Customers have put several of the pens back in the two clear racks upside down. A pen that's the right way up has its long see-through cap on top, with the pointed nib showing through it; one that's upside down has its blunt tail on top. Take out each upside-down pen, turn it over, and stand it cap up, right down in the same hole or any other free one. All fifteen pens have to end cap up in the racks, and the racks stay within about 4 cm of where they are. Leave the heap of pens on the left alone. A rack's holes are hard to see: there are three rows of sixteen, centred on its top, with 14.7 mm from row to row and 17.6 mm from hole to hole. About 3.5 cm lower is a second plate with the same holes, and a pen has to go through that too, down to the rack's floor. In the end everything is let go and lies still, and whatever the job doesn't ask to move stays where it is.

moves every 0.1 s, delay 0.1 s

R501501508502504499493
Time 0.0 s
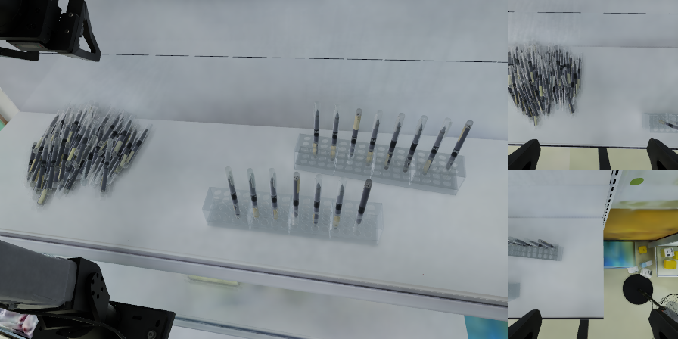C551 R604561323510588547598498482092 L428562355507589546598501482092

R501502516505507498493
R494509529507510499486
R488515538509512499486
R477524548509512499486
R471529555510512500486
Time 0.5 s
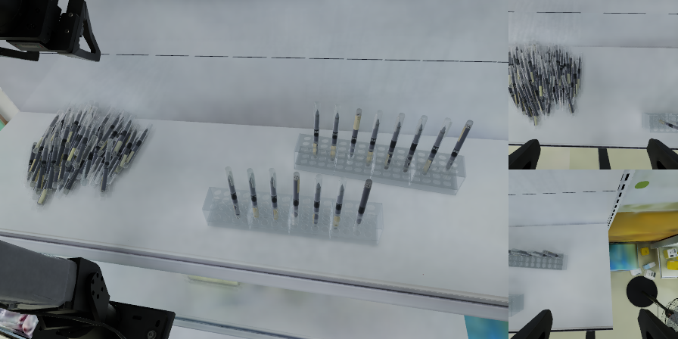C551 R598566330512587548597499477071 L428562355507589546598501482092

R466535557508511500486
R465539558507510500486
R468537551506508500486
R471534545506506500486
R482532532505504499486
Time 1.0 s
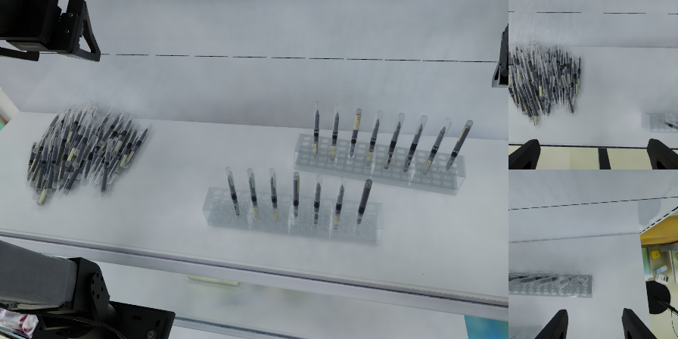C551 R581584348513586549597500474044 L428562355507589546598501482092

R490532521503502499486
R498528508500502498487
R501523502499502498492
R501513501
R501507502
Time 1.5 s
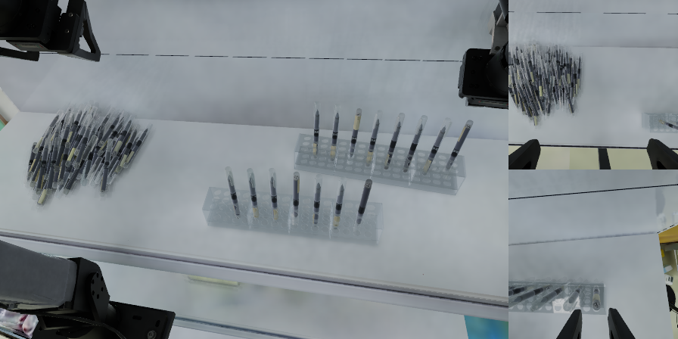C551 R577595352513587548596500474024 L428562355507589546598501482092

R501503503
R501502503
R501503502
R502503502
R501503501
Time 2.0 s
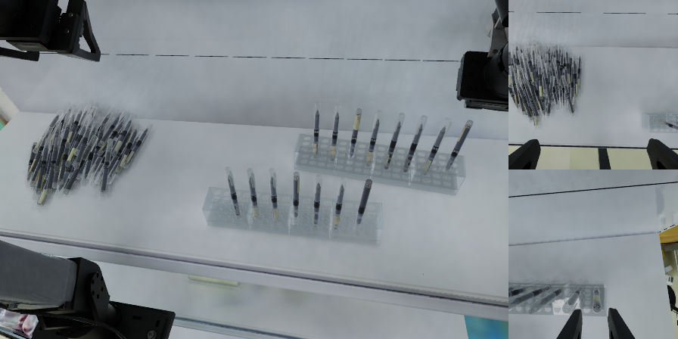C551 R577596353514586548596499473023 L428562355507589546598501482092

R501503501
R501503501
R500502500
hold
hold
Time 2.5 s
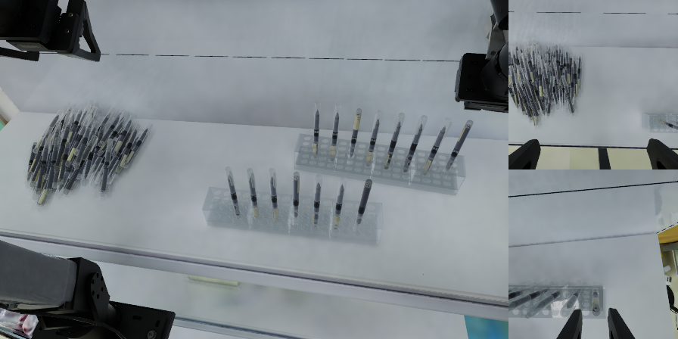C551 R577597353515586548596498472023 L428562355507589546598501482092

hold
R500502505503499501500
R500504509507499501500
R500513508507499501500
R500518506507499501500
R500517503505499501500
R500515501504499500500
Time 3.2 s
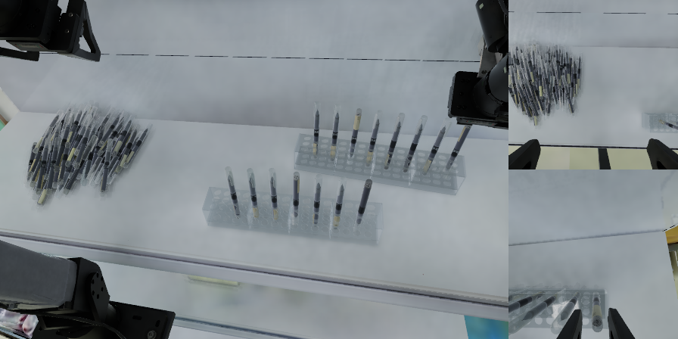C551 R577605353515586549596499472023 L428562355507589546598501482092

R500508501503499500500
R501505500501500500500
hold
R501497501
R501497501
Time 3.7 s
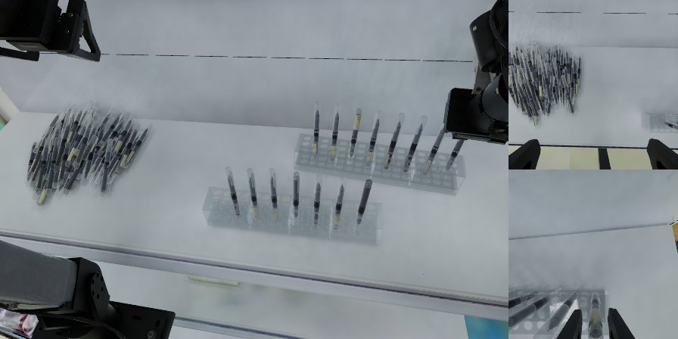C551 R577610352515586549596499472023 L428562355507589546598501482092

R501497501
R501498501
R501498501
R501498501
R501498500
R501498500
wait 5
R500498500501499500493
R500498500501499500493
R499498500501499500488
R499498500501499500489
R499498500501500500492
R500498500500500501493
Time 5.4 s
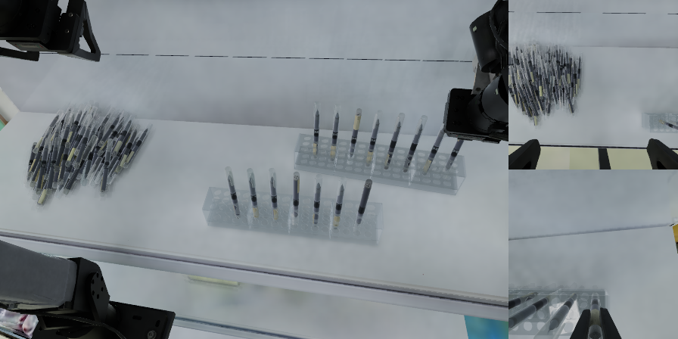C551 R577610352515585550596499473009 L428562355507589546598501482092

R500498500500500501495
R500498500500500501495
R499498500
R499499501499501500492
R498499501
R498499502498501500492
R499496502
R499493502
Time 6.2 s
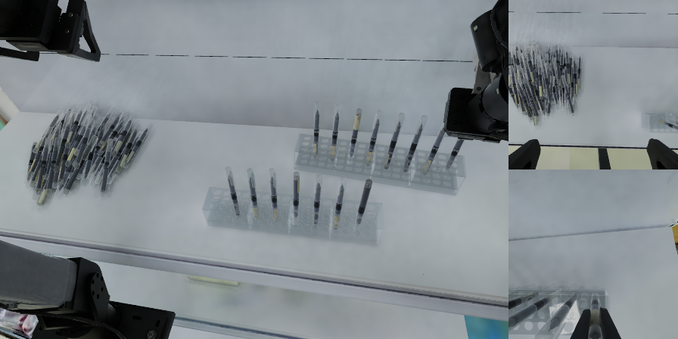C551 R577610352515585550596499473009 L428562355507589546598501482092

R499490503497501500492
R498489503497501500492
R498489504
R497492503497501500492
R498499501496501500492
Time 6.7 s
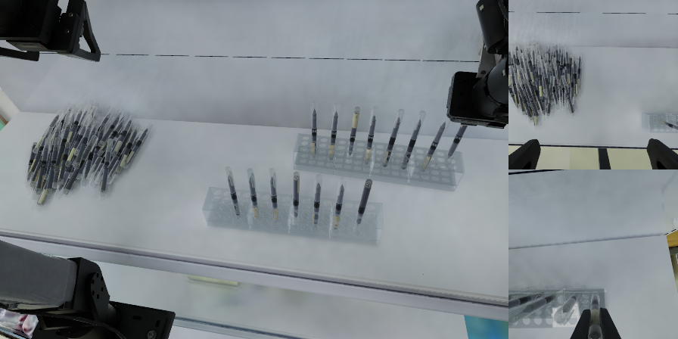C551 R577603354515584552596499473009 L428562355507589546598501482092

R498504500496501500492
R498507499496501500492
R498507499496501500492
R498507499496501500492
R498507499496501500492
R498507499496501500492
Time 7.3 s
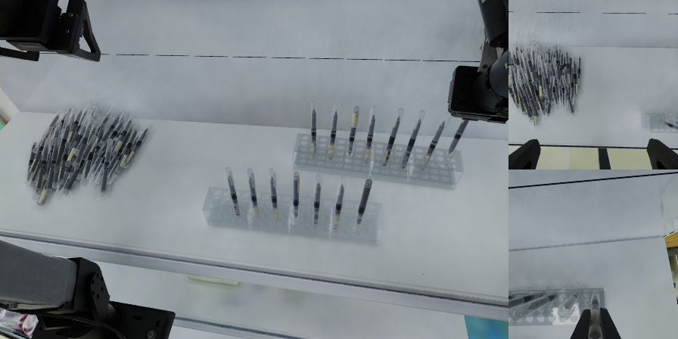C551 R577602355515584552596499473009 L428562355507589546598501482092

R498506499497501500492
R499504498
R500502498
hold
hold
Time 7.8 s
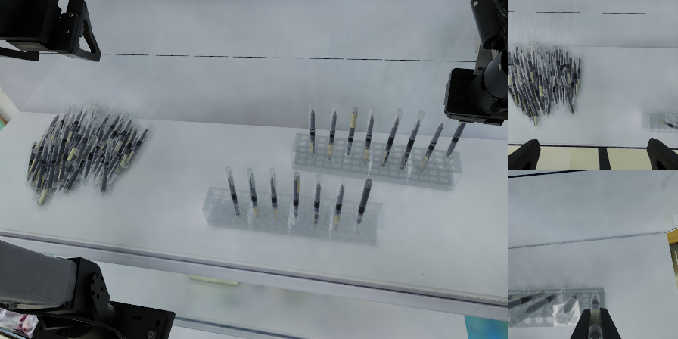C551 R576604355515585550596499472009 L428562355507589546598501482092

hold
R502497495497499499492 L508500499499500494493
R503494490495499499492 L517500499498500488493
R503486488494499499492 L530500499497500479486
R504480486494500499492 L541500499496501472486
R505469481494500499492 L552500499494501464486
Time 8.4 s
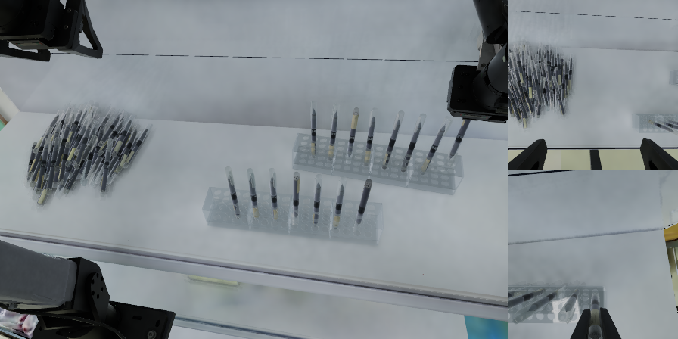C551 R576601353516587547596498472009 L431562355516588545598491482077

R505462476493501499492 L560499500493502458486
R498451472496501501492 L565496502494503455487
R492442470500501504492 L566492503495503453492
R479445478507500513492 L566487503496503453500
R469449486512499522492 L565480502498503453500
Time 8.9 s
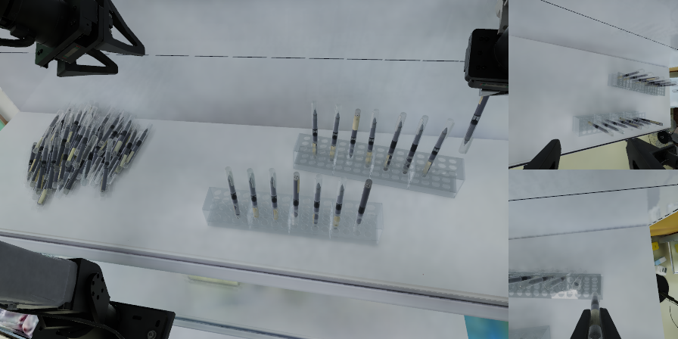C551 R575584348515589544596498471009 L450567356554576536584447487057

R459461496515498533492 L563475500499503454500
R450468504517496541492 L560472499500504455500
R446470508519496548492 L555471498500504457500
R444470510521496552492 L551469497501505459500
R447465510523496553492 L544468495502505463500
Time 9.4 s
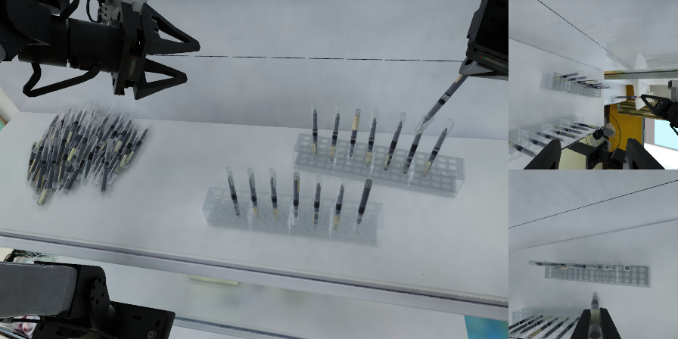C551 R561574346483581555589537473009 L472569355584544532548413493057

R449458511525496553492 L540466493504504465500
R452451510527496553492 L535468491504504468500
R455446508529496552492 L532470489504504470500
R458446504529496551492 L526476490504504474500
R460445499529495549492 L523484492502503479500
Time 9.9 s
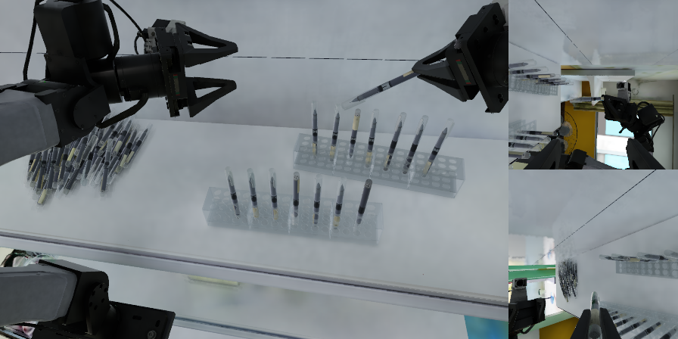C551 R546573347447550568551583479009 L487570351595513527514401498057

R462451494527495544492 L517498496499502487500
R467455491525495539492 L513506498497501493500
R473463490522495531492 L507502500500500496500
R480471491519496525492 L503498501501499497500
R485485494513497515492 L501495501502498498500
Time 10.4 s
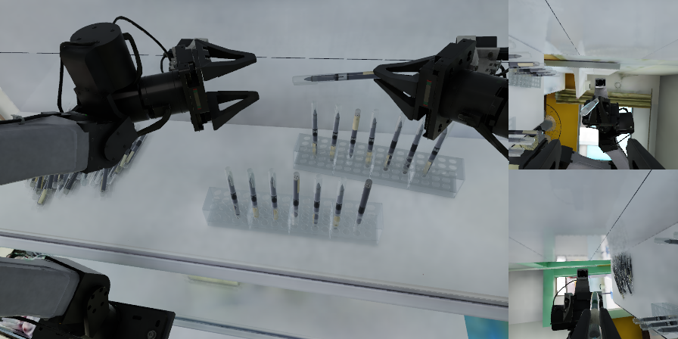C551 R532572345432513572510599491009 L493573349597503522503400503057

R489500494507497508492 L501495501502498498500
R495495495507498504492 L501496501
R499491496508500503492 L501496501
R501488497509500503492 L501497500
R501488497509500502492 L500498500
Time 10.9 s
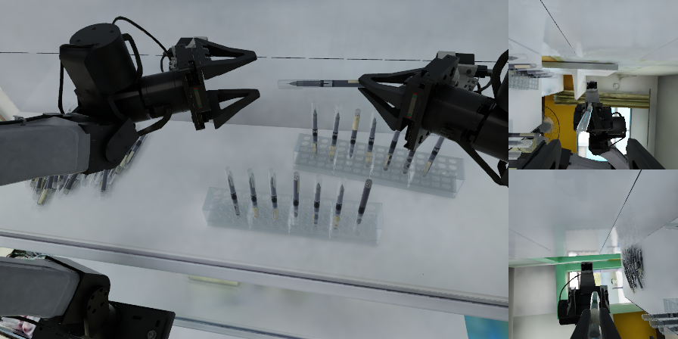C551 R528574344429508570502600491009 L493572349597502524501400502057

R502489497508500502492
R502490497508500502492
R502490498507500502492
R501488498507500502492
R501488499506500501492
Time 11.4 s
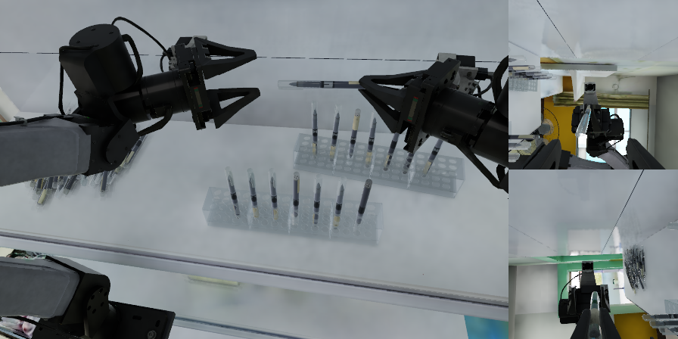C551 R528574343429505570501600494009 L493572349597501524501400501057

R501491499504500501492
R501495499
R500497499
hold
hold
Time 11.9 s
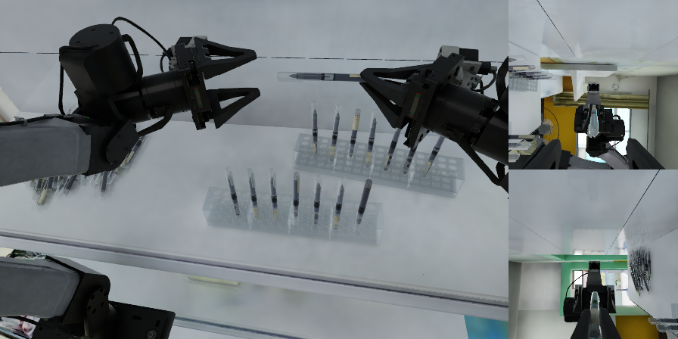C551 R528571343429501570500600498009 L493572349597501524501400501057

hold
L505499503500498500500
L509499506501496500500
L519499505501495500500
L526498504501495500500
L528498503501497500500
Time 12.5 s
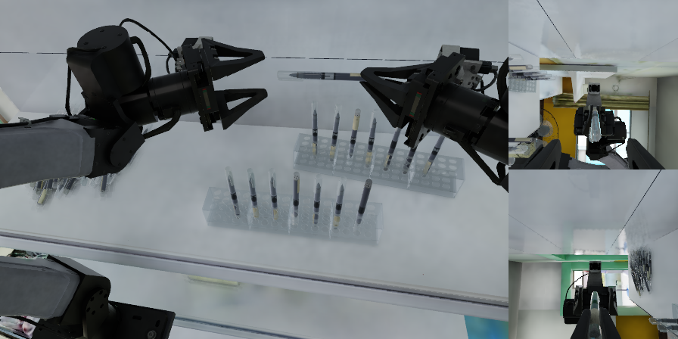C551 R528571343429501570500600499009 L497572348597501525501400502057

L525496503501498500500
L519492505503499499500
L515489504503500499500
L510489505503500499500
L507489506503500499500
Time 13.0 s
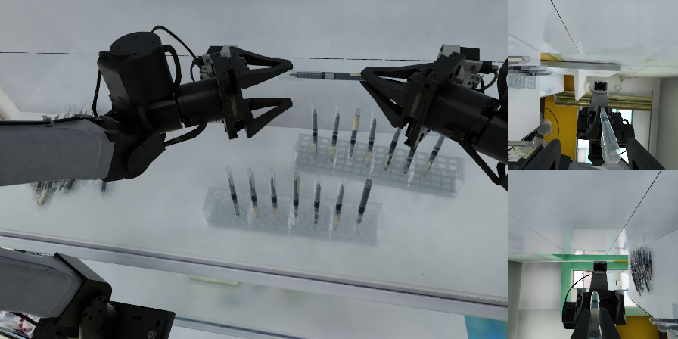C551 R528571343429501570500600499009 L505575346597503524502400504057

L505491507503500499500
L504492507503500499500
L504492506
L504491506503500499500
L503491505503500499500
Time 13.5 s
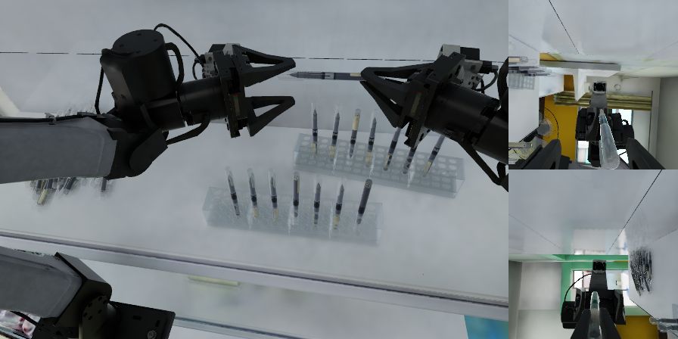C551 R528571343429501570500600499009 L506574346597503524502400503057

L502494503
L501498501
hold
hold
hold
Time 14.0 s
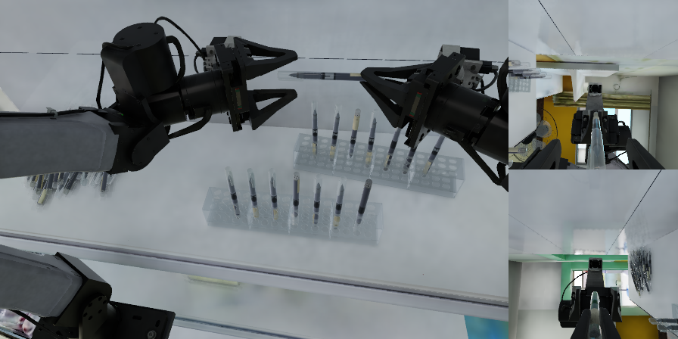C551 R528571343429501570500600499009 L507572347597502524501400502057

hold
hold
hold
L500500500500500500493
L500500500500500500493
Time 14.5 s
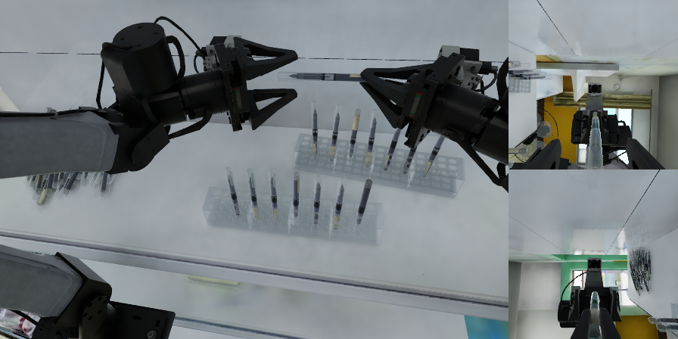C551 R528571343429501570500600498009 L507572347597502524501400501055

L500500500500500500486
L500500501500500500486
L500500500500500500486
L500500500500500500486
L500499500500500500486
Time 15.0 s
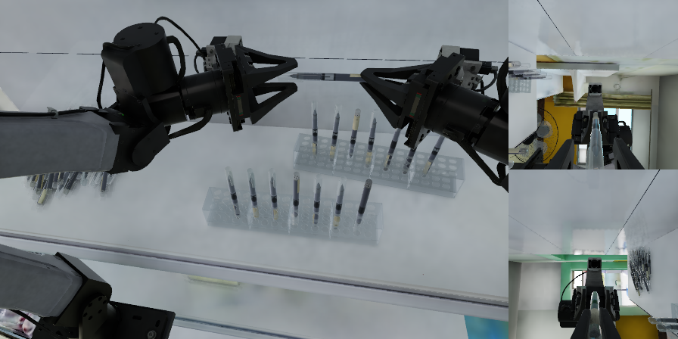C551 R528571343429501570500600498009 L507572347597502524501400501031

L500499500500500500486
L500499500500500500487
L500500500500500500489
L499500500500500500492
L499500500500500500493
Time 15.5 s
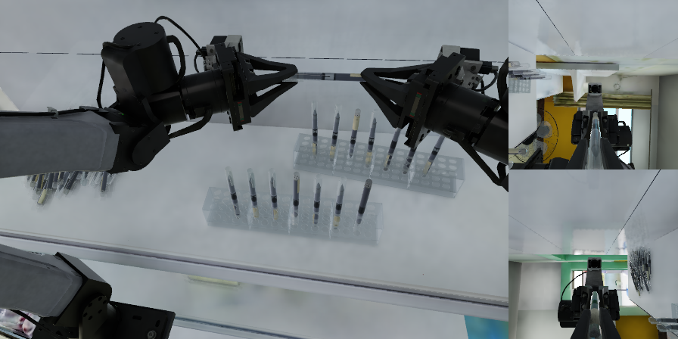C551 R528571343429501570500600498009 L507572347597502524501400501012

L499500500500500500495
L499500500500500500495
R500500500500500500540
R500500500500500500540
R502502496500497500534 L493516497497501508490
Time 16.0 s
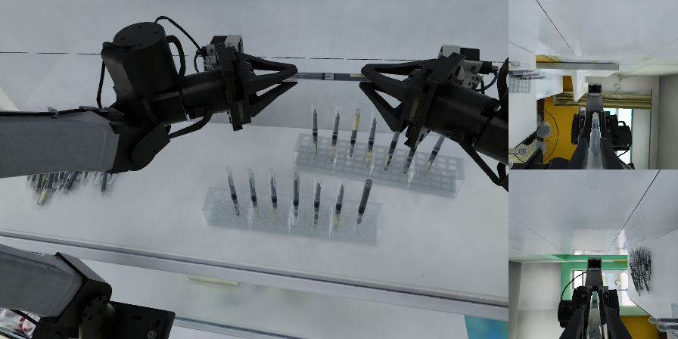C551 R528571343429501570500600498034 L507572347597502524501400501012

R505503492499494500509 L486532494494503516490
R514503486499492500505 L474539489494504527490
R522502481499490500500 L465537485495505534490
R530496480501488500500 L460533482497506541490
R531494479502484500500 L458535478496506546490
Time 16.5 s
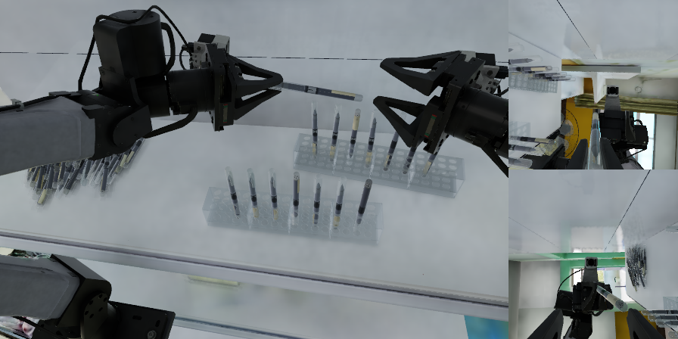C551 R535572341427502568500600497055 L500576349594522526523403499012

R528501483500484500500 L454531477497506550490
R524505486499485500500 L447527478499505554490
R517505492498490500500 L443522482500503556490
R514506498498495500500 L442524486500501558490
R507505501498496500500 L443525487499500558490
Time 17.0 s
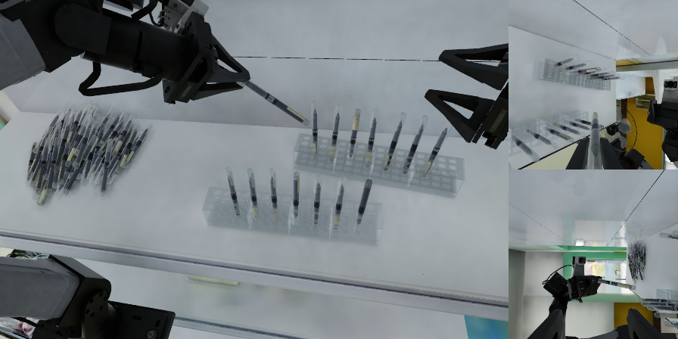C551 R549570339423500563500600500055 L487573349571563529569428488012

R503505501498497500500 L445520487499500557490
R500503501498497500500 L450514488500499553490
R499502501499497500500 L454509490501499550490
R500502501498497500500 L464510491501498540490
R500502501498497501500 L472509493501497531490
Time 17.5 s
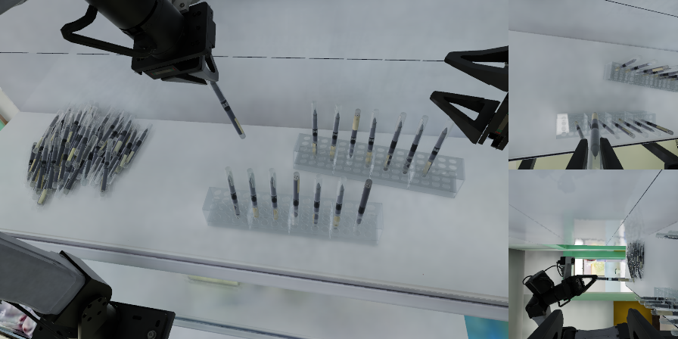C551 R551570338422500562500600500055 L477572349527589537596477483012

R500501502 L479518485500497521490
L486524479500497513490
R500497501 L488537471498497508490
R500496500 L488542469498496504490
L489537476499496502490
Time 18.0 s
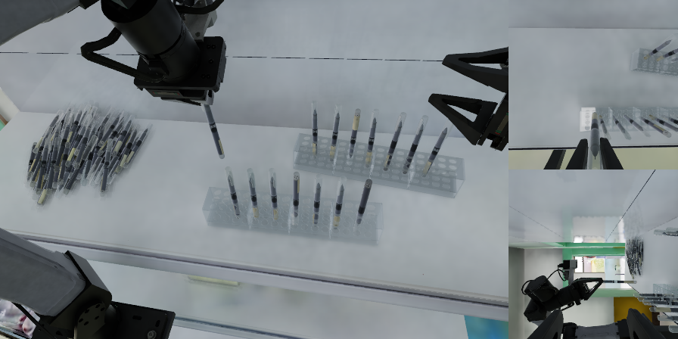C551 R551571339420501560500600498055 L474580343510592538598497480012

L490533484499496501490
L490527489499496503490
L488524489498496504490
L489516491498497504490
L489510493498496503490
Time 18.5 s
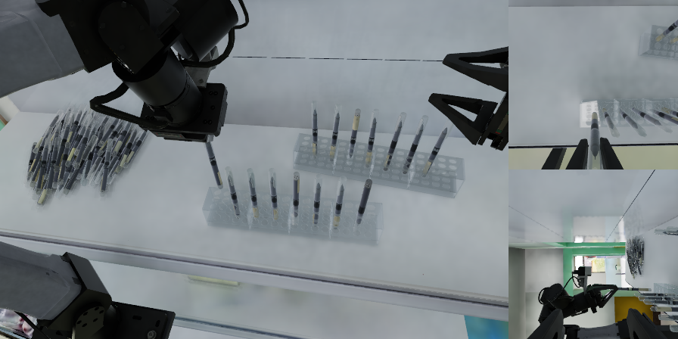C551 R551571339420501560499600498055 L473590338509593536598499479012

L489506494499496503490
L489507493499496503490
L489507493498496503490
L488507493498496503490
L490506494498497503490
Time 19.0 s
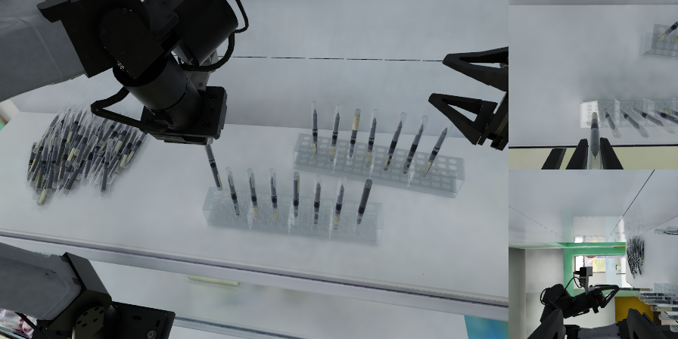C551 R551571339420501560499600498055 L472591338509593537598499480012

L492505494498498503490
L493503495498499502490
L495503496
L496502497
L497501498
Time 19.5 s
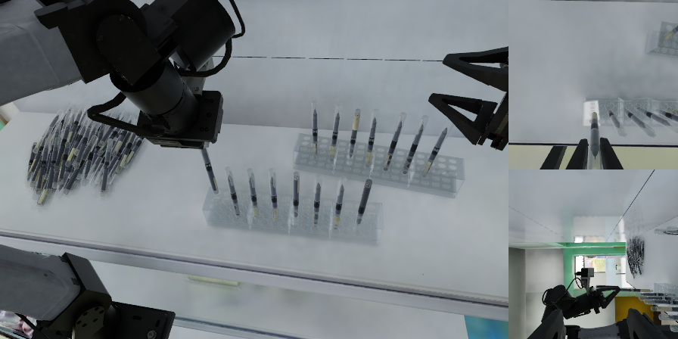C551 R551571339420501560499600498055 L471592337507593536598500482012

L499501499
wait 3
L501501501
L501502501
L501505501
L501509500
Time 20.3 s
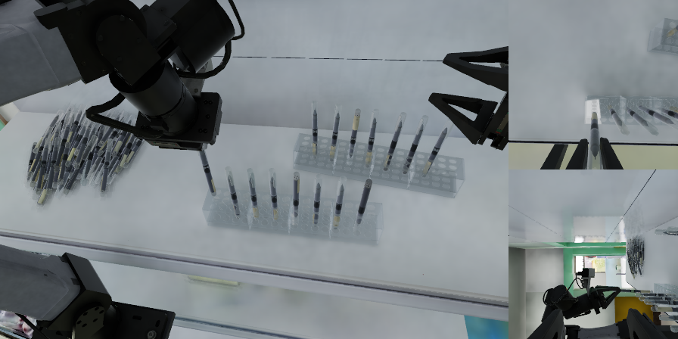C551 R551571339420501560499600498055 L470592337506593536598500482012

L501509500
L503506502
L506502504503500497490
L507501505503500497490
L507503505503500497490
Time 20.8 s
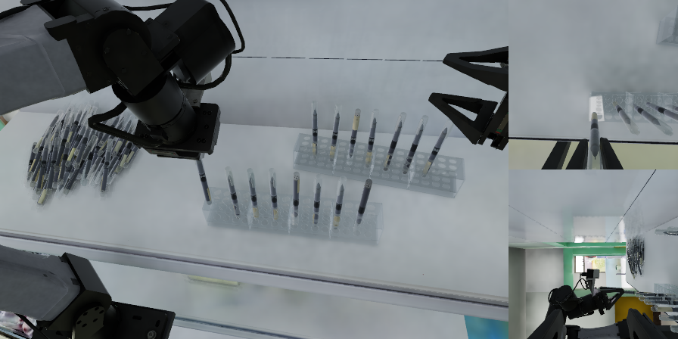C551 R551571339420501560499600498055 L468595335504594534598502482012

L506504505503500497490
L506506505502500497490
L507507506
L507509506
L507510506
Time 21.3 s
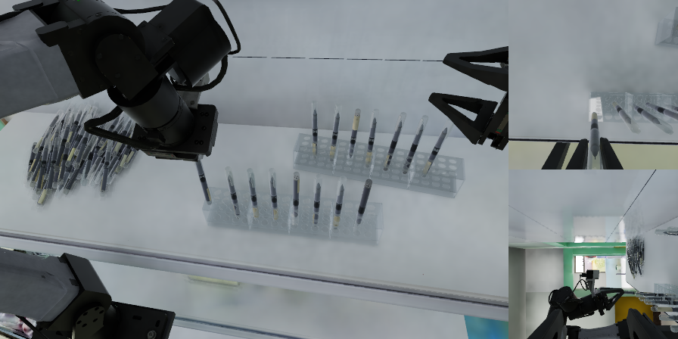C551 R551571339420501560499600498055 L468595335505594535598501482012

L507510506
L508510506
L508510506
L508510506
L508510506
L508510506
L508510506
L508510506
L508510505
L508510505
L507510506
L507510506
L507510505
L505506503499500501490
L503502501498500502490
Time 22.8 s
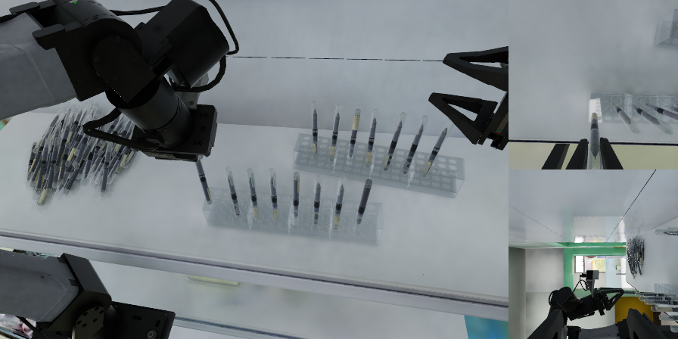C551 R551571339420501560499600498055 L468595335506593536598501482012

L503496503
L505489504499500501490
L507488506500500500490
L508489507502500498490
L506495506
L505500504
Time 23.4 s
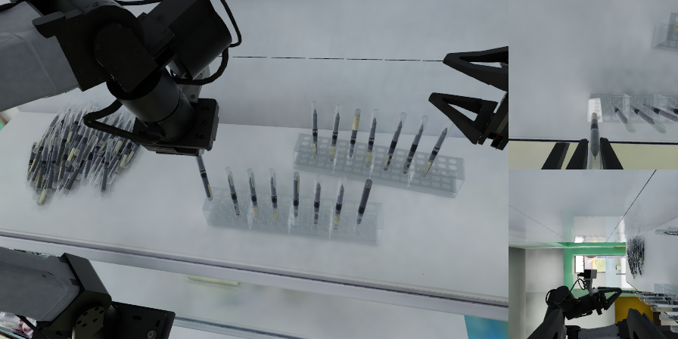C551 R551571339420501560499600498055 L469593336505593535598501482012

L505500504
L504500504
L504500504
L504500504
L504500504
L504500504
L504500504
L504500504
L504500503
L504499503
L503498502
L502498502
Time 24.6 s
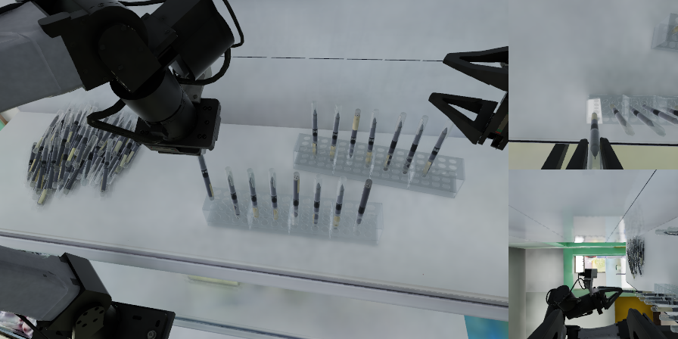C551 R551571339420501560499600498055 L469594336505593535598501482012

L501498501
L501498501
hold
hold
hold
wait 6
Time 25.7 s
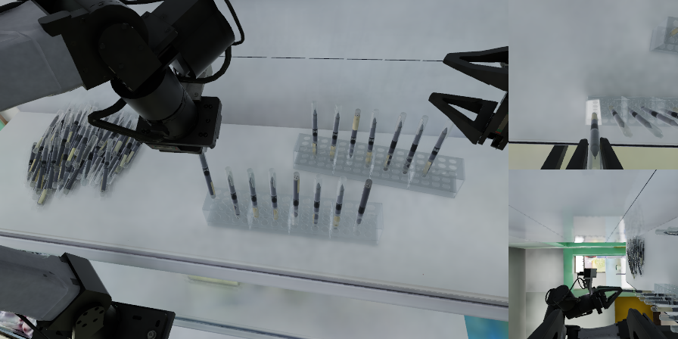C551 R551571339420501560499600498055 L470593337506593536598501482011

hold
L501501501
L502503502
L502504502
L502505501
L501505500
L500507500
L499509499
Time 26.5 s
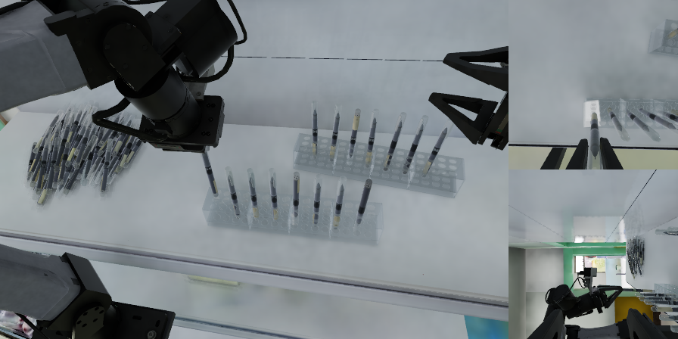C551 R551571339420501560499600498055 L471594337507593537598500482011

L498511498
L497513497
L496514496
L496514496
L496514496
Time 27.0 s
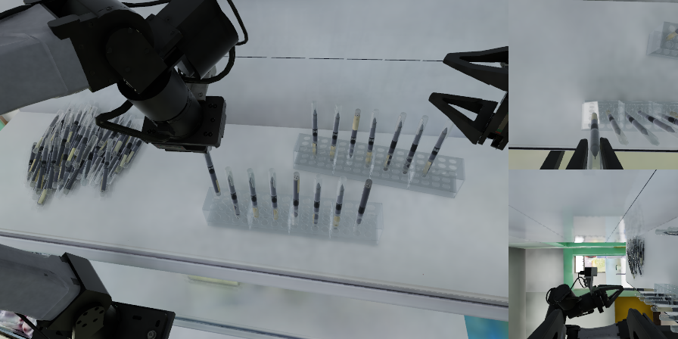C551 R551571339420501560499600498055 L471595338507593537598499482011

L495513495
L495511495
L495510495
L495510495
L495510495
L495510495
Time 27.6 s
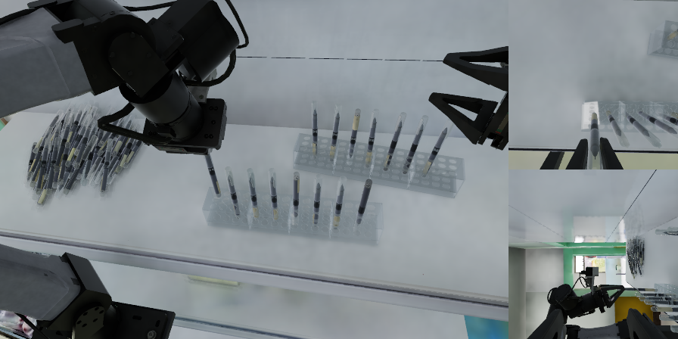C551 R551571339420501560499600498055 L471595338507592537598499482011

L496510496498500502490
L496510496497500503490
L496510496497500503490
L496510496497500503490
L496510496497500503490
L496510496497500503490
L496510496497500503490
L496510496497500503490
L496510496497500503490
L496510496497500503490
L494505494496500504490
L492501493495500505490
L493495494495500504490
L495488496496500503490
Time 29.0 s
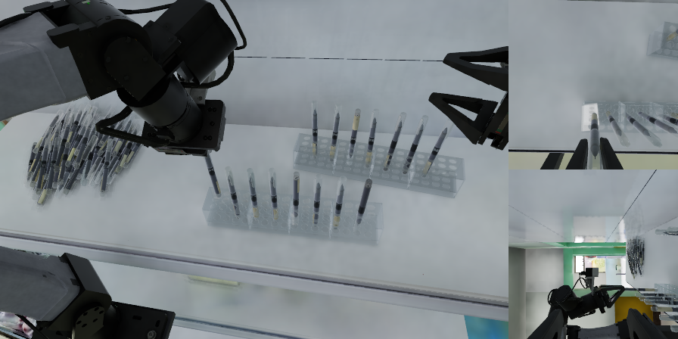C551 R551571339420501560499600498055 L471595338508592538598499482012

L497488497497500502490
L499488499
L499493499
L498496498
L498496498
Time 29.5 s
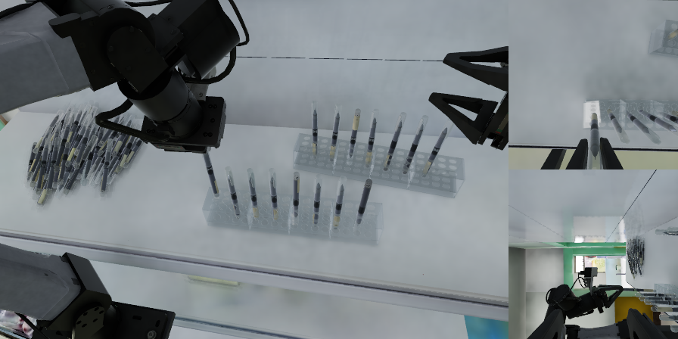C551 R551571339420501560499600498055 L471594338506593537598500482012

L498496498
L497496498
L497496497
L497496497
L499496498
L500496498
L501496499
L501497499
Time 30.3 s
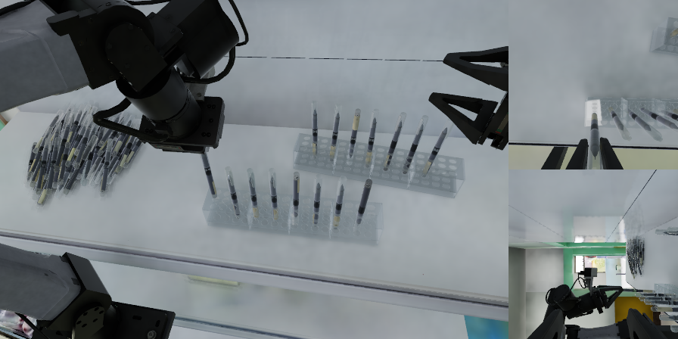C551 R551571339420501560499600498055 L470594337505593536598501482012

L501499500
hold
hold
hold
hold
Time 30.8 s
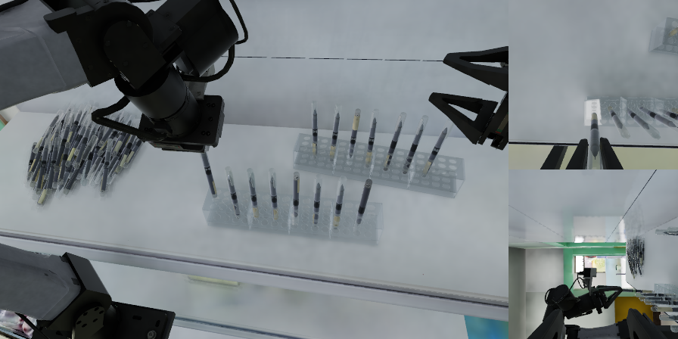C551 R551571339420501560499600498055 L471593337506593536598501482012

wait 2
L499501501
L499503502
L499505501
L499506501
L500508500
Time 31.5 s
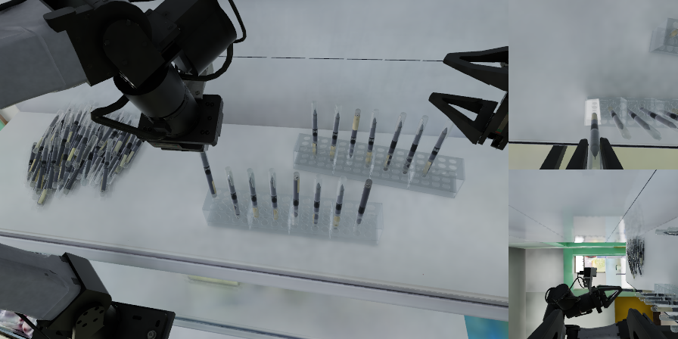C551 R551571339420501560499600498055 L470593337506593535599500483012

L500509500
L500511500
L500512500
L500512500
L501511500
L501511500
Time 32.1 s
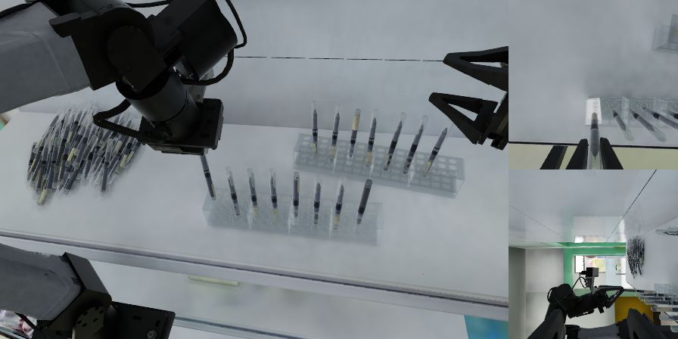C551 R551571339420501560499600498055 L470595337505594535599501483011

L500510500
L500509500
L500507500
L500506500
L500505500
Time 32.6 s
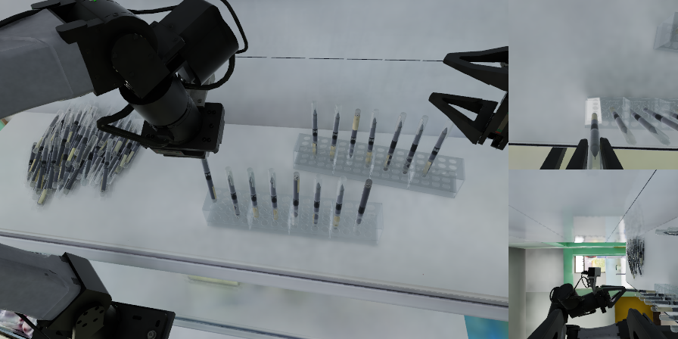C551 R551571339420501560499600498055 L470597337505594535599501483011

L500505500
L500503500
hold
hold
hold
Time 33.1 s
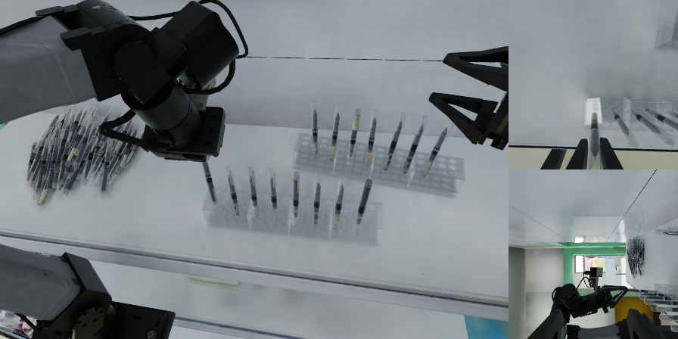C551 R551571339420501560499600498055 L470598337505594535598501482011

L501502501502500499490
L503505503
L503509503502500499490
L504512503
L503515502
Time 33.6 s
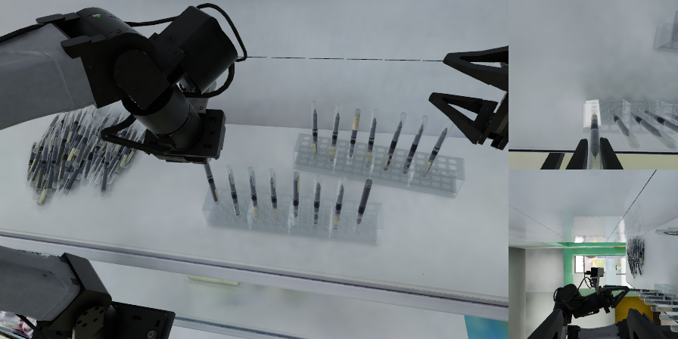C551 R551571339420501560499600498055 L470600337507593536598500482011

L503515502
L502514502
L501514502
L500511500501500500490
L499508499500500500490
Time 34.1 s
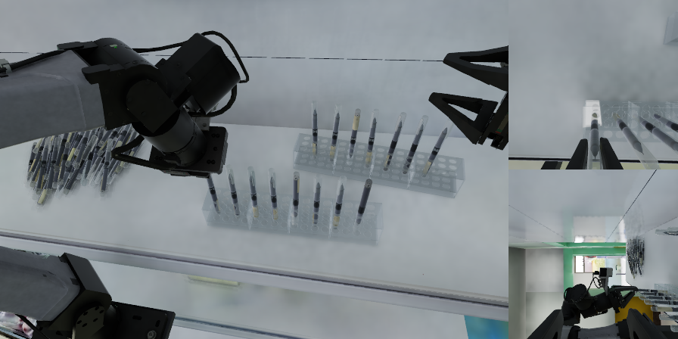C551 R551571339420501560499600498055 L470607337506593535598500482011

L500503500
hold
hold
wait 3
L500501499500500501514
L500501500500500501511
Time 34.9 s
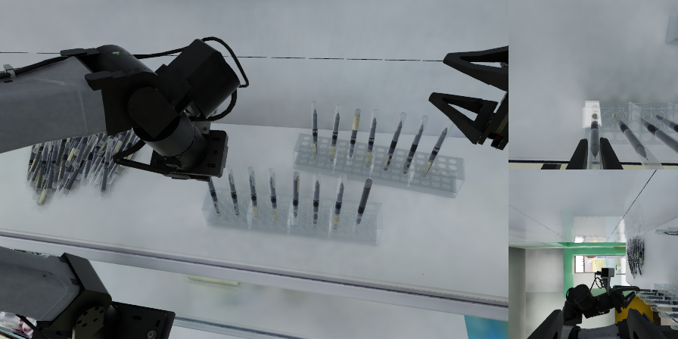C551 R551571339420501560499600498055 L470609337506593536598500482012

L500501500500500501508
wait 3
L495496496498499503500
L491492493496499505500
L492477495498497504500
L495462499500496502500
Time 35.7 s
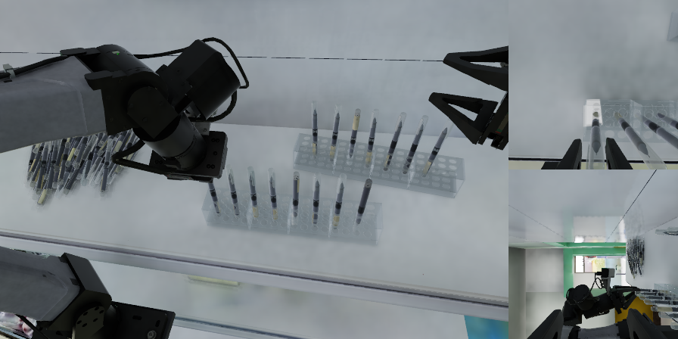C551 R551571339420501560499600498055 L469608336505594534598501482022

L513462502504493500500
L527470502506491498500
L544488495505492500500
L553497492505492500500
L554500490505494501500
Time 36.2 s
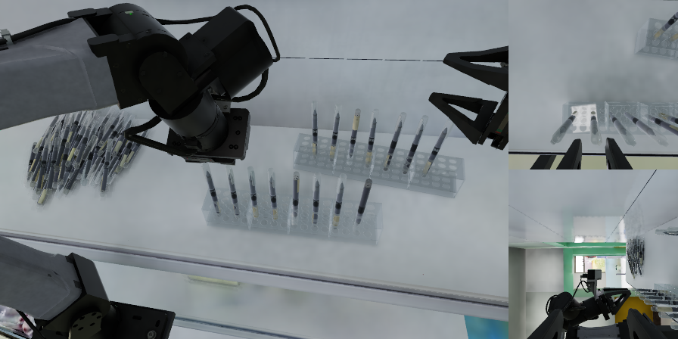C551 R551571339420501560499600498055 L482598335508592539598500482022

L551499491506495501500
L542496494506495500500
L535496496505496500500
L523496499504497500500
L516496500503497501500
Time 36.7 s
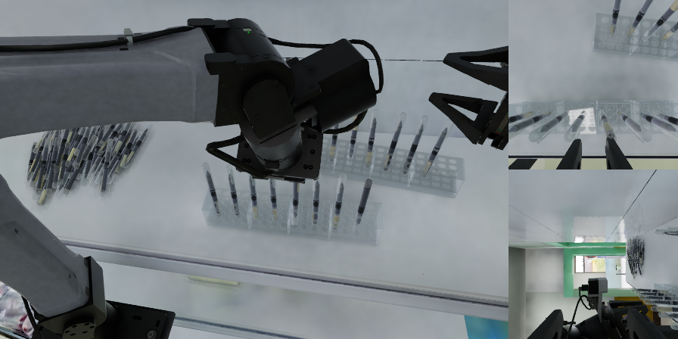C551 R551571339420501560499600498055 L502600329508590543598501479022

L507496502502497501500
L503495503502497501500
L499496503501497502500
L498496503501497502500
L498496503501497502500
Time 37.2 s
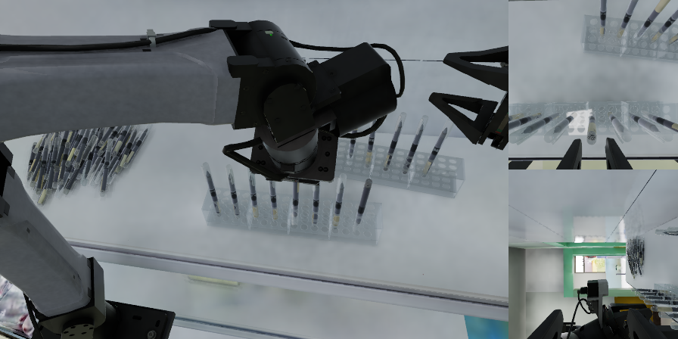C551 R551571339420501560499600498055 L506600329508590544598501479022

L497497503501497502500
L497498503501497502500
L497499502
L497500501
hold
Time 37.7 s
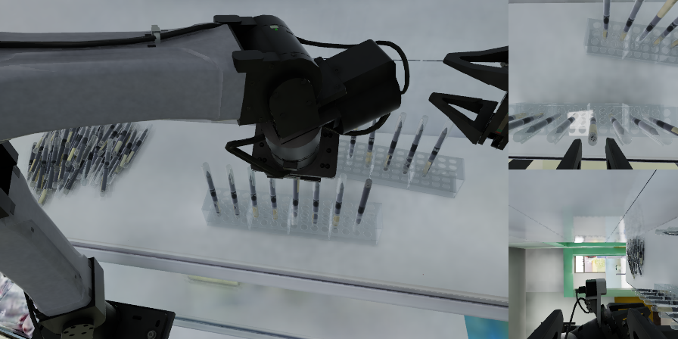C551 R551571339420501560499600498055 L506599330506589545598503481022

hold
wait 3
L505505502500500497500
L510511503499501495500
L508520503499500495500
L505529501499501497500
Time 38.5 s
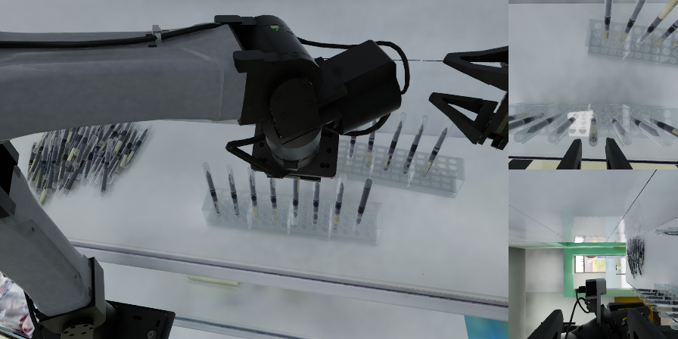C551 R551571339420501560499600498055 L506600330506589545598502482022

L500530498498501500500
L498525498498501500500
L501516499
L501512499
L503508499
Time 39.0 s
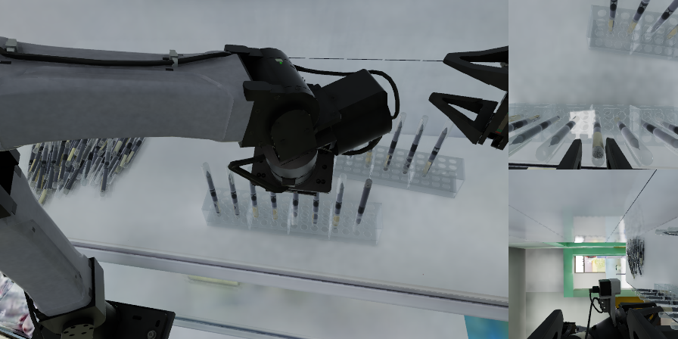C551 R551571339420501560499600498055 L504607330505589545598504482022

L502508499
L501508499
L501508498
L501506498
L502503499
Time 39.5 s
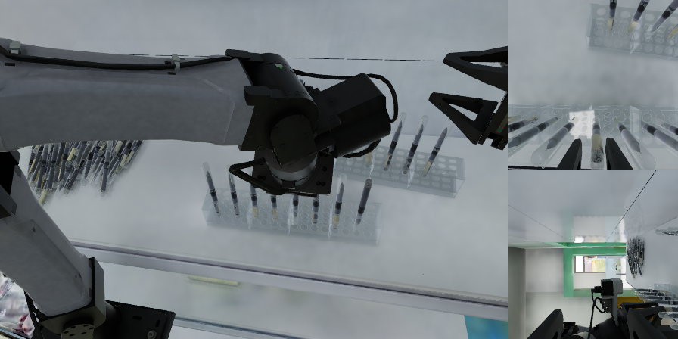C551 R551571339420501560499600498055 L505608330505589545598503482022

L502502499
hold
hold
hold
hold
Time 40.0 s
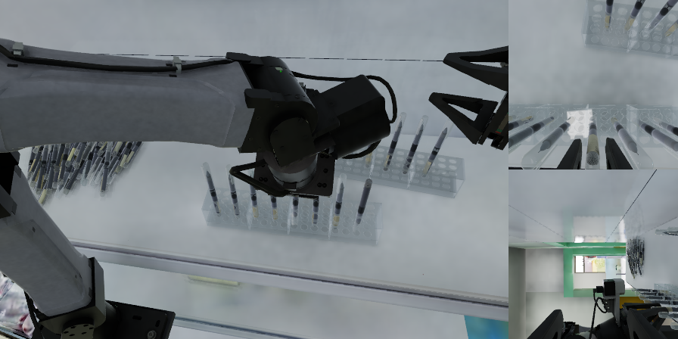C551 R551571339420501560499600498055 L505609329507590544598502482022

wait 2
L499499500500500501493
L499499500500500501493
L499499500500500501489
L499499500500500501491
L500499500500500500493
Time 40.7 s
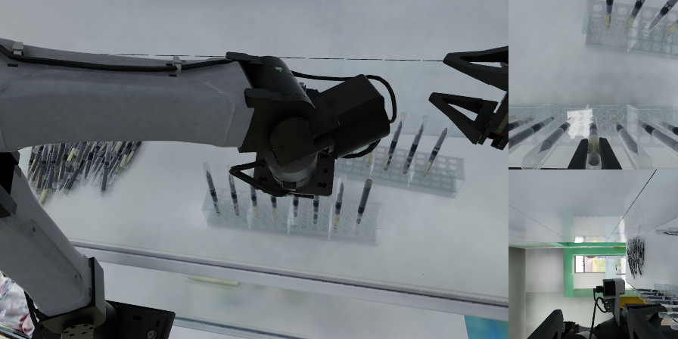C551 R551571339420501560499600498055 L505609329507590543598502481010

L500499500500500500494
L500499500500500500495
L500499500500500500495
L501499501
L502499501499500501492
L503498502
L503497502498500502492
L503494502
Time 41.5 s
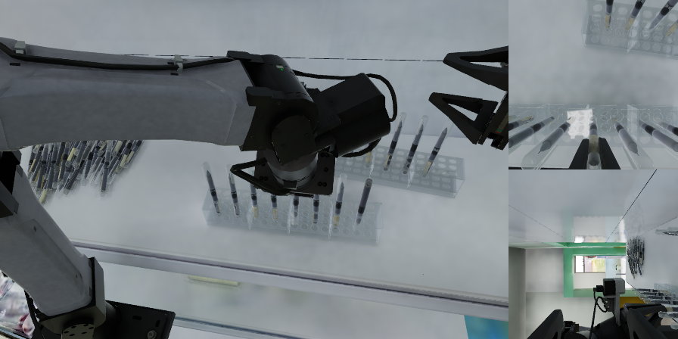C551 R551571339420501560499600498055 L506609330506590543598502482009

L502491502
L502487502
L503483502
L504483503
L505485503501500500492
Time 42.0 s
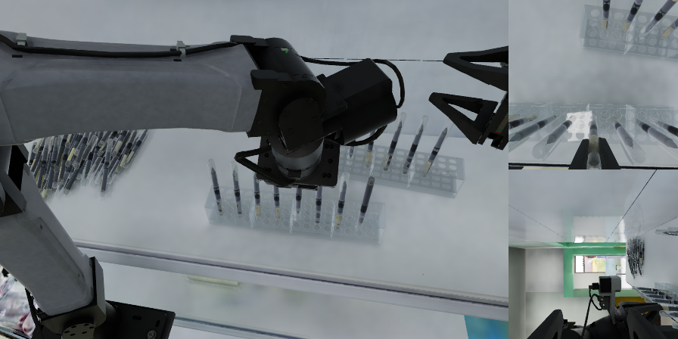C551 R551571339420501560499600498055 L507606330506591541598502481009

L503491503
L502495502
L501497502
L501498502
L502498502
L501498502
L501498502
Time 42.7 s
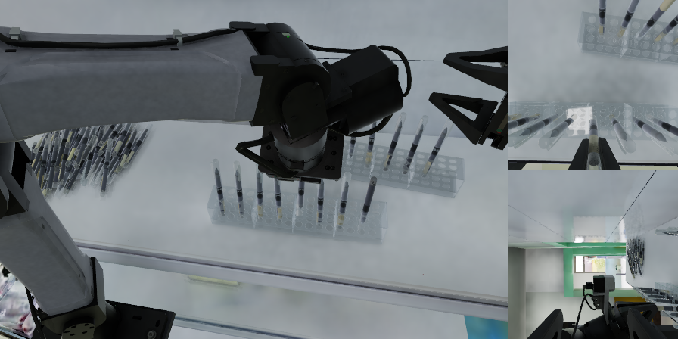C551 R551571339420501560499600498055 L508603331506591541598502481009

L501498502
L501498502
L501499502
hold
hold
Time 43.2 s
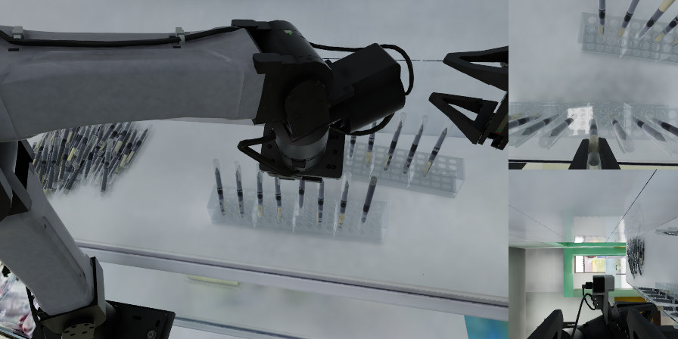C551 R551571339420501560499600498055 L508603331506591541598502481009

hold
L495494500501500502492
L490489498500500504492
L487480497500500506492
L484474497499500507492
L484464501501501507492
L484457505503501507492
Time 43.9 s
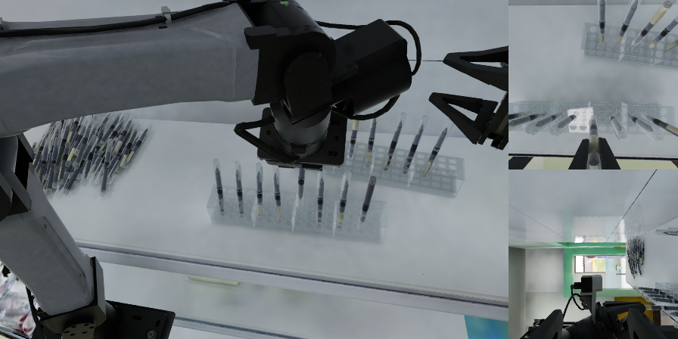C551 R551571339420501560499600498055 L508595331506590542598503481009

L494454512505502502493
L502455516506502498492
L512465515504502490493
L520473512501503483493
L526480507497504473493
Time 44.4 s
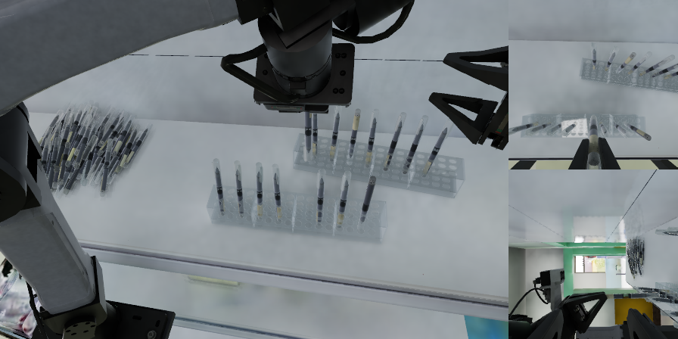C551 R551571339420501560499600498055 L510576338512586550598497481009

L534477503494506462493
L533472499492508451493
L532464496491510444493
L529459496492510439493
L529454496492510437493
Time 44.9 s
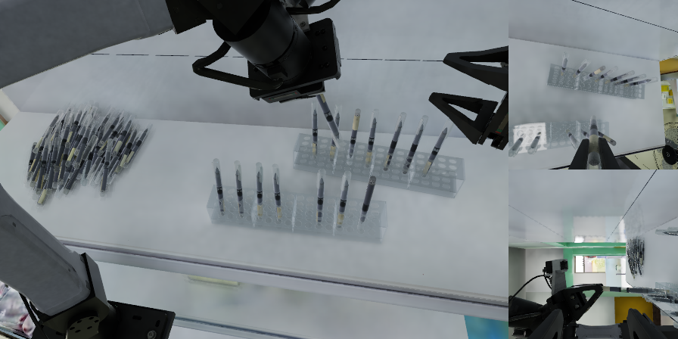C551 R551571339420501560499600498055 L514574342545578543589458483009

L526452495492510437492
L523448495493511436493
L517448494495511437493
L511448492497511439493
L507453490498510445493
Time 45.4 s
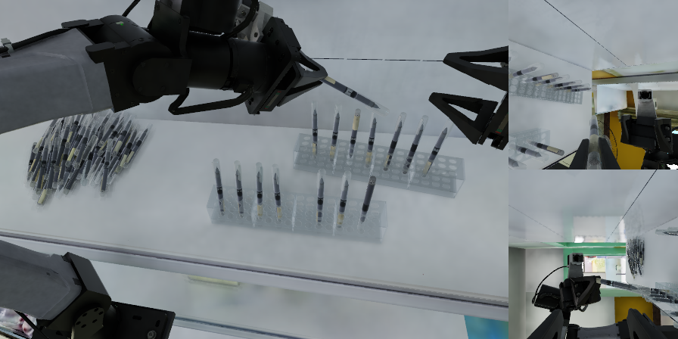C551 R551571339420501560499600498055 L515573346582543538549413493009

L503456488499509450493
L502464488500508460493
L501474488500507468493
L502490489500507480493
L502505489498506489493
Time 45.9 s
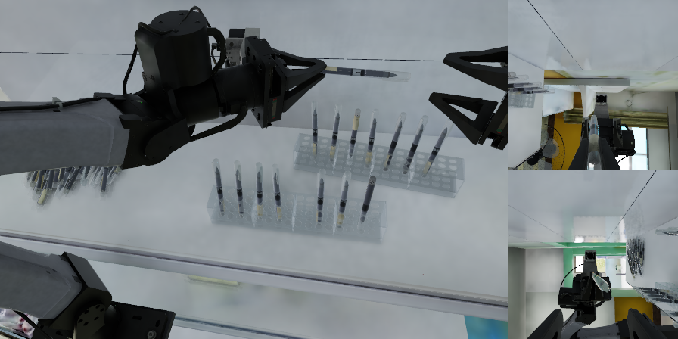C551 R551571339420501560499600498055 L516571348592509537509400500009

L501501489500506493493
L501495488501506493493
L500490487502506493493
L500491487502506494493
L500493487502506495493
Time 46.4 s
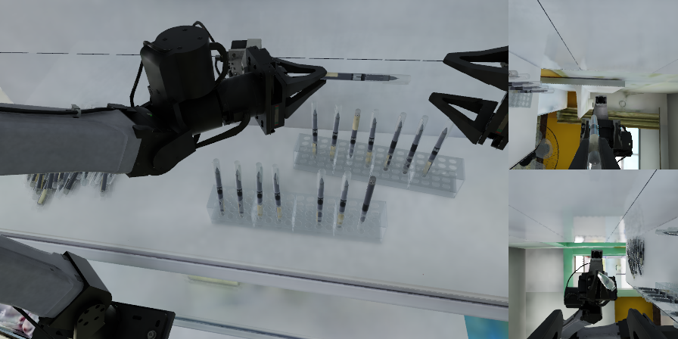C551 R551571339420501560499600498055 L516574348593506537506400503009

L500494487502506495493
L500493489502506495493
L500490491503505496493
L500490495503503496493
L499493498502501498493
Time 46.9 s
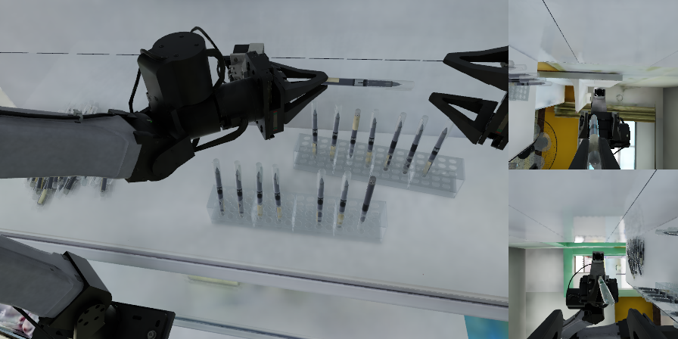C551 R551571339420501560499600498055 L517574346594504533503400502009

L499496500
L499498500
L499498500
L499498501
L499498501
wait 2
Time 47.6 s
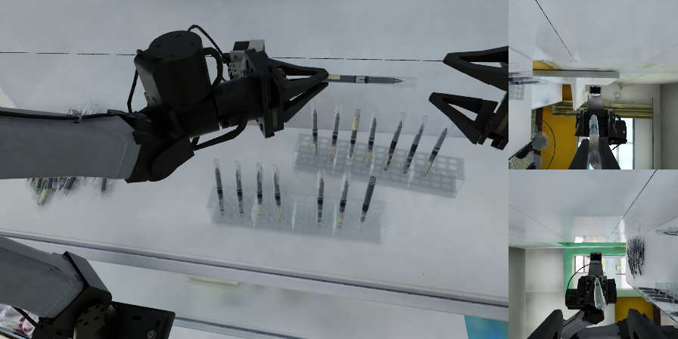C551 R551571339420501560499600498055 L517572345595501532501400501009

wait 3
R498501505501503499500
R496501510501506499500
R486501511501507499500
R478502512501505500500
R476502509501503500500
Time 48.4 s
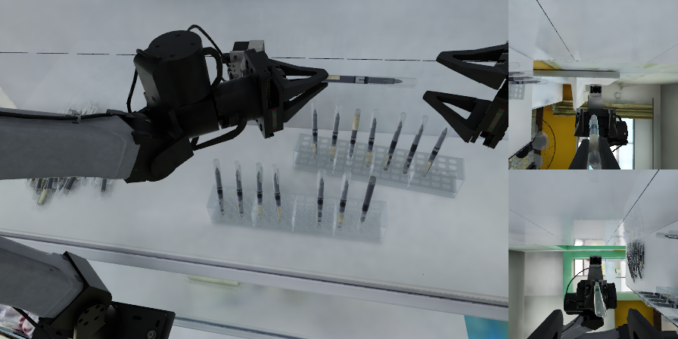C551 R548571340422501562500600498055 L516573345595502532502400501009

R479502508501502500500
R484502507500501500500
R487501505500500500500
R493499505
R496498505
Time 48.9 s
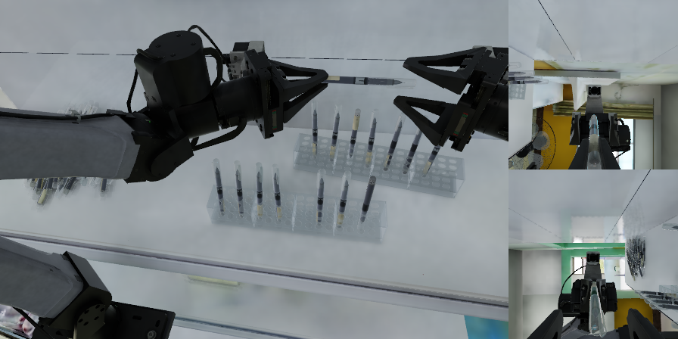C551 R540572340421502561500600497055 L516573345595502532502400502009

R498497505
R498497505
R498497505
R498497505
R498496504
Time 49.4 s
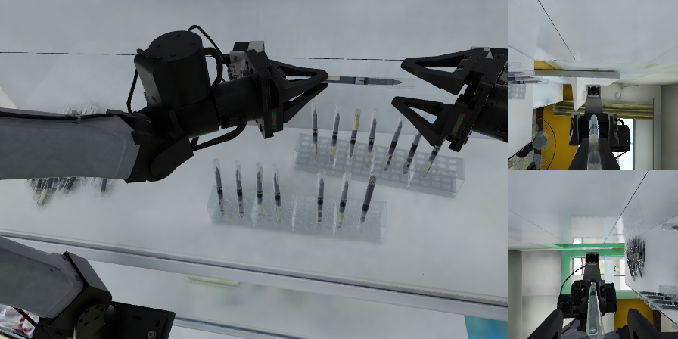C551 R539573341421503562500600496055 L516573345595502532502400502009

R499494503
R499495502
R500497501
hold
hold
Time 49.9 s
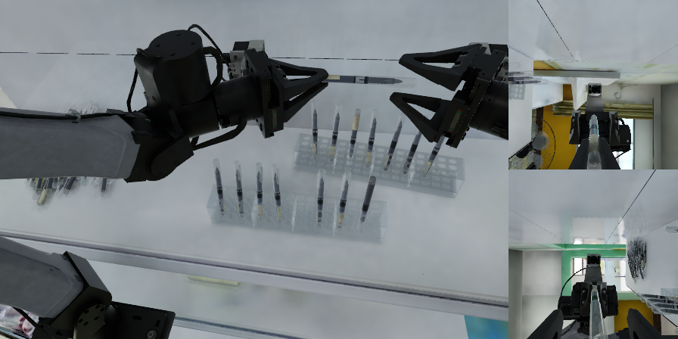C551 R539572341421501562500600498055 L516572345595502532502400501009

hold
hold
R500501500500500500493
R500501500500500500493
R500501500500500500486
R500501500500500500486
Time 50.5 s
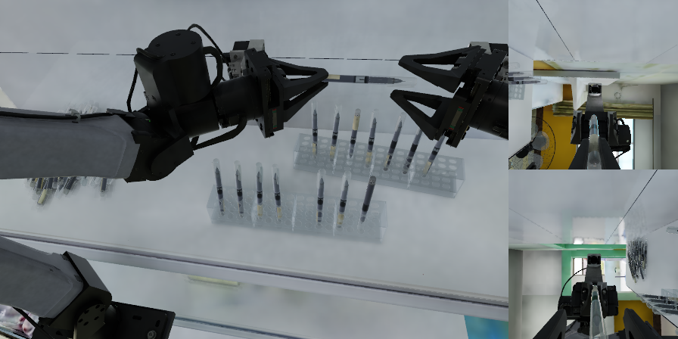C551 R539572342421501562500600499047 L517572345595502532502400501009

R500501499499500500486
R500501499499500500486
R500501499499500500486
R500501499499500500486
R500501500499500500487
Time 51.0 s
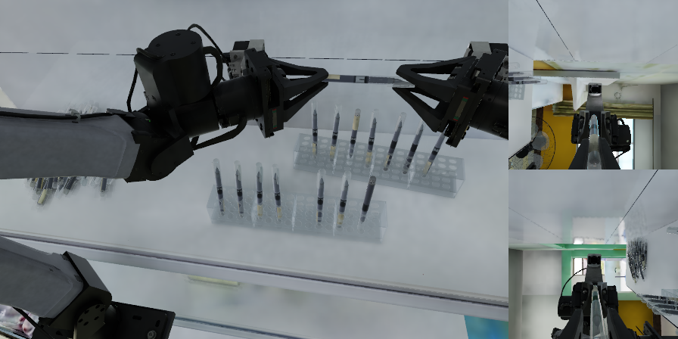C551 R539572342422501562500600499019 L517572345595502532502400501009

R500501499499500500489
R500501499499500500491 L500503499
R500501499499500500492 L500503499
R500501499499500500495 L500503500
R500501499499500500495 L500503499
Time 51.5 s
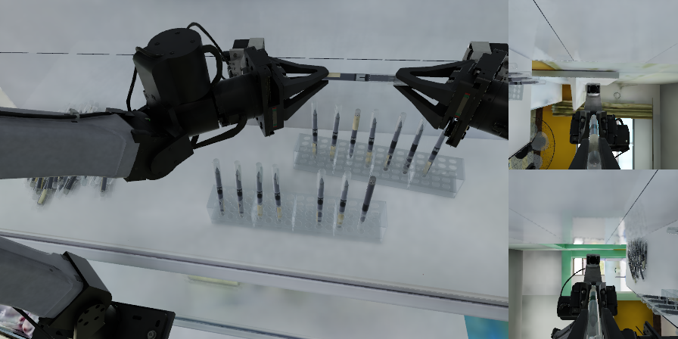C551 R539572342422501562500600499012 L517572345595502532501400501009

L499503499500500500540
L499503500500500500540
R505515495494498495490 L495504497499502501535
R510529490489496489490 L491505494499505501510
R518533484486496480490 L477505495499507501505
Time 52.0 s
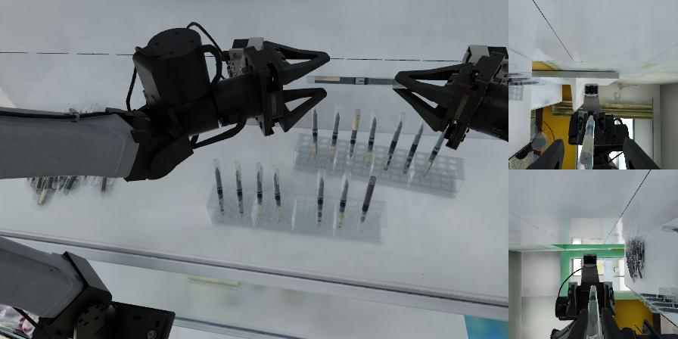C551 R539574341422505562502600495012 L516571346595501532501400500053

R524530480485495473490 L466507493498508501500
R528529478484496465490 L457501497499506500500
R528529474482495461490 L456501496499507500500
R534524475482496456490 L462508497498506501500
R540521476482497452490 L468514498496505502500
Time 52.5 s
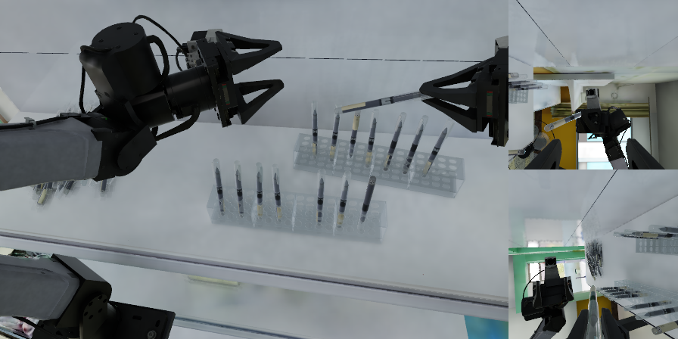C551 R549576339430539560537592484012 L500569349594498533499400497056

R545520482480499450490 L478514497495503502500
R548520484479500449490 L484510498496501502500
R548517485479501449490 L492509495496502502500
R547513485480501449490 L497512495495503502500
R544509488482501451490 L500514494494503502500
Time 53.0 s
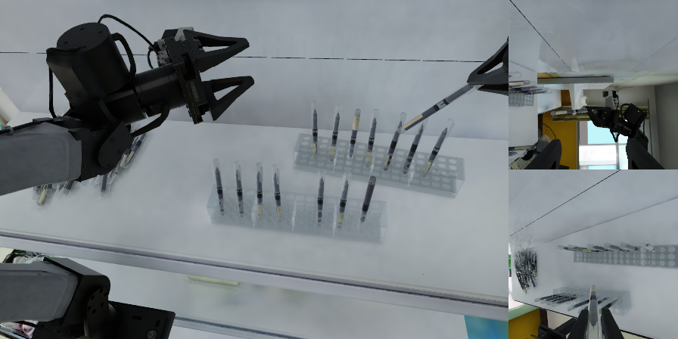C551 R563573338467577554580553473012 L491568351594498535499400496056

R542505491483501453490 L501514495494503502500
R533505500488501461490 L500514495494503502500
R524505508492500468490 L500514495494503502500
R517519520496499480490 L500513496495502502500
R512530532499499488490 L500508498496501501500
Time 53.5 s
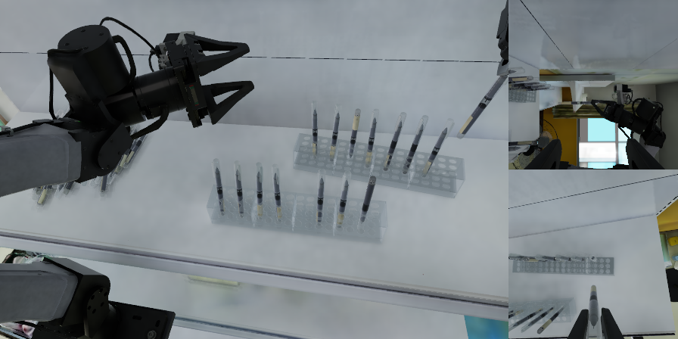C551 R572571340505589546595510470012 L491570350594500533500400499056

R511541533499499494490 L500504499
R509549532499499497490
R509548521498501498490
R508543513498501498490
R505534506498500499490
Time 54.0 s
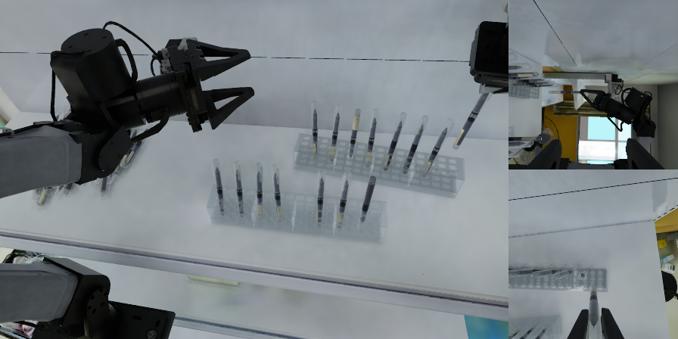C551 R574585347511590543596502471012 L491572350595501532501400501056

R506528501497500499490
R506520501497501499490
R505514502
R504510503
R504510503
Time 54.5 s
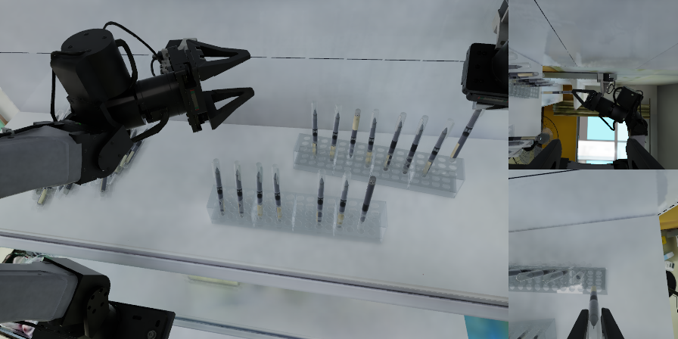C551 R574591347511591541596501471012 L491572350595501532501400501056

R504510503
R504510503
R504510502
R503510501
R502506500
R501502500
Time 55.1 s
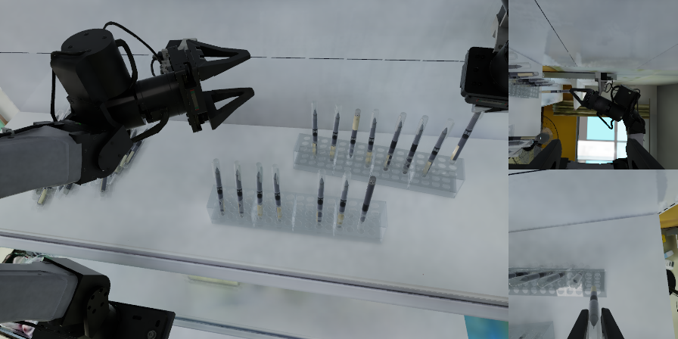C551 R575593347512591540595501470012 L491572350595501532501400502056

hold
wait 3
R503501500
R506502501500501499490
R505502501
R502502501
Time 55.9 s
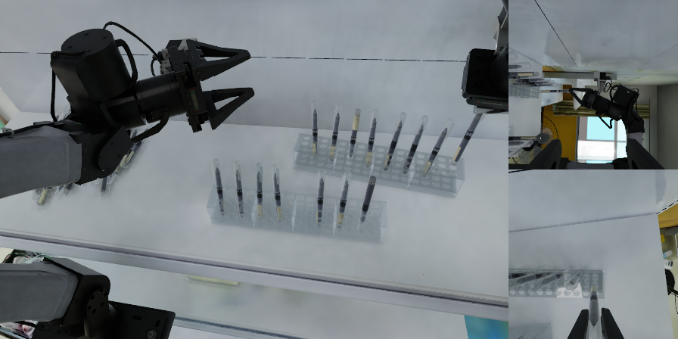C551 R576594347512591539595500470012 L491572350595501532501400502056

R500501501499500500490
R500501501
R500503502
R500503502498500500490
R499503502
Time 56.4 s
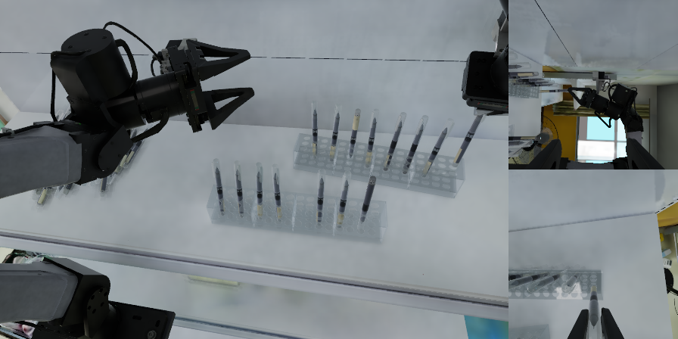C551 R577595348513591538595499470012 L491572350595501532501400502056

R499504503
R499502503499500500490
R499502503
R499503504499500500490
R499503504499500500490
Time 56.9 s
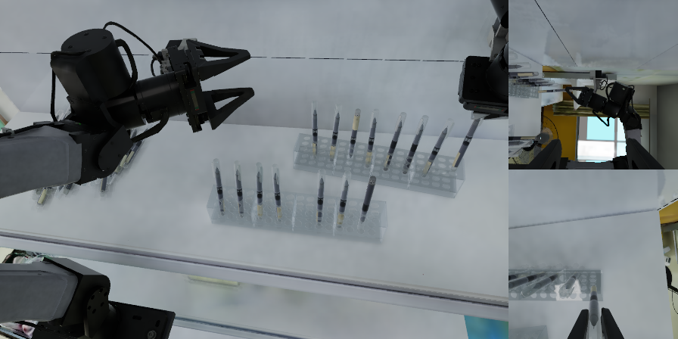C551 R577598348513592536595498470012 L491572350595501532501400502056

R499501503
R499499503
R499497503
R499496503
R499496503
R499496503
R499496503
R499496502
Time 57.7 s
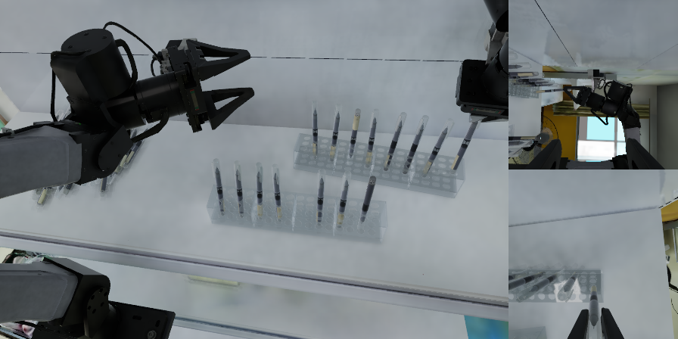C551 R576599348513593534595498470012 L491572350595501532501400502056

R499496502
R499497501
R499498500
hold
hold
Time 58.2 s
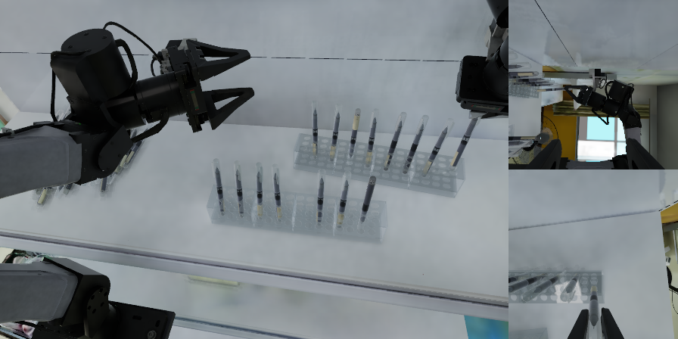C551 R576598349513593535595498470012 L491572350595501532501400502056

hold
R500501501501500500490
R500502503502500500490
R500506504504500501490
R499510504505500501490
R499515501504499501490
R499515499504499501490
R499513498505499501490
R500511498506499501490
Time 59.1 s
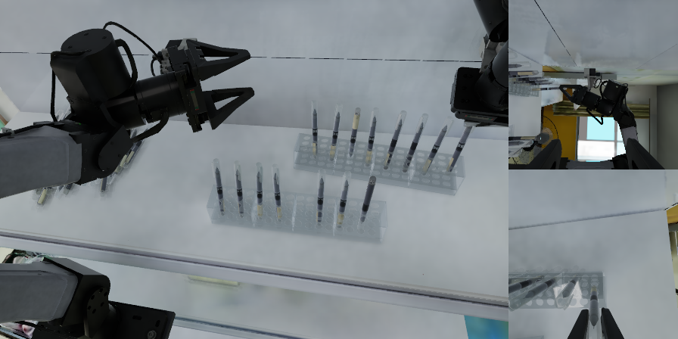C551 R576604349513592536595498470012 L491572350595501532501400502056

R500508496506499501490
R500505496506499501490
R500503495504499501490
R500503494
R500501494
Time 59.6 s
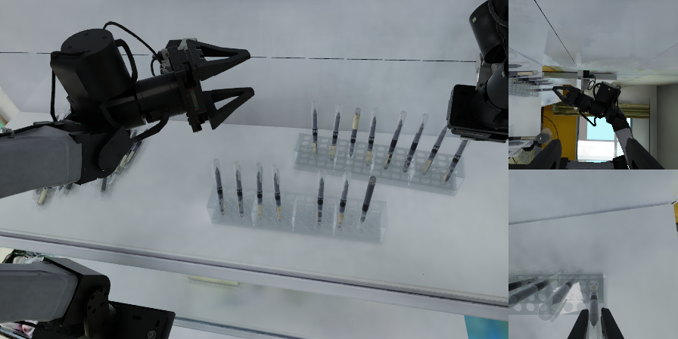C551 R576609348513592538595499470012 L491572350595501532501400502056

R500500495
R500500495
R500500495
R500500495
R500500495
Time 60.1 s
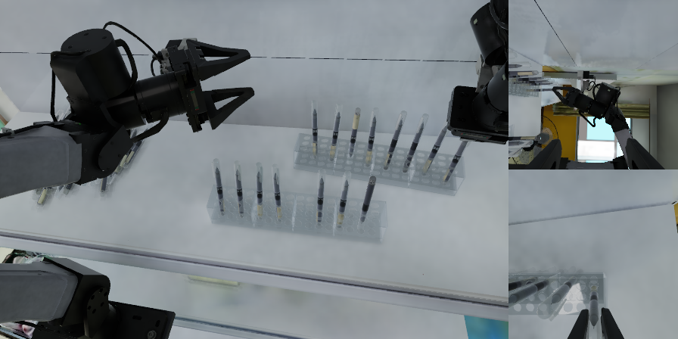C551 R576609348513591539595500470012 L491572350595501532501400502056

R500500496
R500500497
R500500498
hold
hold
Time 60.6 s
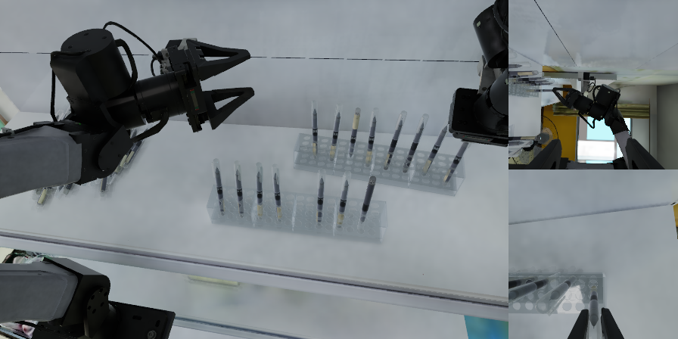C551 R577609347513591541595500470012 L491572350595501532501400502056

hold
hold
R499500499499500500514
R499500499499500500510
R499500499499500500507
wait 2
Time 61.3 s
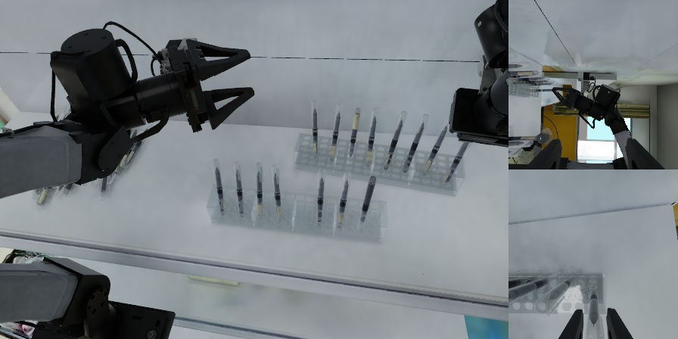C551 R577609347513591541595500470021 L491572350595501532501400502056

hold
hold
R500495494496500500500
R501490488494500499500
R500472496497502499500
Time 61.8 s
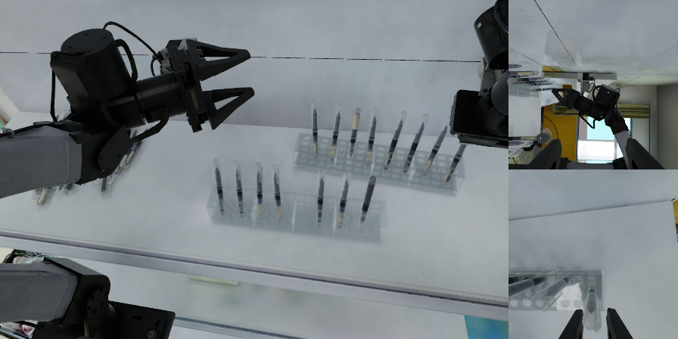C551 R577609346513592538596499470021 L491572350595501532501400502056

R498457505502504499500
R482459521509506498500
R467472529513508497500
R447492532512506496500
R438505536511506495500
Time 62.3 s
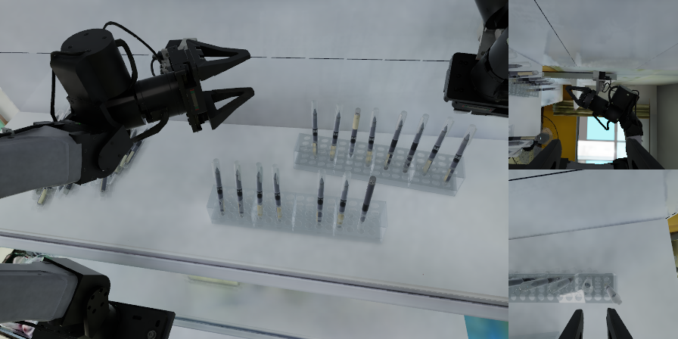C551 R569595350513588545595502470021 L491572350595501532501400502056

R438509539512505495500
R441505539513504495500
R452501536513504496500
R460499533512504497500
R471500527509503498500
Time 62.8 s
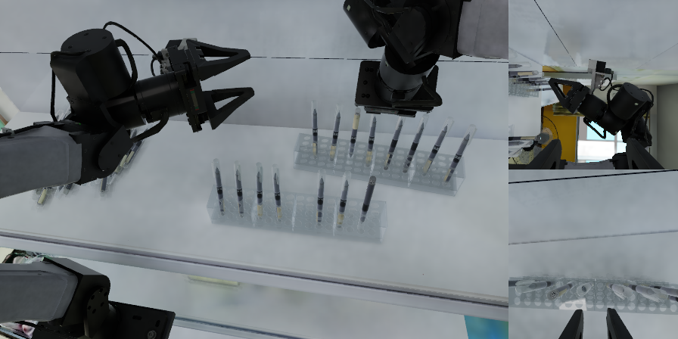C551 R543599359514585551597499474021 L491572350595501532501400502056

R478502522507502498500
R488502517506503498500
R494502514506503498500
R497502513505504498500
R497502513505503498500
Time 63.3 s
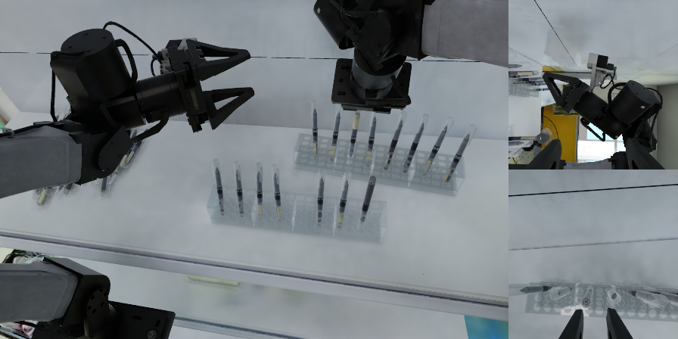C551 R536599362514583553597499475021 L491572350595501532501400502056

R497502513505503498500
R497503513505503498500
R497502511504503499500
R497500507503502500500
R499498504
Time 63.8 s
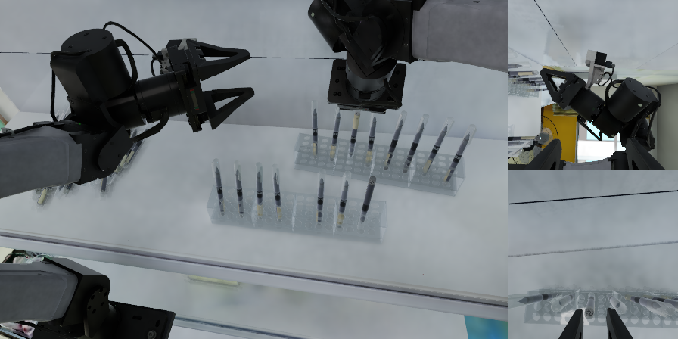C551 R536600364517582555596498473021 L491572350595501532501400502056

R499497502
hold
hold
hold
hold
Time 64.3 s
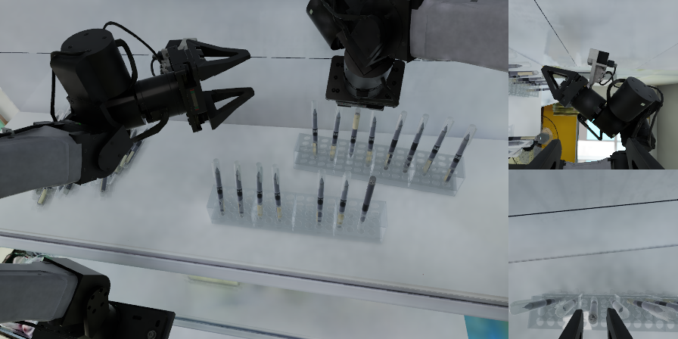C551 R536599365517580557596500472021 L491572350595501532501400502056

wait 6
R498506502501500500500
R495510504503501500500
R495520504
R497530502501500500500
R503533497498500498500
R506529495497501497500
R505518496
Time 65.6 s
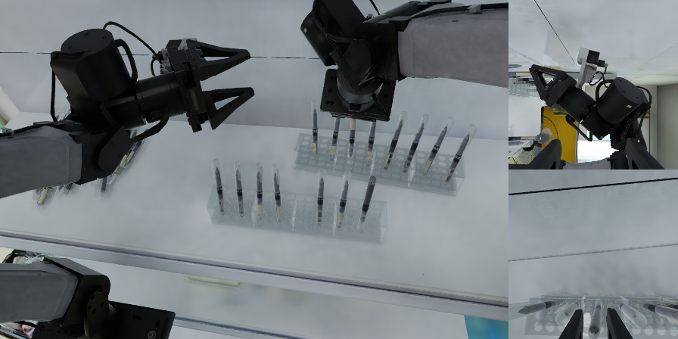C551 R534606365517580558596500472021 L491572350595501532501400502056

R504511498
R504509498
R504509498
R504509498
R504509497
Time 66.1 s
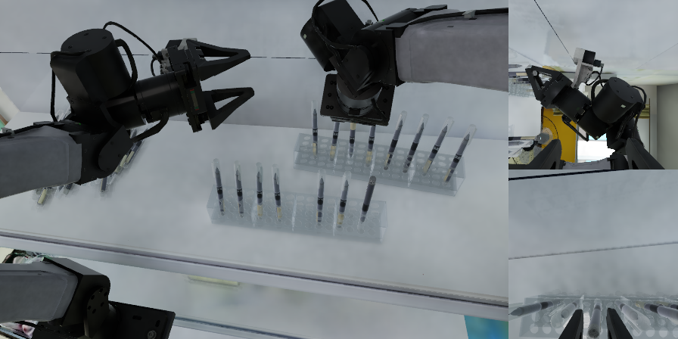C551 R534607365517580557596499472021 L491572350595501532501400502056

R504508498
R503505499
R501502500
hold
hold
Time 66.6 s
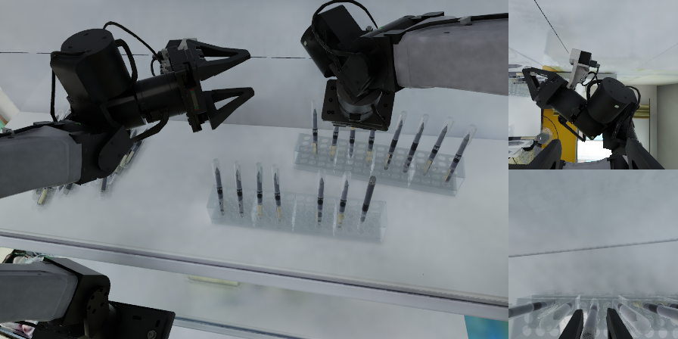C551 R535609364519580557596498471021 L491572350595501532501400502056

hold
R501501499500500500493
R501501500500500500493
R500500500500500500489
R500498501500500500490
R500498501500500500493
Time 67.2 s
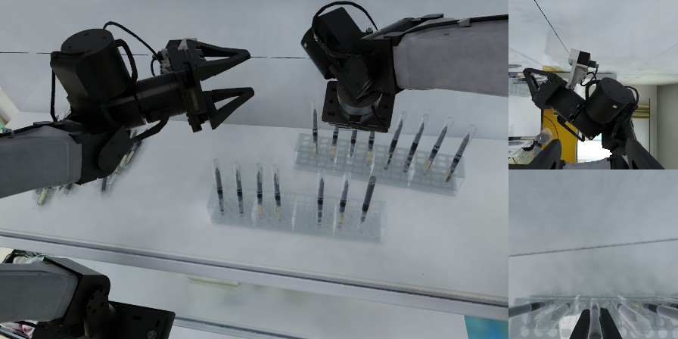C551 R535610364519580556596498471009 L491572350595501532501400502056

R500498501500500501494
R500498501500500501495
R499498500500499500495
R499497500501499501491
R499496500501500503491
R501496499501500503491
R502495497501499504491
R501492496500499503491
R502489495
R503485494
R504480493
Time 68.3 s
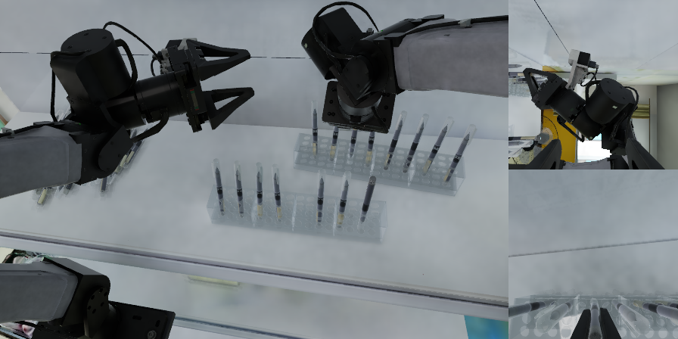C551 R535610364519580557596498471009 L491572350595501532501400502056

R504476493
R503473493501499503491
R503473494501499503491
R503476495501499503491
R503479495500499503491
R503481495
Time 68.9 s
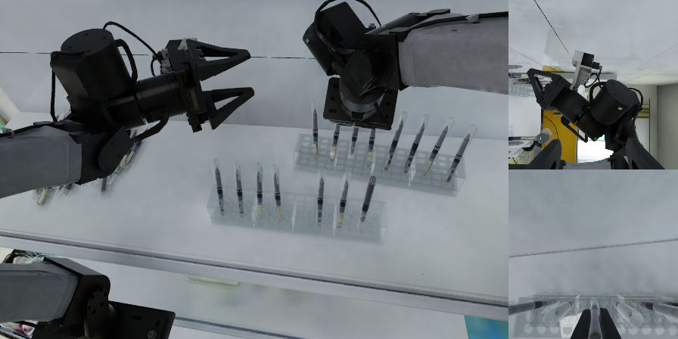C551 R535608364518580557596498471009 L491572350595501532501400502056

R503481495
R502481495
R502483496
R501489497
R500498498
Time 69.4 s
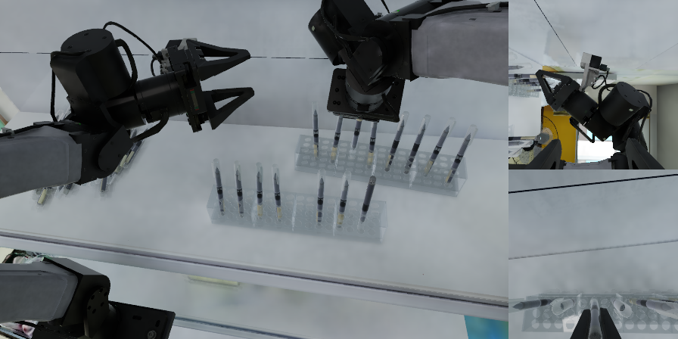C551 R536603363517580558596501471009 L491572350595501532501400502056

R499503498
R498504499
R499504499
R499503500
R499503500
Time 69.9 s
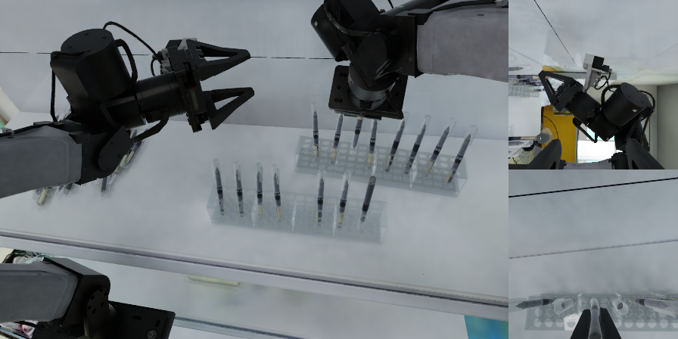C551 R536602363516580558596501472009 L491572350595501532501400502056

R499503500
R499503500
R499503500
R499503500
R501499497498500498491
R503496495496500497491
R503487495495501496491
R504481496495501496491
R503472495496502496491
R503469492497503495491
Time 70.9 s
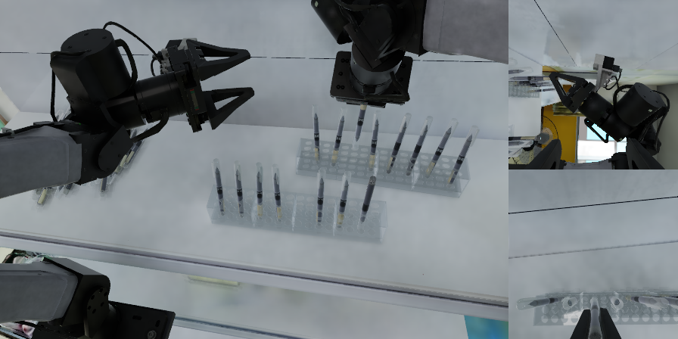C551 R536594362516581556596500472009 L491572350595501532501400502056

R496463486500503497491
R491460481503503498491
R482464483506502506491
R479464488510501513491
R479465495513500526491
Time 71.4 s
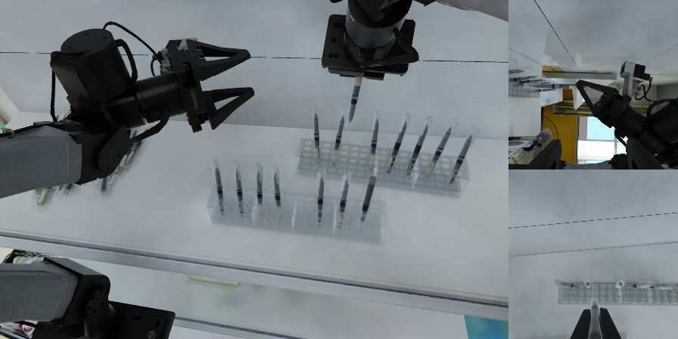C551 R531580358512580558597504474009 L491572350595501532501400502056

R475462499516498537491
R475464499518497547491
R474465502519496553491
R479465502519496556491
R480460501520495558491
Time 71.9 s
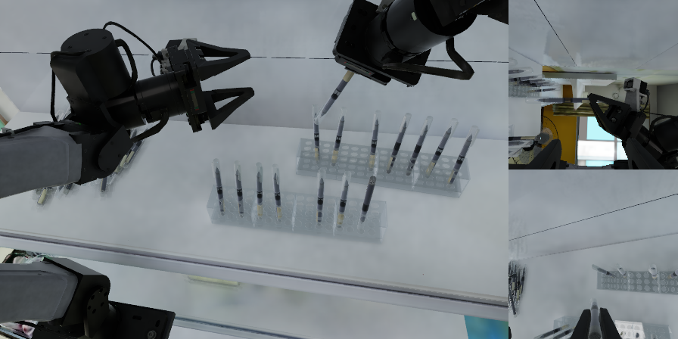C551 R527573352480572566587544478009 L491572350595501532501400502056

R482455499521495558491
R484451496522494558491
R488451494523494557491
R492451491523494555491
R495456491521495549491
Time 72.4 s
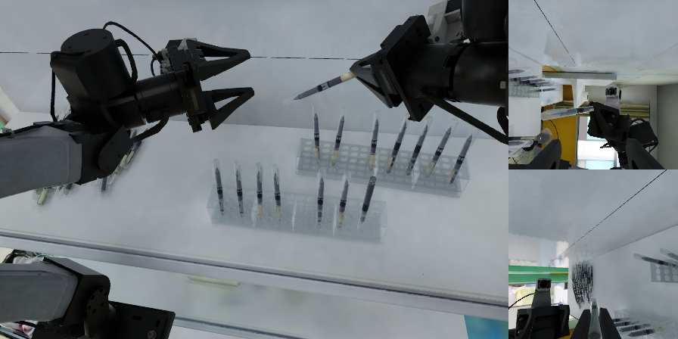C551 R527572347446540574546588486009 L491572350595501532501400502056

R498459490520496543491
R499465491518497535491
R501473491515498529491
R501481493511499520491
R501490495507499512491
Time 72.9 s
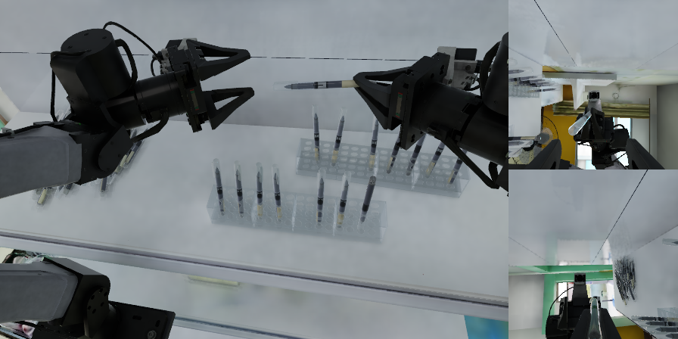C551 R527574344436512576509599492009 L491572350595501532501400502056

R500490497506499508491
R500489498506499506491
R500489499506499505491
R500489499506499505491
R500490499506499505491
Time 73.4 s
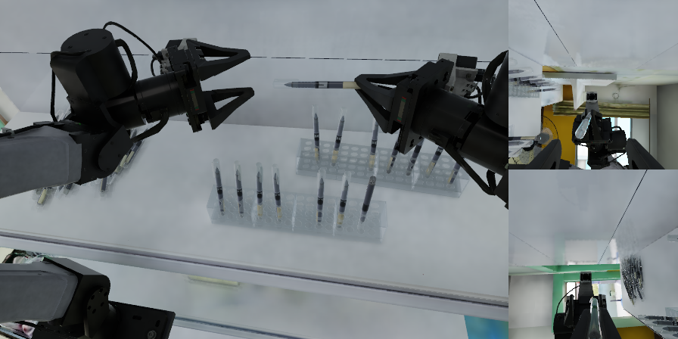C551 R527574344436508576505600493009 L491572350595501532501400502056

R500490499506499505491
R500490500505500504491
R500489500505500503491
R500490500505500502491
R500494500503500501491
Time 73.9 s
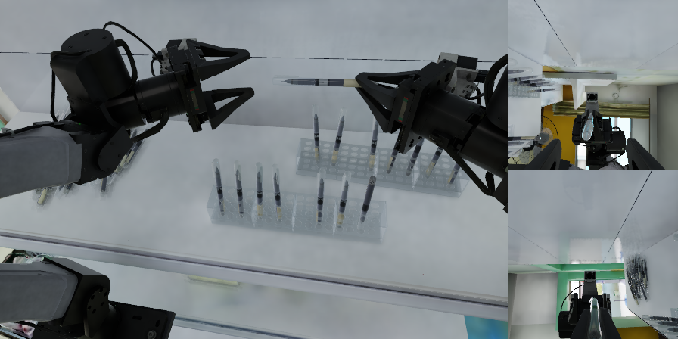C551 R527572343435504576501600496009 L491572350595501532501400502056

R500497500
hold
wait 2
L505500503500498500500
L509500505500495501500
L518499504501495500500
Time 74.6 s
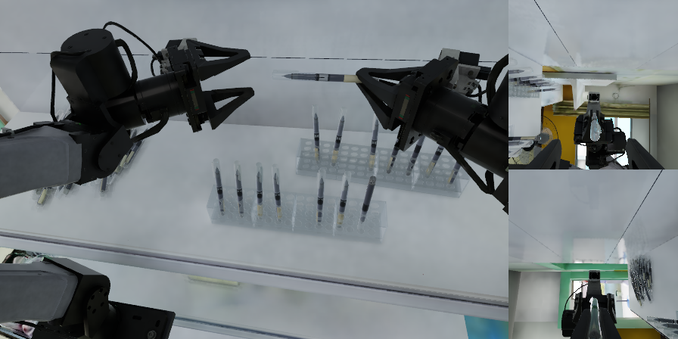C551 R527571343435501576500600499009 L491572350595501532501400502056

L527498502501495500500
L529498501501497500500
L527495502502497500500
L520490503503498499500
L516489503503499499500
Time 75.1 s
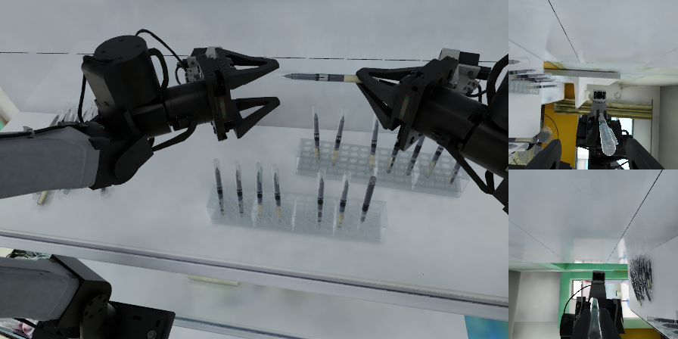C551 R527571343435501576500600499009 L501574346595504531503400504056

L510489504503499499500
L507491505503499499500
L505491505503498499500
L505492505503498499500
L505492505503498499500
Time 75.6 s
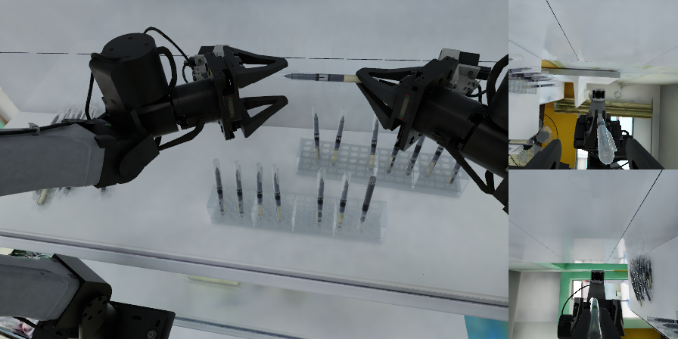C551 R527571343435501576500600499009 L503574346595503531503400504056

L505492505503498499500
L504492505503499499500
L502494503
L501497502
hold
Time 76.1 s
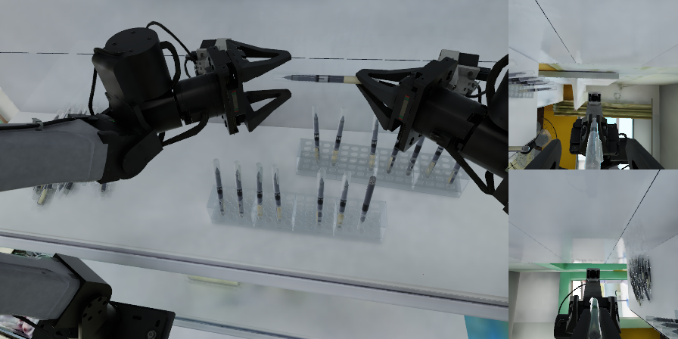C551 R527571343435502576501600498009 L504572347595502532502400501056

hold
hold
hold
L500500500500500500493
L500500499500500500493
L500500499499500500486
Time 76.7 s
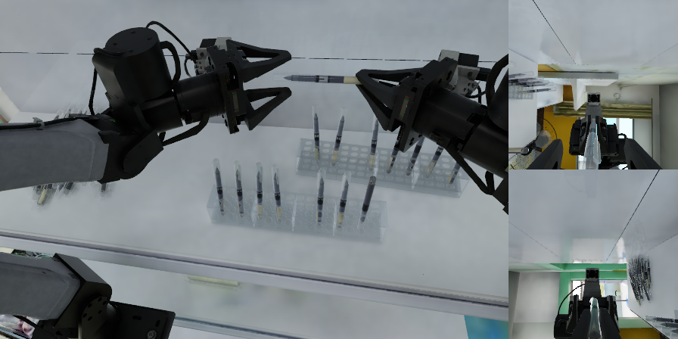C551 R527572343435502576501600498009 L504572348595502532502400501052

L500500500499500500486
L500500500499500500486
L499500500500500500486
L500500500500500500486
L500500500500500500486
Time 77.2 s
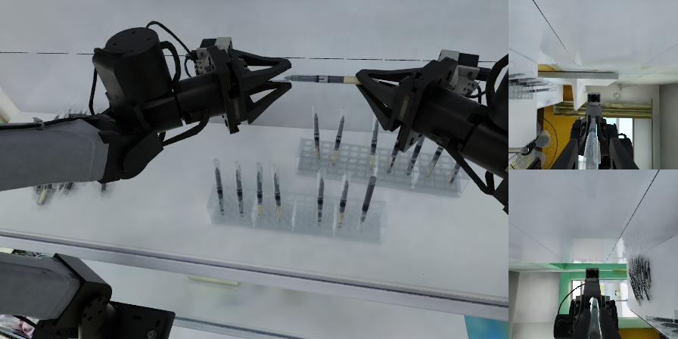C551 R527572343435502576501600498009 L504572348595502532502400501026

L499500500500500500487
L500500500500500500489
L500500499500500500492
L500500499500500500492
L500500499499500500495
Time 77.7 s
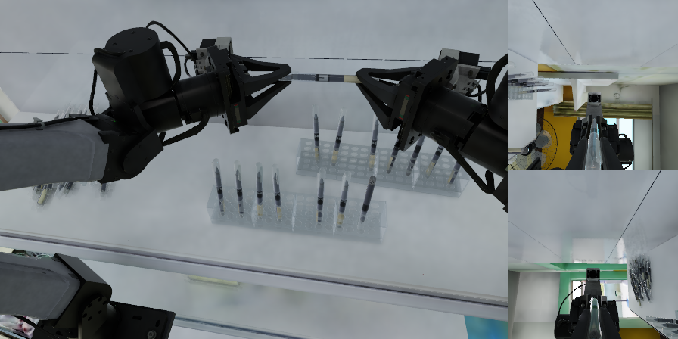C551 R527571343435502576501600498009 L504572348595502532502400501012

L500500499500500500495
R500500500500500500540
R501500500500500500540
R503502495499497500535 L493516499497500509490
R505504491499494500509 L487530499496500518490
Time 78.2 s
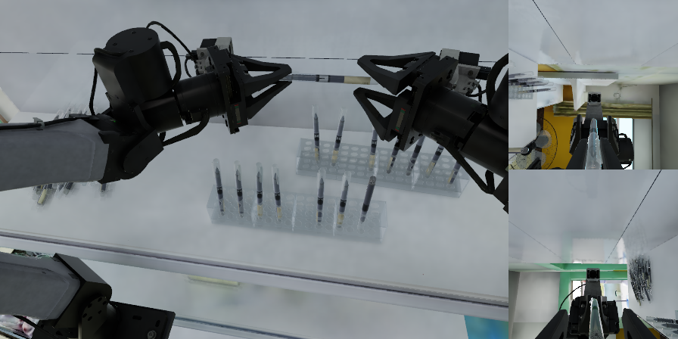C551 R527571344435502576501600498049 L505572347595502532502400501012

R514504482499489500500 L482538497497499530490
R521504474499485500500 L479539494499498539490
R531500468501480501500 L478539492501497549490
R533498464502474501500 L476541489502496557490
R536506467500473500500 L478531486505497558490
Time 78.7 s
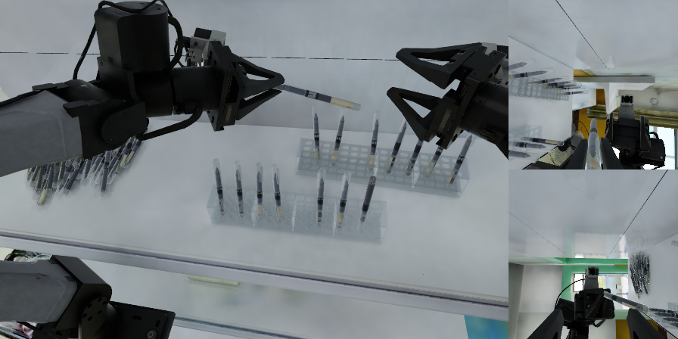C551 R540569341430499571500600501055 L501576347588532536535406497012

R537511469498473499500 L477525486506497558490
R534511477497478499500 L476527490506496559490
R530510485497483500500 L475527491505495560490
R521504493498489501500 L474522491506495559490
R517503499498495501500 L474516491507496558490
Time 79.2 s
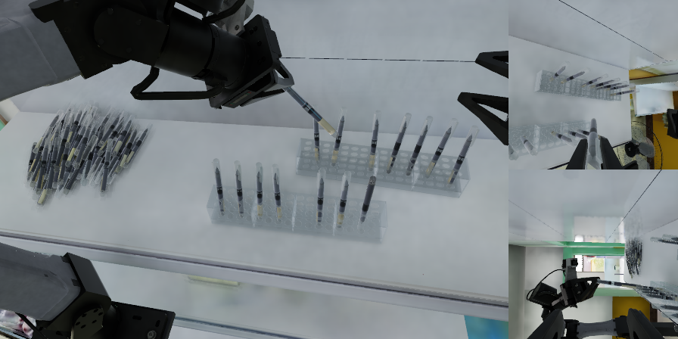C551 R560570337420500560500600500055 L504572343557570543581443486012

R507502499498497501500 L478512491507496553490
R502501499499497500500 L483510492507497548490
R499502499498497501500 L488513492504497538490
R499503499498497501500 L493516492501497528490
R499505499497498501500 L493525488497497519490
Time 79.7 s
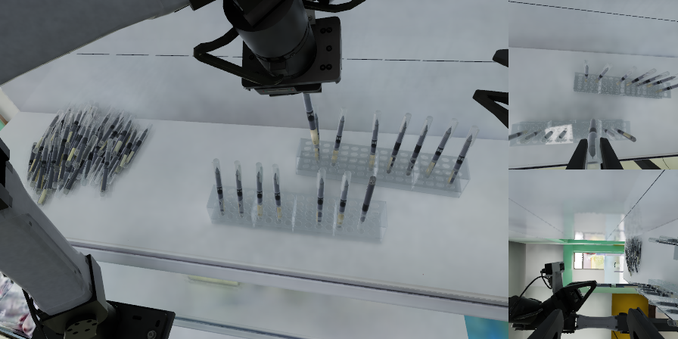C551 R563570337419500558501600501055 L510571339522583551597487480012

R499505500497498501500 L496532485494497511490
R499504500497498501500 L493541483493497508490
R499503500497499501500 L491552483492497507490
R499502499 L490551487493497506490
L490540490495497503490
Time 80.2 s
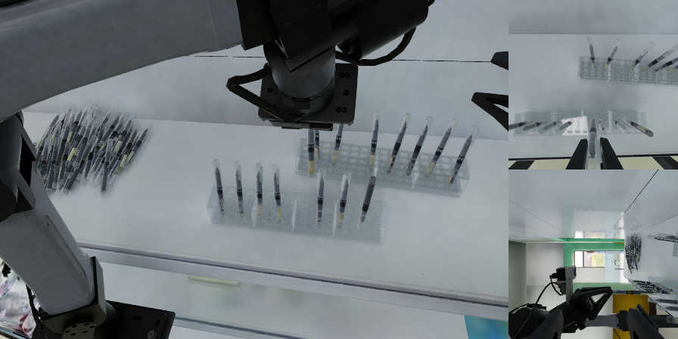C551 R563571337418501557500600499055 L511583334512588547598498479012

L489525492497497502490
L486518492497497503490
L487510493497497502490
L487507494497497502490
L487505495497497502490
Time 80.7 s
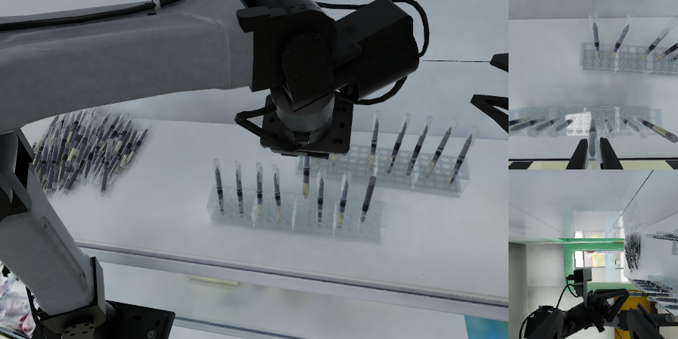C551 R563571336418501557500600498055 L510592333509589545598501479012

L487505495497497502490
L487506495497497503490
L489505495498498503490
L491504496498498503490
L493503497
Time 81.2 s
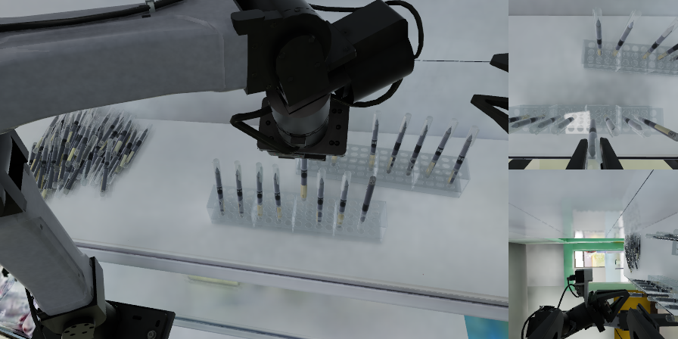C551 R563571336418501557500600498055 L509592332509589545598500481012

L494502498
L495502498
L496501499
L498501500
hold
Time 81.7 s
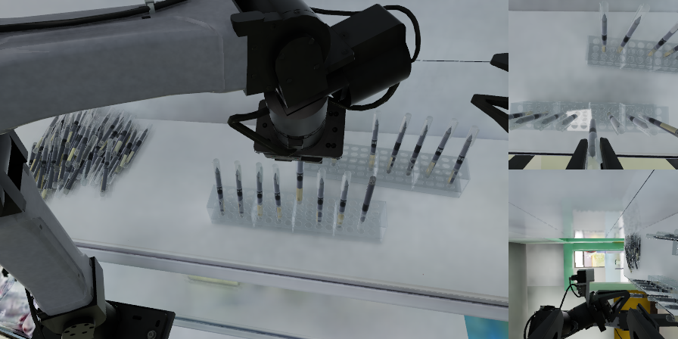C551 R563571336418501557500600498055 L507593331507590543598501482012

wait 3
L501501502
L502502503
L502503503
L503504502500500501490
L504506502
L504508502499500502490
L505509503
L505511503499500503490
L506513503499500503490
L506514503499500504490
L507515503499500504490
L507514503499500504490
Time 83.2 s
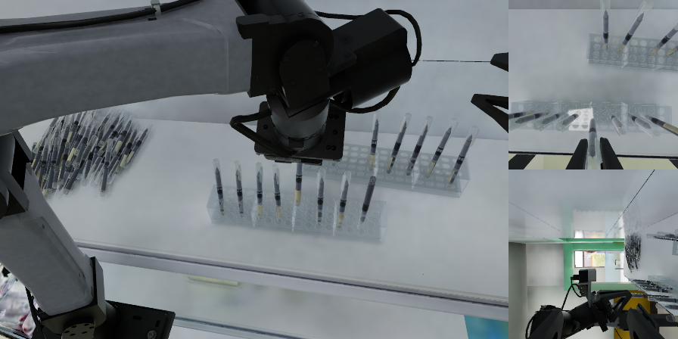C551 R563571336418501557500600498055 L507594331505590543598503482011

L506512503499500503490
L506509504
L506509504
L506509503
L506509503
L506509503
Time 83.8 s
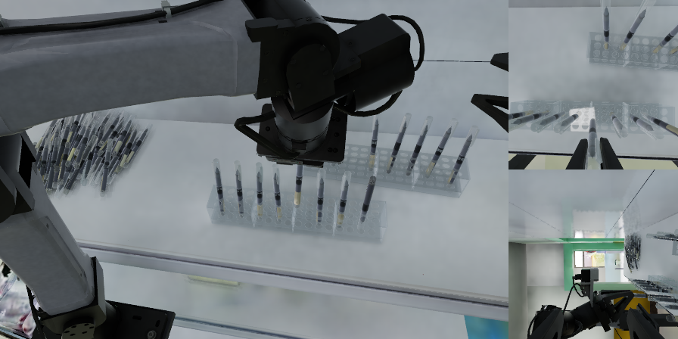C551 R563571336418501557500600498055 L507595331504590543598504482011

L505509502
L503505500
L502496500
L501493501
L501493501
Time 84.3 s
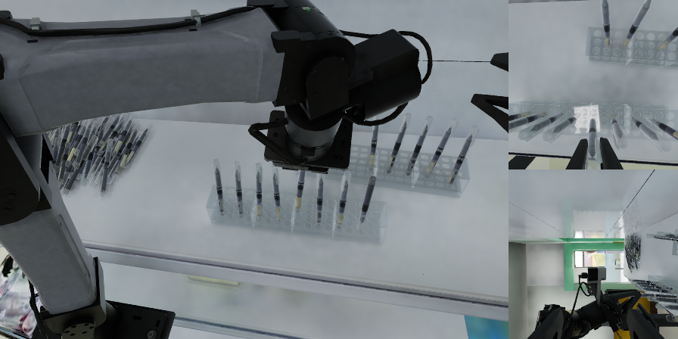C551 R563571336418501557500600498055 L509599332500591541598508482011

L501494501
L501494500
L500494500
L500494500
L500494500
L500496500
L500498500
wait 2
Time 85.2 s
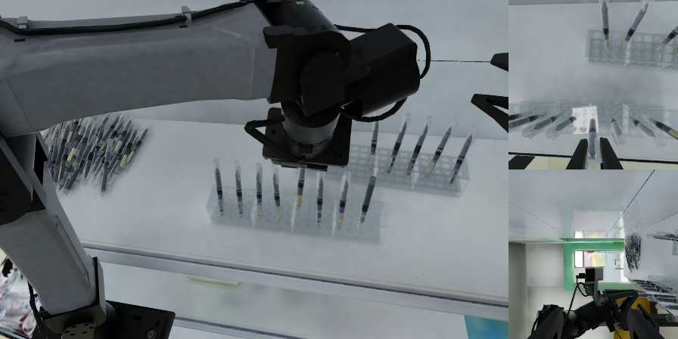C551 R563571336418501557500600498055 L508598332502591542598506482011

hold
L504501501502500498490
L507502503503501495490
L505506502504500494490
L502510502504500493490
L499514500504500494490
L498516499504500496490
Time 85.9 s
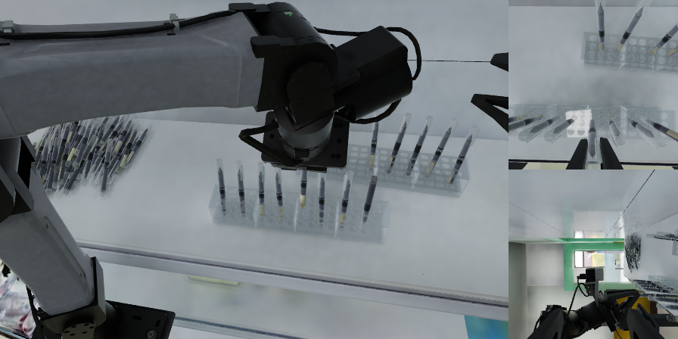C551 R563571336418501557500600498055 L509599332507590544598501482011

L499517499503500498490
L499518499
L499518500
L497518499502500501490
L497514499502500502490
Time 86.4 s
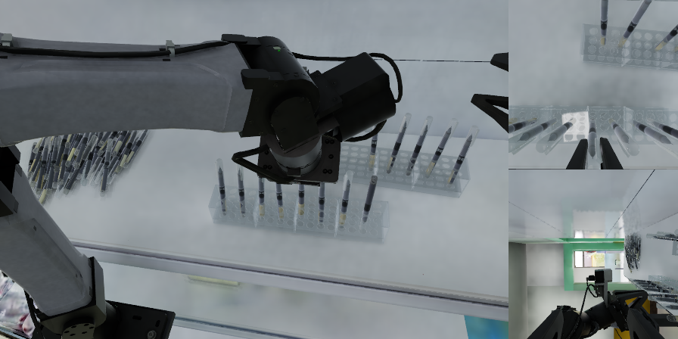C551 R563571336418501557500600498055 L508605331510589544598499481011

L496512499501500503490
L496508499
L496508499
L496508499501500503490
L496508499501500503490
L496508499501500503490
L496508499501500503490
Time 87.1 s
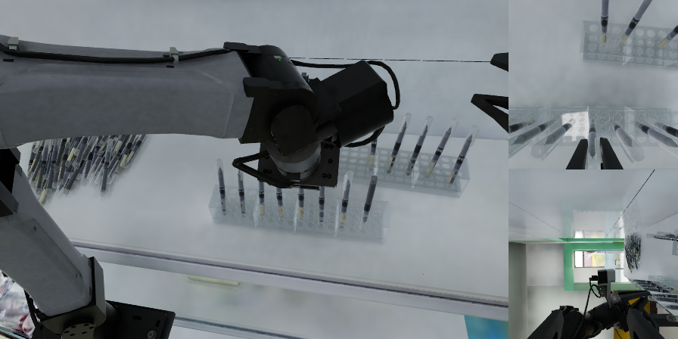C551 R563571336418501557500600498055 L508607331510589544598499481011

L496507500
L497504501
L497503501
L497502501
L497502501
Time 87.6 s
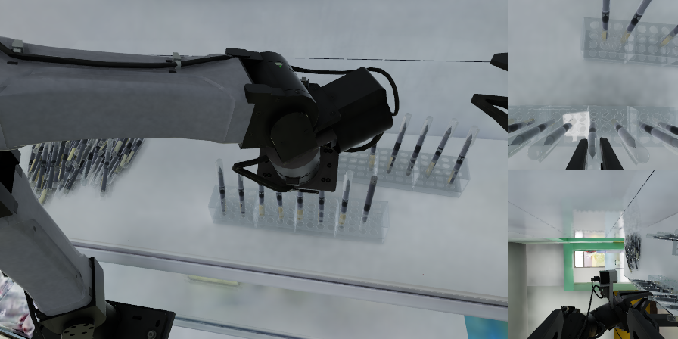C551 R563571336418501557500600498055 L507608331509589545598499481011

L497502501
L498502501
L498502501
L498502500
L499502500
L499502500
L499502500
L500502500
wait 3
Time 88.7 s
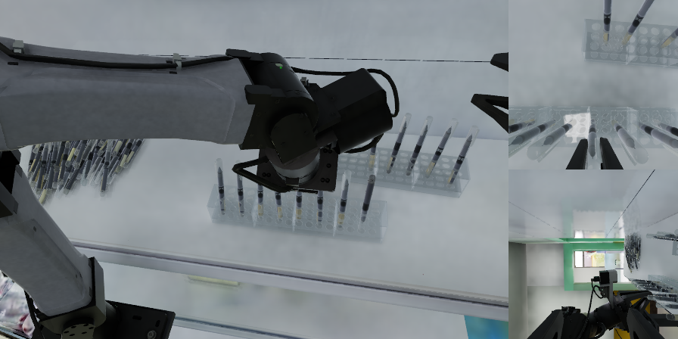C551 R563571336418501557500600498055 L507608331509589546598500481011

hold
hold
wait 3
L500500500500500499514
L500500500500500500511
L500500500500500500508
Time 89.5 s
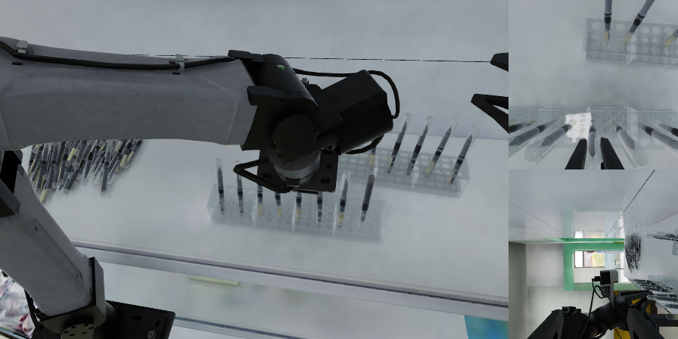C551 R563571336418501557500600498055 L507608331508589545598501481017

hold
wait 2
L495494498499500502500
L489489497498500505500
L494473497499502504500
L503456499500504501500
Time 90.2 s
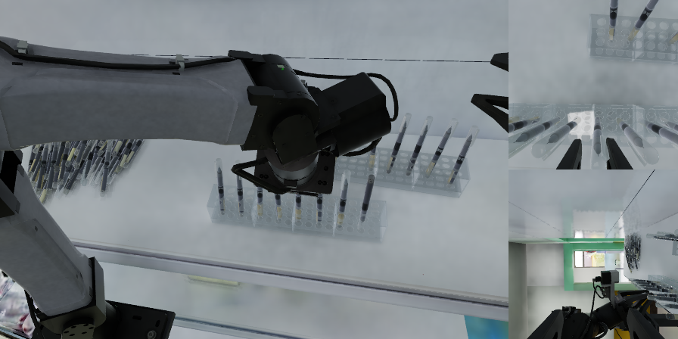C551 R563571336418501557500600498055 L505608330505589544598504481022

L529459499501511497500
L547473496501517497500
L556493490500521499500
L558503486499523501500
L552501487498520499500
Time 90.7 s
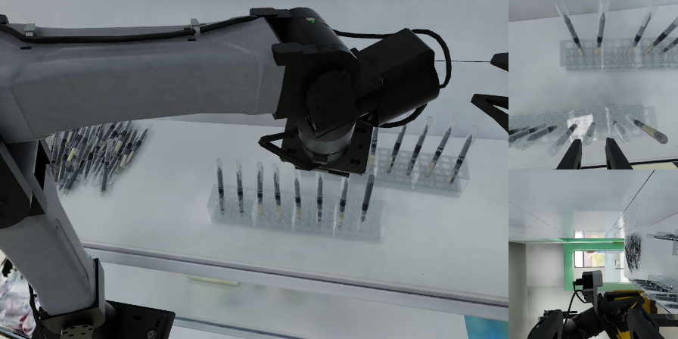C551 R563571336418501557500600498055 L518599330512588546595503469022

L548496489498517497500
L538492492498512495500
L530492493498509495500
L521493494498506495500
L516493494498505495500
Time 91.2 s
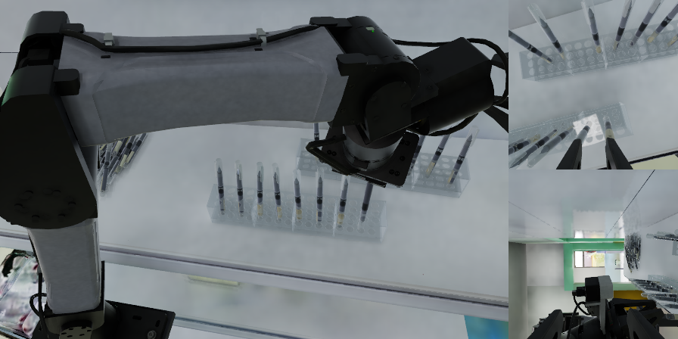C551 R563571336418501557500600498055 L530600329516589543590505456022

L513494494498504495500
L513493494498504495500
L513493495498504495500
L513493495498504495500
L512493496498503495500
L510494497499502496500
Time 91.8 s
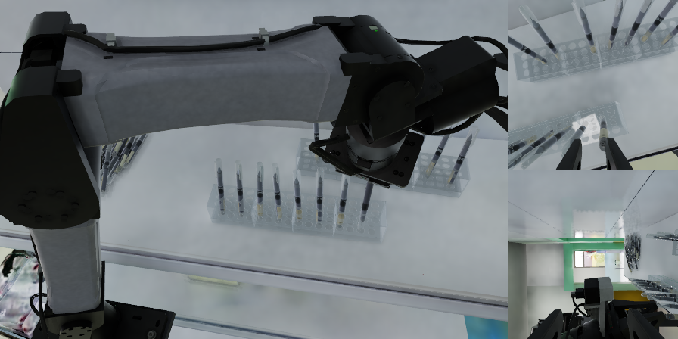C551 R563571336418501557500600498055 L531600328519589542589503454022

L506497498
L503499500
hold
hold
hold
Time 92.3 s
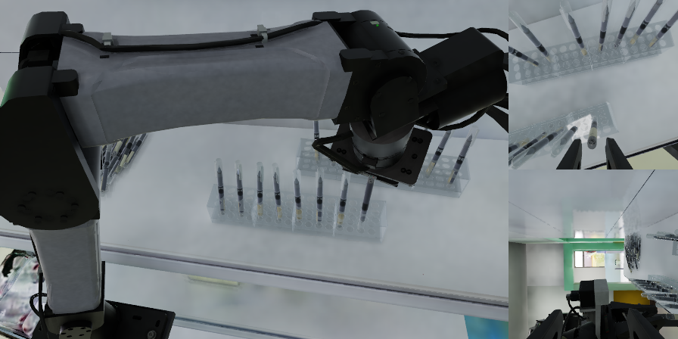C551 R563571336418501557500600498055 L534599327522589541588500452022

hold
L504505501500500495500
L510508500500501490500
L504520499500501492500
L497524498500500496500
L493515498500500498500
L492507497500500499500
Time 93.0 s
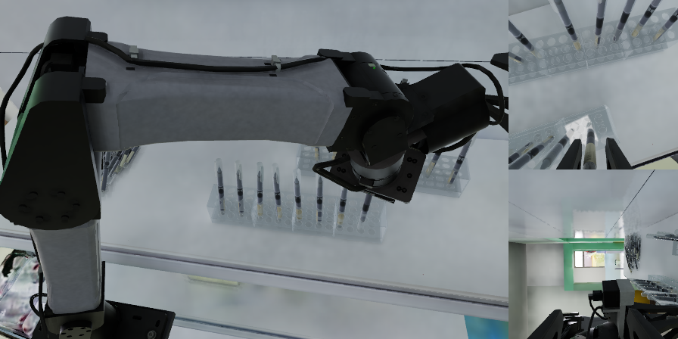C551 R563571336418501557500600498055 L535609327524589540587498451022

L493500497
L492497498
L493495498
L493495498
L492495497
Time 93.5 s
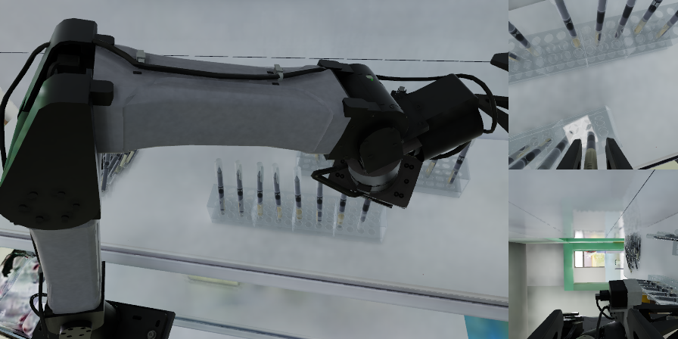C551 R563571336418501557500600498055 L535611327524588540587498451022

L492495497
L493494498
L497493499
L499495499
hold
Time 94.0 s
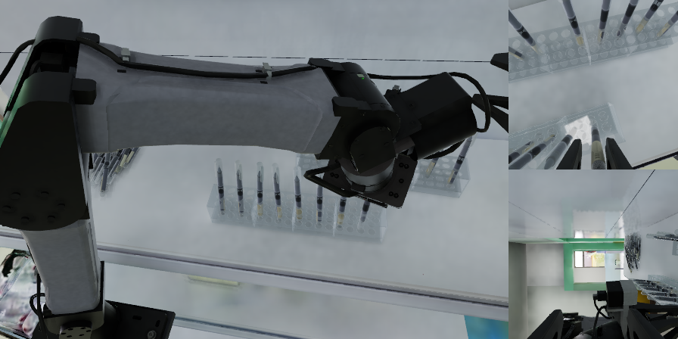C551 R563571336418501557500600498055 L533609326525588540587497451022

L499502499
L499502499
hold
hold
hold
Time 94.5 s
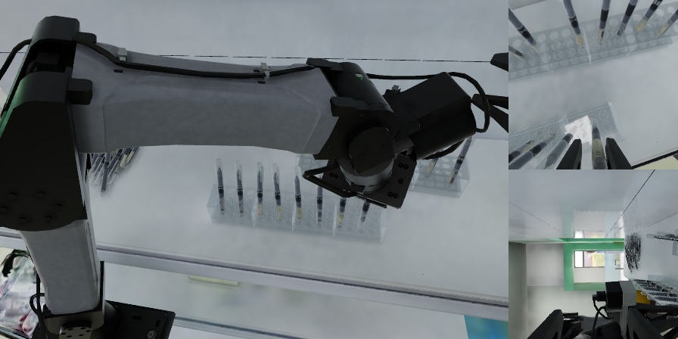C551 R563571336418501557500600498055 L533609326525588540587497451022

L500500501500499500493
L500500500500500500493
L500500500500500500489
L501500500500500500490
L501500500500500500493
L500500501500499500494
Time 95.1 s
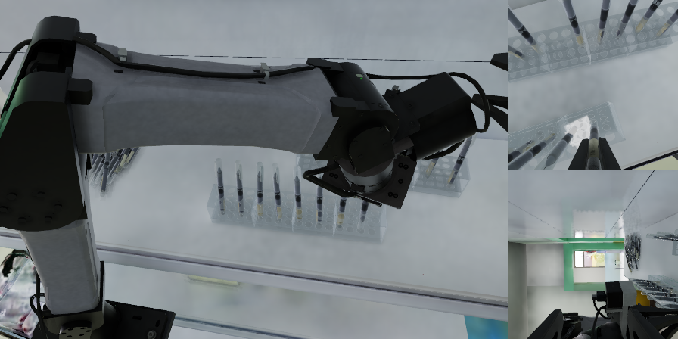C551 R563571336418501557500600498055 L533609326525588540587497451009

L500500501500499500495
L500500501500500500495
L500499499501500501492
L500498498502500502492
L500498497503500502492
L501497497503499503492
L500494498503499503492
L500491500502498503492
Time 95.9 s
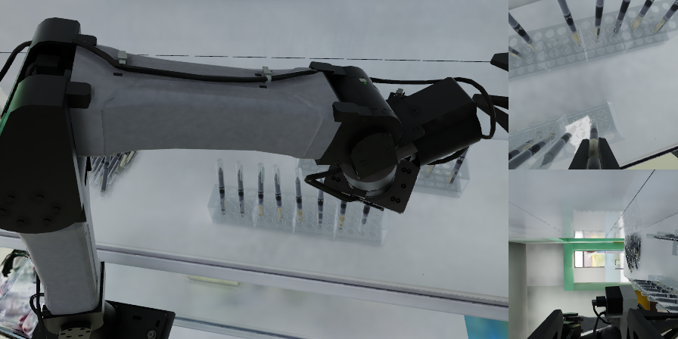C551 R563571336418501557500600498055 L533609324525588540586498450009

L500489501502498502492
L500487501502498502492
L501488501502498502492
L503487501502498501492
L502492502502498501493
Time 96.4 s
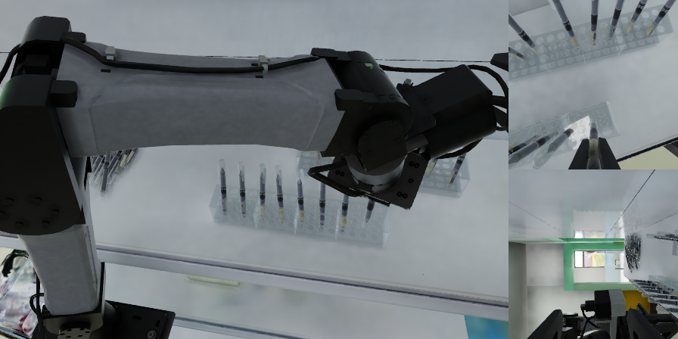C551 R563571336418501557500600498055 L534604323526588541586498449009

L501497503502498502493
L500500503502498502493
L500501503502498502493
L500501503501498502492
L500501503501498502493
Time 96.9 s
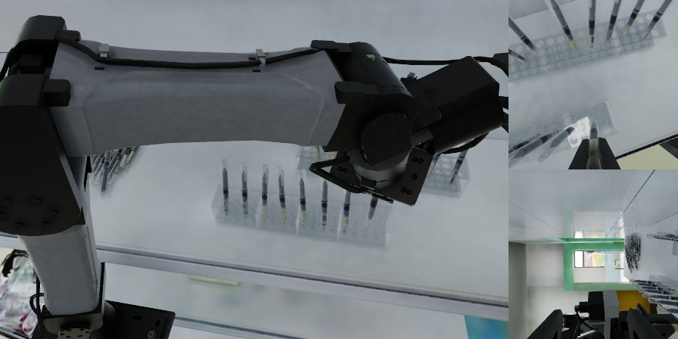C551 R563571336418501557500600498055 L535602323526588541586498449009

L500502503501498502493
L500505503501498502493
L499506502
L499504502
L499501502
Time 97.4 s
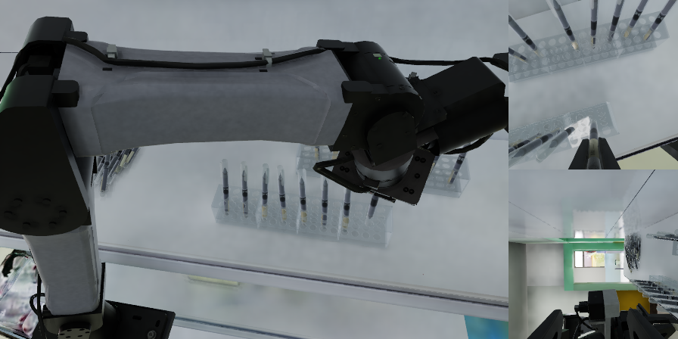C551 R563571336418501557500600498055 L535602323525588542587499451009

hold
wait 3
L495496501500500503493
L492491501499501504493
L493482502499501503493
L495475503498501501493
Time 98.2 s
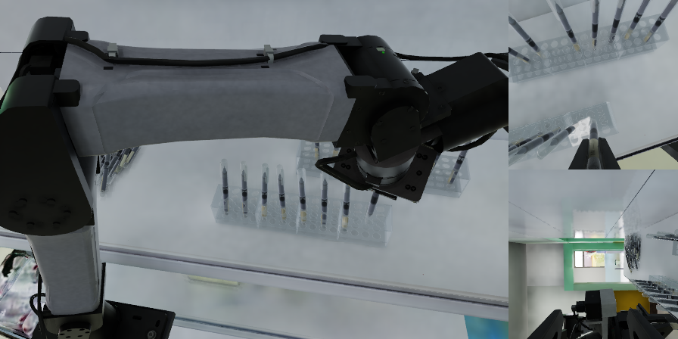C551 R563571336418501557500600498055 L535600324524587542587500451009

L502469505496501493493
L507466508494501486493
L507463511490502475493
L509450511487502463493
L504436513485502451493
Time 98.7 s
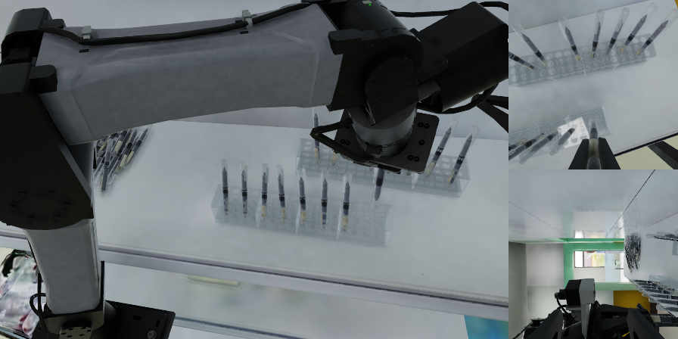C551 R563571336418501557500600498055 L535593328530587539588490454009

L502428514484501444493
L499429515484500441493
L498431514484500440493
L497435512485501440493
L496434510487501439493
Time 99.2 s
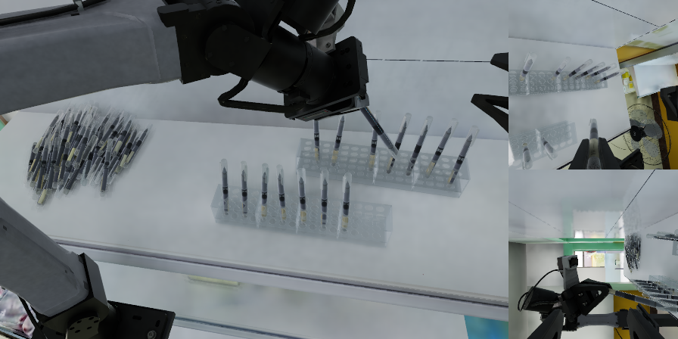C551 R563571336418501557500600498055 L527577338569565532572437471009

L495437507489501439493
L493438504491500439493
L493448500494500445493
L493455497496500451493
L495463494498501460493
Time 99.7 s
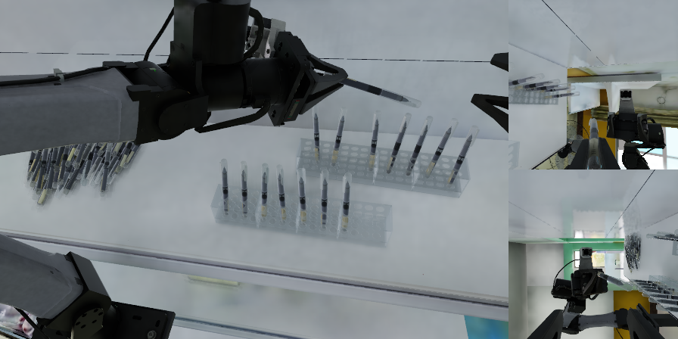C551 R563571336418501557500600498055 L522574346590526536529404496009

L495471493500502468493
L497484494501503479493
L498500493500504489493
L497498493502504493493
L497492493504504494493
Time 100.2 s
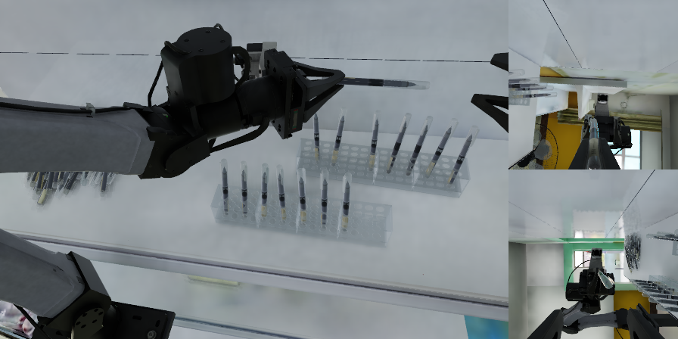C551 R563571336418501557500600498055 L522575346592508538507400504009

L497488492505504493493
L497488493505504494493
L497489493505504494493
L497491493504504495493
L497490493504504495493
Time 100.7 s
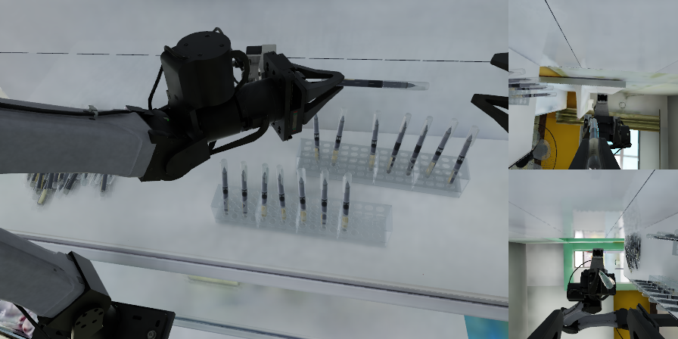C551 R563571336418501557500600498055 L522575346592507538506400504009

L498489494504503495493
L499488495504503496493
L500490497503502497493
L499493498
L499495499
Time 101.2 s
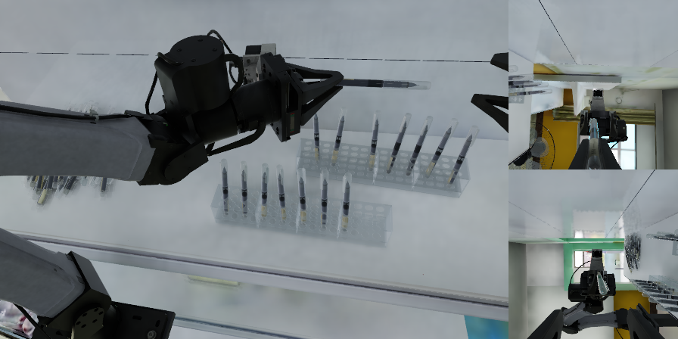C551 R563571336418501557500600498055 L521573345593503535502400501009

L499497500
L499497500
L499498500
L499498500
hold
hold
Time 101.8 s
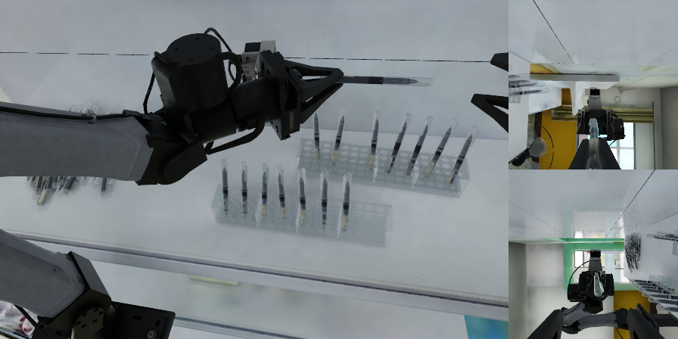C551 R563571336418501557500600498055 L521572344594501535501400500009

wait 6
R498500505500503500500
R495501510500505500500
R484501513500506499500
R474503514500506499500
R468503512499505500500
R469503510499505500500
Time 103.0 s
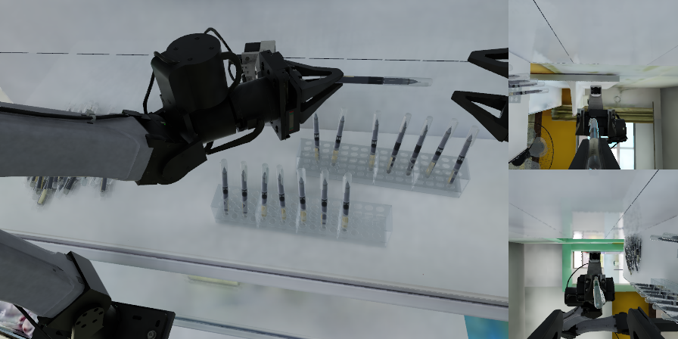C551 R556571339418501557501600499055 L521572344594501535501400501009

R474501508500504500500
R478501507500503500500
R484501505500502501500
R488501503500501501500
R495502503
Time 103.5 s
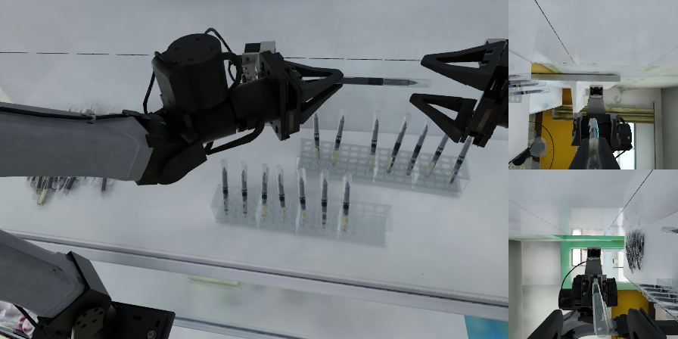C551 R544571339417502555502600499055 L521573344594502535502400501009

R498503503
R500504504
R500504503
R500504503
R500505503
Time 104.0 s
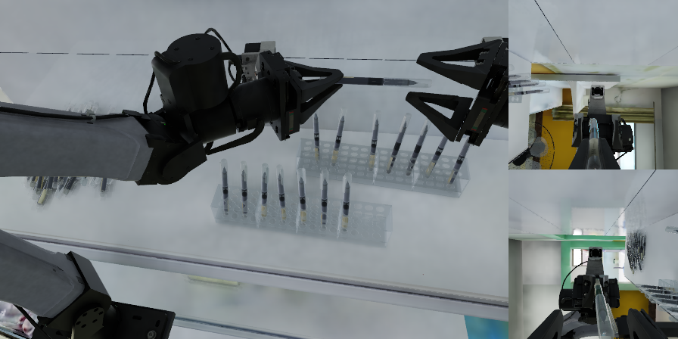C551 R543571339417501556501600500055 L521573344594502535502400501009

R500504502
R500504502
R500503502
R500502501
hold
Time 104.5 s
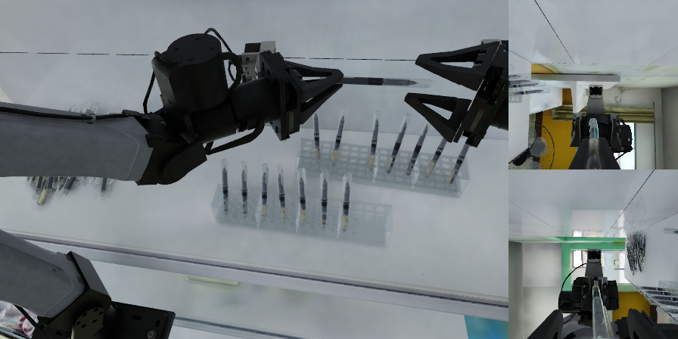C551 R543571340418501557501600499055 L521573344594502535502400501009

hold
hold
R500500500500499500493
R500500500500499500493
R500500500500499500486
R500499499500500500486
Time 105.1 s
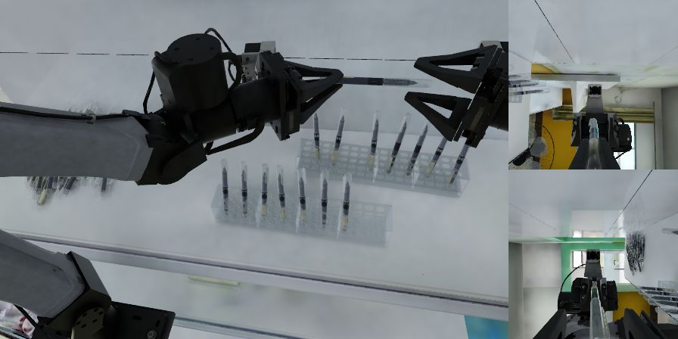C551 R543572340418502557501600498047 L521573344594502535502400501009

R500499500500500500486
R500499500500500500486
R500499499500500500486
R500499499500500500486
R500499500500500500487
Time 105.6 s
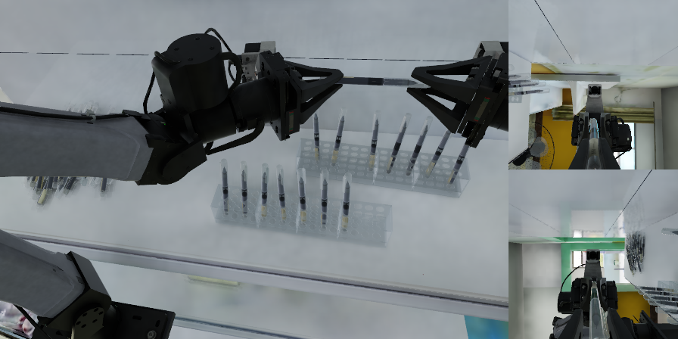C551 R543572340418502557501600498019 L521572344594502535502400500009

R500499500500500500489
R500499500500500500491
R500499500500500500492
R500499500500500500495
hold
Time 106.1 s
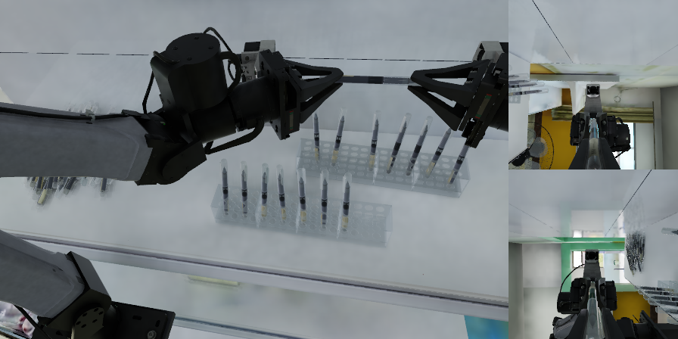C551 R543572340418502557501600498013 L521572344594501535501400500009

L500501500499500500540
L500502500499500500540
R505513495495498495490 L496503498499502501536
R510527490489497489490 L491504496498505501510
R514531485486497480490 L476507497497505502505
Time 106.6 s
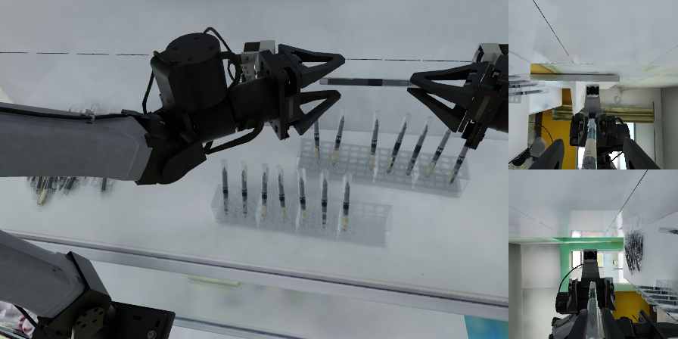C551 R544574340418505557503600495013 L521572345594502535502400501054

R517526481486497474490 L464510496496506503500
R518523479485497466490 L458497498495504503500
R520525477483498461490 L460488497494504503500
R524521478483498455490 L465478496494504503500
R528521479481499450490 L469470497495504502500
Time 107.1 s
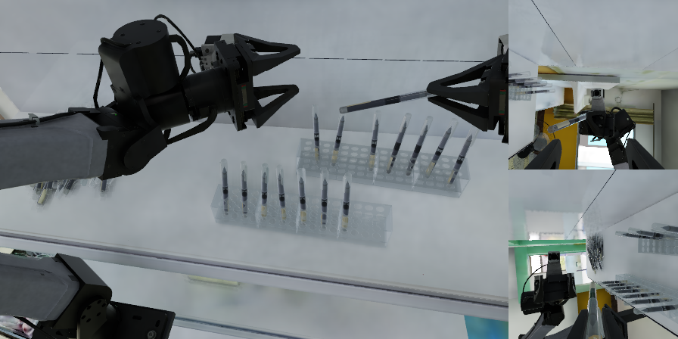C551 R550575338426538556537592486012 L505569347594505535504400504056

R531521481480500448490 L476463500498503500500
R533520481479500447490 L479463500500503499500
R535515482480501447490 L486473500501502499500
R536510484481502447490 L490479501502501498500
R532506486482502450490 L496488499
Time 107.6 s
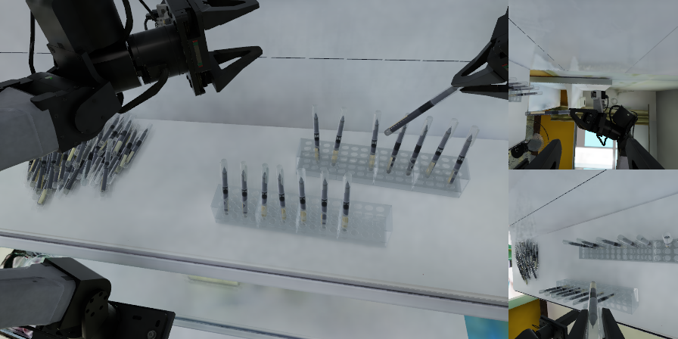C551 R558573338463579550581553476012 L495555350593502536502400502056

R530503488484502452490 L498492498
R522503497488501460490 L500493497
R515504504492500468490 L500493497
R511517517496499479490 L500492498
R508527527499498487490 L500492498
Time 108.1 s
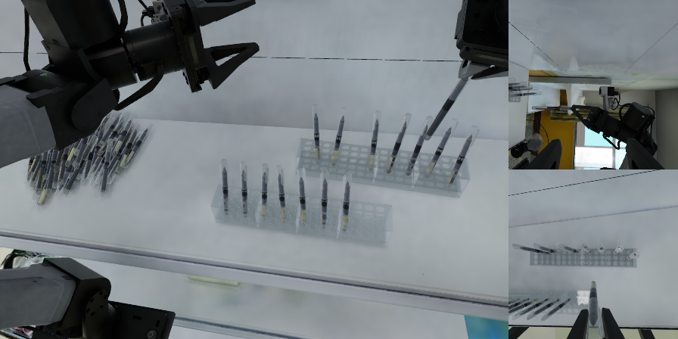C551 R560572341501591542596511475012 L494554350593502536502400502056

R508538528499499493490 L500493498
R507546528499499496490 L499496498
R509546519498501496490 L499498499
R508541511498501497490
R507532503497500497490
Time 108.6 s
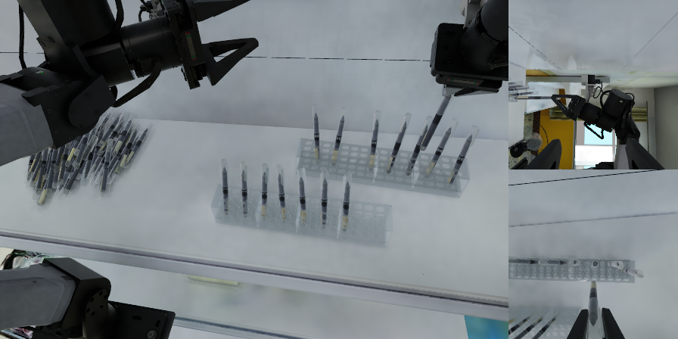C551 R561585347506592539597504476012 L494552350594501535501400500056

R508526498496500497490
R507516499497500497490
R506510499498500497490
R506507500
R506507500498500497490
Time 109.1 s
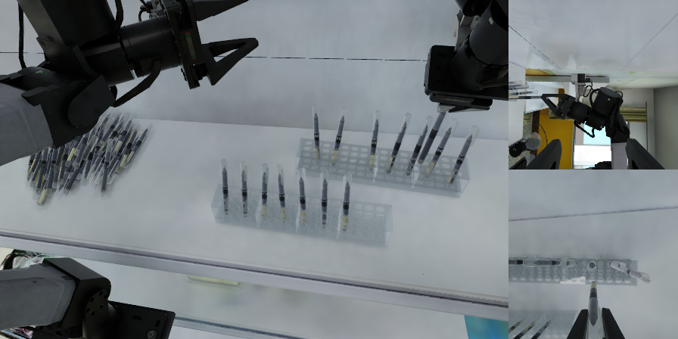C551 R562591347507592537597503476012 L494552350594501535500400501056

R506507499498500497490
R506507499498501497490
R506507499498501497490
R505506499
R503504500
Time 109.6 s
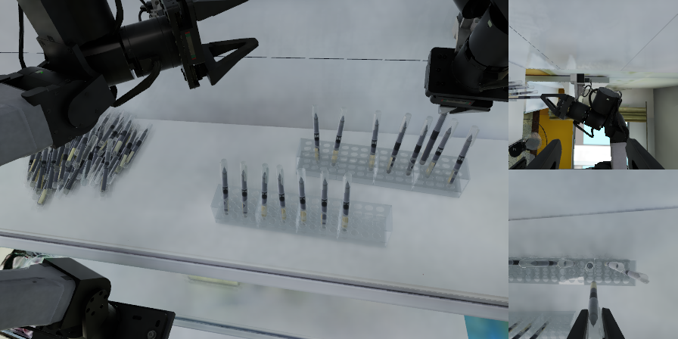C551 R562592347508593537597501475012 L494552350594501535500400501056

R502503500
R501502500
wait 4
R501501501
R504502502499501500490
R503504502
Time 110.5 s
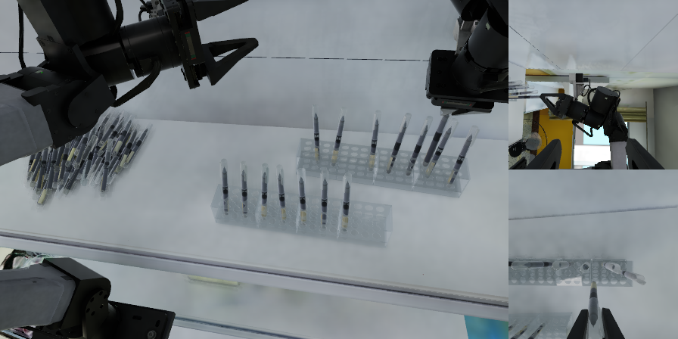C551 R564593347510593536597500475012 L494552350594501535500400501056

R501505502498501500490
R499504502
R499504502
R498503502499500500490
R498503502
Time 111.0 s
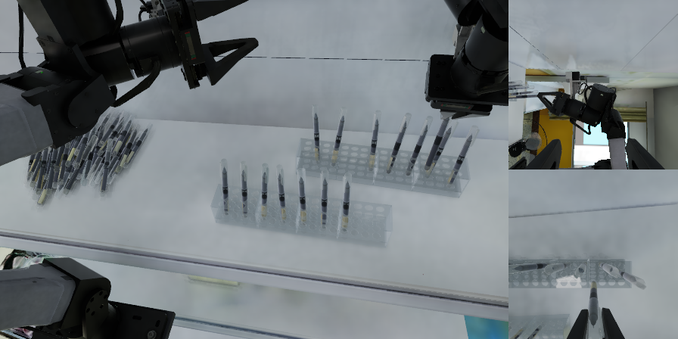C551 R564596347511594533597498474012 L494552350594501535500400501056

R498504503499500500490
R498504503
R498504503499500500490
R498503503
R498502503
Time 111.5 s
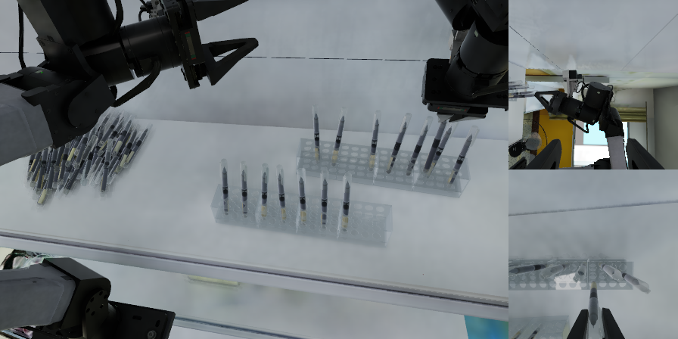C551 R564598348511594531597497474012 L494552350594501535500400501056

R499499502
R499498502
R499498501
R499498501
R499498501
R499498501
R499498501
R499498501
R499498501
R499498501
R499498501
R499498501
R498499503502500501490
R497499506505500501490
R498503505506499502490
R498507502507499502490
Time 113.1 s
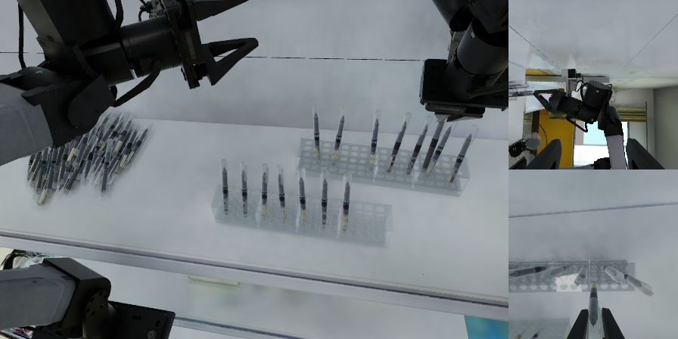C551 R564599349511594533597498474012 L494552350594501535500400501056

R499511497506499501490
R499507496507499501490
R499504497506499501490
R499504497505499501490
R500506497504499501490
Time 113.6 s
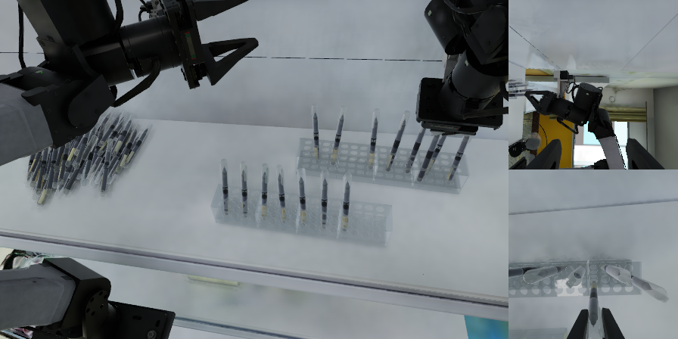C551 R564606348511593535597499474012 L494552350594501535500400501056

R500507495
R500504495502499500490
R500501494
R500500495
R500500495
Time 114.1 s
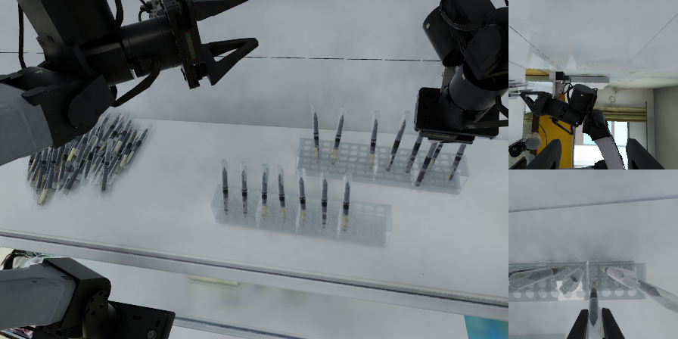C551 R564609348510593536597499474012 L494552350594501535500400501056

R500500495
R500500495
R500500495
R500500496
R500499496
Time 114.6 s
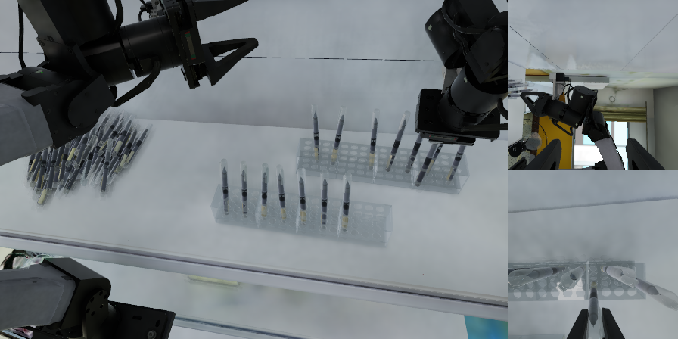C551 R564609347510592537597500474012 L494552350594501535500400501056

R501500497
R501500497
R501500497
R501500498
R501500498
R501500498
R500500498
R501500498
R501500498
R501500498
hold
R500500499499500500514
R500500499499500500509
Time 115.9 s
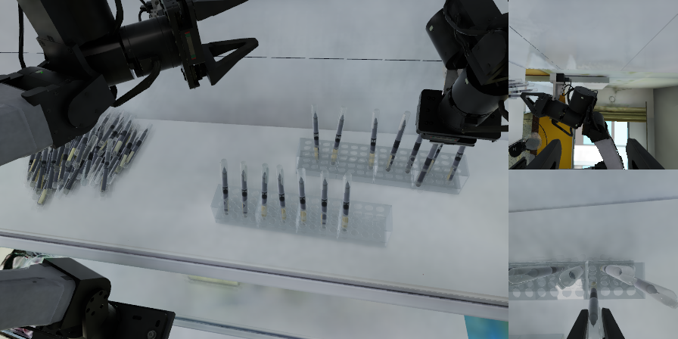C551 R564609347510592537597500474013 L494552350594501535500400501056

R500499499499500500506
hold
R499498502
R499498503
R499498503
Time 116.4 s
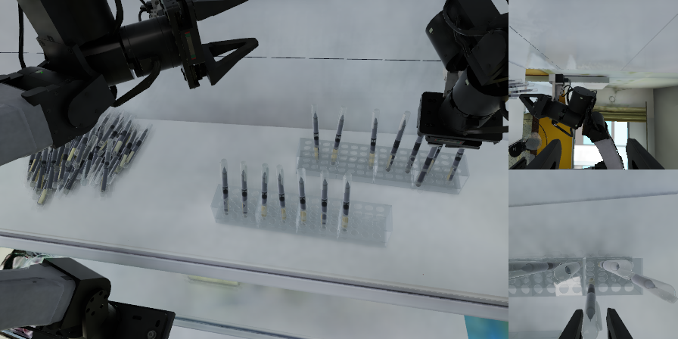C551 R565610346511593535597499474021 L494552350594501535500400501056

R501494498498500500500
R502491492495500499500
R502477490494500499500
R502466489494499499500
R502454494496499499540
R502448496498499499540
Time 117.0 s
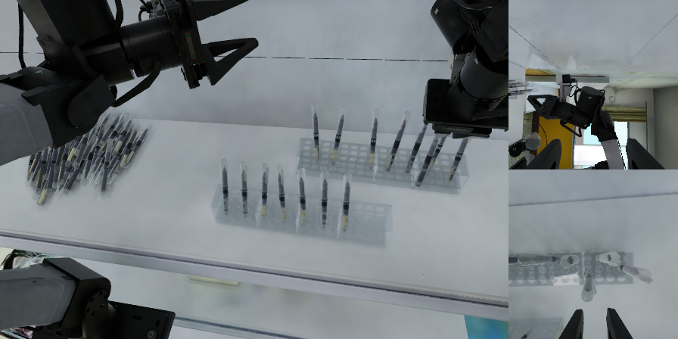C551 R565601345511594533597497475031 L494552350594501535500400501056

R505452495501499499540
R508460492503499499531
R514467483504499498520
R519463479507499497506
R520462481508500498500
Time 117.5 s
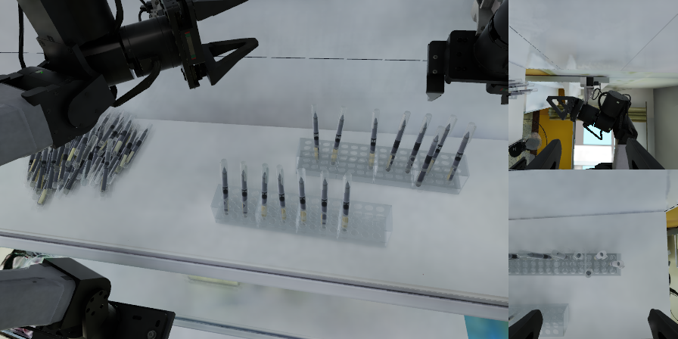C551 R566583343511592538597498477090 L494552350594501535500400501056

R518466484508500498500
R513476491506501499500
R509484495504501500500
R505491499503501500500
R503494501
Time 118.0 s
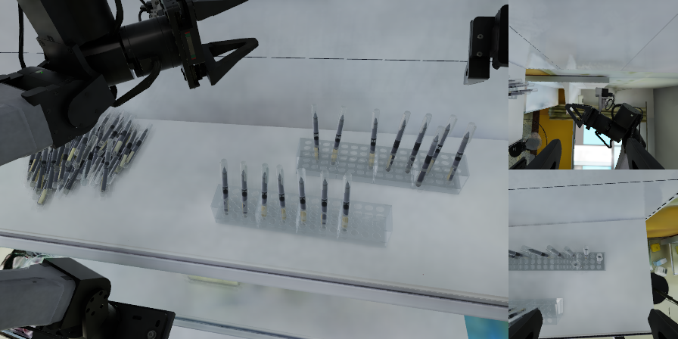C551 R572573337512588546597499476091 L494552350594501535500400501056

R502495502
R502495502
R502496503
R502496503
R502496502
R501496502
R500497502
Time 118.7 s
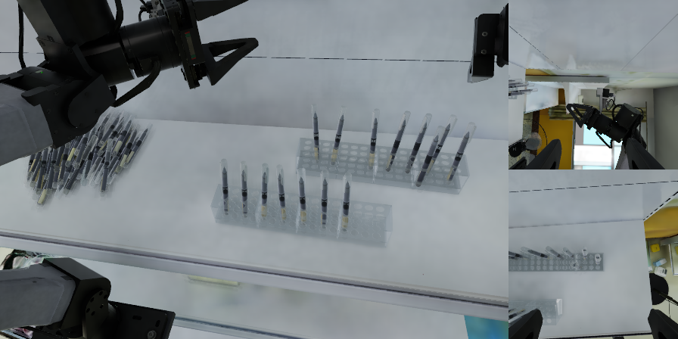C551 R572572337512588546597499476091 L494552350594501535500400501056

R500498502
hold
hold
hold
hold
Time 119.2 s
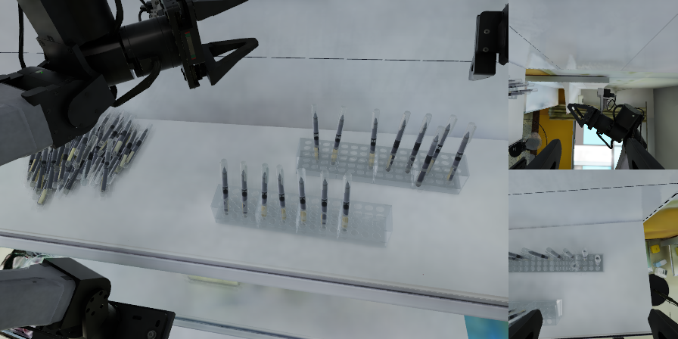C551 R573571337512587547597500475091 L494552350594501535500400501056

hold
hold
hold
hold
hold
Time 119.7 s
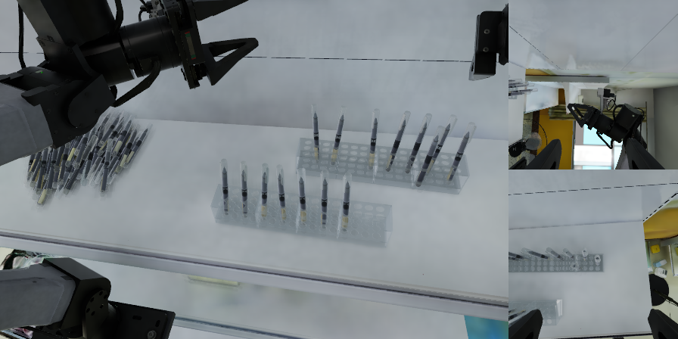C551 R573571337512587547597500475091 L494552350594501535500400501056

hold
hold
hold
hold
hold
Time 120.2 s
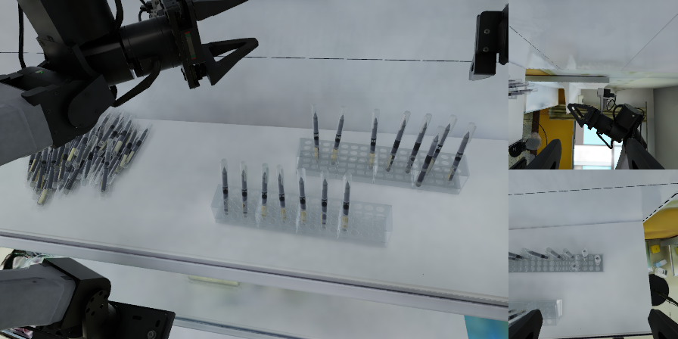C551 R573571337512587547597500475091 L494552350594501535500400501056

done
